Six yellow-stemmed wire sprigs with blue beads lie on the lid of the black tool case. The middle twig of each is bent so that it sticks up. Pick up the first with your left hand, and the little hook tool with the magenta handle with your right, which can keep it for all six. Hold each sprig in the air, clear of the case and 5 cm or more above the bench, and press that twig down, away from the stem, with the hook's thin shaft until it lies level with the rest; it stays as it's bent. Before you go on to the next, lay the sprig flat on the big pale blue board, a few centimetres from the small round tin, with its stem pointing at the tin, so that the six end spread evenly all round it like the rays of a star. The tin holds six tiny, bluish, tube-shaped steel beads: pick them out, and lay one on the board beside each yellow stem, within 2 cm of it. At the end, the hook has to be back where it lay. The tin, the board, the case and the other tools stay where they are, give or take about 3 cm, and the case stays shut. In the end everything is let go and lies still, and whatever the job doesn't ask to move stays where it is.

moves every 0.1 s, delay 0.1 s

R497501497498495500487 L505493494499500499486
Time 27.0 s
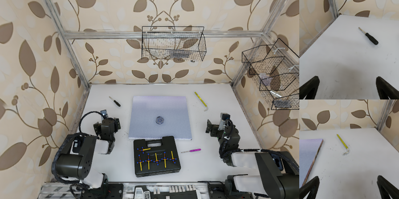C551 R594692364511531594599498489095 L430699372469545584594506532095

R494501493496490500487 L509487489497501499486
R487502486492479500479 L523480472494502497479
R479503480488469500486 L532478458490501496486
R469509472482457497479 L539485444485500495479
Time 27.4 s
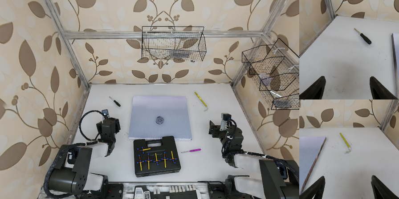C551 R594691362503534594600498498072 L436693368474546585596504527071

R459514467477448496486 L536494435480498496486
R453516461475443493479 L533502429476496497479
R450519454475440492486 L529505425475495499486
R450519448476439490479 L525503425476494501479
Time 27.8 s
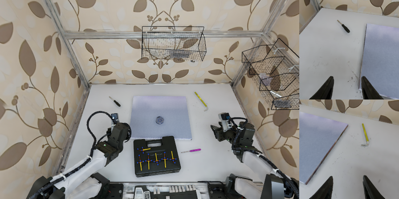C551 R588691357469551580592493540045 L456685351488558581599498516044

R454519444477440489486 L520500425478492502486
R457515442481440486487 L518495428481491502487
R459512441484441485494 L517492431483490502494
R462511440487442484500 L517492433484491502500
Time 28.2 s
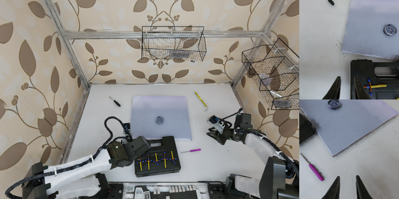C551 R577695347444572542555494584024 L473684329495575566600498510022

R469512443489445482500 L519491435485491502500
R478515450492454482500 L516499442486492502500
R486516458494461484500 L513506449487492502500
R495519469495475489500 L501516468491492503500
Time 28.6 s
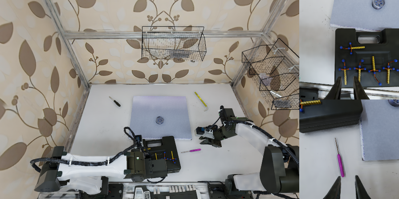C551 R566699335445583506502495600022 L487682308498584554600497509021

R501521480496486493500 L494521483495493503500
R503515488496494496500 L490515495498494503500
R502510489496497498500 L489510499500496504500
R500505490496498499500 L492503500500497504500
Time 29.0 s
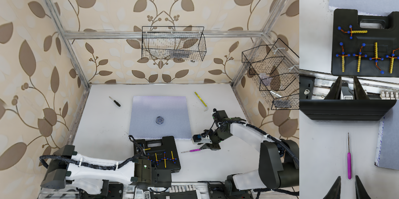C551 R565704331451587497487496599022 L488688302496588548599497513021

R499503490496498500500 L491502501501498504500
R499503489495498500500 L491501501501498504500
R499503488495498500500 L491501502501498504500
R499503489495499500500 L491501502501499505500
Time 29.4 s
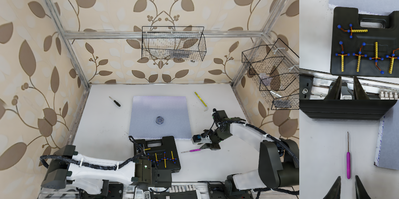C551 R565704332452588498486495599022 L489688302496588547599496515021

R500502490496499500500 L491501501501500505500
R500500493497500500500 L492500501501500504500
R500500496 L495500501
L497499502
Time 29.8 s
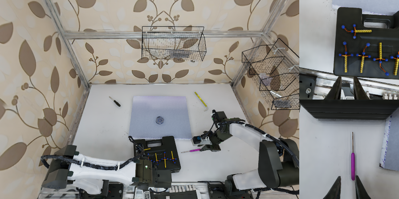C551 R565705329452588494485498599022 L487688302493588547599500516021

hold
hold
hold
hold
R497508505 L499508506
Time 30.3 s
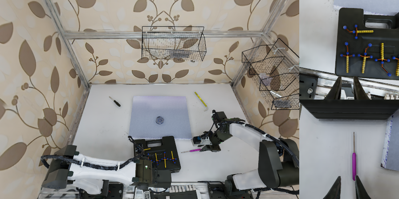C551 R565705329452588493485499599022 L486688302492588548599501516021

R495517508500501501500 L498518510
R494526510 L499527511
R494530513 L504529511501500496500
R495523514504502501500 L510524507501501495500
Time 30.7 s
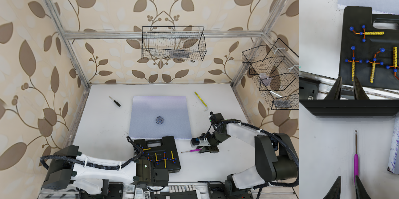C551 R564711328453587489484503599022 L482695304488587548598504517021

R496516514505502501500 L512518505501501495500
R497510513505502501500 L513512503500502495500
R499511509504502501500 L511510503500501496500
R500513506 L509509502500501497500
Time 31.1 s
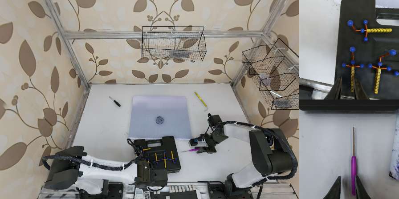C551 R563715330451587492485500599022 L483701305490587548599502517021

R501514503 L508510502
R500509507 L507511501
R501510506 L507513501
R502507505 L506509499498501498500
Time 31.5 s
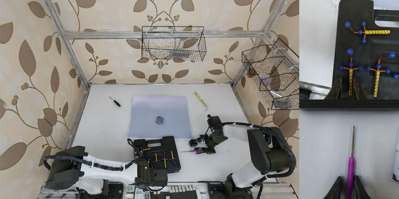C551 R563717330450586492485500599022 L484701306490586551599501516021

R502503504 L506505498497501498500
R503503504501501498478 L506505498497500498479
R503504505501501498478 L506505498497500498479
R503504505501501498492 L501505497496501500494
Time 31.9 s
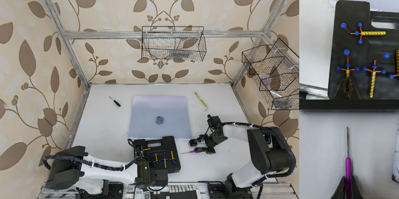C551 R563717330450586492485500599008 L485701306493585551599499516005

R503504505501501498493 L501505496496501500500
R503504505501501498493 L501505496496500500500
R503504505502501498493 L501505496496500500500
R503504505 L500505496496500500497
R503504505 L500505496496500500497
R503492504 L501494497497500500497
R503481503 L501483497
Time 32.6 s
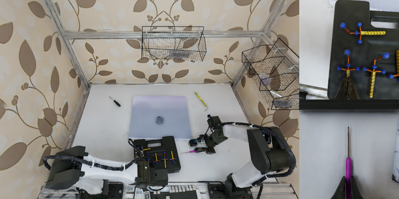C551 R563717330450586492485500599008 L485701306493586551599499516004

R503461505 L508461513502512501497
R501441504 L516441529507524500497
R489433504494509499493 L526433551513535498497
R478436498484518499493 L531437564517543498497
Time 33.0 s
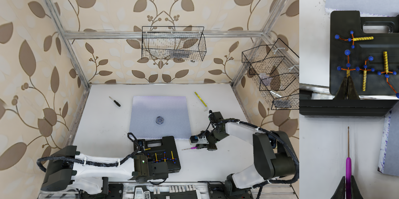C551 R563707334452588496486497599008 L487693310498587549600499506004

R463439493470530502493 L538460575521549499497
R454438492461541504493 L548478579522553497497
R446436494455549509493 L555494575522554493497
R441436495452554514493 L560499572521553490497
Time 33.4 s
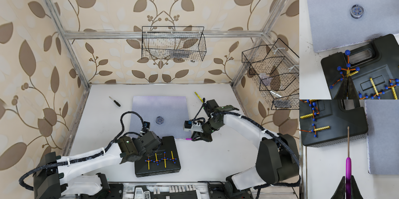C551 R552689336450586491511517598008 L491687332518582554595500469004

R444445495455552519493 L559493557520545487497
R448452498459548521493 L554483546519537485497
R459469501470537520493 L543473528518526486497
R468480503481527518493 L532470519515516488497
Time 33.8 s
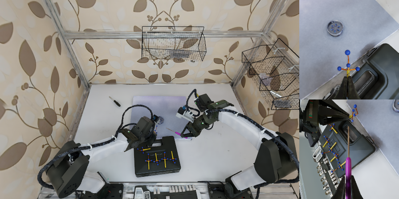C551 R536678335434574486549556567008 L501694348541578548577498436004

R476487507490516514493 L524471512512509491497
R478487512497509511493 L517475511510504492497
R478487517502504509493 L514477511508502493497
R478492517503501507493 L513478511508501493497
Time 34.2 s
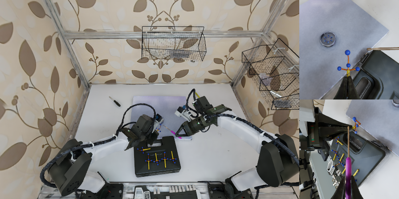C551 R531678336427567490556568548008 L505692349549573547570498429004

R479495518503500506493 L511480510507501494497
R480492519505500507493 L509483508506500495497
R484486516507499507493 L506486506504500496497
R488483512507499507493 L504491504502500498497
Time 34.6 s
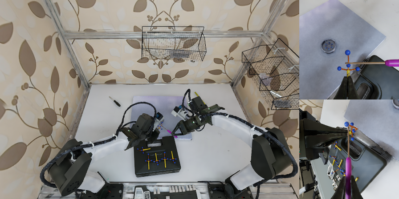C551 R527682339427567489557569545008 L507689351553569550569499428004

R490481509507499506493 L501495501
R491482507506499506493 L500498499
R492482506506498506493 L499500499
R492482506506498506493
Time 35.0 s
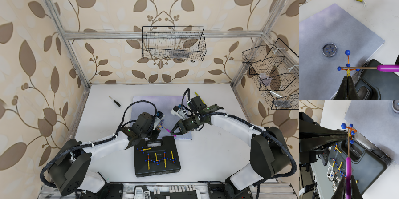C551 R526682340426566490556569545008 L508687352554567551569499428004

R493484505505498505493
R495488502504499504493
R498493500502499503493
R500495499
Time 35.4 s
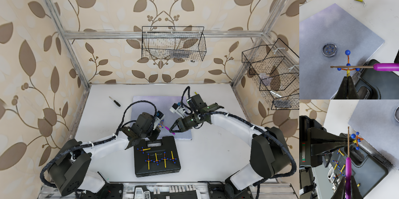C551 R524679342424564492553570548008 L508687352554567551569499428004

R500496499
R501497499
R501498499
R501500500
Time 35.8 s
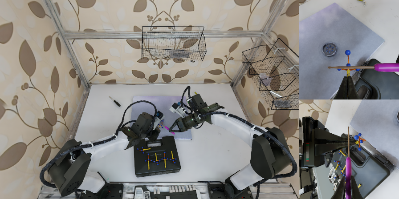C551 R524678342423563492552570549008 L508687352553568551569499428004

hold
R501502500
R501502500
R501502500
R501502500
R501502500
R501502500
R502504501500501497493
R504507502500503495493
R509511507501506491493
R514515512502508488493
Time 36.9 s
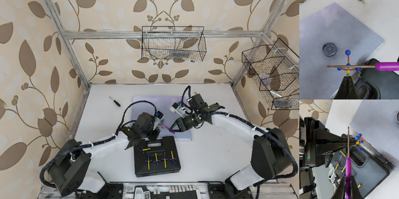C551 R524678342423564493553569550008 L508687352553568550569499428004

R517518513503510485493
R519520513503511482493
R515517509501509486493
R512512506500507489493
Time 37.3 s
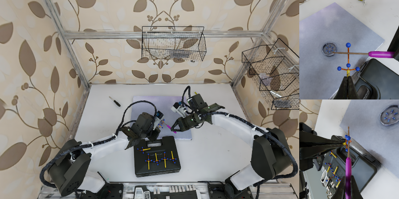C551 R527681345430572500562561549008 L508687352553568550569499428004

R504499501497502501493
R499488498495498511493
R505484486495498511493
R513483476497498508493
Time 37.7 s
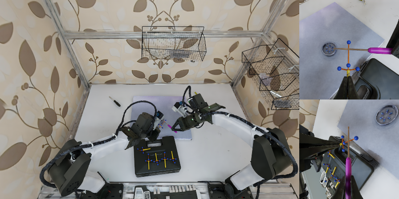C551 R528681346430572501563561548008 L508688352553568550569499428004

R512488476498499504493
R507493484
R503500493
R503507496496500499493
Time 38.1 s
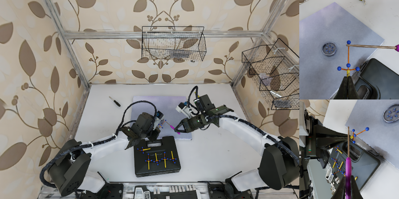C551 R530675341425566500557566549008 L508688352553568550569499428003

R503507496496500499493
R503507497496500498493
R502506497497500498493
R501505498
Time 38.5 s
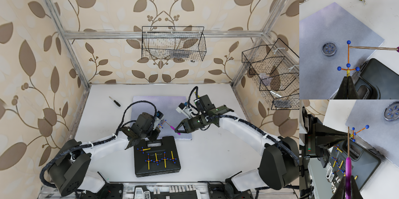C551 R531676340425566499557566548008 L508688352553568550569499428003

R501504500
R500504500
R500503500
hold
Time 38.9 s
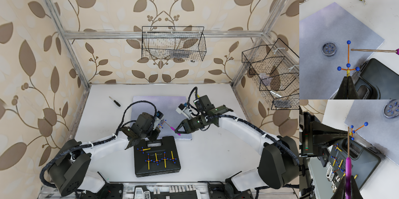C551 R531677340425567497558567547008 L508688352553568550569499428003

hold
hold
R507497499 L499492505501495499497
R513494497 L499484510502490498497
R526488493 L497481528501475497497
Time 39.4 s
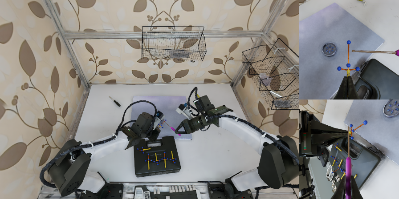C551 R532677340426567497558567546008 L508686352553567551570499429003

R534480489 L494484543498462498497
R532476486 L491503562491448499497
R525476485501497502493 L485526572484439500497
R512480489502496503493 L479546574479434500497
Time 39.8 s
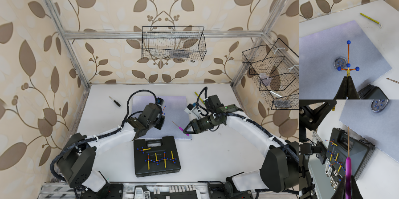C551 R542675338427569499561566544008 L512677368538564567589494456004

R505484492502497503493 L473555569477432499497
R500486494502497503493 L466567557478437502497
R499486497503498503493 L462578543478443504497
R498486499503499503493 L462584515478459509497
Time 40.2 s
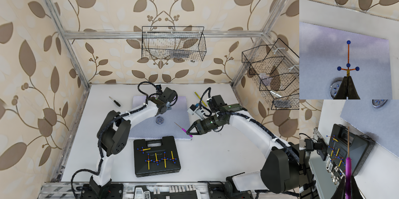C551 R545674336427568496560567544008 L513688395503575566597483515004

R498486500503499503493 L464582496479472512497
R499487500503500502493 L468564483483483514497
R499491500 L474545484488490512497
R500497500 L478528488492493510497
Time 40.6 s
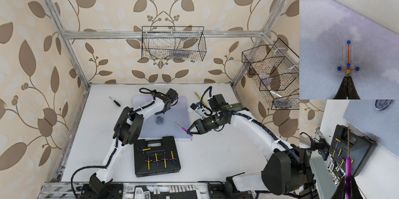C551 R544671336426567497558567547008 L508708399484584551590492542004

L481520490494495509497
L482519492495496509497
L482520492495497509497
L482521492495497509497
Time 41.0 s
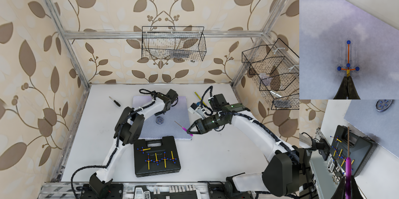C551 R544671336426567497558567547008 L508709398483585550590493544004

L482521492495497509497
L484519492495497508497
L487514494496498506497
L492506496498499504497
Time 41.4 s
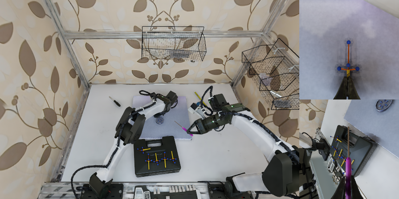C551 R544671336426567497558567547008 L505713397477585547589499546004

L496501499
hold
hold
hold
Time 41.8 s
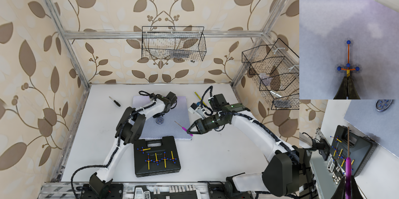C551 R544671336426567497558567547008 L503714397474585546589502546004

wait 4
L502489501502500498515
L503479503504500497515
L504460505507500495511
L507441507510500492500
L506434497511502491500
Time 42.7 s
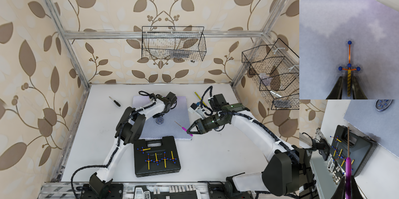C551 R544671336426567497558567546008 L503712396474585546588502547017

L505435486510503491500
L502447461506507493500
L503458445504510495500
L506466430502513496500
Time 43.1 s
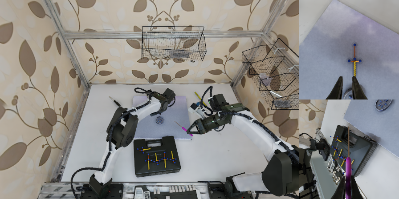C551 R544671336426567497558567546008 L500698389478583551589496545017

L509468428501514495500
L508469429501513495500
L505472428500513495500
L503475426499512496500
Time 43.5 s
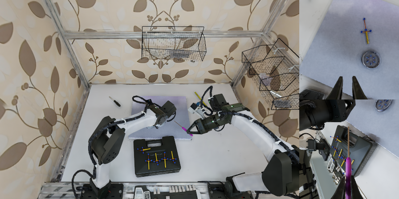C551 R544671336426567497558567546008 L498692365484584552595498532017

L500478423498512497500
L498480421497511498500
L494482420496510499500
L491486419496509500500
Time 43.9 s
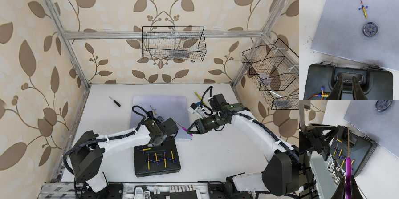C551 R544671336426567497558567547008 L499686340493585553598497518017

L488490419496508501500
L486502427496507502500
L485511437497505502500
L486520462
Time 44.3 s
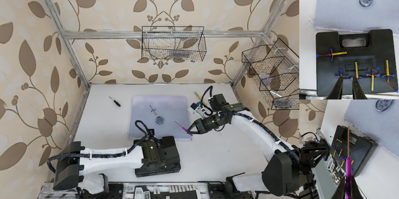C551 R544671336426567497558567547008 L498685314499587550600499503017

L491523480
L496513494500497498500
L503504497500498496500
L506498498500499496500
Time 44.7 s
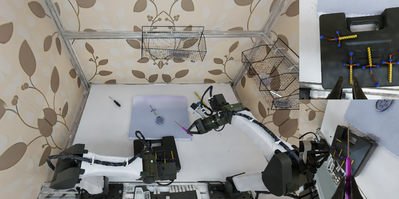C551 R544671336426567497558567547008 L494692308496587549600503503017

L504498498500500497500
L503498498
L502498498
L502498498
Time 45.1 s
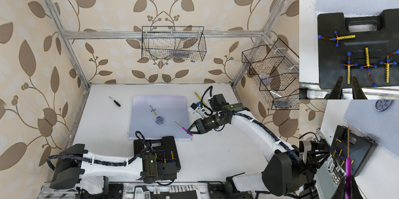C551 R544671336426567497558567547008 L494692308497587549600501504017

L501498498
L501498498
L501498499
L501498500
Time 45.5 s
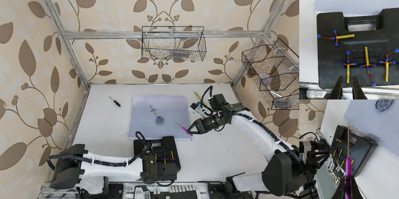C551 R544671336426567497558567547008 L495692307497587549600501504017

hold
hold
hold
hold
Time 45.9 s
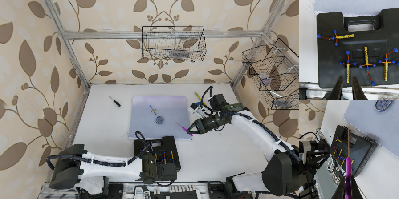C551 R544671336426567497558567547008 L495692307498587549600500504017

hold
L500507499
L500515499
L500521499
L499525499
L501522499
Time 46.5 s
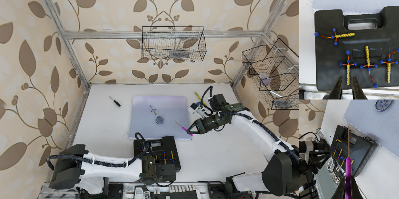C551 R544671336426567497558567547008 L495695307499587549600499504017

L501519499
L502516499
L501515499
L499516499
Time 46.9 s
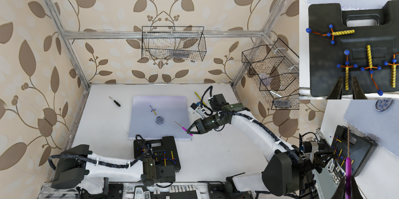C551 R544671336426567497558567547008 L495699307500587549600498504017

L498517499
L498516499
L498515499
L498509499
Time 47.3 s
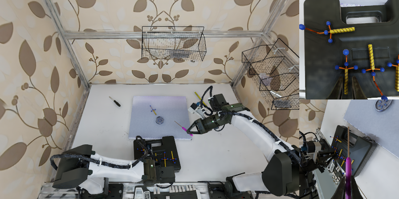C551 R544671336426567497558567547008 L495701307500587549600498504017

L498504499
L498504499499501502482
L498504499499501502482
L501505499
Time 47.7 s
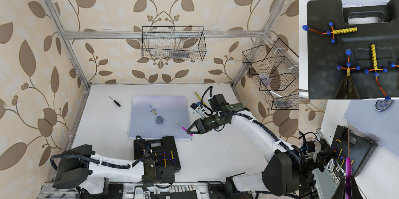C551 R544671336426567497558567547008 L494701307498587550600500504004

L501505499
L501505499
L500505499
L500505498
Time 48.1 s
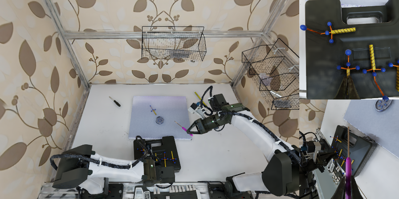C551 R544671336426567497558567547008 L495701307499587550600499504004

L499505498
L499495498
L498484499
L502477511502507502497
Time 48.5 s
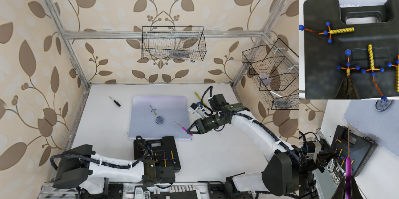C551 R544671336426567497558567547008 L495701307500587549600499503004

L505471524505513501497
L511471547510524499497
L517471564515533497497
R488503499500499501493 L523475575518542496497
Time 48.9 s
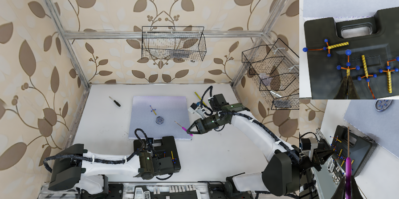C551 R544671336426567497558567547008 L496695315506586551600499491004

R476505499500497502493 L530477577520548495497
R455511501499495504493 L538476573520550492497
R440518503498493505493 L543472568520550489497
R448522511498496504493 L542473552518543489497
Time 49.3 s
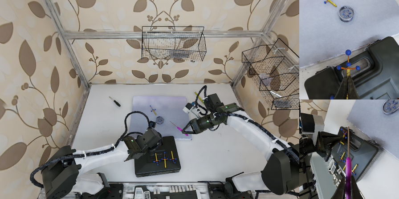C551 R539671336425566496556567549008 L497694336523581555593499462004

R461520519499500503493 L538476538515536490497
R480511517500502502493 L532474522513525491497
R489502512502502502493 L526472514511516491497
R494496506502501502493 L520473511509509492497
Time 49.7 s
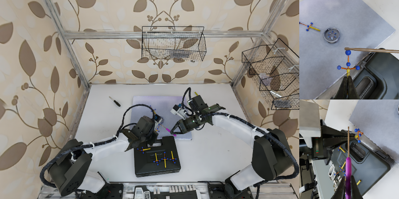C551 R525679340424564490553570548008 L504694349545575549574499433004

R495495503 L515476510507505493497
R496497501 L512477511506503493497
R496497501 L511478511506502494497
R497498500 L508482510505501494497
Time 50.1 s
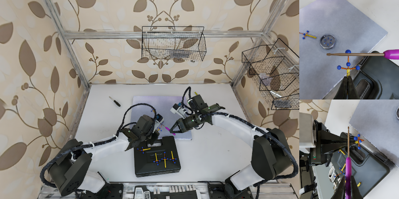C551 R524678341423563492552570548008 L506691350550572548570499428004

R497498499 L505488506504500496497
R498500499 L502495502
L500498500
hold
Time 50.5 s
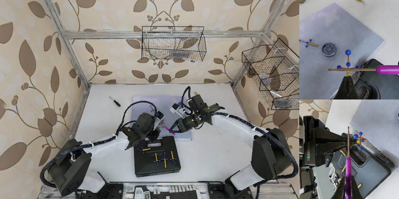C551 R524678341423563492552570549008 L508688352554567551569499428004

hold
hold
hold
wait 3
L499502498
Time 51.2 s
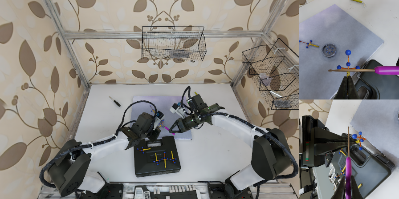C551 R524678341423563492552570549008 L509687352554567551569499428004

L499503498
L499503499
R503500502500501500493 L499502499
R505500505500502500493
R510503510500505497493
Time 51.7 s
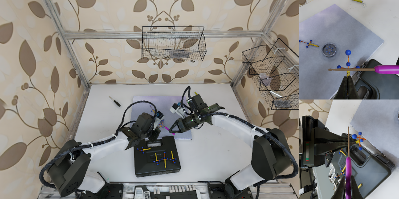C551 R524678341423563492552570549008 L508687352554567551569499428004

R514507514501507495493
R518511517502509491493
R520515518503510488493
R515512513502508490493
R512509509501506493493
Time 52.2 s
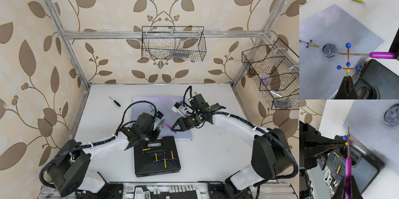C551 R527680345427568498559565548008 L508687352554567551569499428004

R505497503498502503493
R500486498496498512493
R507483487496498511493
R513482475497498509493
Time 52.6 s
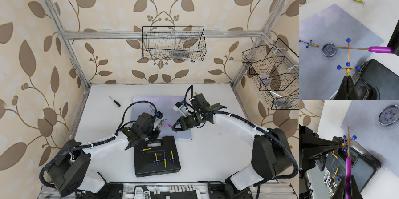C551 R528680346425567499559567546008 L508687352554567551569499428004

R512487475498498505493
R509490481499498504493
R505496490498498502493
R504502493497499501493
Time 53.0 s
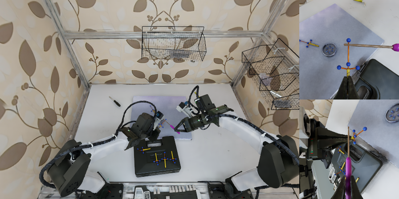C551 R530675341422562498555570547008 L508687352554567551569499428004

R504502493
R504502494
R504502495
R503500496
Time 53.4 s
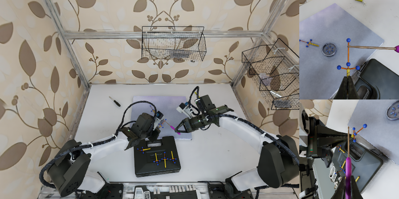C551 R531676340422562497554571545008 L508687351554567551569499428004

R501499498
R500498499
R500498500
hold
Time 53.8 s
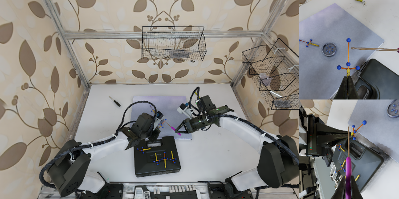C551 R531676340422562496554571545008 L508687351554567551569499428004

hold
hold
hold
R510494500 L503503511499498501497
R519488500 L507505521497497502497
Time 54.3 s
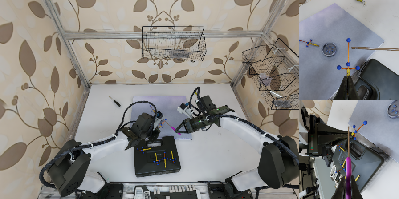C551 R531676339421562496554571545008 L508687352554567551569499428004

R538474500 L515510545495494505497
R549460500 L520514564493491506497
R546460497 L522519576491488508497
R537467490499495500493 L520524577489488509497
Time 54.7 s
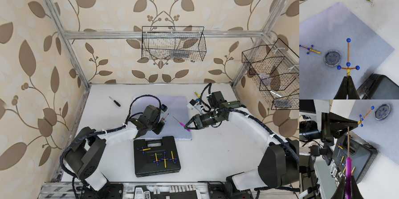C551 R544668343422562500556570543008 L514690366548572550574499432004

R518484484496494500493 L517533573486488510497
R506493486495494500493 L514543568484488512497
R500500490495496501493 L505554546483490513497
R499501496496498501493 L497561525482492513497
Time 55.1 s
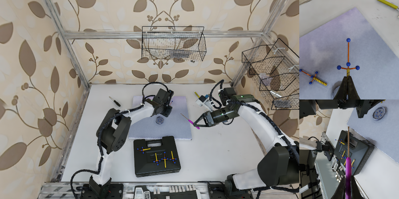C551 R551662340422562498555570546008 L524697393537579549581498442004

L489555503484495511497
L489543496488497509497
L490526496493498506497
L493515500496498503497
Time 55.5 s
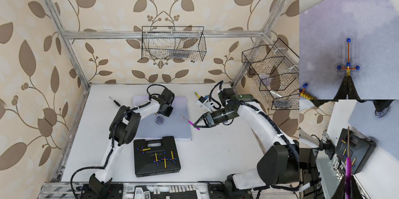C551 R551662340421562496554571545008 L523711395527588539584499445004

L496509503498498502497
L497509503
L497509503
L497510503
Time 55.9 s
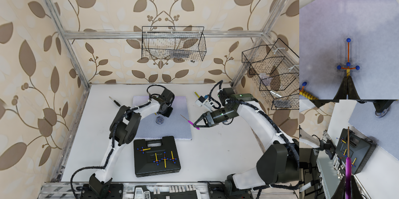C551 R551662340421561496553572545008 L523711395526589538584499446004

L496510502
L496508501
L497505500
hold
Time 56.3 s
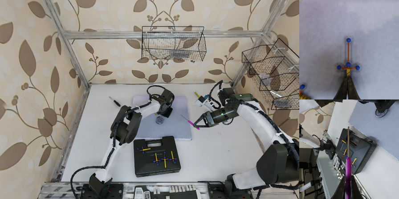C551 R551662340421561496553572545008 L522714396524590537585499447004

hold
hold
L502489502502500498515
L502480503503500497515
L504460505507500495511
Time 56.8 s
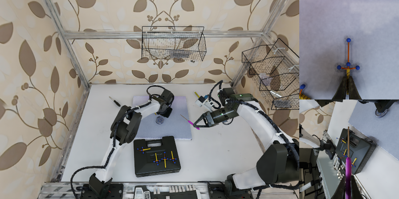C551 R551662340421561496553572545008 L522714396524590537585500447012

L505441506510500493500
L505433497511498492500
L504431486510497492500
L501442461507493495500
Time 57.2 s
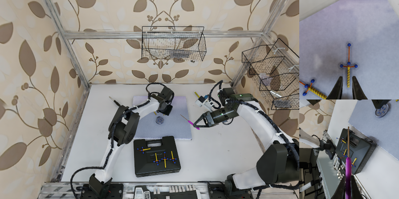C551 R551662340421561496553572545008 L522707396526588540585499447017

L500456441504490497500
L501467425502487499500
L500469421502485498500
L495471423502483498500
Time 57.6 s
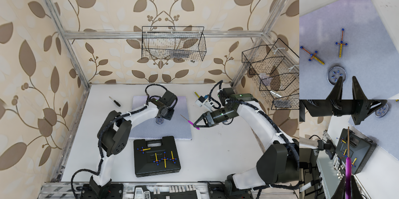C551 R551662340421561496553572545008 L522694378523586546589500455017

L489473424501481499500
L486475424500480500500
L484478423499479500500
L481481421499479501500
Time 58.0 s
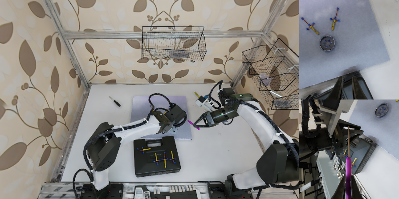C551 R551662340421561496553572545008 L523686353517586548595499468017

L478483421498478502500
L475489421498478502500
L473494422498477503500
L474506433499479502500
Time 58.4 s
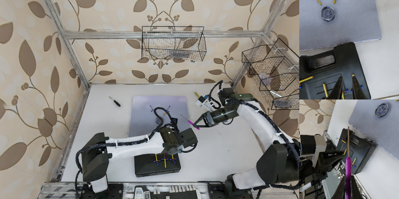C551 R551662340421561496553572545008 L522682326510587548598499483017

L475517445500480502500
L477525469502485502500
L479531486502489503500
L484523498503493503500
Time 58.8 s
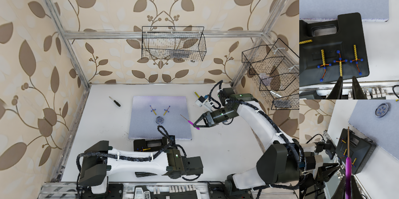C551 R551662340421561496553572545008 L519687309503588547600498497017

L491513501503496502500
L494503501503498501500
L493501501
L491502501502500503500
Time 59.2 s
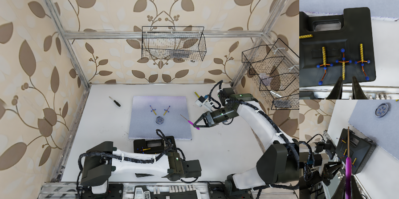C551 R551662340421561496553572545008 L518691308501588547600498502017

L491502501502501503500
L492502500502501503500
L494500500
L497497500
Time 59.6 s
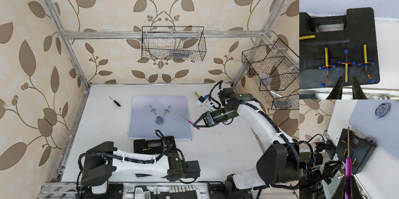C551 R551662340421561496553572545008 L516692309499588548600500503017

L498497499
L498498498
L498498498
L498498499
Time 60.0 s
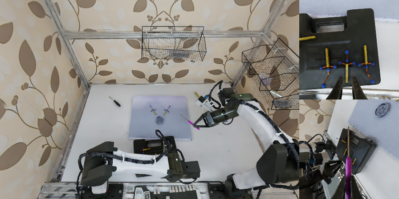C551 R551662340421561496553572545008 L516692309499587549600500502017

L499497500
L500498500
hold
hold
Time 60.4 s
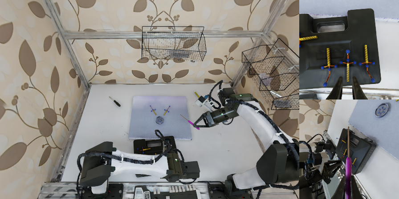C551 R551662340421561496553572545008 L516692309499587549600500502017

hold
L500507500
L500515500
L501521500
L504523501500499499500
L506520501
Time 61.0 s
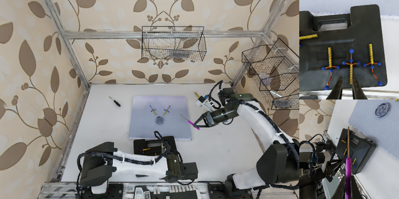C551 R551662340421561496553572545008 L514695309498587549600501502017

L506519501
L505518501
L505517501
L505519501
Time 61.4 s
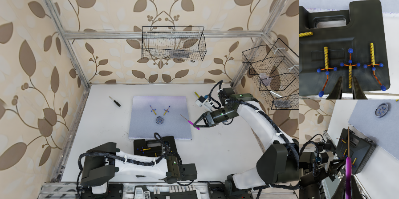C551 R551662340421561496553572545008 L515698309499587549600500502017

L504521501
L503515501
L503507501
L503504501499499500482
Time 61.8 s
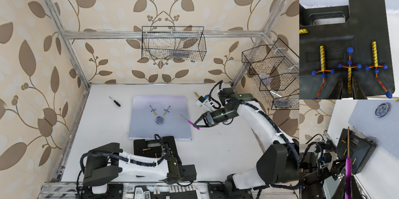C551 R551662340421561496553572545008 L515701309499587549600500502017

L503504501499499500482
L504504501
L504504500
L504504500
L504504500
L504504500
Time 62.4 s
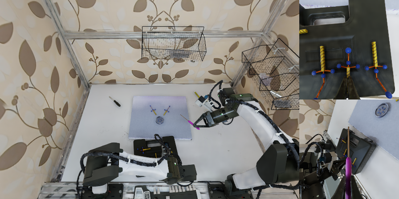C551 R551662340421561496553572545008 L515701309499587549600500502004

L503504499
L502493499
L501483499
L498476509502505499497
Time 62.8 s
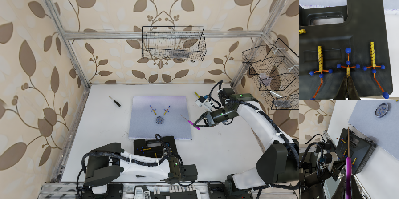C551 R551662340421561496553572545008 L516701309499587549600500502004

L493472519504511500497
R491505498 L487472541509522500497
R481510496501498499493 L484472559514532498497
R461521492501497499493 L485475572518541496497
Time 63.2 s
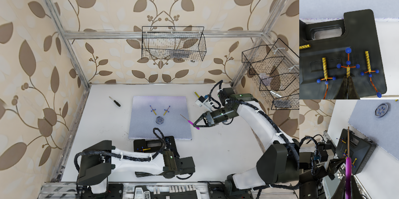C551 R550663340421561496554572544008 L514696316504586550600499492004

R445529488502495498493 L493476578521548494497
R441532494504496498493 L505476573520551491497
R443529506506499499493 L514474566520552489497
R457523520507503500493 L520474549518547489497
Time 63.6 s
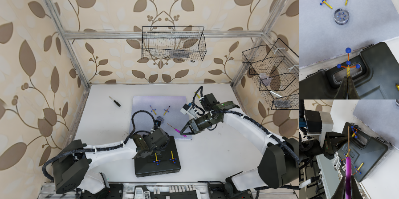C551 R534672334423562486550572547008 L503694340524580555592500461004

R468521527505504500493 L523473533517540488497
R483514523504504500493 L524476515514530490497
R491507515504503500493 L521483504510521493497
R495500509505502500493 L515488500507513495497
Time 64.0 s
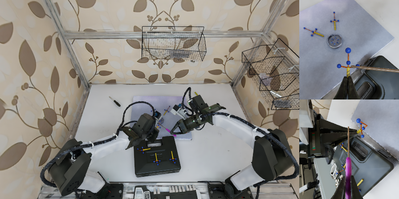C551 R525678339423563488552572547008 L505690351546572552576498435004

R496498506505501500493 L510491500505508496497
R497499504504501500493 L507491501505505496497
R497499503504500500493 L506491502505504496497
R497499502503500500493 L504492502504502496497
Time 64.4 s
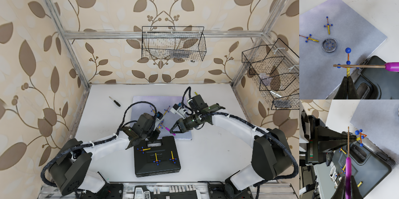C551 R524678340423563491552571547008 L507689351550571550571499429004

R498499500 L503492502503501497497
L501493502
L500494501
L499496500
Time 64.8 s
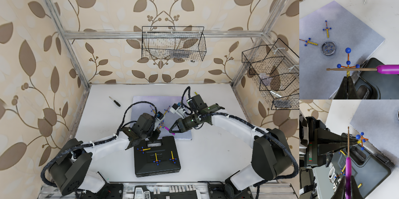C551 R524678341423563492552570549008 L508688351553568550569499428004

L499497500
hold
hold
hold
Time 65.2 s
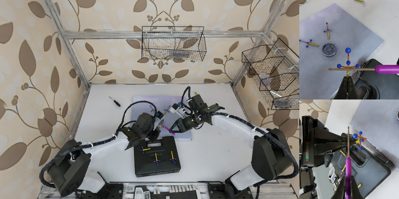C551 R524678341423563492552570549008 L508687352554567551569499428004

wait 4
R503501503499501500493
R505502506499503500493
R510505511500505497493
R514509515501507494493
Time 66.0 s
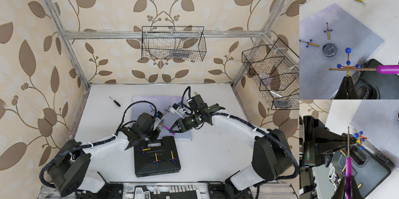C551 R524678341423563492552570549008 L508687352554567551569499428004

R518513518503509490493
R519516518503510487493
R515513513502508490493
R511509510501506493493
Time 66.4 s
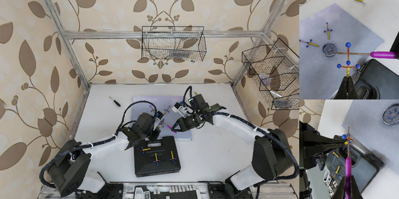C551 R527680344428569499560564548008 L508687352554567551569499428004

R505497504498501503493
R500486499496498512493
R506483487496498512493
R512483475497497509493
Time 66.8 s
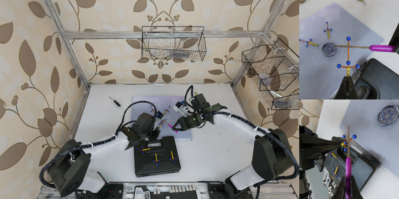C551 R529680345426568500560566546008 L508687351553568551569499428004

R510486478499497506493
R506490488499498504493
R502497496498498502493
R502503498497499501493
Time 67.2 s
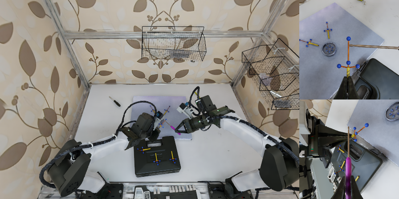C551 R531675340423563499555569547008 L508687351553568551569499428004

R502503499497499501493
R502502500
R502503500
R501503500
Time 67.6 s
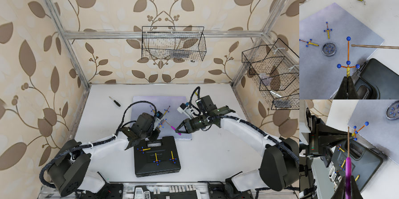C551 R531675339422563498555570546008 L508687351553568551569499428004

R500502500
hold
hold
hold
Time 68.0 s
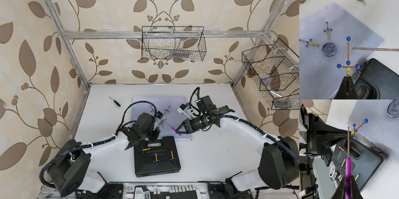C551 R531676339422563496554571545008 L508687351553568551569499428004

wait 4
R500499502
hold
R508496492 L503492504501504499497
R517493482 L506484508502509499497
R533487464 L519488524500521503497
R545483447 L534494537499532506497
R543485446 L544519546496542513497
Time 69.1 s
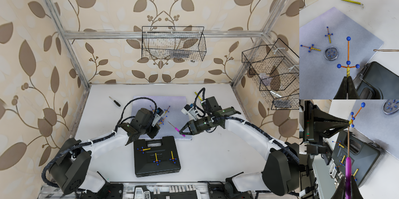C551 R538673335422563499555570545008 L510684358557568547564500423004

R534490450497497500493 L546540542494547519497
R519500464495496499493 L542555533493549522497
R509506474494496499493 L537561526493547523497
R502506483495497500493 L523561510491539521497
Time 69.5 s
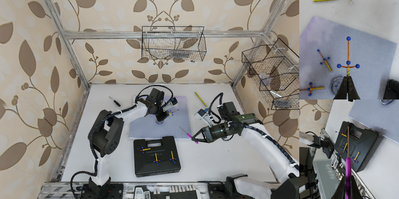C551 R548668325422563500555569547008 L526694379558578523529507405004

R501505488497498500493 L511559498490530518497
R500504490 L499548483488520513497
R500504491 L495536478489513509497
R500502493 L496522479491508505497
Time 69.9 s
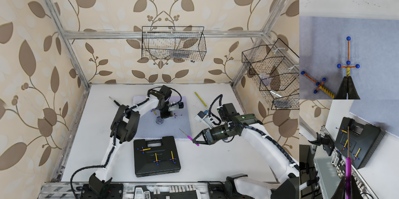C551 R549669323422563497555570546008 L531710385547588505503504400004

R500500496 L500511485494506502497
L502508489495504501497
L503508490495503500497
L504508490495503500497
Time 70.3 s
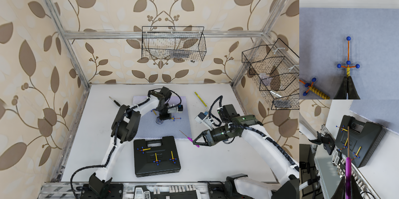C551 R549669321422563497555570545008 L529712383545589501499502400004

L504508490495503500497
L503508491496502500497
L502506494497502500497
L501502496
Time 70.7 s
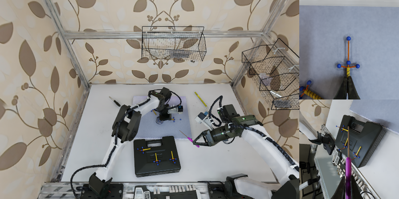C551 R549669321422563497555570545008 L530713381545590498498499400004

L501501497
hold
hold
hold
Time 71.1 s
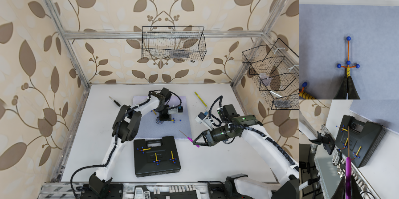C551 R549669321422563497555570545008 L530714381545589496497498400004

L502489502502500499515
L502477504504500497515
L498461498507499498511
L493444491509497499500
L479435472509495504500
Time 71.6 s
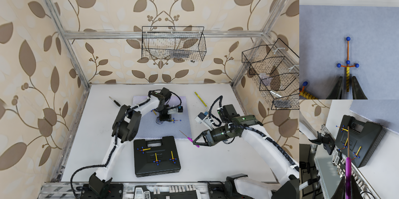C551 R549670321422563497555570545008 L529712380545589496497498400017

L468432459509492509500
L456445447505490514500
L449459442502488518500
L443473439498486521500
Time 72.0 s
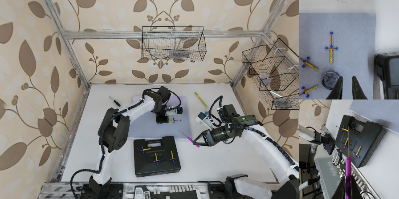C551 R549670321422563497555570545008 L521694365539592503499503400017

L440479436496486523500
L438481434496486524500
L436482432496486524500
L439493438496487523500
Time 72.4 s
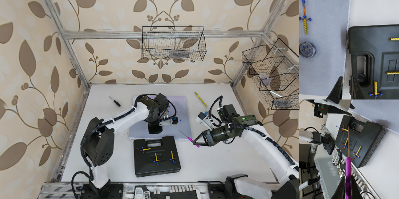C551 R549670321422563497555570545008 L507687344520598501507499400017

L443504444496487521500
L458518464498489516500
L471526481500491511500
L484517496503494506500
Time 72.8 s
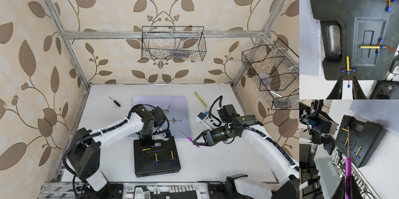C551 R549669321422563497555570545008 L493689327503600494514494401017

L492507504505495503500
L496499507506496501500
L495498505505497501500
L494498504505497502500
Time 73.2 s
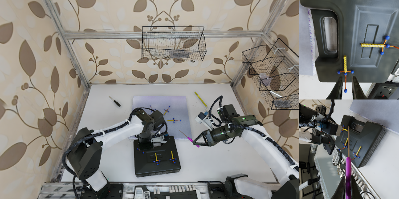C551 R549669321422563497555570545008 L492693326500600494517494402017

L493498503504498502500
L494498502503498502500
L495498501
L497498500
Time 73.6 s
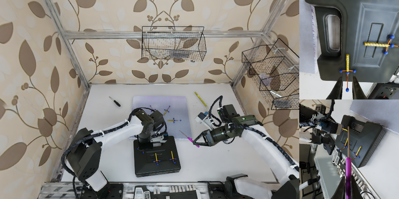C551 R549669321422563497555570545008 L491693327499600497519497402017

L498499499
hold
hold
hold
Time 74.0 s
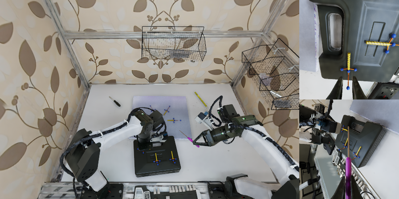C551 R549669321422563497555570545008 L490692327499600498519499402017

L504507500
L509514500
L510522501500499500500
L509528502
L506526503
L505521504
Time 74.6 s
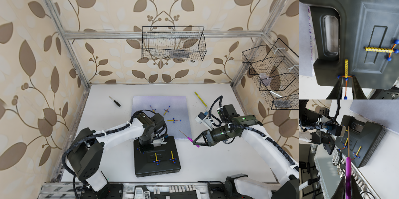C551 R549669321422563497555570545008 L492697326498600498520498402017

L506516504
L505515503
L504515503
L503515502
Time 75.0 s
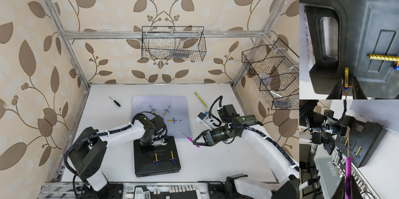C551 R549669321422563497555570545008 L492701327499600499520499402017

L503515502
L502515501
L501511500
L501507500
L501507500499501501482
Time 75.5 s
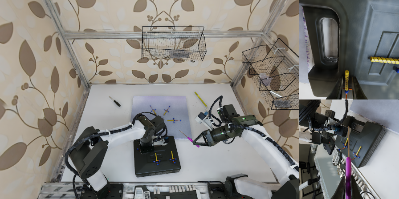C551 R549669321422563497555570545008 L492702327499600499520499402017

L501507500499501501482
L501508503499500501495
L500508503
L501507503
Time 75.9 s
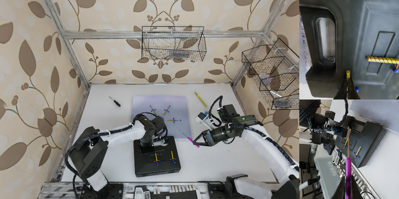C551 R549669321422563497555570545008 L493702326499600498520498402004

L501507502
L501507502
L501507502
L501496502
L501484502
R494501502505500495493 L507473516500493500497
R488503505510499489493 L514462530501486498497
R475506511521499477493 L521458549502474496497
R467510520529501466493 L521459560501466496497
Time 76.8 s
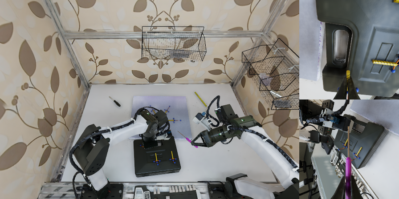C551 R546670320426567497556565552008 L498695333502600500527500404004

R460510532540504458493 L521469561499462498497
R458506546549508455493 L520477558497461499497
R461506553553511456493 L511495537494470503497
R466504555554512458493 L503507520492477505497
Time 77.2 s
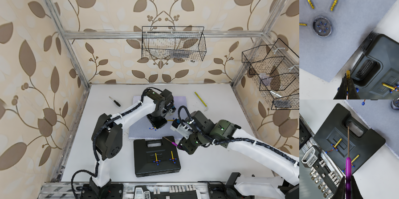C551 R529675319456589515562518576008 L508686357506600505558501418004

R478497550547512467493 L494508502492486505497
R486490544540511476493 L493501497495492503497
R493487538528509487493 L493493497498495501497
R495488532519508494493 L495491499499496500497
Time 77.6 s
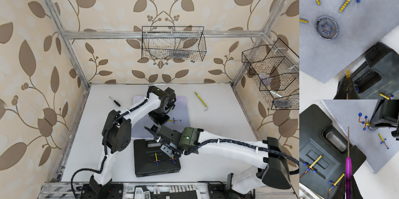C551 R519679328487586549560468573008 L509691359501600500568499427004

R491493529513506498493 L495491499499497500497
R487497527510505500493 L496491500
R485500526508504500493 L497491500
R485500526507503500493 L498493500
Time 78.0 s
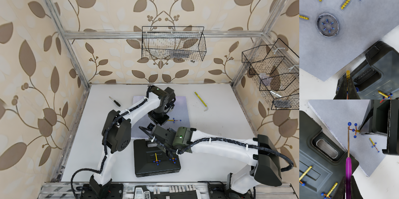C551 R517680333492583556561460568008 L508690359501600499570499428004

R489496521507503501493 L499496499
R492494516507503501493 L500497500
R495492513506503501493 L500497500
R497492512506503500493 L501498501
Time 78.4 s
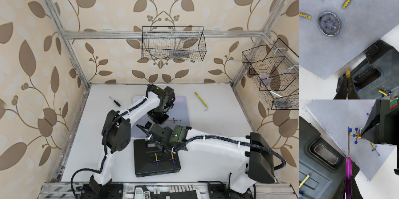C551 R514681336492582556561460568008 L507689359500600499570499429004

R497492512506503500493
R498493512506503500493
R498494511505503500493
R500494509505502500493
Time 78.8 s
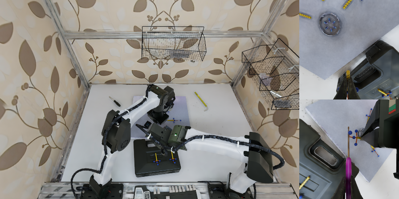C551 R513681337492581557561459567008 L507689359501600499570499429004

R500494508504502500493
R501494506504502501493
R500495506503502501493
R500495505503502502493 L499500498
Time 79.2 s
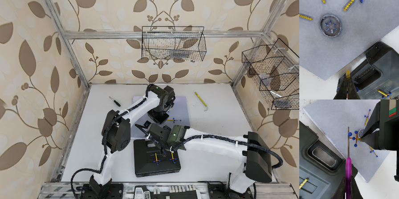C551 R513681337493581559561457567008 L508688360501600500570499429004

R500495505502502502493 L499500498
R500495504502502502493 L499500497
R500495504502502502493 L499501497
R499495504502501502493 L498501497
R499496503 L498501496
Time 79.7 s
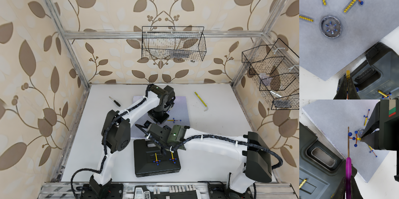C551 R514681338493580559561456566008 L508688360502600500570499429004

R499496503 L498501496
R500496502 L498502496
R500497502 L498503496
R500497502 L498503496
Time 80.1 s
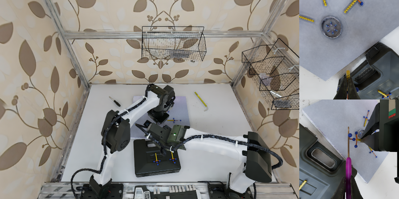C551 R513681338493580560562457566008 L508688360502600501570499429004

R500497502 L498503496
R500497502 L498503496
R500497501 L498503497
R500497501 L498503497
R500497501 L498503497
R500497501 L498503497
R500497501 L498502497
R500497501 L498502497
R500498501 L498502497
R506498495 L498502497
R512500489500500500493 L498502497
R517500483 L498502497
R522499479 L497502498
R522493486 L496502502
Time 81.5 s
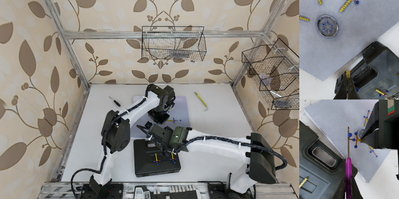C551 R515681336491580560562457566008 L509688358504600498570496428004

R521488495500503498493 L494502506502499503497
R520483502500504498493 L493502509504499503497
R521478506501505498493 L493503510504500504497
R517481509501505498493 L492504510504500504497
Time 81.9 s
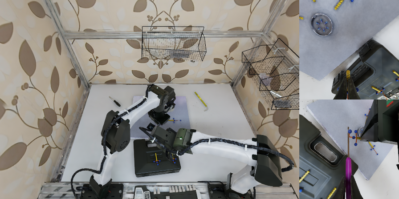C551 R516680334490580559561458567008 L510687357506600496570493429004

R512485513502505498493 L491504510504500505497
R506490517503505499493 L490505509504500506497
R501494520504505499493 L489506508503500506497
R497497523504506499493 L489506508503499506497
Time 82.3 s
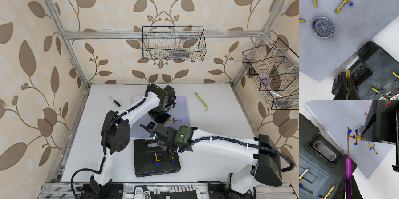C551 R517679335490582557560460569008 L510687358507600497570493429004

R494499525505506499493 L489506506501499506497
R496499522505506500493 L491506503500499505497
R499499518504505500493 L494506499499500504497
R502499515504505499493 L496506497498500503497
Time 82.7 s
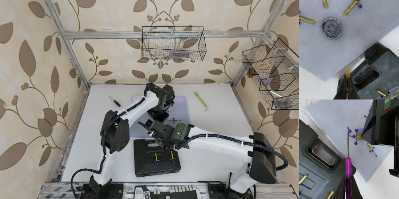C551 R515679338490582557561459568008 L508687361504600502570498429004

R502499514504505499493 L496506496498500503497
R502499514504505499493 L496506496497500503497
R502498514504505499493 L496506496497500503497
R503498513504505500493 L497506495497500503497
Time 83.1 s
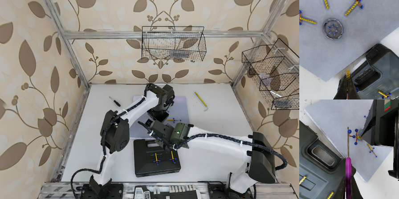C551 R515679338491582557561459568008 L508687361504600503570499429004

R504498511504505500493 L497506493496500503497
R504498509504504499493 L497506492496500503497
R504498509504504499493 L496506492496500503497
R504498509504504499493 L496506492496500503497
R504498509504504499493 L497506492496500503497
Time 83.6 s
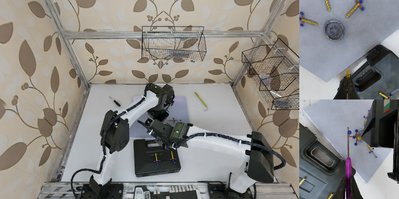C551 R514679339491582557561459568008 L508687362504600504570500429004

R504498508504504499493 L496505491495500503497
R504498508504504499493 L496506491495500503497
R504498508504504499493 L496506491495500503497
R504498508504504499493 L496505491495500503497
R504498508504504499493 L496505491495500503497
R504498508504504499493 L496505491495500503497
R504498508504504499493 L496506491495500503497
R504498508504504499493 L496506491495500503497
R504498508504504499493 L496505491495500503497
R504498508504504499493 L496505491495500503497
R507499499502502500493 L496506491495500503497
R510500490500500500493 L496505491495500503497
R515500486 L496505491495500503497
R520500482 L496505491495500503497
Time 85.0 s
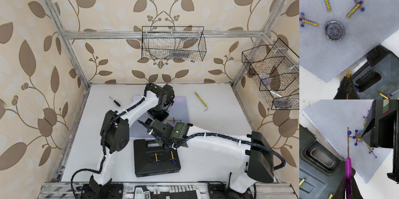C551 R515680339491581557562459568008 L508687362504600504570500429004

R519499483 L495506491496500504497
R517499485 L493506493497500505497
R514499488 L491505496497499506497
R513499489 L490506496497499506497
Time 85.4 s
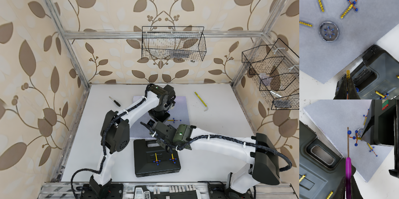C551 R516680338489581558562460567008 L510687360507600502569497428004

R513499489 L490505496497499506497
R513499489 L490506496497499506497
R512499490 L490506498498499506497
R510499493500501497493 L488506500499499506497
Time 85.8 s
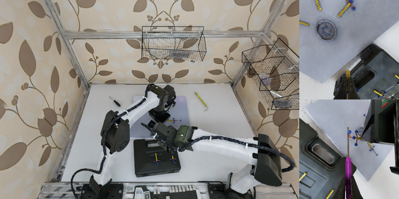C551 R517680336489581558562460568008 L511687359508600500569494428004

R508500496500501497493 L487506502500499507497
R506500499 L487506503500499507497
R505501500 L487506504501499507497
R504501501 L487506503501499507497
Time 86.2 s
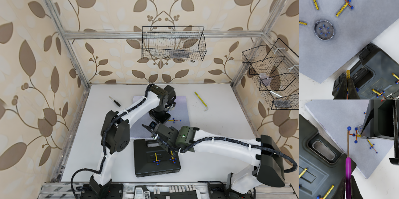C551 R518679335490581557562460568008 L511687358508600499569493428004

R504501501 L487506503501499507497
R503501501 L487506504501499507497
R503501501 L487506503501499507497
R503501501 L487506503501499507497
R503501501 L487506503501499507497
R503501502 L487506503501499507497
R502501502 L487506503501499507497
R502501502 L486506503501499507497
R502500502 L486505503501499507497
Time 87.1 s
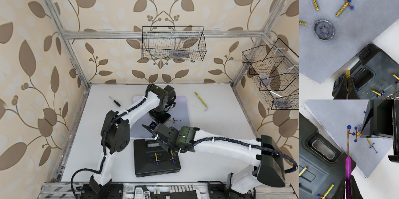C551 R519679334490582557562460568008 L511687359508600499569493428004

R501500502 L486504503501500507497
R500500503 L486504503500499507497
R500500502 L486504503500499507497
R506500496 L486504503500499507497
R511499489500500500493 L486504503500499507497
R512494492501501500493 L487504503500499507497
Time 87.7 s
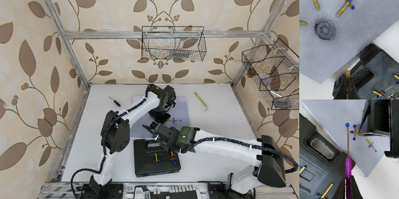C551 R521678335492580559563458565008 L510687358506600498570494428004

R504496490497499500493 L494503508503500504497
R503494496498501498493 L494503508503500504497
R504491500499502498493 L495504506502500503497
R499494504 L496503504
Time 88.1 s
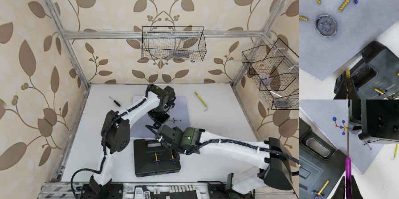C551 R523676334492579561565457563008 L509688358504600498570496429004

R484508497493495499493 L507499508503500497497
R471519494490490501493 L513497509505501494497
R465524496489489501493 L514497509505501494497
R461526498488489502493 L514497508504501494497
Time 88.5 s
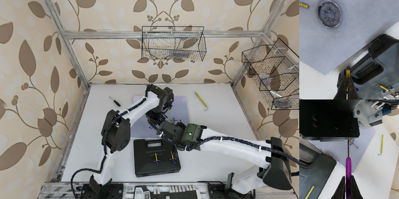C551 R529671341503572569570449550008 L504689357496600496571499429004

R457528497487487502493 L512497506503501495497
R460530489485485502493 L510497505503500495497
R464531483484484501493 L508496504502500496497
R466530479483483501493 L506496503502500497497
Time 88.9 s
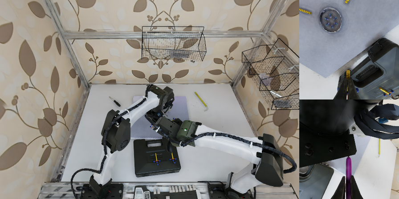C551 R527671346506569572573448544008 L506689359498600498570500429004

R466530478483483501493 L505496501
R466530477483482501493 L504497501
R466530477483482501493 L503497500
R468529478483483501493 L502497500
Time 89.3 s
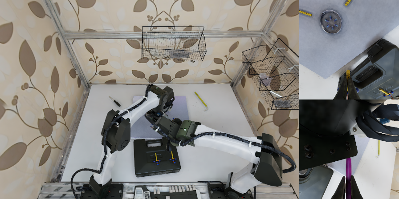C551 R527671347506569572572447544008 L506689360499600499570500429004

R471525477483485502493 L502498499
R472525476483485503493 L502498498
R474525477483486503493 L503498498
R475525476483486504493 L504498498
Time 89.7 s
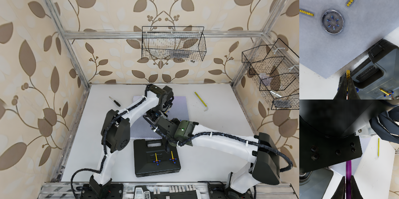C551 R525671347506568573570445545008 L505689360499600498571499430004

R476525477483487504493 L505498499
R477524477483488505493 L507498500
R478524477483489505493 L508498500501501497497
R478523477483490506493 L508498500501501496497
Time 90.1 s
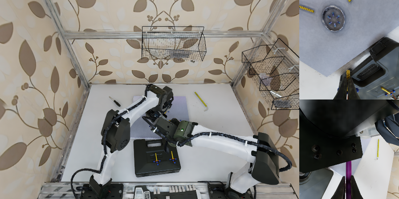C551 R525672347506568573568443547008 L504689359497600498571501430004

R478523477482490506493 L508498500501501496497
R478523477482490506493 L508498500501501496497
R478523477482490507493 L508498500501500496497
R478523477482490507493 L508498500501500497497
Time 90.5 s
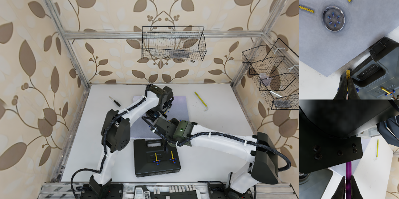C551 R525672347507568573567443547008 L504689359497600498571501430004

R478524477482490507493 L507498500501500497497
R477524477482490508493 L506498500
R477524477482490508493 L505498500
R476524477482489509493 L504498500
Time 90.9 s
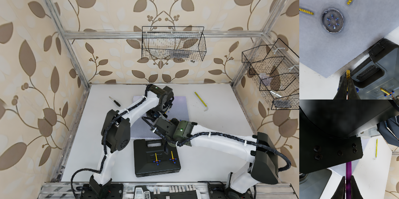C551 R525671347508567574567442546008 L505689360498600498571500429004

R475524477482489509493 L503498499
R475524477482489509493 L502498499
R475524477482489509493 L502498499
R474524477482489509493 L501498500
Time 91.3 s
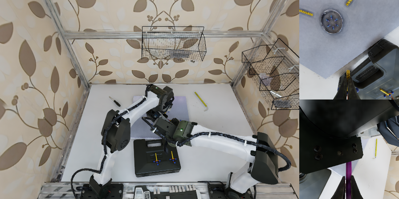C551 R526672347509567574566441546008 L506689360499600498571499429004

R474524477482489510493 L501497500
R474524477482489510493 L501497500
R474524477482489510493 L501497500
R474524477482489510493 L501497500
R474524477482489510493 L501497500
R474524477482489510493 L501497500
R500500500500500500493 L500497500
L500497500
R497502499 L498497499
R491505496496498506493 L490498497498500504497
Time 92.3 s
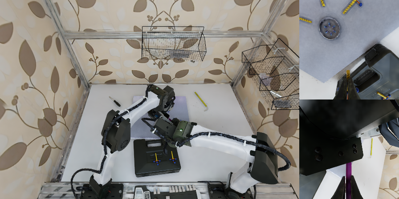C551 R528670348514564576563436543008 L509689361504600500571497429004

R489506496494498508493 L487500496497500505497
R488507495493498508493 L486501496498500506497
R489508495493498508493 L487502496498500506497
R489508495493498508493 L488501498499500505497
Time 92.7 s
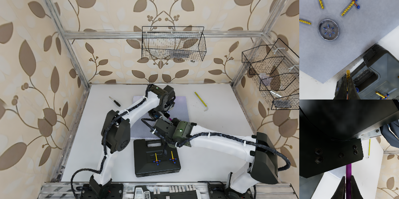C551 R528670348514562577562434542008 L510688360505600500570497429004

R490507496493498508493 L489501499499500504497
R492507496494498506493 L492501499499500503497
R493506497494498505493 L494501500
R494506497495499505493 L495501500
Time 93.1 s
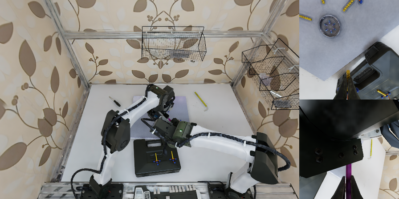C551 R527670348512563576564436543008 L508688360502600499571498429004

R494506497495499505493 L496501500
R495506497495499505493 L496501500
R495506497495499505493 L496501501
R495506497495499505493 L496501501
R495506497495499505493 L496501501
R496506495495499505493 L496501501
R497506494495499504493 L497501501
R499506491495499504493 L497501501
R501506489495499504493 L497501501
R504506487495499504493 L498501501
R507506485495499504493 L498501502
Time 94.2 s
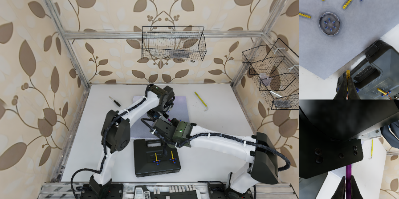C551 R526670347511564576565437543008 L507688359501600498570498429004

R510506482494499503493 L499501503
R511506480494499502493 L499501504
R514506478494499501493 L498501505
R516505476494499500493 L497501506
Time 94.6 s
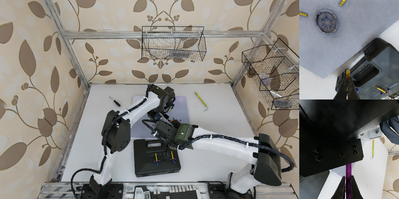C551 R527671346509563577567439543008 L507688357500600497569497428004

R519506473493498499493 L497501508502498500497
R521506471493498499493 L498501508503498500497
R523506469493498499493 L499501508503498500497
R523505468493499498493 L499501507502498500497
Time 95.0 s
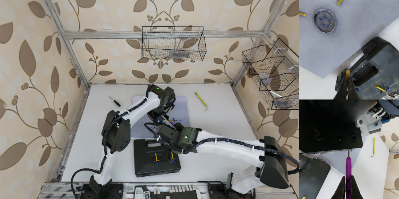C551 R530671342508563577567440543008 L507688357500600496569497427004

R523505469493499498493 L499501506
R523505470494499498493 L498501504
R526504480495502498493 L496502497
R524502488496503498493 L494503492497500503497
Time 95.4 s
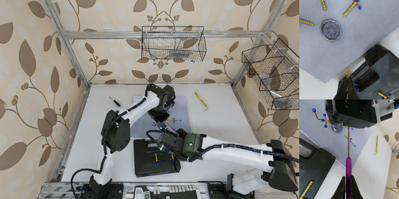C551 R531672334505566575566441547008 L509688361504600502570498428004

R520501492497503498493 L494503491496500503497
R519501493497503498493 L495503492496500503497
R518501493497503497493 L495503492497500503497
R518501493497503497493 L497503494498500502497
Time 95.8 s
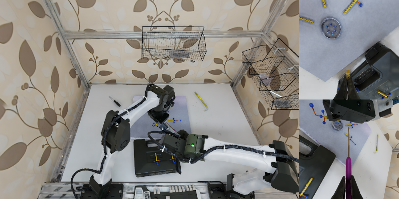C551 R532672333505566575566442547008 L508688360503600501570499429004

R516501494498502497493 L499503496
R512501496498501498493 L499502497
R507501498
R503501499
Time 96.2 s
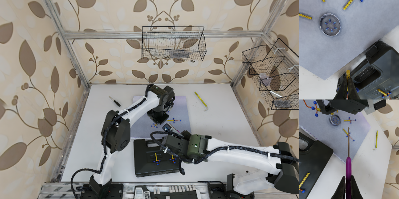C551 R536672332507568573566442547008 L507688359501600499570499429004

hold
hold
hold
hold
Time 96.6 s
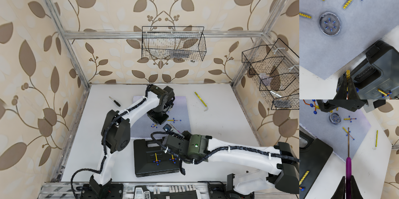C551 R537672331508568573566442547008 L507689359501600499570498429004

R489505500498498500493
R479510498496495501493
R463515500493492501493
R449517503491490502493
R449510509493491503493
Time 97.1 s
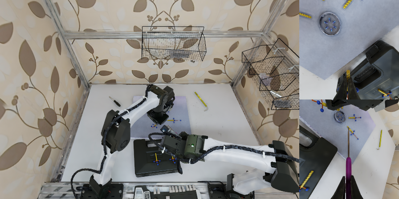C551 R533676331507572569564443552008 L507689359501600499570499429004

R455504515496494504493
R471499512498496504493
R482497509500497503493
R490498505
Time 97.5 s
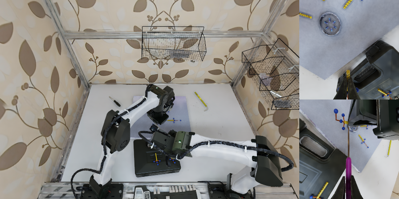C551 R522679333502575566562447559008 L507688359501600499570499429004

R491498504
R492498504
R492498504
R493498504
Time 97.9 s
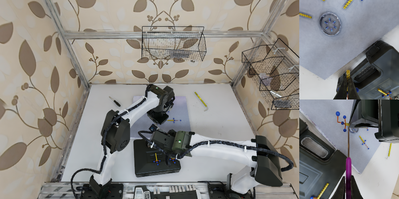C551 R521679334500575566561448560008 L507688359501600499570499429004

R495499503
R497499502
hold
hold
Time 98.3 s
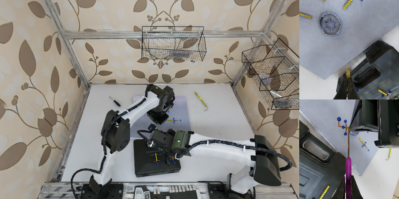C551 R520678334499575566561448560008 L507688359501600499570499429004

hold
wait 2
R495501506
R489502512
R485502516
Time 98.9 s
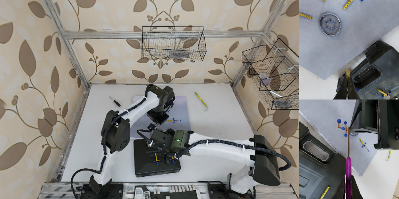C551 R519678335499575566561448560008 L507688359501600499570499429004

R483502517
R487504508496498501493
R491507500492497503493
R492513490486495505493
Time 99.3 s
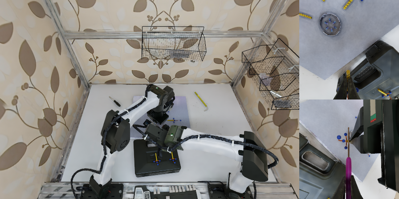C551 R514680340499576565562449560008 L507688359501600499570499429004

R490516484481493507493
R491519480476493509493
R494520477472494510493
R495515480478495507493
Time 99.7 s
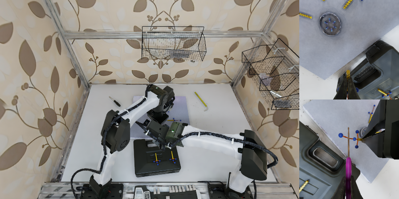C551 R513684338492585551563464569008 L507689359501600499570499429004

R497511481484495504493
R497501489501496497493
R497492498516498492493
R508487490516498492493
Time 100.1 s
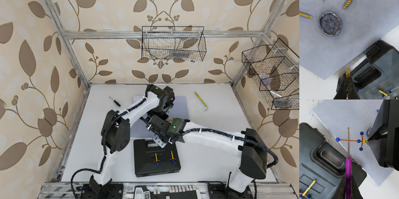C551 R511684338486588545564473572008 L507689359501600499570499429004

R520484485512499494493
R523488489507501497493
R519488494505502499493
R511492496504501499493
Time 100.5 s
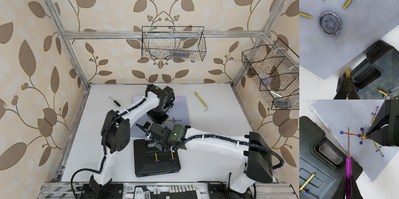C551 R513681335489584553561463571008 L507689359501600499570499429004

R509498496
R508500495
R508500495
R506498496
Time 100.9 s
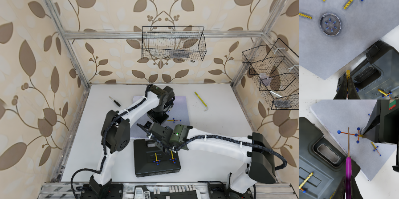C551 R514680335490583555561461570008 L507688359501600499570499429004

R504496498
R502497499
hold
hold
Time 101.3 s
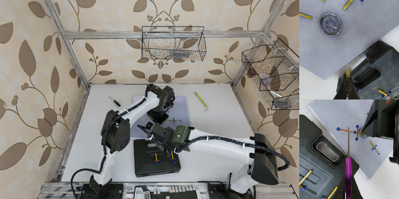C551 R515679334491583556561460569008 L507688359501600499570499429004

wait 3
R509499499
R517497497
R536493493
R550488491
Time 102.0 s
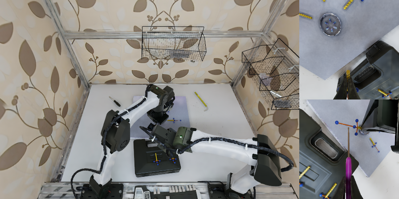C551 R519680332491583555560460569008 L507688359501600499570499429004

R563487489 L498492501502502498497
R568487489 L497483502503505497497
R566491488 L493466507507513494497
R564494486498498498493 L489454512511520491497
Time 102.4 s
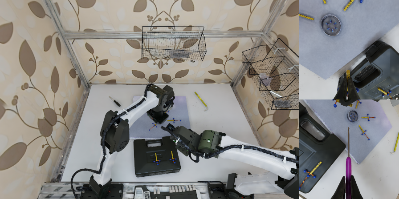C551 R540674329490581558563460567008 L507686360503600501569499427004

R549498488497497497493 L485460522511528492497
R536501489496496497493 L483472529511534494497
R518504493496495497493 L486508538507538500497
R506506495496496497493 L488538541504541506497
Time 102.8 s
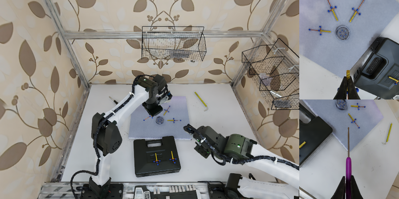C551 R556671326490580559564460565008 L502672366512599512550504414004

R499506497496496497493 L492564542502539510497
R497505499497497498493 L495580541500536511497
R497504499497497499493 L495587532497530511497
R497503499497498500493 L493589524494524511497
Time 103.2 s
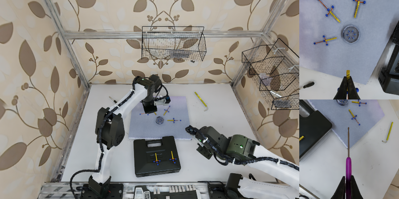C551 R558672325491581558562459567008 L498686377508599510518508402004

R497502500 L493579515493517510497
R498501500 L493569507492511508497
L494551502493507506497
R499498501 L494540500494504505497
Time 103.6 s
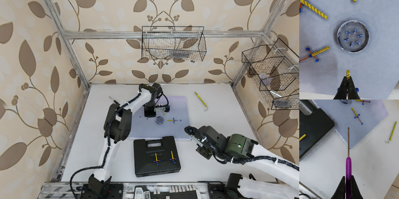C551 R557673325490583555560461569008 L498706381501600503501503400004

R500498501 L494530500495502503497
R500498501 L495524500496502502497
R499498501 L496519500497501502497
R499498501 L496518500497501502497
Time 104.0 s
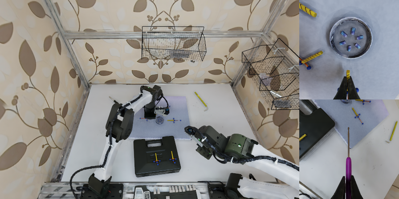C551 R557673325490583555561461569008 L497710381499600501499501400004

R499498501 L496518500497501502497
R499498501 L496518500497501502497
R499498501 L496516500
R499498501 L497511500
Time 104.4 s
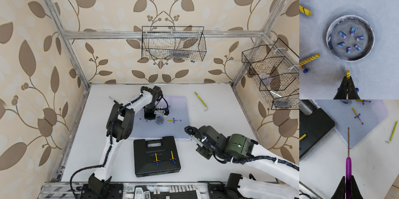C551 R557673325490583555561461569008 L497712381498600500499500400004

R499498501 L499504501
R499498501
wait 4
L501491501502500499515
L502482503504500498515
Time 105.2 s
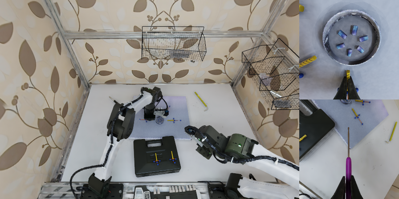C551 R557673325490583555561461569008 L496714382497600499498499400005

L503466498507494496511
L505450493511487495500
L508441475511474495500
L511439460510463496500
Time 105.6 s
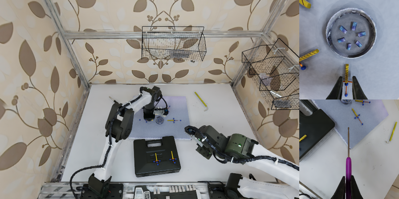C551 R557673325490583555561461569008 L495710380498600502505502400017

L516451441506453497500
L515464428502445498500
L510474421498439498500
L506476419497435498500
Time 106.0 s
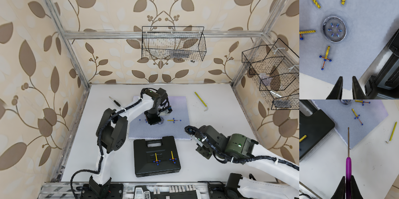C551 R557673325490583555561461569008 L501696363498600507543507410017

L504476419497432498500
L504475419497431497500
L504478419497432496500
L503482419497433496500
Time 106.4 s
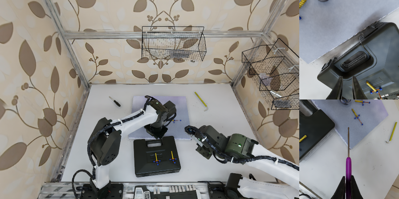C551 R557673325490583555561461569008 L504690338496600502585504448017

L501492430497441496500
L500501442497448496500
L498512464498462497500
L499519481500474498500
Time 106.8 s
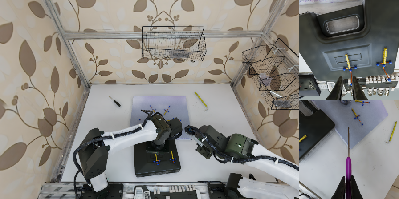C551 R557673325490583555561461569008 L505688318498600499600502491017

L501513492501484497500
L502505496501491497500
L502499496501495497500
L500498495501497498500
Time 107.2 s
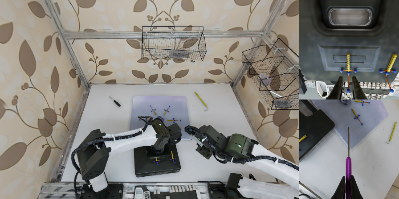C551 R557673325490583555561461569008 L504693315499600498599501511017

L498498494
L497498494
L497498495
L498497497
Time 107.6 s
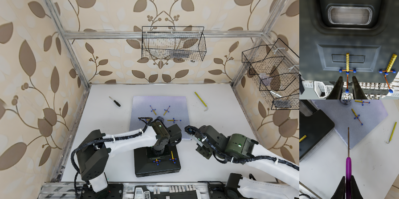C551 R557673325490583556561461569008 L505694314500600498599500514017

L499498498
hold
hold
hold
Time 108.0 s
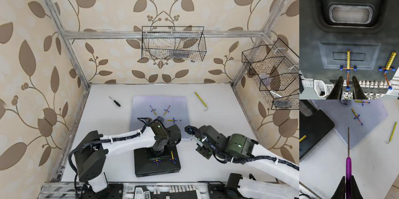C551 R557673325490583556561461569008 L505693314501600499599499514017

hold
L499505506
R500500501 L499510513
L499518513
L499524513499502501500
L499526508499502502500
L501522506
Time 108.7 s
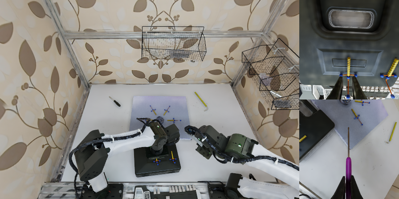C551 R557673325490583556561461569008 L504697316501600499599499515017

L502517505
L502515505
L501515505
L499516504
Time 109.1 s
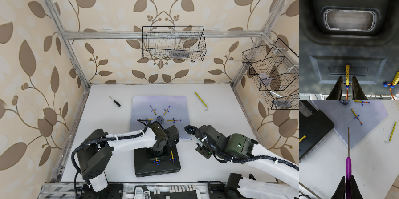C551 R557673325490583556561461569008 L505700316502600499599498514017

L499516504
L499515504
L499510504
L498505504
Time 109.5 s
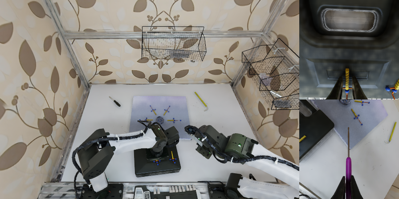C551 R557673325490582556561461569008 L505702316502600499599498514017

L498506503499501502482
L499506504499501502482
L499506504
L499506504
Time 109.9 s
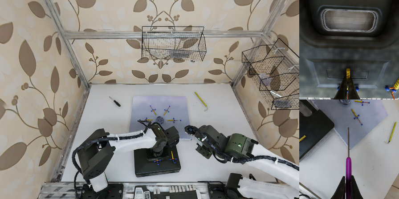C551 R557673325490582556561461569008 L505702316502600499599498514004

L499506504
L499506504
L499506504
L499505503
L499496503
L499486503
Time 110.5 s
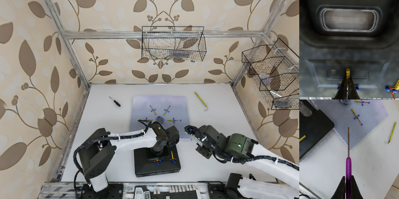C551 R557673325490582556561461569008 L505702316501600498599499513004

L499478513501506501497
L499471522501512500497
L499471540502525500497
L498476552501537501497
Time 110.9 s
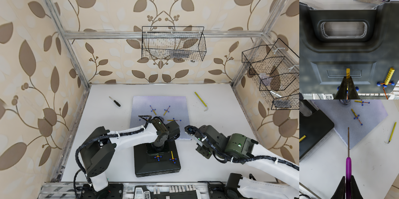C551 R557673325490582556561461569008 L506697322502600498600498508004

L497481562501547502497
L497483567501555502497
R489501502501501500493 L497484561501555502497
R479501505502501499493 L498484554501553502497
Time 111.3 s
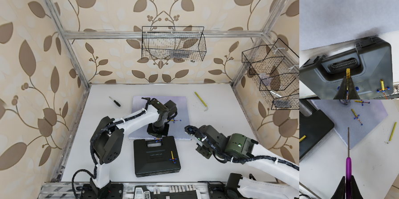C551 R557673325490583556561461569008 L507692345503600499595497470004

R458502512504502498493 L497486536501543502497
R443502517507503498493 L497488523500535502497
R432502522510505498493 L496490508499523502497
R429502525511506499493 L497491501499514502497
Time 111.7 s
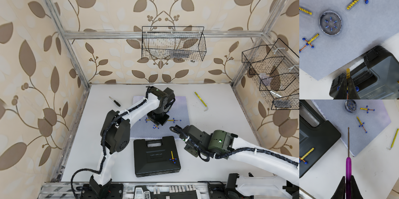C551 R543675328493583556557458570008 L508690359502600500576498436004

R433499528512506501493 L498492497499507501497
R438501530511506501493 L498493497500504501497
R457505527509505500493 L500493499
R472508522506504500493 L500493499
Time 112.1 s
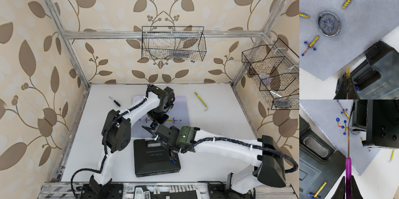C551 R520678337496579562559452565008 L507690359501600498571498429004

R489505513505503499493 L501494499
R497500507504502499493 L501495499
R501498504503502499493 L501496499
R502499503503502499493 L502496500
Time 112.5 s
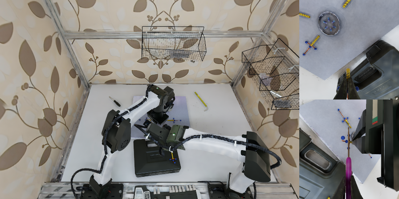C551 R514680340496577564560451563008 L507689359500600498570499429004

R503499502503502499493 L501497500
R503500502503502498493 L501497500
R503501501 L500498500
R503501501 L500498500
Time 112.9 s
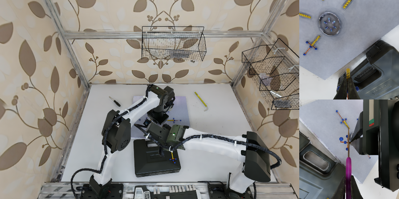C551 R514679341496576565560450562008 L507689359500600498570499429004

R502502500 L500498500
R502502499 L500498500
R501503499 L500498500
R501502499
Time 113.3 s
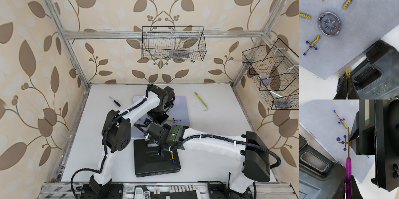C551 R515679341498575566561448560008 L507689359500600498570499429004

R501502499
R501502499
R501501499
R501501499
R501501499
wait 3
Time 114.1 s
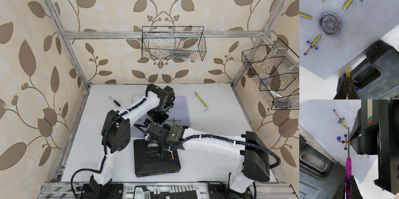C551 R515679341498575566561448560008 L507688359501600499570499429004

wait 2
R499504497496499501493
R498508495492498502493
R494514489486496504493
R489517484481493507493
R491520482475493508493
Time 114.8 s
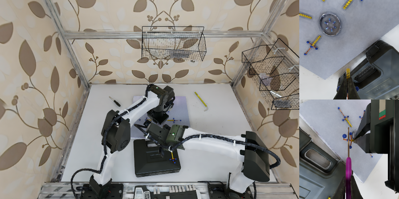C551 R514681339496579561560453565008 L507688359501600499570499429004

R493521479471493509493
R495516482477493507493
R495511483483494504493
R495501491500495498493
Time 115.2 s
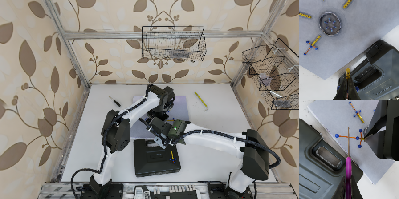C551 R513684339488588547563470572008 L507689359500600499570499429004

R495491500515497494493
R506487492514497494493
R518484487511499496493
R519486491506500499493
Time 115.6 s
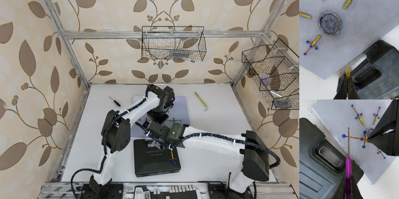C551 R512684336490585552559463572008 L507689359500600499570499429004

R514484496504501501493
R504487499503500502493
R502493498
R501493498
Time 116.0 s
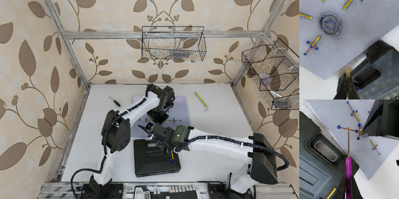C551 R516681335491583555559460570008 L507689359501600499570499429004

R501494498
R501494498
R501495499
R501497499
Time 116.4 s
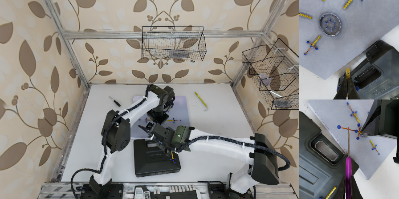C551 R516680334491583556559460570008 L507688359501600499570499429004

hold
hold
hold
hold
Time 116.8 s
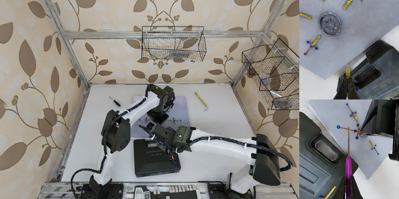C551 R516680334490582556559460570008 L507688359501600499570499429004

hold
R509498500 L498510503500497499497
R518495500 L495519507501495499497
R538489501 L491541513502491498497
R552484502 L486557520503486498497
R566482503 L487559523504485497497
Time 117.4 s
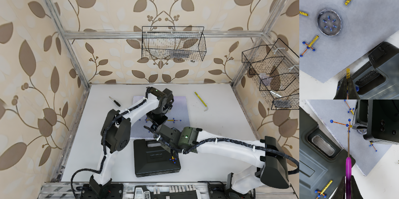C551 R524678333490582557560459569008 L505696360500600498572499431004

R569482501 L492554524505486497497
R567482500499497499492 L497544518503491499497
R567486497497496498492 L499538511500494501497
R565490495496495497492 L498531505498496502497
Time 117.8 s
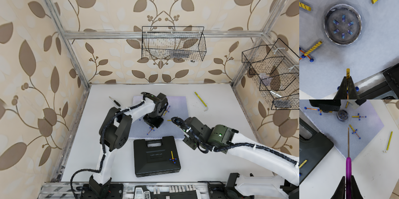C551 R548670335490580559564459565008 L502707365503600501579498439004

R561492495495493497493 L496524501498497502497
R546495494495492497493 L495519500498497502497
R530499493495490497493 L495517499498497502497
R510504494494489498493 L494517498498497503497
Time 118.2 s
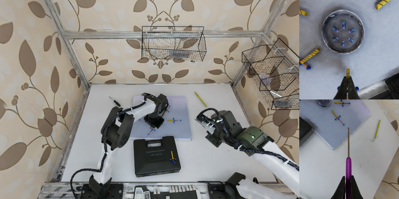C551 R570665335494580560566458562008 L503710366503600502580498440004

R499506495495490499493 L494517498497498503497
R494505497496493500493 L494516498497498503497
R494503499497495501493 L495512499498499502497
R495503500497496501493 L497506500
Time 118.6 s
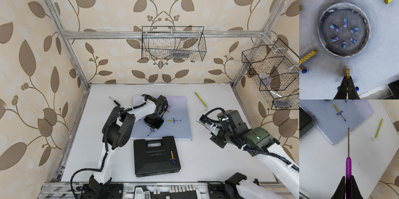C551 R572665334492581558561458567008 L502714365502600500581498441004

R495503500498497501493 L499500501
R496502500
R498501501
hold
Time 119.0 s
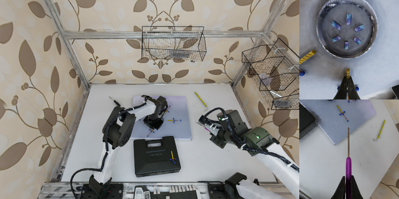C551 R571666333490582556559460570008 L501715365501600499581499442004

hold
hold
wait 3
L502489502502500498515
L503479504505500497515
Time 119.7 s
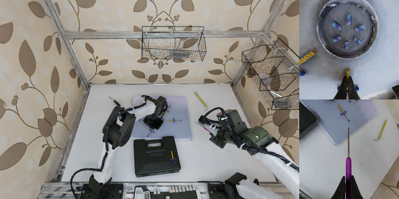C551 R571666333490583555559460570008 L501715365501600499581499442005

L510456494509493493511
L518433485513487488500
L529424466512479487500
L540427451509475487500
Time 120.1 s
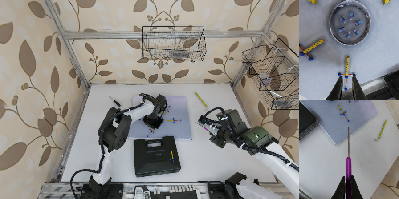C551 R571666333490582556559460570008 L502705363506600506586498448017

L542451434501471489500
L536472424493467492500
L530486421489464494500
L530488422488463493500
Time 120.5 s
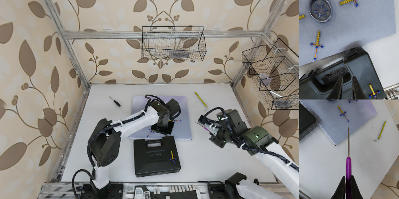C551 R571666334490582556559460570008 L517689343514598512594490469017

L527494430489465495500
L525499437490468496500
L514510458491476500500
L505519475493483504500
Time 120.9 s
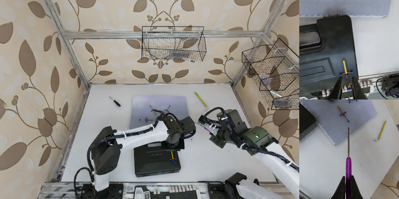C551 R571666334490582556559460570008 L526688321515599507599485497017

L500518489495490504500
L499514494496494504500
L499507495498497502500
L500503495
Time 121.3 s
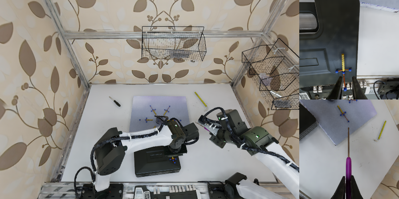C551 R571666334490582556559460570008 L527692318512599504599488509017

L500502495
L500502495
L500502496
L500502497
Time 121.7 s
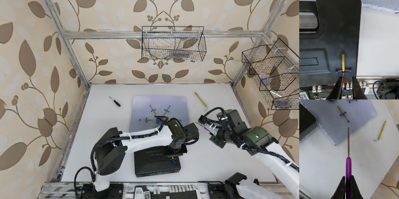C551 R571666334490582556559460570008 L527693318512599504599488510017

L500502497
L500501497
L500501497
hold
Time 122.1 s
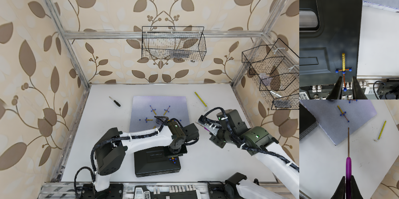C551 R571666334490582556559460570008 L527693317511599504599488510017

hold
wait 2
L498507506499501502500
R500500501 L497513511498501504500
L497520511497501506500
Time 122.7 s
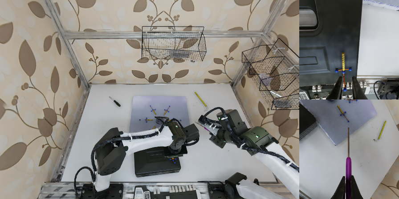C551 R571666334490582556559460570008 L527694317510599503599489510017

L497521511497502506500
L499513508498502504500
L500506506
L501502506500501501500
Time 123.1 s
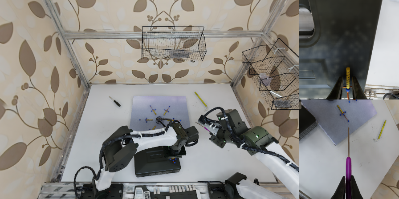C551 R571666334490582556559460570008 L525702318502600499599498510017

L501505506
L500507505499501502500
L500510505
L499512505499501503500
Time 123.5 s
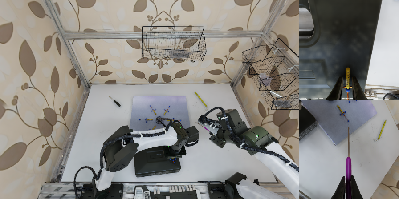C551 R571666334490582556559460570008 L525702318502600499600499510017

L499514505499501503500
L500510505499501502500
L500506505500501500500
L500506506500501500482
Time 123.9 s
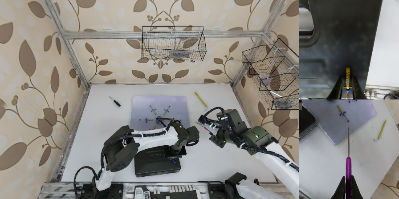C551 R571666334490582556559460570008 L525702318501600498600500510017

L500506506500501500482
L504506506501501499495
L505506506
L505506506
L505506506
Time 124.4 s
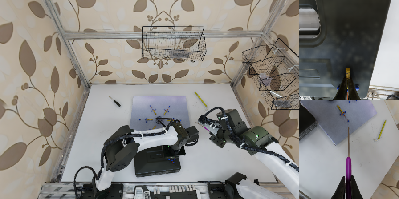C551 R571666334490582556559460570008 L524702318498600497599502510004

L505506505
L505506505
L506496506502500495497
L508486507503500493497
L505478515504505491497
L501470523505510490497
L491465542504522491497
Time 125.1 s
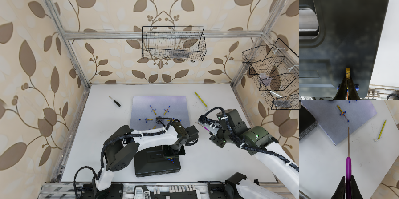C551 R571666334490582556559460570008 L524702319500600497600500507004

L479462554503533494497
R489500497501500500493 L470461565503544497497
R478501495502501499493 L464466567503552501497
R456502491504502499493 L462475559502554505497
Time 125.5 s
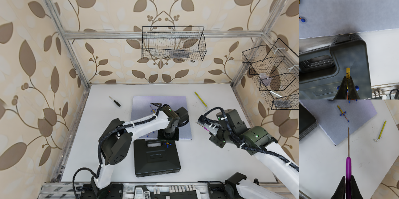C551 R569666333489582556558460571008 L519694339508600500598493482004

R443503490506506498493 L463484551500554507497
R434504494508510498493 L468488534499545507497
R431502500510514500493 L475487524500536506497
R432504510511516502493 L483487509500524504497
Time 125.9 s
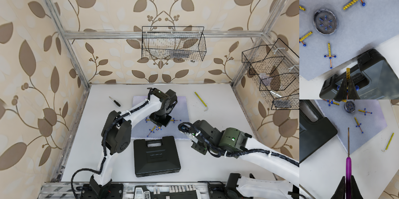C551 R548670328490583555550456574008 L510692358504600499581496442004

R431504517512515503493 L490487502501515503497
R437509528511512504493 L493489499501508502497
R442514534509509504493 L495489499501504501497
R459512532507506504493 L495489500
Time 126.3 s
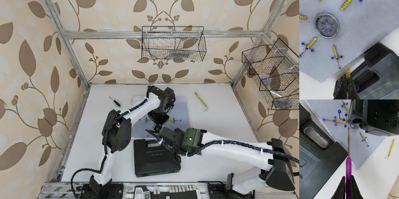C551 R525676332497579561556451567008 L508691359502600498571497430004

R470507528506504503493 L496489500
R485499519506504503493 L497489501
R494495512505503501493 L498490501
R499495506504502500493 L498493501
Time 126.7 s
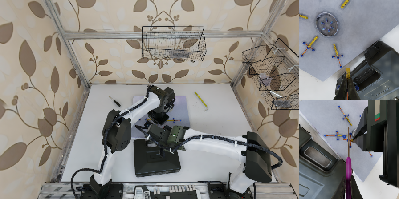C551 R515681339497578563559451564008 L508690359501600498570498429004

R500496504503501499493 L498495500
R501496504503501499493 L499495501
R502497504503501499493 L500495501
R501497503502501499493 L501495500
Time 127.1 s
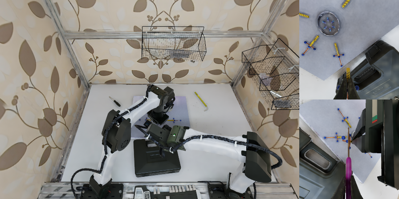C551 R514680340496577564560450563008 L507690359501600498570498429004

R501498502 L501495500
L501496500
R502501500 L501498500
R502502499
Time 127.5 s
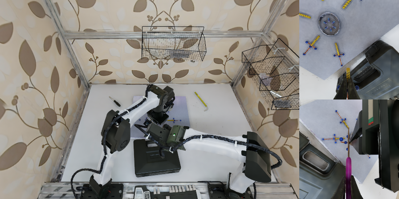C551 R514679341497575566560449561008 L507688359501600499570498429004

R501502499
R501502499
R501502499
hold
hold
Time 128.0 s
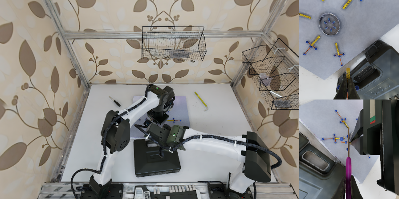C551 R514679341497575566560449561008 L507688359501600499570498429004

hold
R501504498496500501493
R501508498492499502493
R497514492485497504493
R492518485480494507493
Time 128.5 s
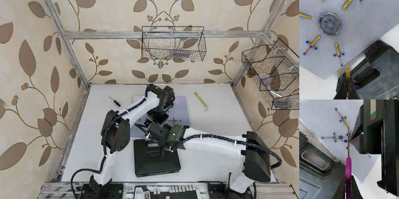C551 R515680341497577563561451563008 L507688359501600499570498429004

R491521479474493509493
R492521475470492510493
R494516479476494508493
R494513478482493505493
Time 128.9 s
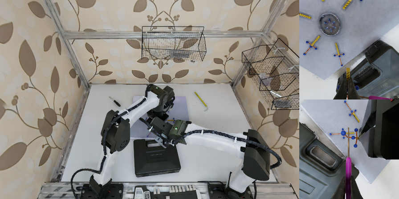C551 R515684340490587549564468570008 L507688359501600499570498429004

R494504486499495499493
R491494494513496495493
R501490486513496495493
R513487479509497497493
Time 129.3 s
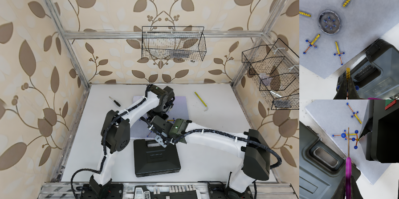C551 R514683339489586550563467570008 L507688359500600498570498429004

R515490483504498499493
R511488489
R504492495
R503497495
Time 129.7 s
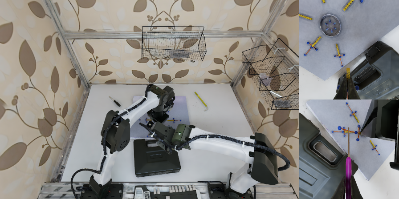C551 R516681336491583554560461570008 L507688360502600500570499429004

R502497495
R502498495 L499501498
R502497495 L499500499
R501497497
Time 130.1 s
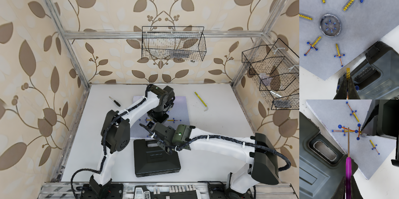C551 R517681335491583554559461570008 L507688360502600500570499429004

R500497499
hold
hold
hold
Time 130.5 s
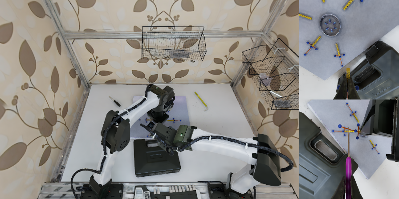C551 R517680335490583555560461570008 L507688359501600499570499429004

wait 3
R496500504
R492499509
R488499512
R484499516
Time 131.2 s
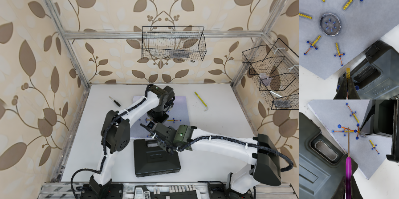C551 R516679335489583555560461570008 L507688359501600499570499429004

R488505511496499500493
R493509505491498501493
R497513498486497503493
R496515494482496505493
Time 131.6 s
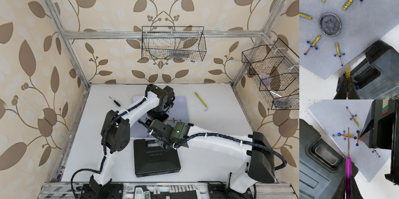C551 R514680337489584553561464571008 L507688359501600499570499429004

R499517487476496505493
R503519481471496505493
R501515483477496503493
R501512484483495501493
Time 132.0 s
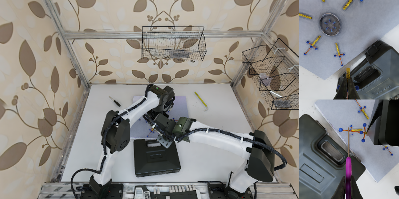C551 R515683336484591539563478575008 L507688359501600499570498429004

R493504496501496497493
R487495508517497495493
R498490500516498495493
R511486494512499497493
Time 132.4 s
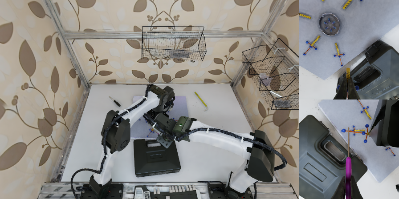C551 R514682335483590539561479576008 L507689359501600499570498429004

R515489497506500499493
R510489500503501501493
R502494502
hold
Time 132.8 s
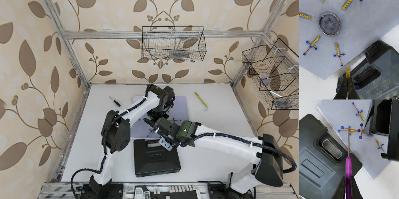C551 R517678334483587546561472575008 L507689359501600499570498429004

R500501502
R500502501
R500501501
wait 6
R503492500500497501493 L500500500
R507484500499494502493 L500500499
R520474499497485504493
R531464497495478507493
R547476494493469509493
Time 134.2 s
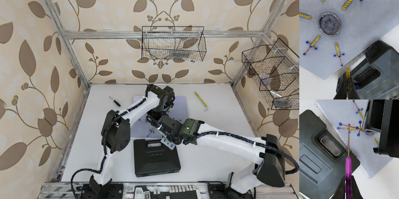C551 R521676335481588543557474578008 L507688359501600499570498429004

R557500487491461508493
R558530483490458506493 L499492499501496499497
R549542481490456507493 L500484498503492498497
R538548479491455508493 L503468499507480496497
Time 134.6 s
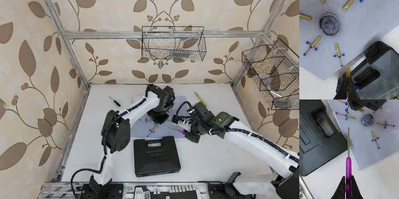C551 R543676336468590529539485591008 L507688359502600499571498430004

R533548481493457510493 L505452499511469493497
R527552483494460511493 L511451503511455493497
R523558484495464510493 L516458505510445493497
R514558487497471510493 L521491509502438494497
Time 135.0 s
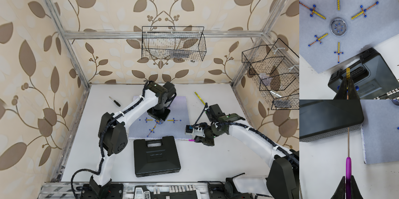C551 R559694334460591505509499600008 L510676360507599510588498453004

R507555490501477509493 L522525511493434496497
R499541495504484509493 L522562513486435497497
R495529499505489508493 L522582512483438497497
R493517501504493507493 L518584506484448498497
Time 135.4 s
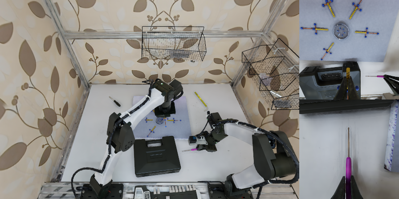C551 R564713331457590493490503599008 L517681364506599511599492511004

R493511500503496507493 L517581505487457499497
R494506496501497506493 L512571503489471502497
R496504493499498504493 L506563499490481504497
R497503492498499503493 L501547497492488505497
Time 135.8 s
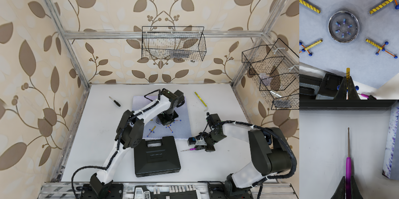C551 R563716333454589496486498599008 L522704365504600500588497548004

R497503491497499503493 L499533497494493504497
R498503490497499503493 L499520497496496503497
R498503490497499503493 L499514498497497502497
R499503490497499502493 L500511499498498501497
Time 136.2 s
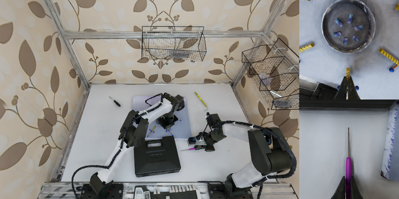C551 R563716333453588496486497599008 L522712364501600495585502553004

R499502492497499501493 L499510499498498501497
R500501495 L499510498498498502497
R500501496 L498510498498498502497
R501501497 L498510498498499502497
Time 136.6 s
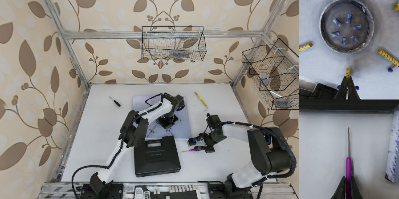C551 R562716332452587495485498599008 L522712364501600496584501554004

R501500497 L498508498
R501500497 L499504499
R501500498
hold
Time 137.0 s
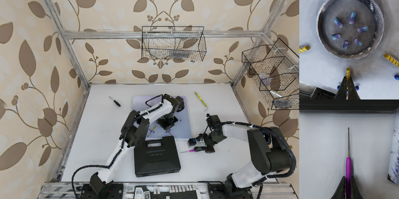C551 R562716331451587493485499599008 L522715364500600494584503554004

hold
hold
R500491501500500500515 L501489501502500498515
R500481501500500500515 L503478503504500496515
R498460510501514500512 L501457510511504495511
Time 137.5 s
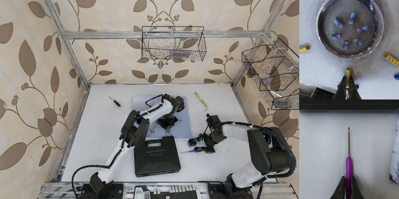C551 R563716330452587491485502599016 L522715364500600494584503554012

R496440522504528500500 L500436518518509493500
R494433536504545500500 L490421534530520496500
R493438543502557500500 L480417548539530500500
R493459548498564501500 L473441553540533505500
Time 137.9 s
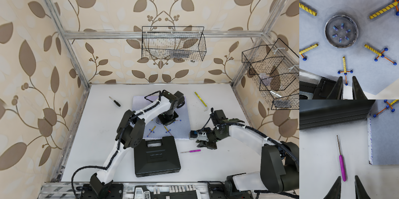C551 R563701335454588508511497599022 L521701368505600508589492546017

R494474553498569501500 L471465555538532507500
R495485558500569501500 L477504546526526509491
R495488563504568501500 L486528538517521510491
R496489559507557502500 L497531528510515508500
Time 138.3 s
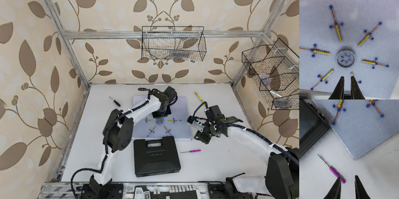C551 R561697344470592524565501576022 L512696379505595532598490517010

R497487552509547503500 L501532519505510507500
R498483540511531505500 L500522512503506505500
R496481531511519505500 L498510509503503503500
R494481525511510505500 L498498509505502501500
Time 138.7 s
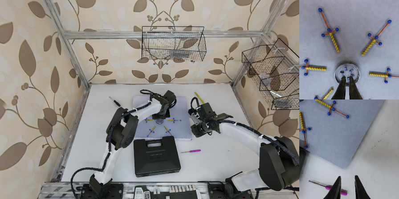C551 R561699352485593533590499544022 L512706382502595532600495508008

R492482522510506505500 L499495509505501501500
R491482522510503505500 L498496509505501501500
R490482521510502505500 L498496508505501501500
R491484519509501504500 L498496507504501500500
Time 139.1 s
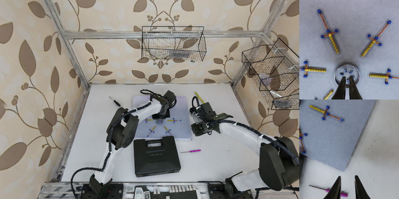C551 R562698354487593535592499538022 L512706383502594534600495507008

R493488514507500503500 L498497504
R496493508504500501500 L498497502
R499497503 L499496501
L500495500
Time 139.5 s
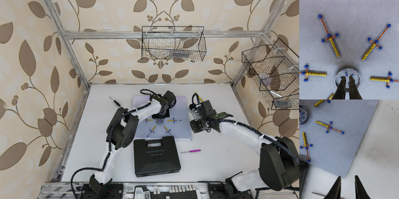C551 R560695358484590542593499538022 L511706384502593536600496506008

L500495500
L500495500
L500495500
L500495500
L501495500
L501497500
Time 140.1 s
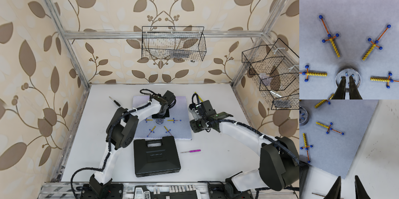C551 R560694358484589542593498537022 L511706384502593536600496506008

hold
hold
hold
L500504500499507503500
L501508500499514506500
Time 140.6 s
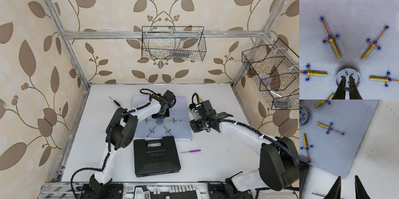C551 R560694358484589542593498537022 L511705384502593536600496506008

L500511499499513506500
L500515499498509505500
L500515499498505503500
L500514499498503502500
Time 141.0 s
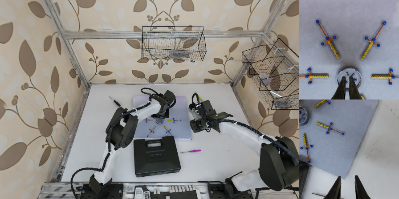C551 R560694358484589542593498537022 L511705384502593536600499496008

L500514499498502502500
L500514498498501502500
L500514498497501502500
L499514498497501502500
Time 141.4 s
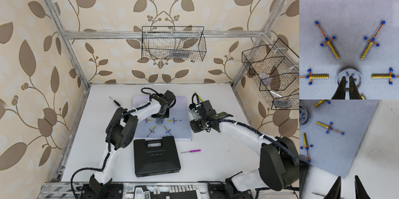C551 R560694358485590542593498537022 L511705384502593537600500494008

L500514498498501502500
L500512499
L500510499
L500506499
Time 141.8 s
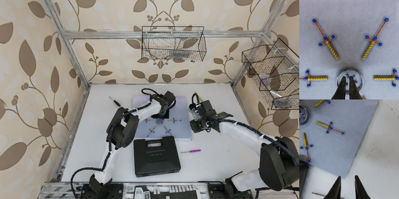C551 R560694358485590542593498537022 L511708384501594535600501494008

hold
hold
hold
L499503499499500500500
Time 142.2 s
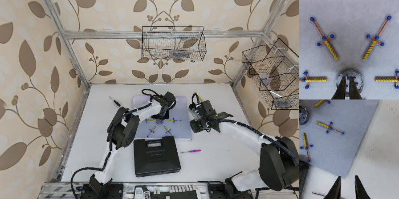C551 R560694358485590542593498537022 L511709384501594535600501494008

L499507498499500501500
L499509498
L499511498498500502500
L499510498
L499509499498500502500
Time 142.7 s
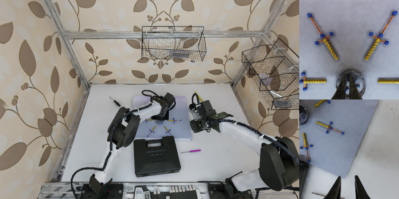C551 R560694358485590542593498537022 L511712384500594534600503494008

L499508499
L499510498498500502500
L499511498497500502500
L499513498497500502500
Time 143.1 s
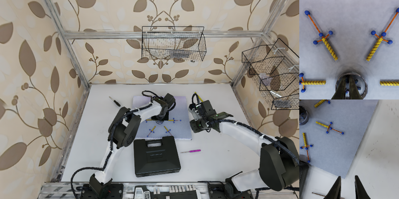C551 R560694358485590542593498537022 L511712384499594533600503494008

L500507498498500501500
L500502498499500500500
L500502498499500500492
L500502498499500500492
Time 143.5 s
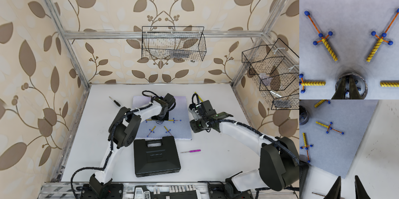C551 R560694358485590542593498537022 L511713384499594533600503494008

L499502498
L499502498
L499502498
L500495499500500499496
L501487500501500498496
L503477502503500497496
L504467503505500495496
L498453502511500493496
L492439501517500490496
L480437500524500488496
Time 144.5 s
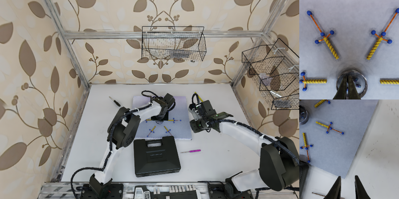C551 R560694358485590542593498537022 L509711382500594534600502493005

L474441504531500487496
L473472507527499491496
L478498510520499496496
L491515515512499499496
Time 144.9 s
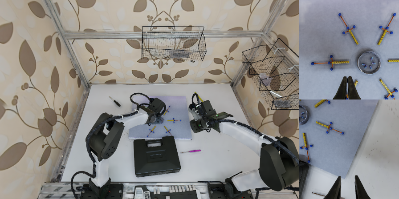C551 R560694358485590542593498537022 L498704376506587549600497493005

L497522513506499501496
L502516514505499501496
L501512511503499502496
L500501509504499501496
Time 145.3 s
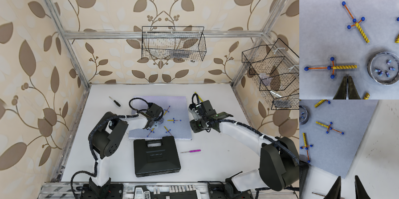C551 R560694358485590542593498537022 L496713377504586550600499493005

L501496509504499500496
L500496508503499500496
L500496507503499500496
L500496507503499500496
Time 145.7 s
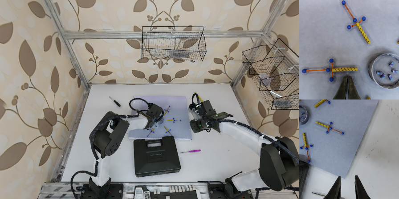C551 R560694358485590542593498537022 L496714377504586551600499493005

L500496507503499500496
L500496506
L500496505
L500496504
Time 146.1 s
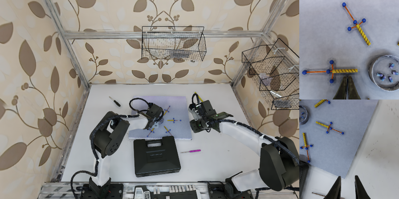C551 R560694358485590542593498537022 L496714378504585552600500493005

L501496504
L501496503
L502496502
L501497501
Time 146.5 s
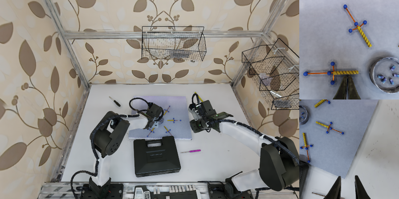C551 R560694358485590542593498537022 L496714379503585553600500494004

L501497501
L501497501
L501497501
L501498501
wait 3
L502489502502500498514
L503479503504500497505
L504458506508500494500
L506438508513500491500
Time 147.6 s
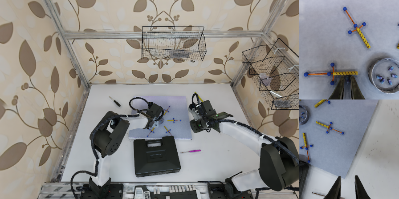C551 R560694358485590542593498537022 L497712379504584554600500494010

L514437507509516492500
L520448505503532496500
L528474502496549504500
L534494495491561511500
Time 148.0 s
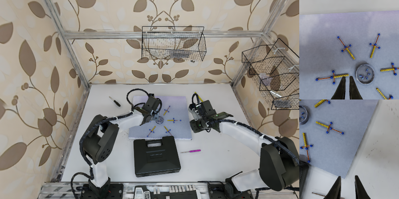C551 R560694358485590542593498537022 L500694384518578561598494479008

L539510489489568516500
L539524483488572521500
L532535477488565521500
L524537474489558520500
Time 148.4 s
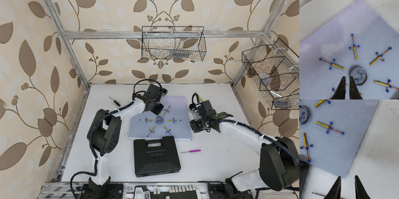C551 R560694358485590542593498537022 L512691389536584541569505428008

L513538472488541514500
L507538473487527510500
L502529475489515505500
L503519480491509502500
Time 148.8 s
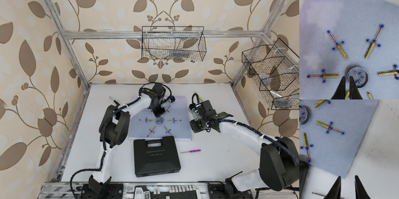C551 R560694358485590542593498537022 L515701386533592521537508408008

L505509484493506499500
L506507486494504498500
L506507487494503498500
L506507487494503498500
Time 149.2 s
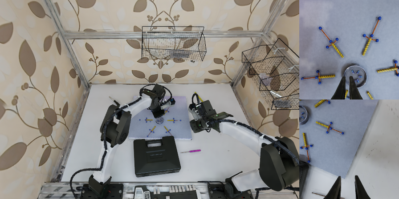C551 R560694358485590542593498537022 L515703385533593518533507406008

L504507489495502499500
L503506491496502499500
L502505494
L502504495
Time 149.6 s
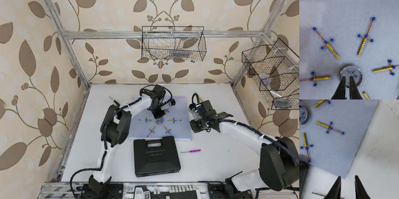C551 R560694358485590542593498537022 L515703383535593514532503405008

L501503497
L500502498
L499502499
L498502500
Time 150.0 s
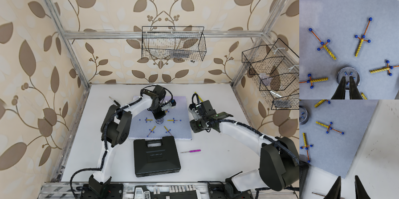C551 R560694358485590542593498537022 L516704382535593513531502405008

hold
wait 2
L500505499502507502500
L501510496503515502500
L500514496501514503500
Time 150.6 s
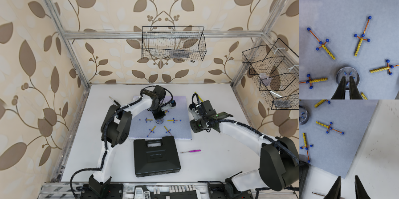C551 R560694358485590542593498537022 L516704382535593513530502405008

L500515496500510502500
L501509498500505501500
L501502499
L502498501
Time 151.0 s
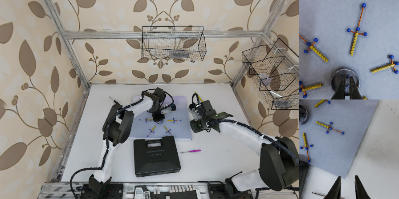C551 R560694358485590542593498537022 L515710380533594509519502402008

L502497501
L502497501
L502497501
L502497501
L502497501
L502497501
L502498501
L501498501
L501498501
L501498501
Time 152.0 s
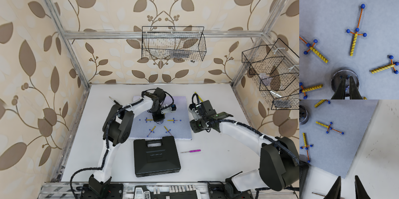C551 R560694358485590542593498537022 L516710380533594509518503402008

L501498501
L501498501
L501498501
L500498501
L500498501
L500498501
L500501500500500500500
L499505499499500501500
L499507498
L499510498498500502500
L498512498498500502500
L498515497497500502500
L497517497497500502500
L497518497496500503500
L497518497496500503500
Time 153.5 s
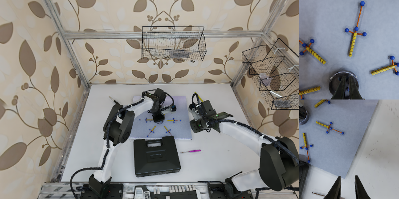C551 R560694358485590542593498537022 L516711380533594507518502402008

L497517496496500503500
L496520495496500503500
L495522494495500503500
L496516495497500503500
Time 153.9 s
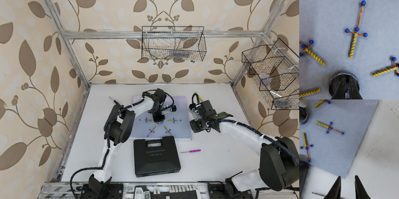C551 R560694358485590542593498537022 L516712380533594507518501402008

L497509497498500502500
L497509497498500502492
L497510496498500502492
L496510495497500502500
L496511495497500502500
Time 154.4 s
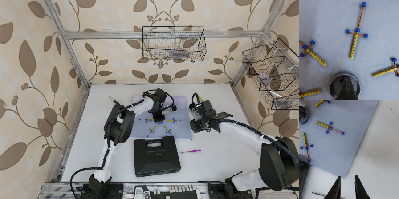C551 R560694358485590542593498537022 L516712380533594508518502402000

L496510495497500502500
L497501497499500501500
L498491499501500500500
L499479500504500498500
L500467502506500497500
L501455503508500495500
L502444506511500494500
L502453505509500495500
L501467503506500496500
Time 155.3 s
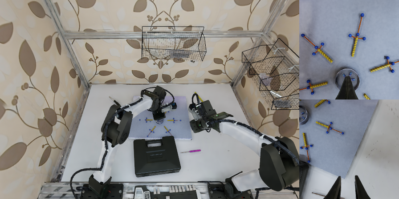C551 R560694358485590542593498537022 L517704381536592512518506402000

L500481501504500498500
L499486500
L499486501
L499486500
L499487501
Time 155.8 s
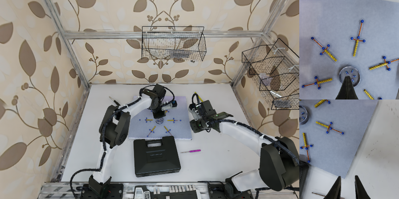C551 R560694358485590542593498537022 L517700381538592515518508402000

L499489501
L499494501
hold
L499503500
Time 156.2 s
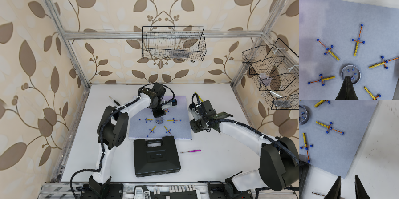C551 R560694358485590542593498537022 L517696381539591517518510402000

L500502501
hold
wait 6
L499501502498494502514
L498500503497488504510
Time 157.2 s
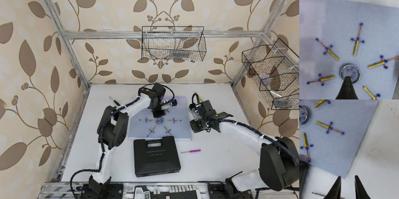C551 R560694358485590542593498537022 L517697381539591517518510402001

L496502506492475508506
L494508507487464511500
L492521504483461513500
L486532499480463514500
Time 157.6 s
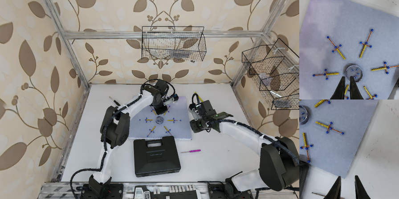C551 R560694358485590542593498537022 L518693386531592522537509408010

L483540491482473513500
L484540488485483511500
L487530487489490508500
L492520491493494505500
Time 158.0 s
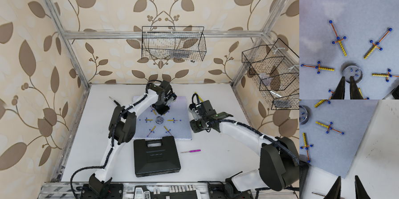C551 R560694358485590542593498537022 L516700386518597515557502418010

L495515494495496504500
L496513495496497503500
L496513495496498503500
L496513496497498503500
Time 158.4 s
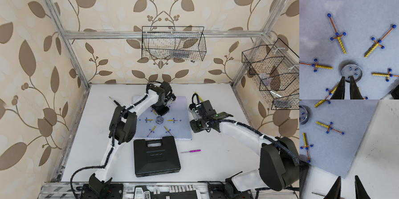C551 R560694358485590542593498537022 L515702385516598513560501420010

L497512496497498503500
L498509497498499502500
L499505497
L499501498
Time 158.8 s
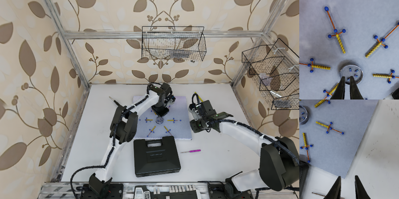C551 R560694358485590542593498537022 L514704384514598511561500421010

L499500499
hold
hold
hold
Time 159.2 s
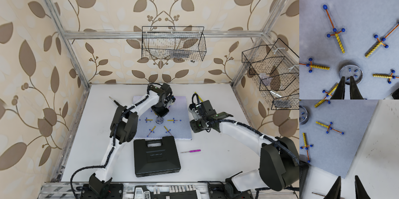C551 R560694358485590542593498537022 L514705384514598511561500421010

hold
L500498501
L501498501
L501498501
L501502500499498500500
L501507499498497500500
L500511499497497501500
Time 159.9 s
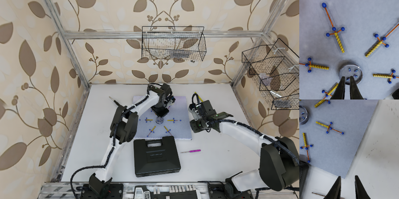C551 R560694358485590542593498537022 L514705384514599510561500421010

L500516498496498501500
L500515498497498501500
L500511499497499501500
L500507500
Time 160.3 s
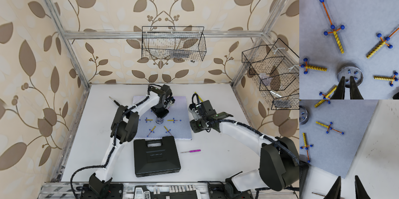C551 R560694358485590542593498537022 L514708383512599509562499422010

L500506500
L501505500
L501504500
L501503501
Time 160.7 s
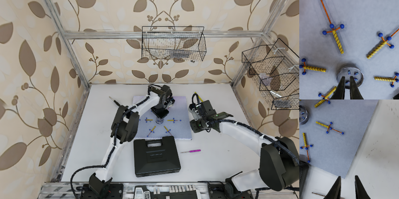C551 R560694358485590542593498537022 L514709383512599508563499422010

hold
hold
hold
hold
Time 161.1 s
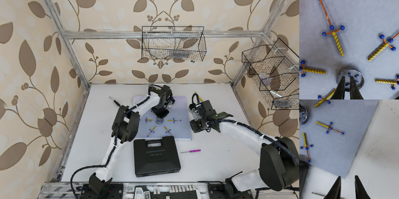C551 R560694358485590542593498537022 L514709384512599508563499422010

hold
L500501499
L500502498499500500500
L500503498
L499504497
L499504498
L499504498
L499504497
L498504497
L498504497
L498504497
L498503497
L499502498
hold
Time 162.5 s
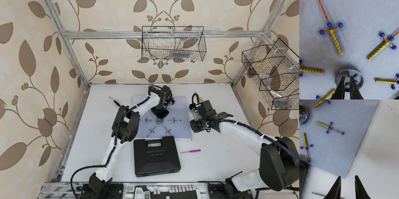C551 R560694358485590542593498537022 L514710383512599506563498422010

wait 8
L500502500499500500500
L499506499
L499508499498500501500
L499511498
L499512498498500502500
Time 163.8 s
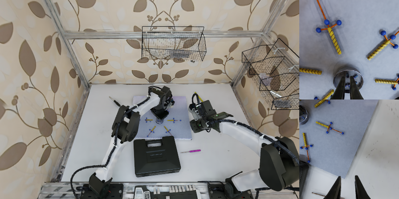C551 R560694358485590542593498537022 L513711382511599505563497422010

L498514498497500502500
L498515498497500502500
L498515498497500502500
L498515498497500503500
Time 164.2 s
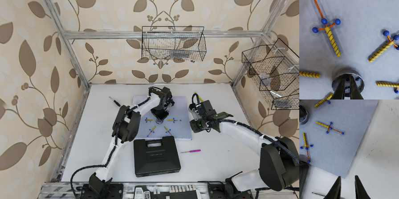C551 R560694358485590542593498537022 L513713382511599505563497422010

L497517497497500503500
L498511499498500502500
L498504500499500501500
L498505499499500501490
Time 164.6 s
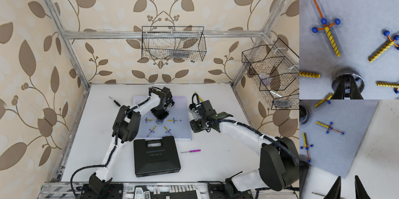C551 R560694358485590542593498537022 L513713382511599504563497422010

L498505499499500501490
L499505498
L498505498
L498505498
L499496499500500500497
L501486501502500499497
L502473503505500497497
L503461505507500495497
L504449507510500494497
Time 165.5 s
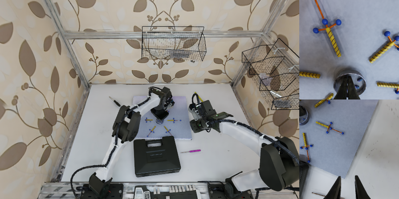C551 R560694358485590542593498537022 L513713382511599505563497422003

L506439509512500492497
L505446507510500493497
L503460506508500495497
L502473504505500497497
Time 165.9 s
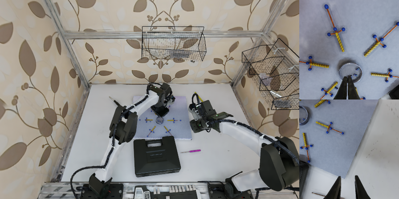C551 R560694358485590542593498537022 L514703384515598511563499422003

L502479503504500498497
L502479503504500498497
L502479504505500497497
L502479505505500497497
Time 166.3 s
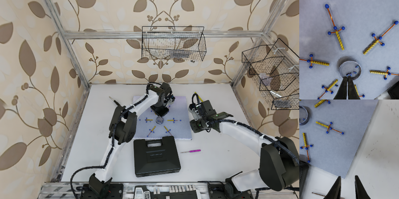C551 R560694358485590542593498537022 L514702383515598510563499422003

L503480505505500497497
L502486504503500498497
L501494503
hold
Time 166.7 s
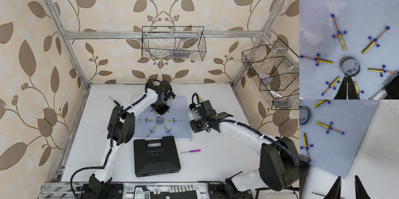C551 R560694358485590542593498537022 L515697384518597515563500422003

L499504499
L499504499
L499504499
L499504499
L500504499
L500504499
L500504499
L499504500
L499503500
L493507505500500500497
L488511510501500499497
L475523518
L464532528502500497497
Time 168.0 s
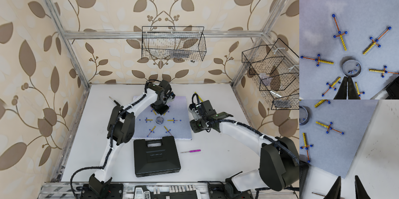C551 R560694358485590542593498537022 L513699385517597514563500422003

L466533528502501497497
L475531524503502497497
L492526514502503497497
L502526505499504498497
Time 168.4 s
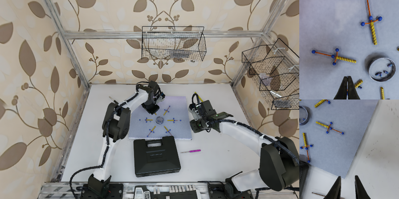C551 R560694358485590542593498537022 L500707392517597515566500425003

L505522500498503499497
L503518499498503499497
L503512500
L502510499
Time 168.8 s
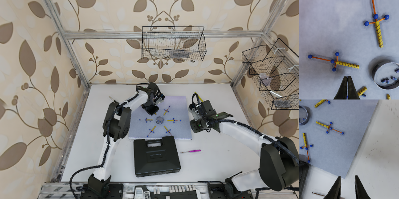C551 R560694358485590542593498537022 L501711393518597515564499424003

L502511498
L502511498
L501510498
L501508499
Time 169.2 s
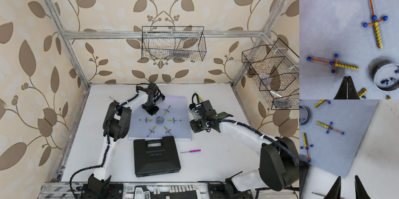C551 R560694358485590542593498537022 L501712393519597514564499423003

L500505499
L500502499
hold
hold
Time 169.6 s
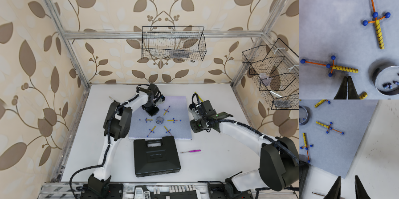C551 R560694358485590542593498537022 L502714393519597513563498422003

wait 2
L501489502502500499514
L502478504504500498507
L506458503508509497500
L511438502512518496500
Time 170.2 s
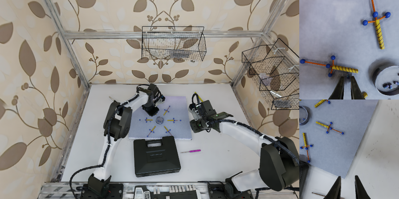C551 R560694358485590542593498537022 L502714392520597513562498422011

L519433495511535498500
L528433489511548500500
L533454478508559505500
L532481465504565512500
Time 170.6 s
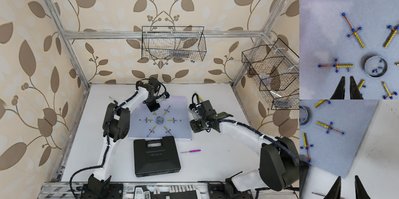C551 R560694358485590542593498537022 L507698393526595516535507407010

L525509461499561516500
L516527463497554517500
L502533472494536515500
L494529482494521511500
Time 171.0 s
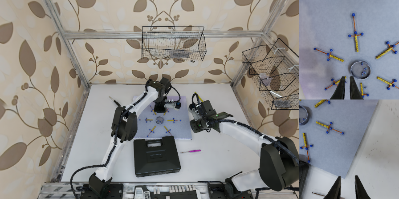C551 R560694358485590542593498537022 L519699384522597505477510403010

L493514493497510507500
L494504497499505504500
L496497499500503502500
L496495500
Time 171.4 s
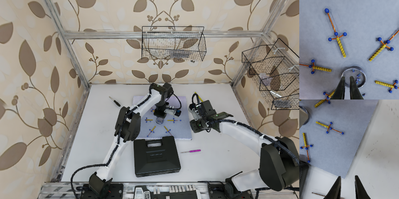C551 R560694358485590542593498537022 L518706381516599498464504407010

L496495500
L496495500
L496496500
L497498500
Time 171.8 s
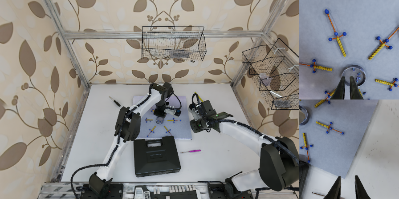C551 R560694358485590542593498537022 L518705381516599499462505408010

L497500500
hold
hold
hold
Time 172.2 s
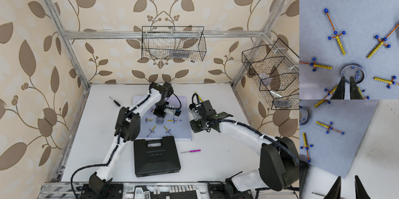C551 R560694358485590542593498537022 L518704381515599498462504408010

hold
L497506500501508502500
L495510500502516504500
L495515499500515504500
L496519497498510504500
L497514497498505503500
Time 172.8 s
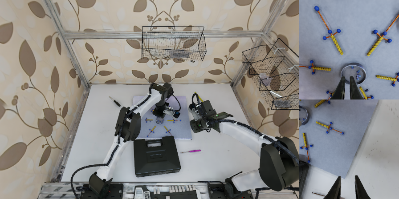C551 R560694358485590542593498537022 L517707381512599498452504412010

L499506499499503501500
hold
hold
hold
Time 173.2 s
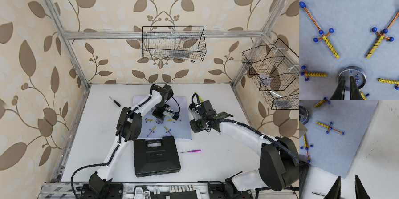C551 R560694358485590542593498537022 L516710380511599496449502414010

hold
L500502499
L499506499499499501500
L499508499
L499511499498499502500
L498513498
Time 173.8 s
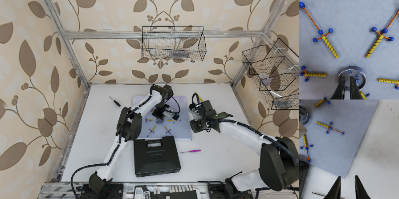C551 R560694358485590542593498537022 L516710380510599496449502414010

L498513498498499502500
L498511497498499502500
L498512498
L498515497497499502500
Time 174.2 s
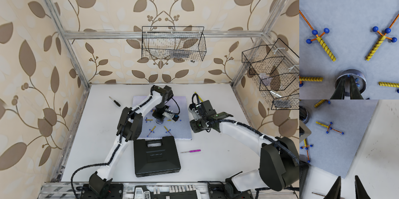C551 R560694358485590542593498537022 L516713380509599494449500414010

L498515497497499502500
L499508498498499501500
L500503499500499500500
L500503499500499500490
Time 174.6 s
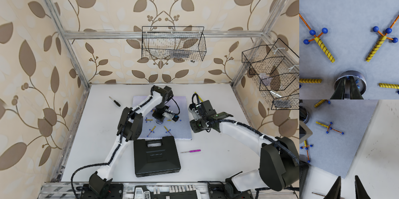C551 R560694358485590542593498537022 L516713380509599494449499414010

L500503499500499500490
L499504499
L499504499
L499504499
L500495500501499499497
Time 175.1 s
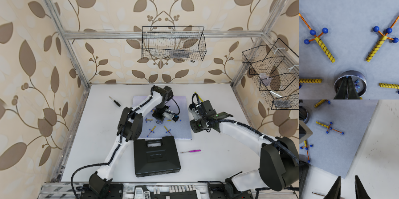C551 R560694358485590542593498537022 L516713380509599494449499414003

L502486502503500498497
L502477503504500497497
L503468505506500496497
L500451503509500494497
L496434501512499492497
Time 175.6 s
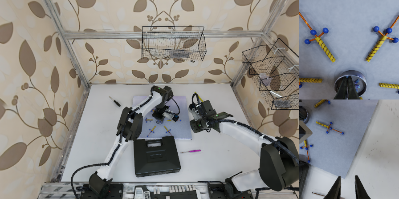C551 R560694358485590542593498537022 L516712380509599495449500414003

L484440495512499492497
L476453492511500493497
L467490486505500497497
L466519484500501500497
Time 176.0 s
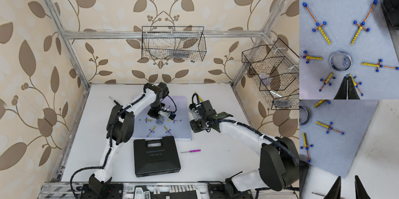C551 R560694358485590542593498537022 L508700375513599500450506413003

L476533488497501502497
L488532494497502502497
L500518503500502499497
L503516503499502500497
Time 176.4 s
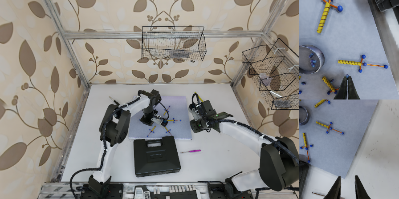C551 R560694358485590542593498537022 L499710369509599494451499413003

L502512501
L501507501
L502500502
L503498502
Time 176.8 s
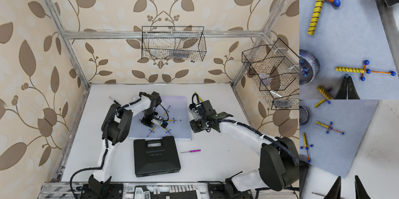C551 R560694358485590542593498537022 L499714369507599492450497413003

L503497503
L503497503
L503497502
L502498502
L502499501
hold
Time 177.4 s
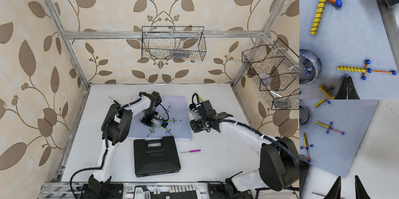C551 R560694358485590542593498537022 L499714369508599492450497414003

hold
hold
hold
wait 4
L501490501502500499520
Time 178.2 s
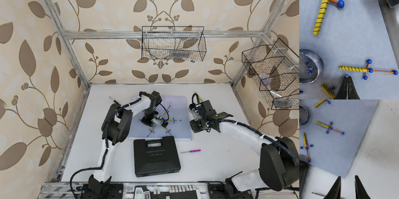C551 R560694358485590542593498537022 L499714370508599493450498414003

L501481503505500498520
L505467507507499494514
L510452511509498490500
L525447520504492480500
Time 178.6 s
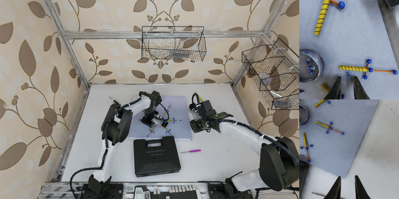C551 R560694358485590542593498537022 L500712370509599494450499414022

L538447527499488472500
L538465525494486471492
L534491514487487475492
L521520499484491486500
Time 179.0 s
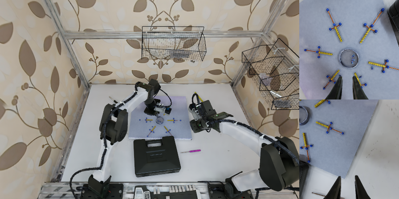C551 R560694358485590542593498537022 L510697380534594500459515410016

L513529495486494493500
L507516496492496496500
L504503500497496497500
L503497502499497497500
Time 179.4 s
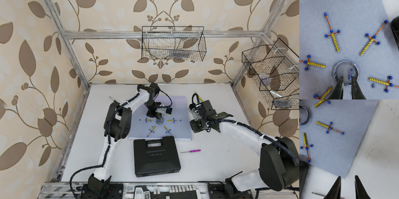C551 R560694358485590542593498537022 L513705379540591489464505407014

L502497502500497498500
L502497502500497498500
L502497502
L501497501
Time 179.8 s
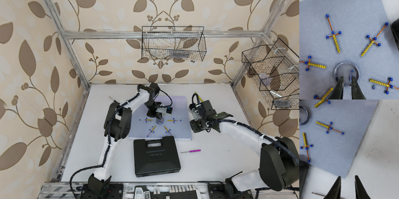C551 R560694358485590542593498537022 L514705379542590489465505406014

L500498500
L499498500
L499497500
L500496501
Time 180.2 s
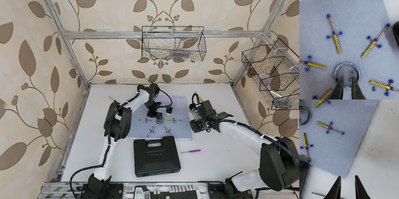C551 R560694358485590542593498537022 L514705379542590489467504406014

L500496500
L500496500
L500496500
L500496500
L500496500
L500503500499500501500
L499511499498500501500
L499516498497500502500
L499520498496500502500
L498523497495500503500
L498526496495500503500
L498528496494500503500
L497530495494500504500
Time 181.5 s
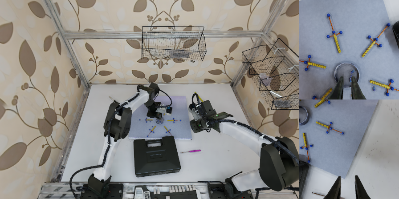C551 R560694358485590542593498537022 L513706379542590489467504406014

L497532495493500504500
L497532495493500504500
L497531495493500504500
L497529495494500503500
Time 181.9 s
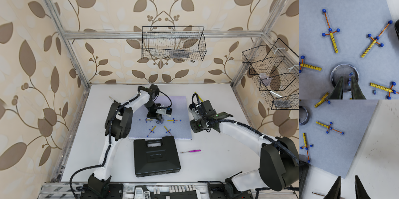C551 R560694358485590542593498537022 L513709378541590486467501406014

L497526495494500503500
L497525495495500503500
L498519497496500502500
L499512498497500502500
L499512498497500502485
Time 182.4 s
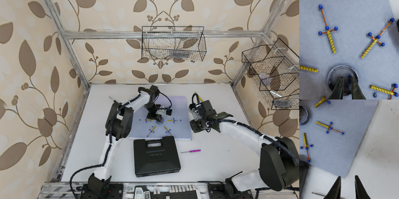C551 R560694358485590542593498537022 L513711378541590485467500406014

L499513498497500502485
L499513498497500502500
L499513498497500502500
L499513498497500502500
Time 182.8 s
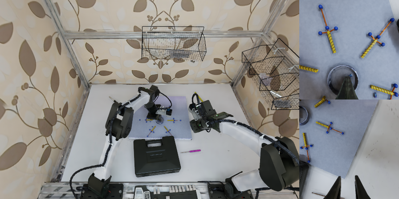C551 R560694358485590542593498537022 L513711378541590485467500406000

L499513498497500502500
L500503500499500500500
L500491502502500499500
L501480503504500498500
L502471505506500497500
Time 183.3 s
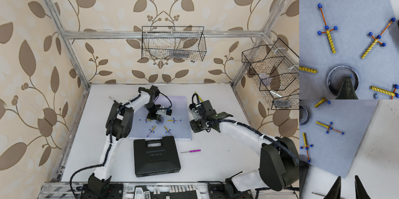C551 R560694358485590542593498537022 L513711378541590485467499406000

L506454504510492496500
L510438502513485495500
L519447496511471497500
L528465493508459499500
L535501487501450501500
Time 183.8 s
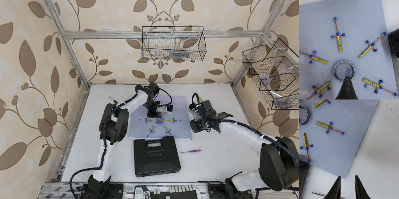C551 R560694358485590542593498537022 L514699376544590497484505401000

L535526487495443502500
L523535496495451503500
L514531505497460503500
L506525512500473502500
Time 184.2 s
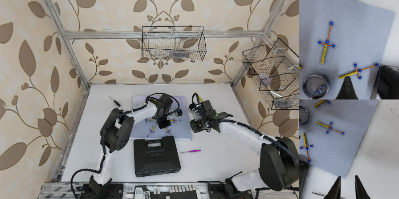C551 R560694358485590542593498537022 L524706366537593507526497403000

L499525511500483503500
L498518507501491503500
L499510506503495502500
L500505505504497501500
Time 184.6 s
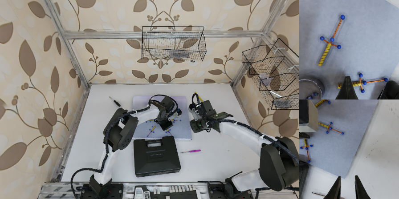C551 R560694358485590542593498537022 L525712368534594510542495409000

L500504505504498501500
L500504504504499502500
L500503505504499502500
L500503504503499501500
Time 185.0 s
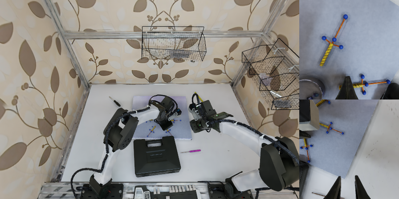C551 R560694358485590542593498537022 L524713369533594512543496410000

L500503502
L501502500
hold
hold
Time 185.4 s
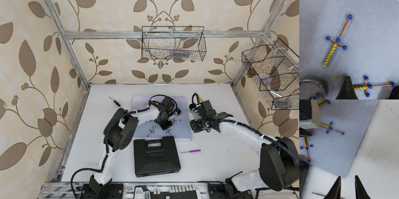C551 R560694358485590542593498537022 L524713370532594514544498410000

hold
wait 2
L501489501502500499514
L502478504504500497509
L500465507505497497505
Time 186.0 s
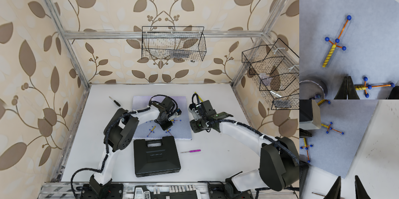C551 R560694358485590542593498537022 L524713370532594514544499410007

L498452511506495496500
L484447520501484503500
L472445530496474509500
L463461531490469514500
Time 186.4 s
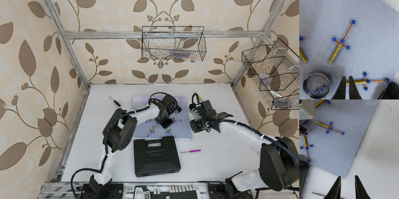C551 R560694358485590542593498537022 L524705372530594517550500413007

L452490523483468518500
L453527502479477519492
L462541487480486518492
L475527482486493512500
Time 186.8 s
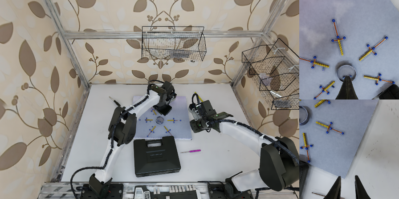C551 R560694358485590542593498537022 L516701383516598515571499430000

L486506491493496506500
L492493498498498502500
L495490500
L496492500
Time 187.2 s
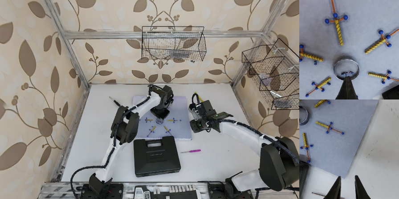C551 R560694358485590542593498537022 L513707380509599507574498432000

L496492501
L496493501
L497494501
L497497501
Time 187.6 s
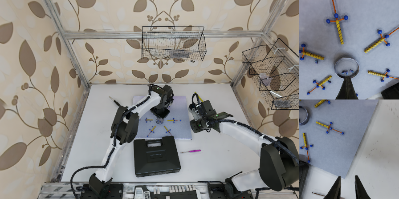C551 R560694358485590542593498537022 L513705380508599507574499432000

L497497501
L498497502
L499497502
L500497501
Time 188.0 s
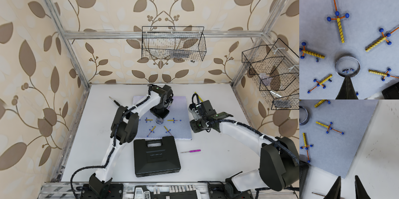C551 R560694358485590542593498537022 L512705380507600506574499433000

L501497501
L501498501
L501498500
L501498500
L501498500
L501498500
L501498500
L501498500
L500498500
L501502499499500500500
L501506497498500500500
L500510497497500500500
L500515497496500501500
L500514496496500501500
L499514497496500501500
L500514497497500501500
L500514497497500501500
L500514497497500501500
L499514496496500501500
L499514496496500501500
L499514496496500501500
L499512497497500501500
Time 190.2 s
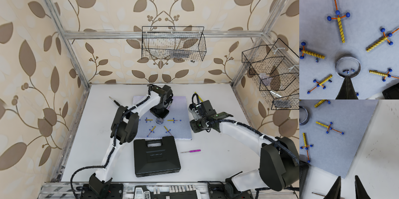C551 R560694358485590542593498537022 L512707380507600505574498433000

L499507498
L500502499
L500500500
hold
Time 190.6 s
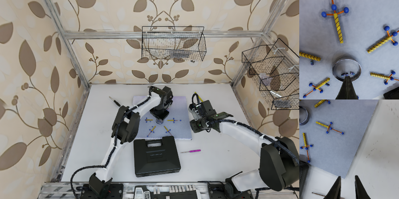C551 R560694358485590542593498537022 L512709379507600503574497433000

L499502500
L499505500499500501500
L499506499
L499507500
L500506500499500501500
L499507500
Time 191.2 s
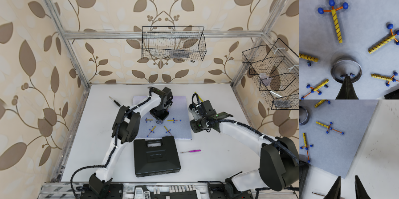C551 R560694358485590542593498537022 L511711379506600502574497433000

L499507500
L500506500499500501500
L500503501
L500501501
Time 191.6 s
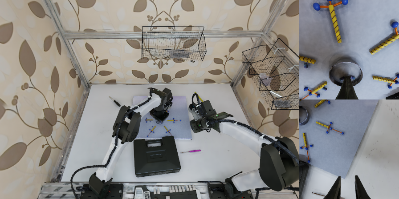C551 R560694358485590542593498537022 L511712378505600501574497433000

L502500504501500499500
L504500505502500498500
L505500507503500498500
L506500507503500498500
L506500508503500497500
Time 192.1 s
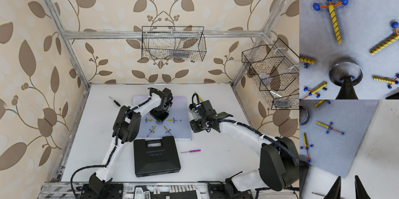C551 R560694358485590542593498537022 L511712378505600501574497433000

L507500509504500497500
L508500510504500496500
L508500510504500496500
L506501508503500497500
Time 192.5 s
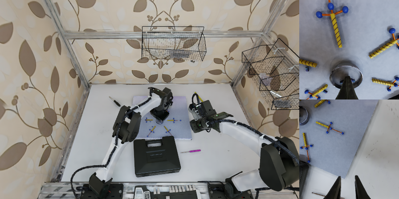C551 R560694358485590542593498537022 L513712380507600503574497433000

L504501506
L503493505503500498500
L503485505504500498500
L504480506505500497500
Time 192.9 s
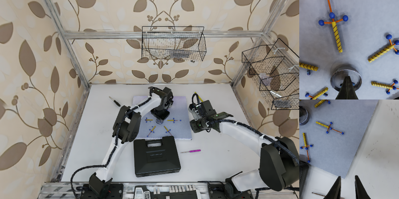C551 R560694358485590542593498537022 L514712381509599505574496433000

L504474506506500496500
L504468507507500495500
L505463507508500495500
L504464507508500495500
L504468506507500496500
L503474505506500496500
L503478505505500497500
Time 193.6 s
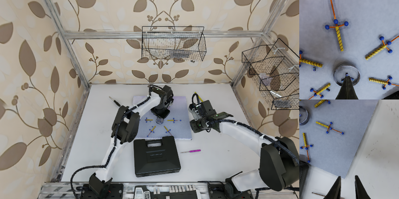C551 R560694358485590542593498537022 L514708382511599507574497433000

L503478504505500497500
L503477505505500497500
L503479505505500497500
L502484504504500498500
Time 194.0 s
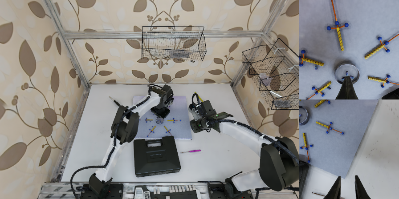C551 R560694358485590542593498537022 L514706382512599509574497433000

L502492503
hold
L500502501
L500502501
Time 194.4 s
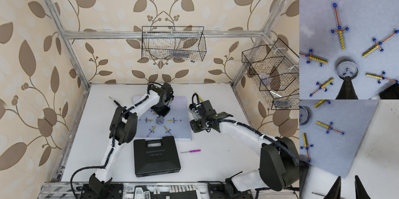C551 R560694358485590542593498537022 L515702383514598512574497433000

L501502501
L501502501
L501502501
L501503500
L500503500
L500503500
L500504499
L500494500502499499515
L500485501504498497515
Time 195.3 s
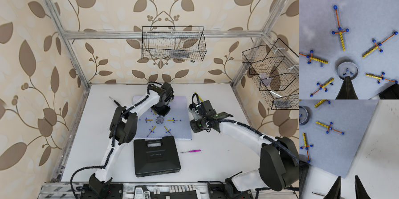C551 R560694358485590542593498537022 L515701383515598512574498433002

L500474501510492492511
L499463501515487487500
L500465502518484485500
L504471509520483485500
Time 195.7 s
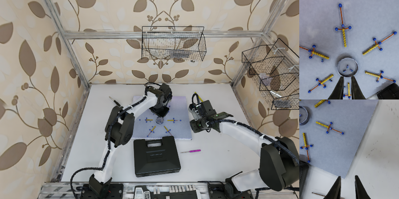C551 R560694358485590542593498537022 L513698381518597519579497439014

L505499511514487491500
L505524508506490497500
L505532505501494500500
L503535502498497502500
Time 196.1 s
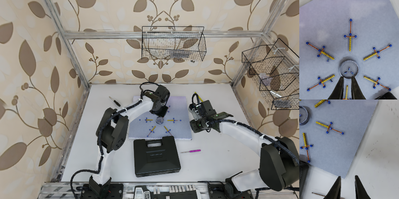C551 R560694358485590542593498537022 L513696383523592533586497449014

L501529499497499503500
L500522497498500503500
L499514496
L500511496
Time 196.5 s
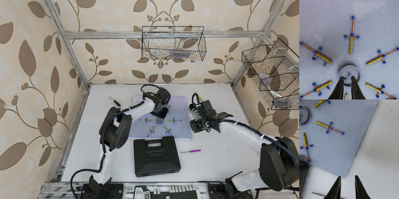C551 R560694358485590542593498537022 L513702384521592533587497451014

L500511495
L500510495
L500509496
L499507498
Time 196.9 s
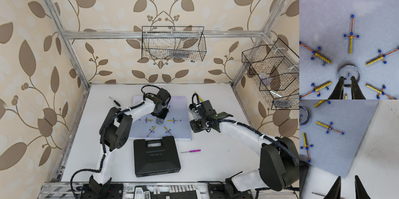C551 R560694358485590542593498538022 L514703384520592533587498451014

L499505499
L499504500
L499502500
hold
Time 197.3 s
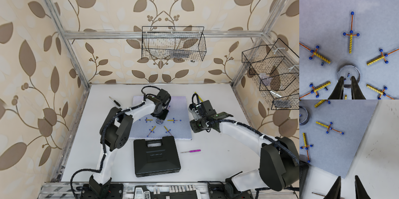C551 R560694358485590542593498538022 L513704383520593532587499451014

hold
hold
R510500500 L499508499498500501500
R520500500 L498517498497500502500
R517500499 L497522497496500503500
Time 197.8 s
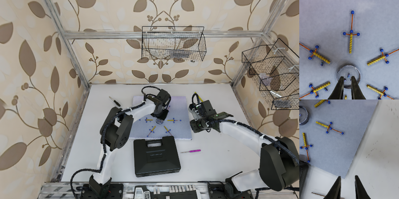C551 R561694358485589542593498537022 L513705383519593531587499451014

R510500498 L497521497496500503500
R501501496 L498516497497500502500
R499501496 L498511498497500502500
R499502496 L498510498
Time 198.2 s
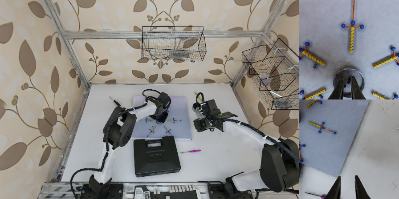C551 R565694359486589543593497536022 L513712382516595527587499451014

R499502496 L498510498498500502500
R500501496 L498511498497500502500
R500500498 L498513497497500502500
L498508499498500501500
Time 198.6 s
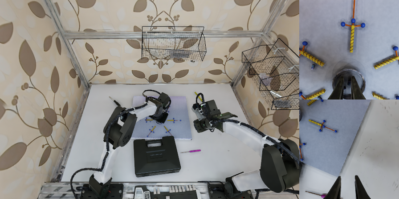C551 R565694359485589542593498537022 L513713382516595527587499451014

L499502499499500501500
L499502499499500501486
L499503499499500501486
L499503498
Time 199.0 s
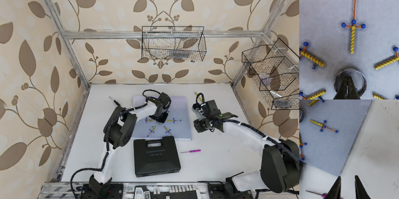C551 R565694358485589542593498538022 L513713382516595528587500451004

L499503498
L499503498
L500495500500500499497
L501486501502500498497
L502478502503500497497
L503470503505500496497
L503461504506500495497
L504453505508500494496
L518456501512487491497
L531464497516473489497
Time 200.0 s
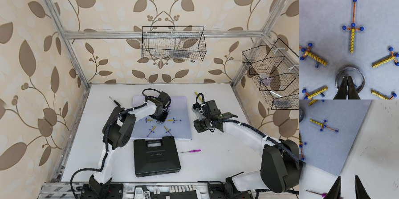C551 R565694358485589542593498538022 L513709383517594530588499452004

L541478493518464489497
L542487493518459489497
L529489501516463491497
L516494509513467493497
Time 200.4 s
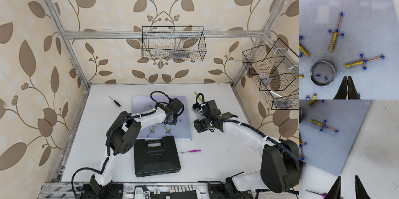C551 R565694358485589542593498538022 L527705376513588546597499476004

L503492513510476495497
L497488513508484496497
L496486509506491498497
L498487508504494498497
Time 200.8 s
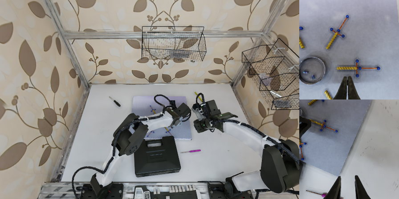C551 R565694358485589542593498538022 L529707377505584554600496496004

L498487507504496499497
L499488507503497499497
L499490505503498499497
L499493503
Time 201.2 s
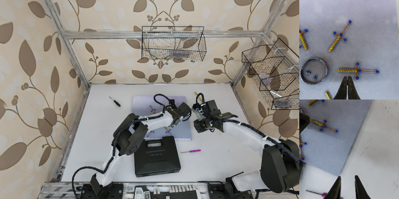C551 R565694358485589542593498538022 L529706378504583556600496500004

L499495501
L500496500
L500496500
L500496500
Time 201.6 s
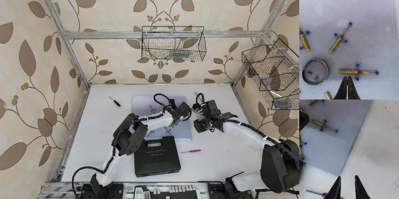C551 R565694358485589542593498538022 L529705379503582557600496501004

L500496500
L501496500
L501497500
L501497500
L500497500
L500497500
L500497500
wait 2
L500502499
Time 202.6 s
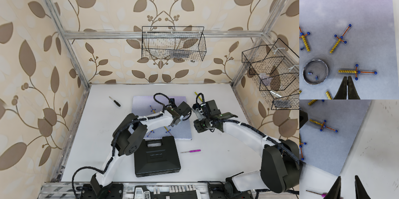C551 R565694358485589542593498538022 L529704379504581558600495501004

L500502499
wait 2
R509500500 L499512499498501502497
R519500500 L497524497496501504497
R517500500 L497530496495500505497
R510497500 L496536496494501506497
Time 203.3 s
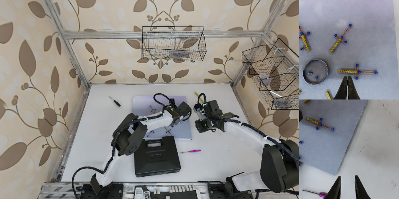C551 R568695358486590541593498536022 L529704379504582558600495501004

R500496499 L496535496494501506497
R498496499 L497530496495501505497
R498496499 L498524497496500504497
R498497499 L498521497496500504497
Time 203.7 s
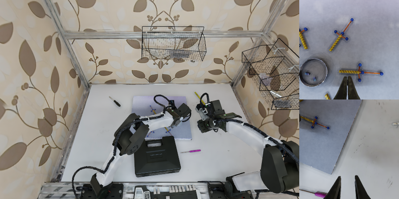C551 R570695358486590542593498536022 L528708379502583556600497501004

R498497499 L498521497496501504497
R499498500 L498520497497501504497
L498517498497500503497
L499510499
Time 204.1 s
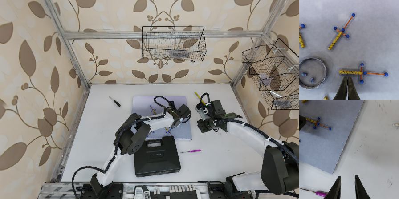C551 R570694358485589542593498537022 L528711378500584555600499501004

L500502500
L501498500
L502497501
L501498500
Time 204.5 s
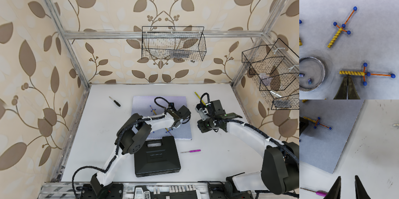C551 R570694358485590542593498538022 L528713378499584554600501501004

L501498500
hold
hold
L502489501501500498515
L503480503503500496516
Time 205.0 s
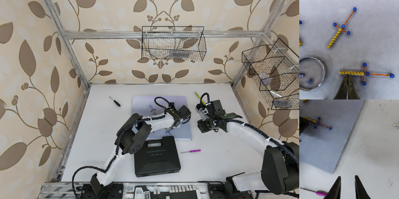C551 R570694358485590542593498538022 L528713378499584554600501501005

L501461505503501493512
L499443506504501490500
L483438508495503490500
L466442510486505492500
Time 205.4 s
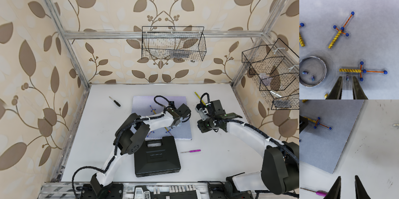C551 R570694358485590542593498538022 L528708378503585553600497500018

L458471507479506497492
L457500499474508502492
L473522486477508505495
L488533482482507506500
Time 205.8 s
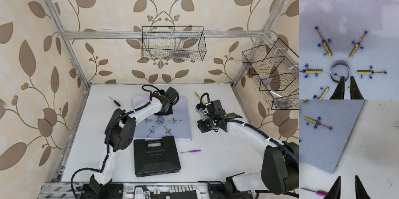C551 R570694358485590542593498538022 L515697385508592539600491500011

L498531482488506505500
L500520488492504503500
L501507492496503501500
L502502495
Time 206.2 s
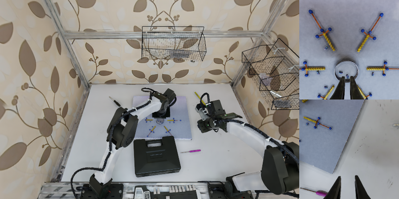C551 R570694358485590542593498538022 L513704381505596528600496497010

L502501497
L502501497
L502501498
L502501498
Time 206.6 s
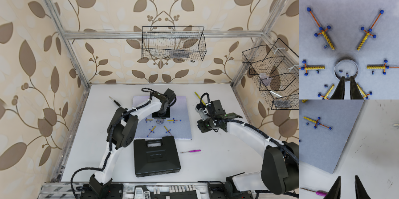C551 R570694358485590542593498538022 L513704381505596526600495496010

hold
hold
hold
hold
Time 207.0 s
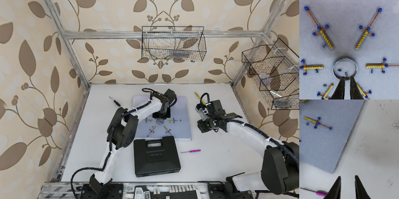C551 R570694358485590542593498538022 L514704380506596526600495495010

hold
L500505499499500501500
L500510499498501501500
L500514498497501501500
L499515497497501502500
L499510498
L499505499
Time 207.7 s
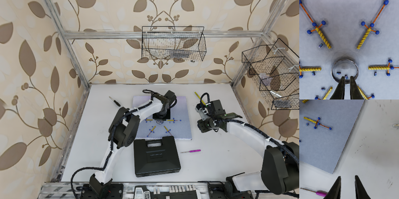C551 R569694358485589542593498538022 L514708380504597523600497494010

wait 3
L499504500
L499507499499500501500
L499510498498500501500
L498512498497500502500
L498512498497500502500
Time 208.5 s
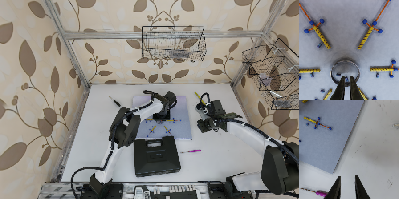C551 R569694358485589542593498538022 L513710379503597522600498494010

L498511498
L498509499498500501500
L498508499
L499504500
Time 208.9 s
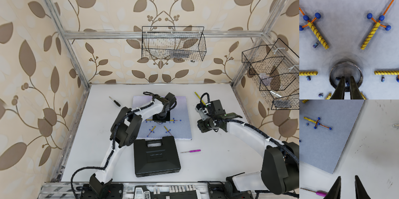C551 R569694358485589542593498538022 L513713379502598520600499494010

L500500500500500500500
L500500500500500500489
L500500500500499500489
L500500500500499500495
L500500500500499500495
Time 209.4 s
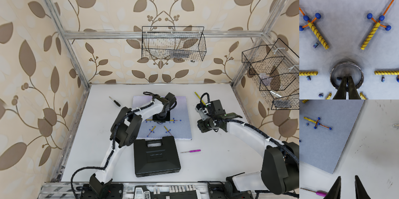C551 R569694358485589542593498538022 L513713379502598520600499494005

L500500500500499500495
L501493501501499499495
L502486502502500498495
L503476504504500496495
L504465505506500494495
L509444503509509491495
L513423501512519489495
L520431493510533491495
L525451486507545496495
L527497477501552505495
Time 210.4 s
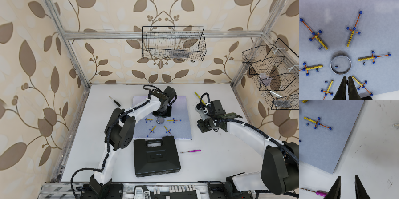C551 R569694358485589542593498538022 L517696379515595527597492475005

L528530472497556512495
L518548475494544513495
L508557481491531512495
L499543489493517509495
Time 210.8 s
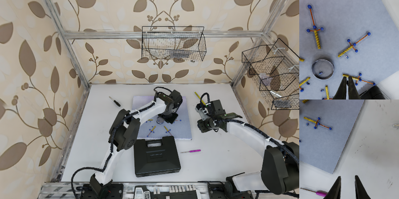C551 R569694358485589542593498538022 L526704372516597516575499433005

L498525495495509505495
L500507500499505501495
L501497503
L501496503
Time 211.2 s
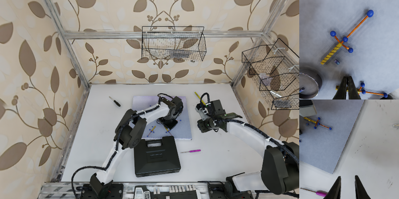C551 R569694358485589542593498538022 L525714369510599509567499426005

L500497503
L500497503
L501496503
L501497502
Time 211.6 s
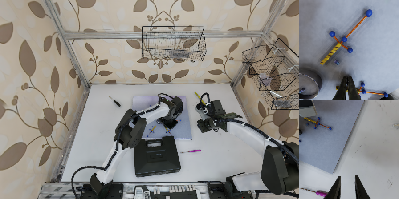C551 R569694358485589542593498538022 L525714369510599509566500425005

L501497502
L501497502
L501497502
L500497501
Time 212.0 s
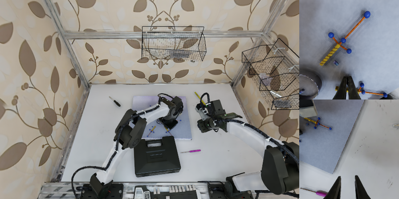C551 R569694358485589542593498538022 L525714369511599508566499425005

L500497501
L500497501
L499497501
L499497501
L500497501
L499498501
L500498501
L500498501
L500498501
L500498500
L501489502502500498514
L503480503503500497505
L504461505507500494500
L506446506509500491500
L499449510507507494500
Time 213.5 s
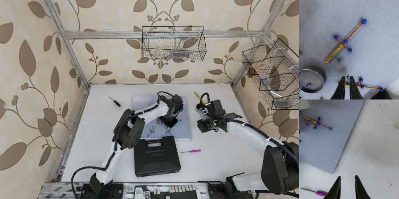C551 R569694358485589542593498538022 L526708370515598512566499425009

L491461512504514499500
L476485519500528509511
L462504522496540518511
L460525518493543523496
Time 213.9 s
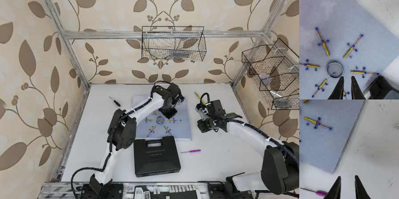C551 R569694358485589542593498538022 L524690378522596520555505417017

L461544508490541526493
L470554491486530523500
L480552485486520518500
L489538486490512512500
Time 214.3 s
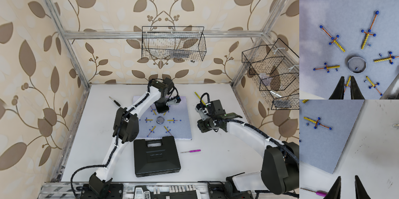C551 R569694358485589542593498538022 L515697385510599511524508403012

L493526489493507508500
L496518492495504505500
L497517493496503505500
L497517493496502504500
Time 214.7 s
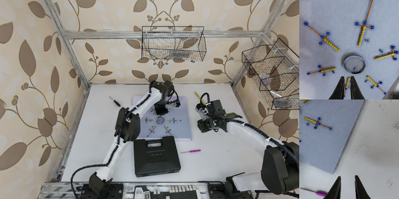C551 R569694358485589542593498538022 L514701383506600507517506402012

L497517493496502504500
L497516493496501504500
L498515494496501504500
L497511496497500503500
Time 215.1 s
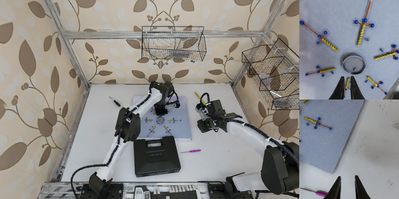C551 R569694358485589542593498538022 L513703383505600505516505401012

L499505497
L501498500
L502495501
L502495500
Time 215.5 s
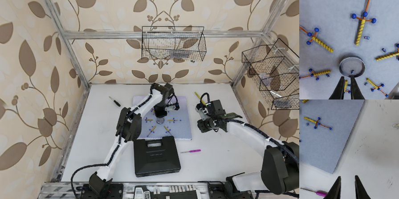C551 R569694358485589542593498538022 L513706382502600502516502401012

L502496500
L502496501
L502496501
L502496501
L501496501
L501496501
L501496501
L500501499499498500500
L499507495497496501500
L499510495496496501500
L498514495495496502500
L498514495496497502500
L499514495496498501500
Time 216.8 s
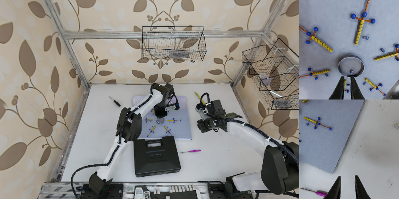C551 R569694358485589542593498538022 L513706382502600502518502402012

L498515495496498501500
L498514495496498501500
L499513496496498501500
L500512497497498501500
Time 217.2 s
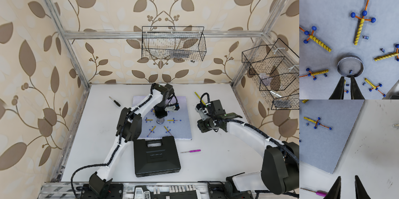C551 R569694358485589542593498538022 L512706381501600501518501402012

L500512497497499501500
L500510497497499501500
L500507498
L500502499
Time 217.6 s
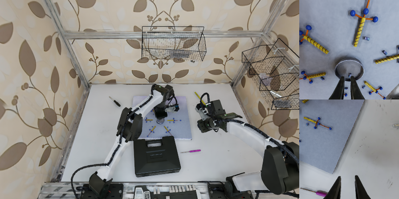C551 R569694358485589542593498538022 L512709381500600499520499402012

hold
L500496500
L500497500
L500498500
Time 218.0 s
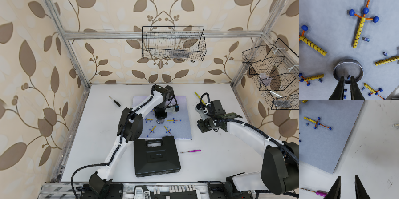C551 R569694358485589542593498538022 L512710380500600498520498402012

L500498500
L500498500
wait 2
L500504500499500500500
L499509499498500501500
L499512498
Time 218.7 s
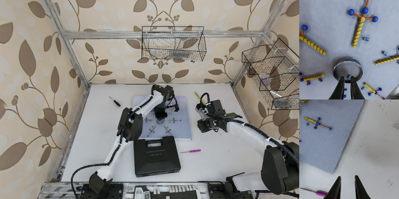C551 R569694358485589542593498538022 L512710380500600498520498402012

L498515498497500502500
L497517497497500503500
L497519497496500503500
L497518497497500503500
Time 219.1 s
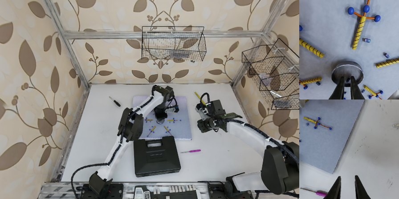C551 R569694358485589542593498538022 L512712380499600496520497402012

L497516497497500502500
L498509498499500501500
L499503499
L499503500500500501487
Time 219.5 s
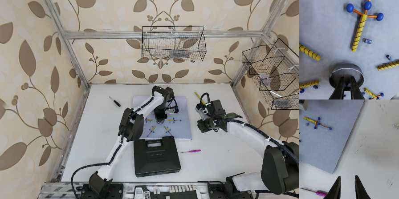C551 R569694358485589542593498538022 L512713380498600495520496402012

L499503499500500501487
L499504499
L499504499
L499504499
L500495501501500499496
L501487503503500498496
L502476504505500497496
L503466505507500495496
L508454511510500489496
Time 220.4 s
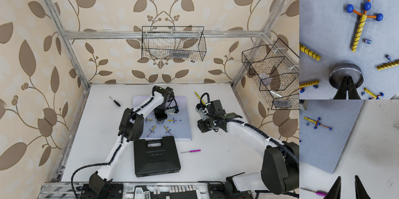C551 R569694358485589542593498538022 L512713380498600496520496402005

L514444517513500484496
L528462530513501475496
L538486538511501469496
L534514536506501471496
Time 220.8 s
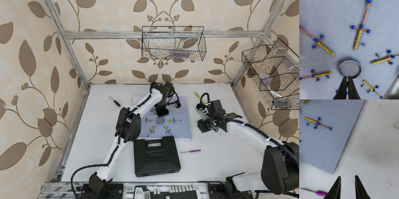C551 R569694358485589542593498538022 L517703383512599504520501402005

L528528534503501476496
L520528524501502484496
L514526515500502491496
L508514509501502494496
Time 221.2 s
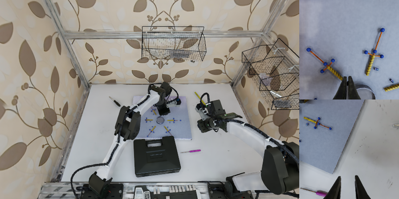C551 R569694358485589542593498538022 L524711390531595504521497402004

L506500509503502495496
L504497509503502496496
L502498507502502497496
L502498507502502497496
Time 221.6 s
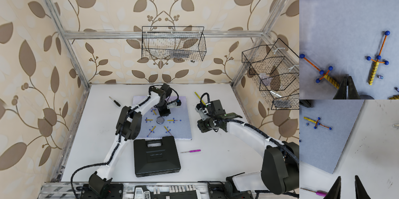C551 R569694358485589542593498538022 L525714390533594504521497402004

L501498507502502497496
L501498507502501498496
L500499506
L500500504
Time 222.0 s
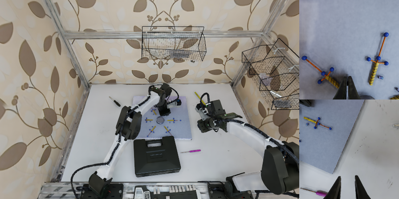C551 R569694358485589542593498538022 L526713391534594504519497402004

hold
hold
hold
hold
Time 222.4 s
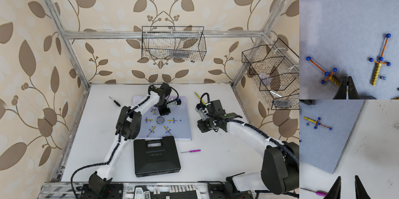C551 R569694358485589542593498538022 L526713392535594505519498402004

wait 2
L500490501502500499514
L501479503504500498505
L503457505507500495500
L503436506511500493500
L499426504512498492500
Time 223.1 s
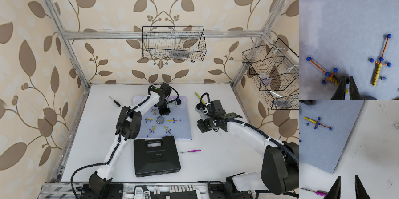C551 R569694358485589542593498538022 L526712392536593506519499402008

L494422500513496492500
L476439489510487494500
L460459480506478495500
L444476473503469497505
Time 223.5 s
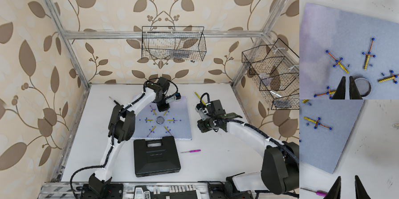C551 R569694358485589542593498538022 L522696389540591514523505403008

L438480476505463496505
L436481478506459496512
L435482478506458495509
L435484478506457495514
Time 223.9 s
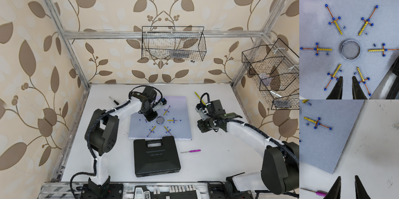C551 R569694358485589542593498538022 L501696375533592522553501415019

L433487476506457495510
L436489475505459496514
L438491476505461496510
L451491483505468497514
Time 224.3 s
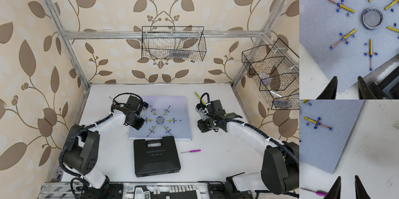C551 R569694358485589542593498538022 L479696363524591533582499442037

L462493488504475498510
L478493496504484499505
L488494499504490500500
L493494501504493500500
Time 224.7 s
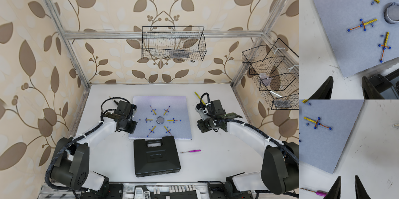C551 R569694358485589542593498538022 L469695359519591537592497461049

L494493501504495501500
L494493501504496501500
L494493501504496501500
L495494501504497501500
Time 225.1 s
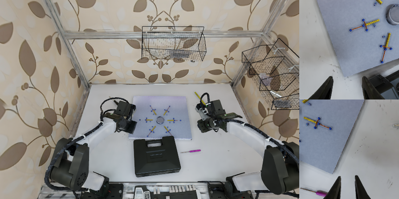C551 R569694358485589542593498538022 L468695359518590539593497463049

L497496501503498501500
L498499501
hold
hold
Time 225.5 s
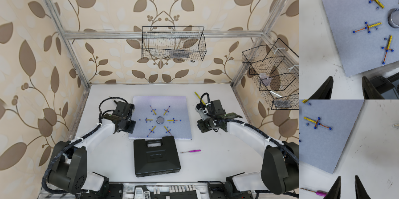C551 R569694358485589542593498538022 L467694359516589542594499466049

hold
hold
hold
hold
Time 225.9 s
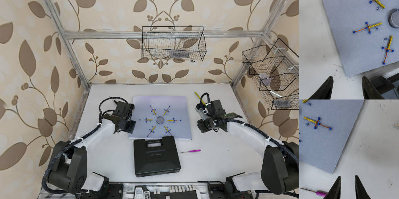C551 R569694358485589542593498538022 L467694359516589542594499466049

hold
hold
hold
hold
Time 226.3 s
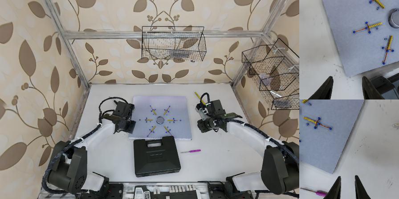C551 R569694358485589542593498538022 L467694359516589542594499466049

hold
hold
hold
hold
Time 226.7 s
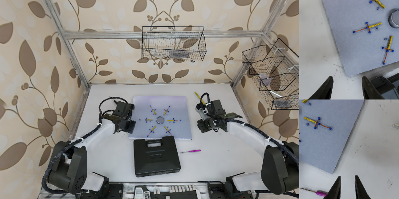C551 R569694358485589542593498538022 L467694359516589542594499466049

done
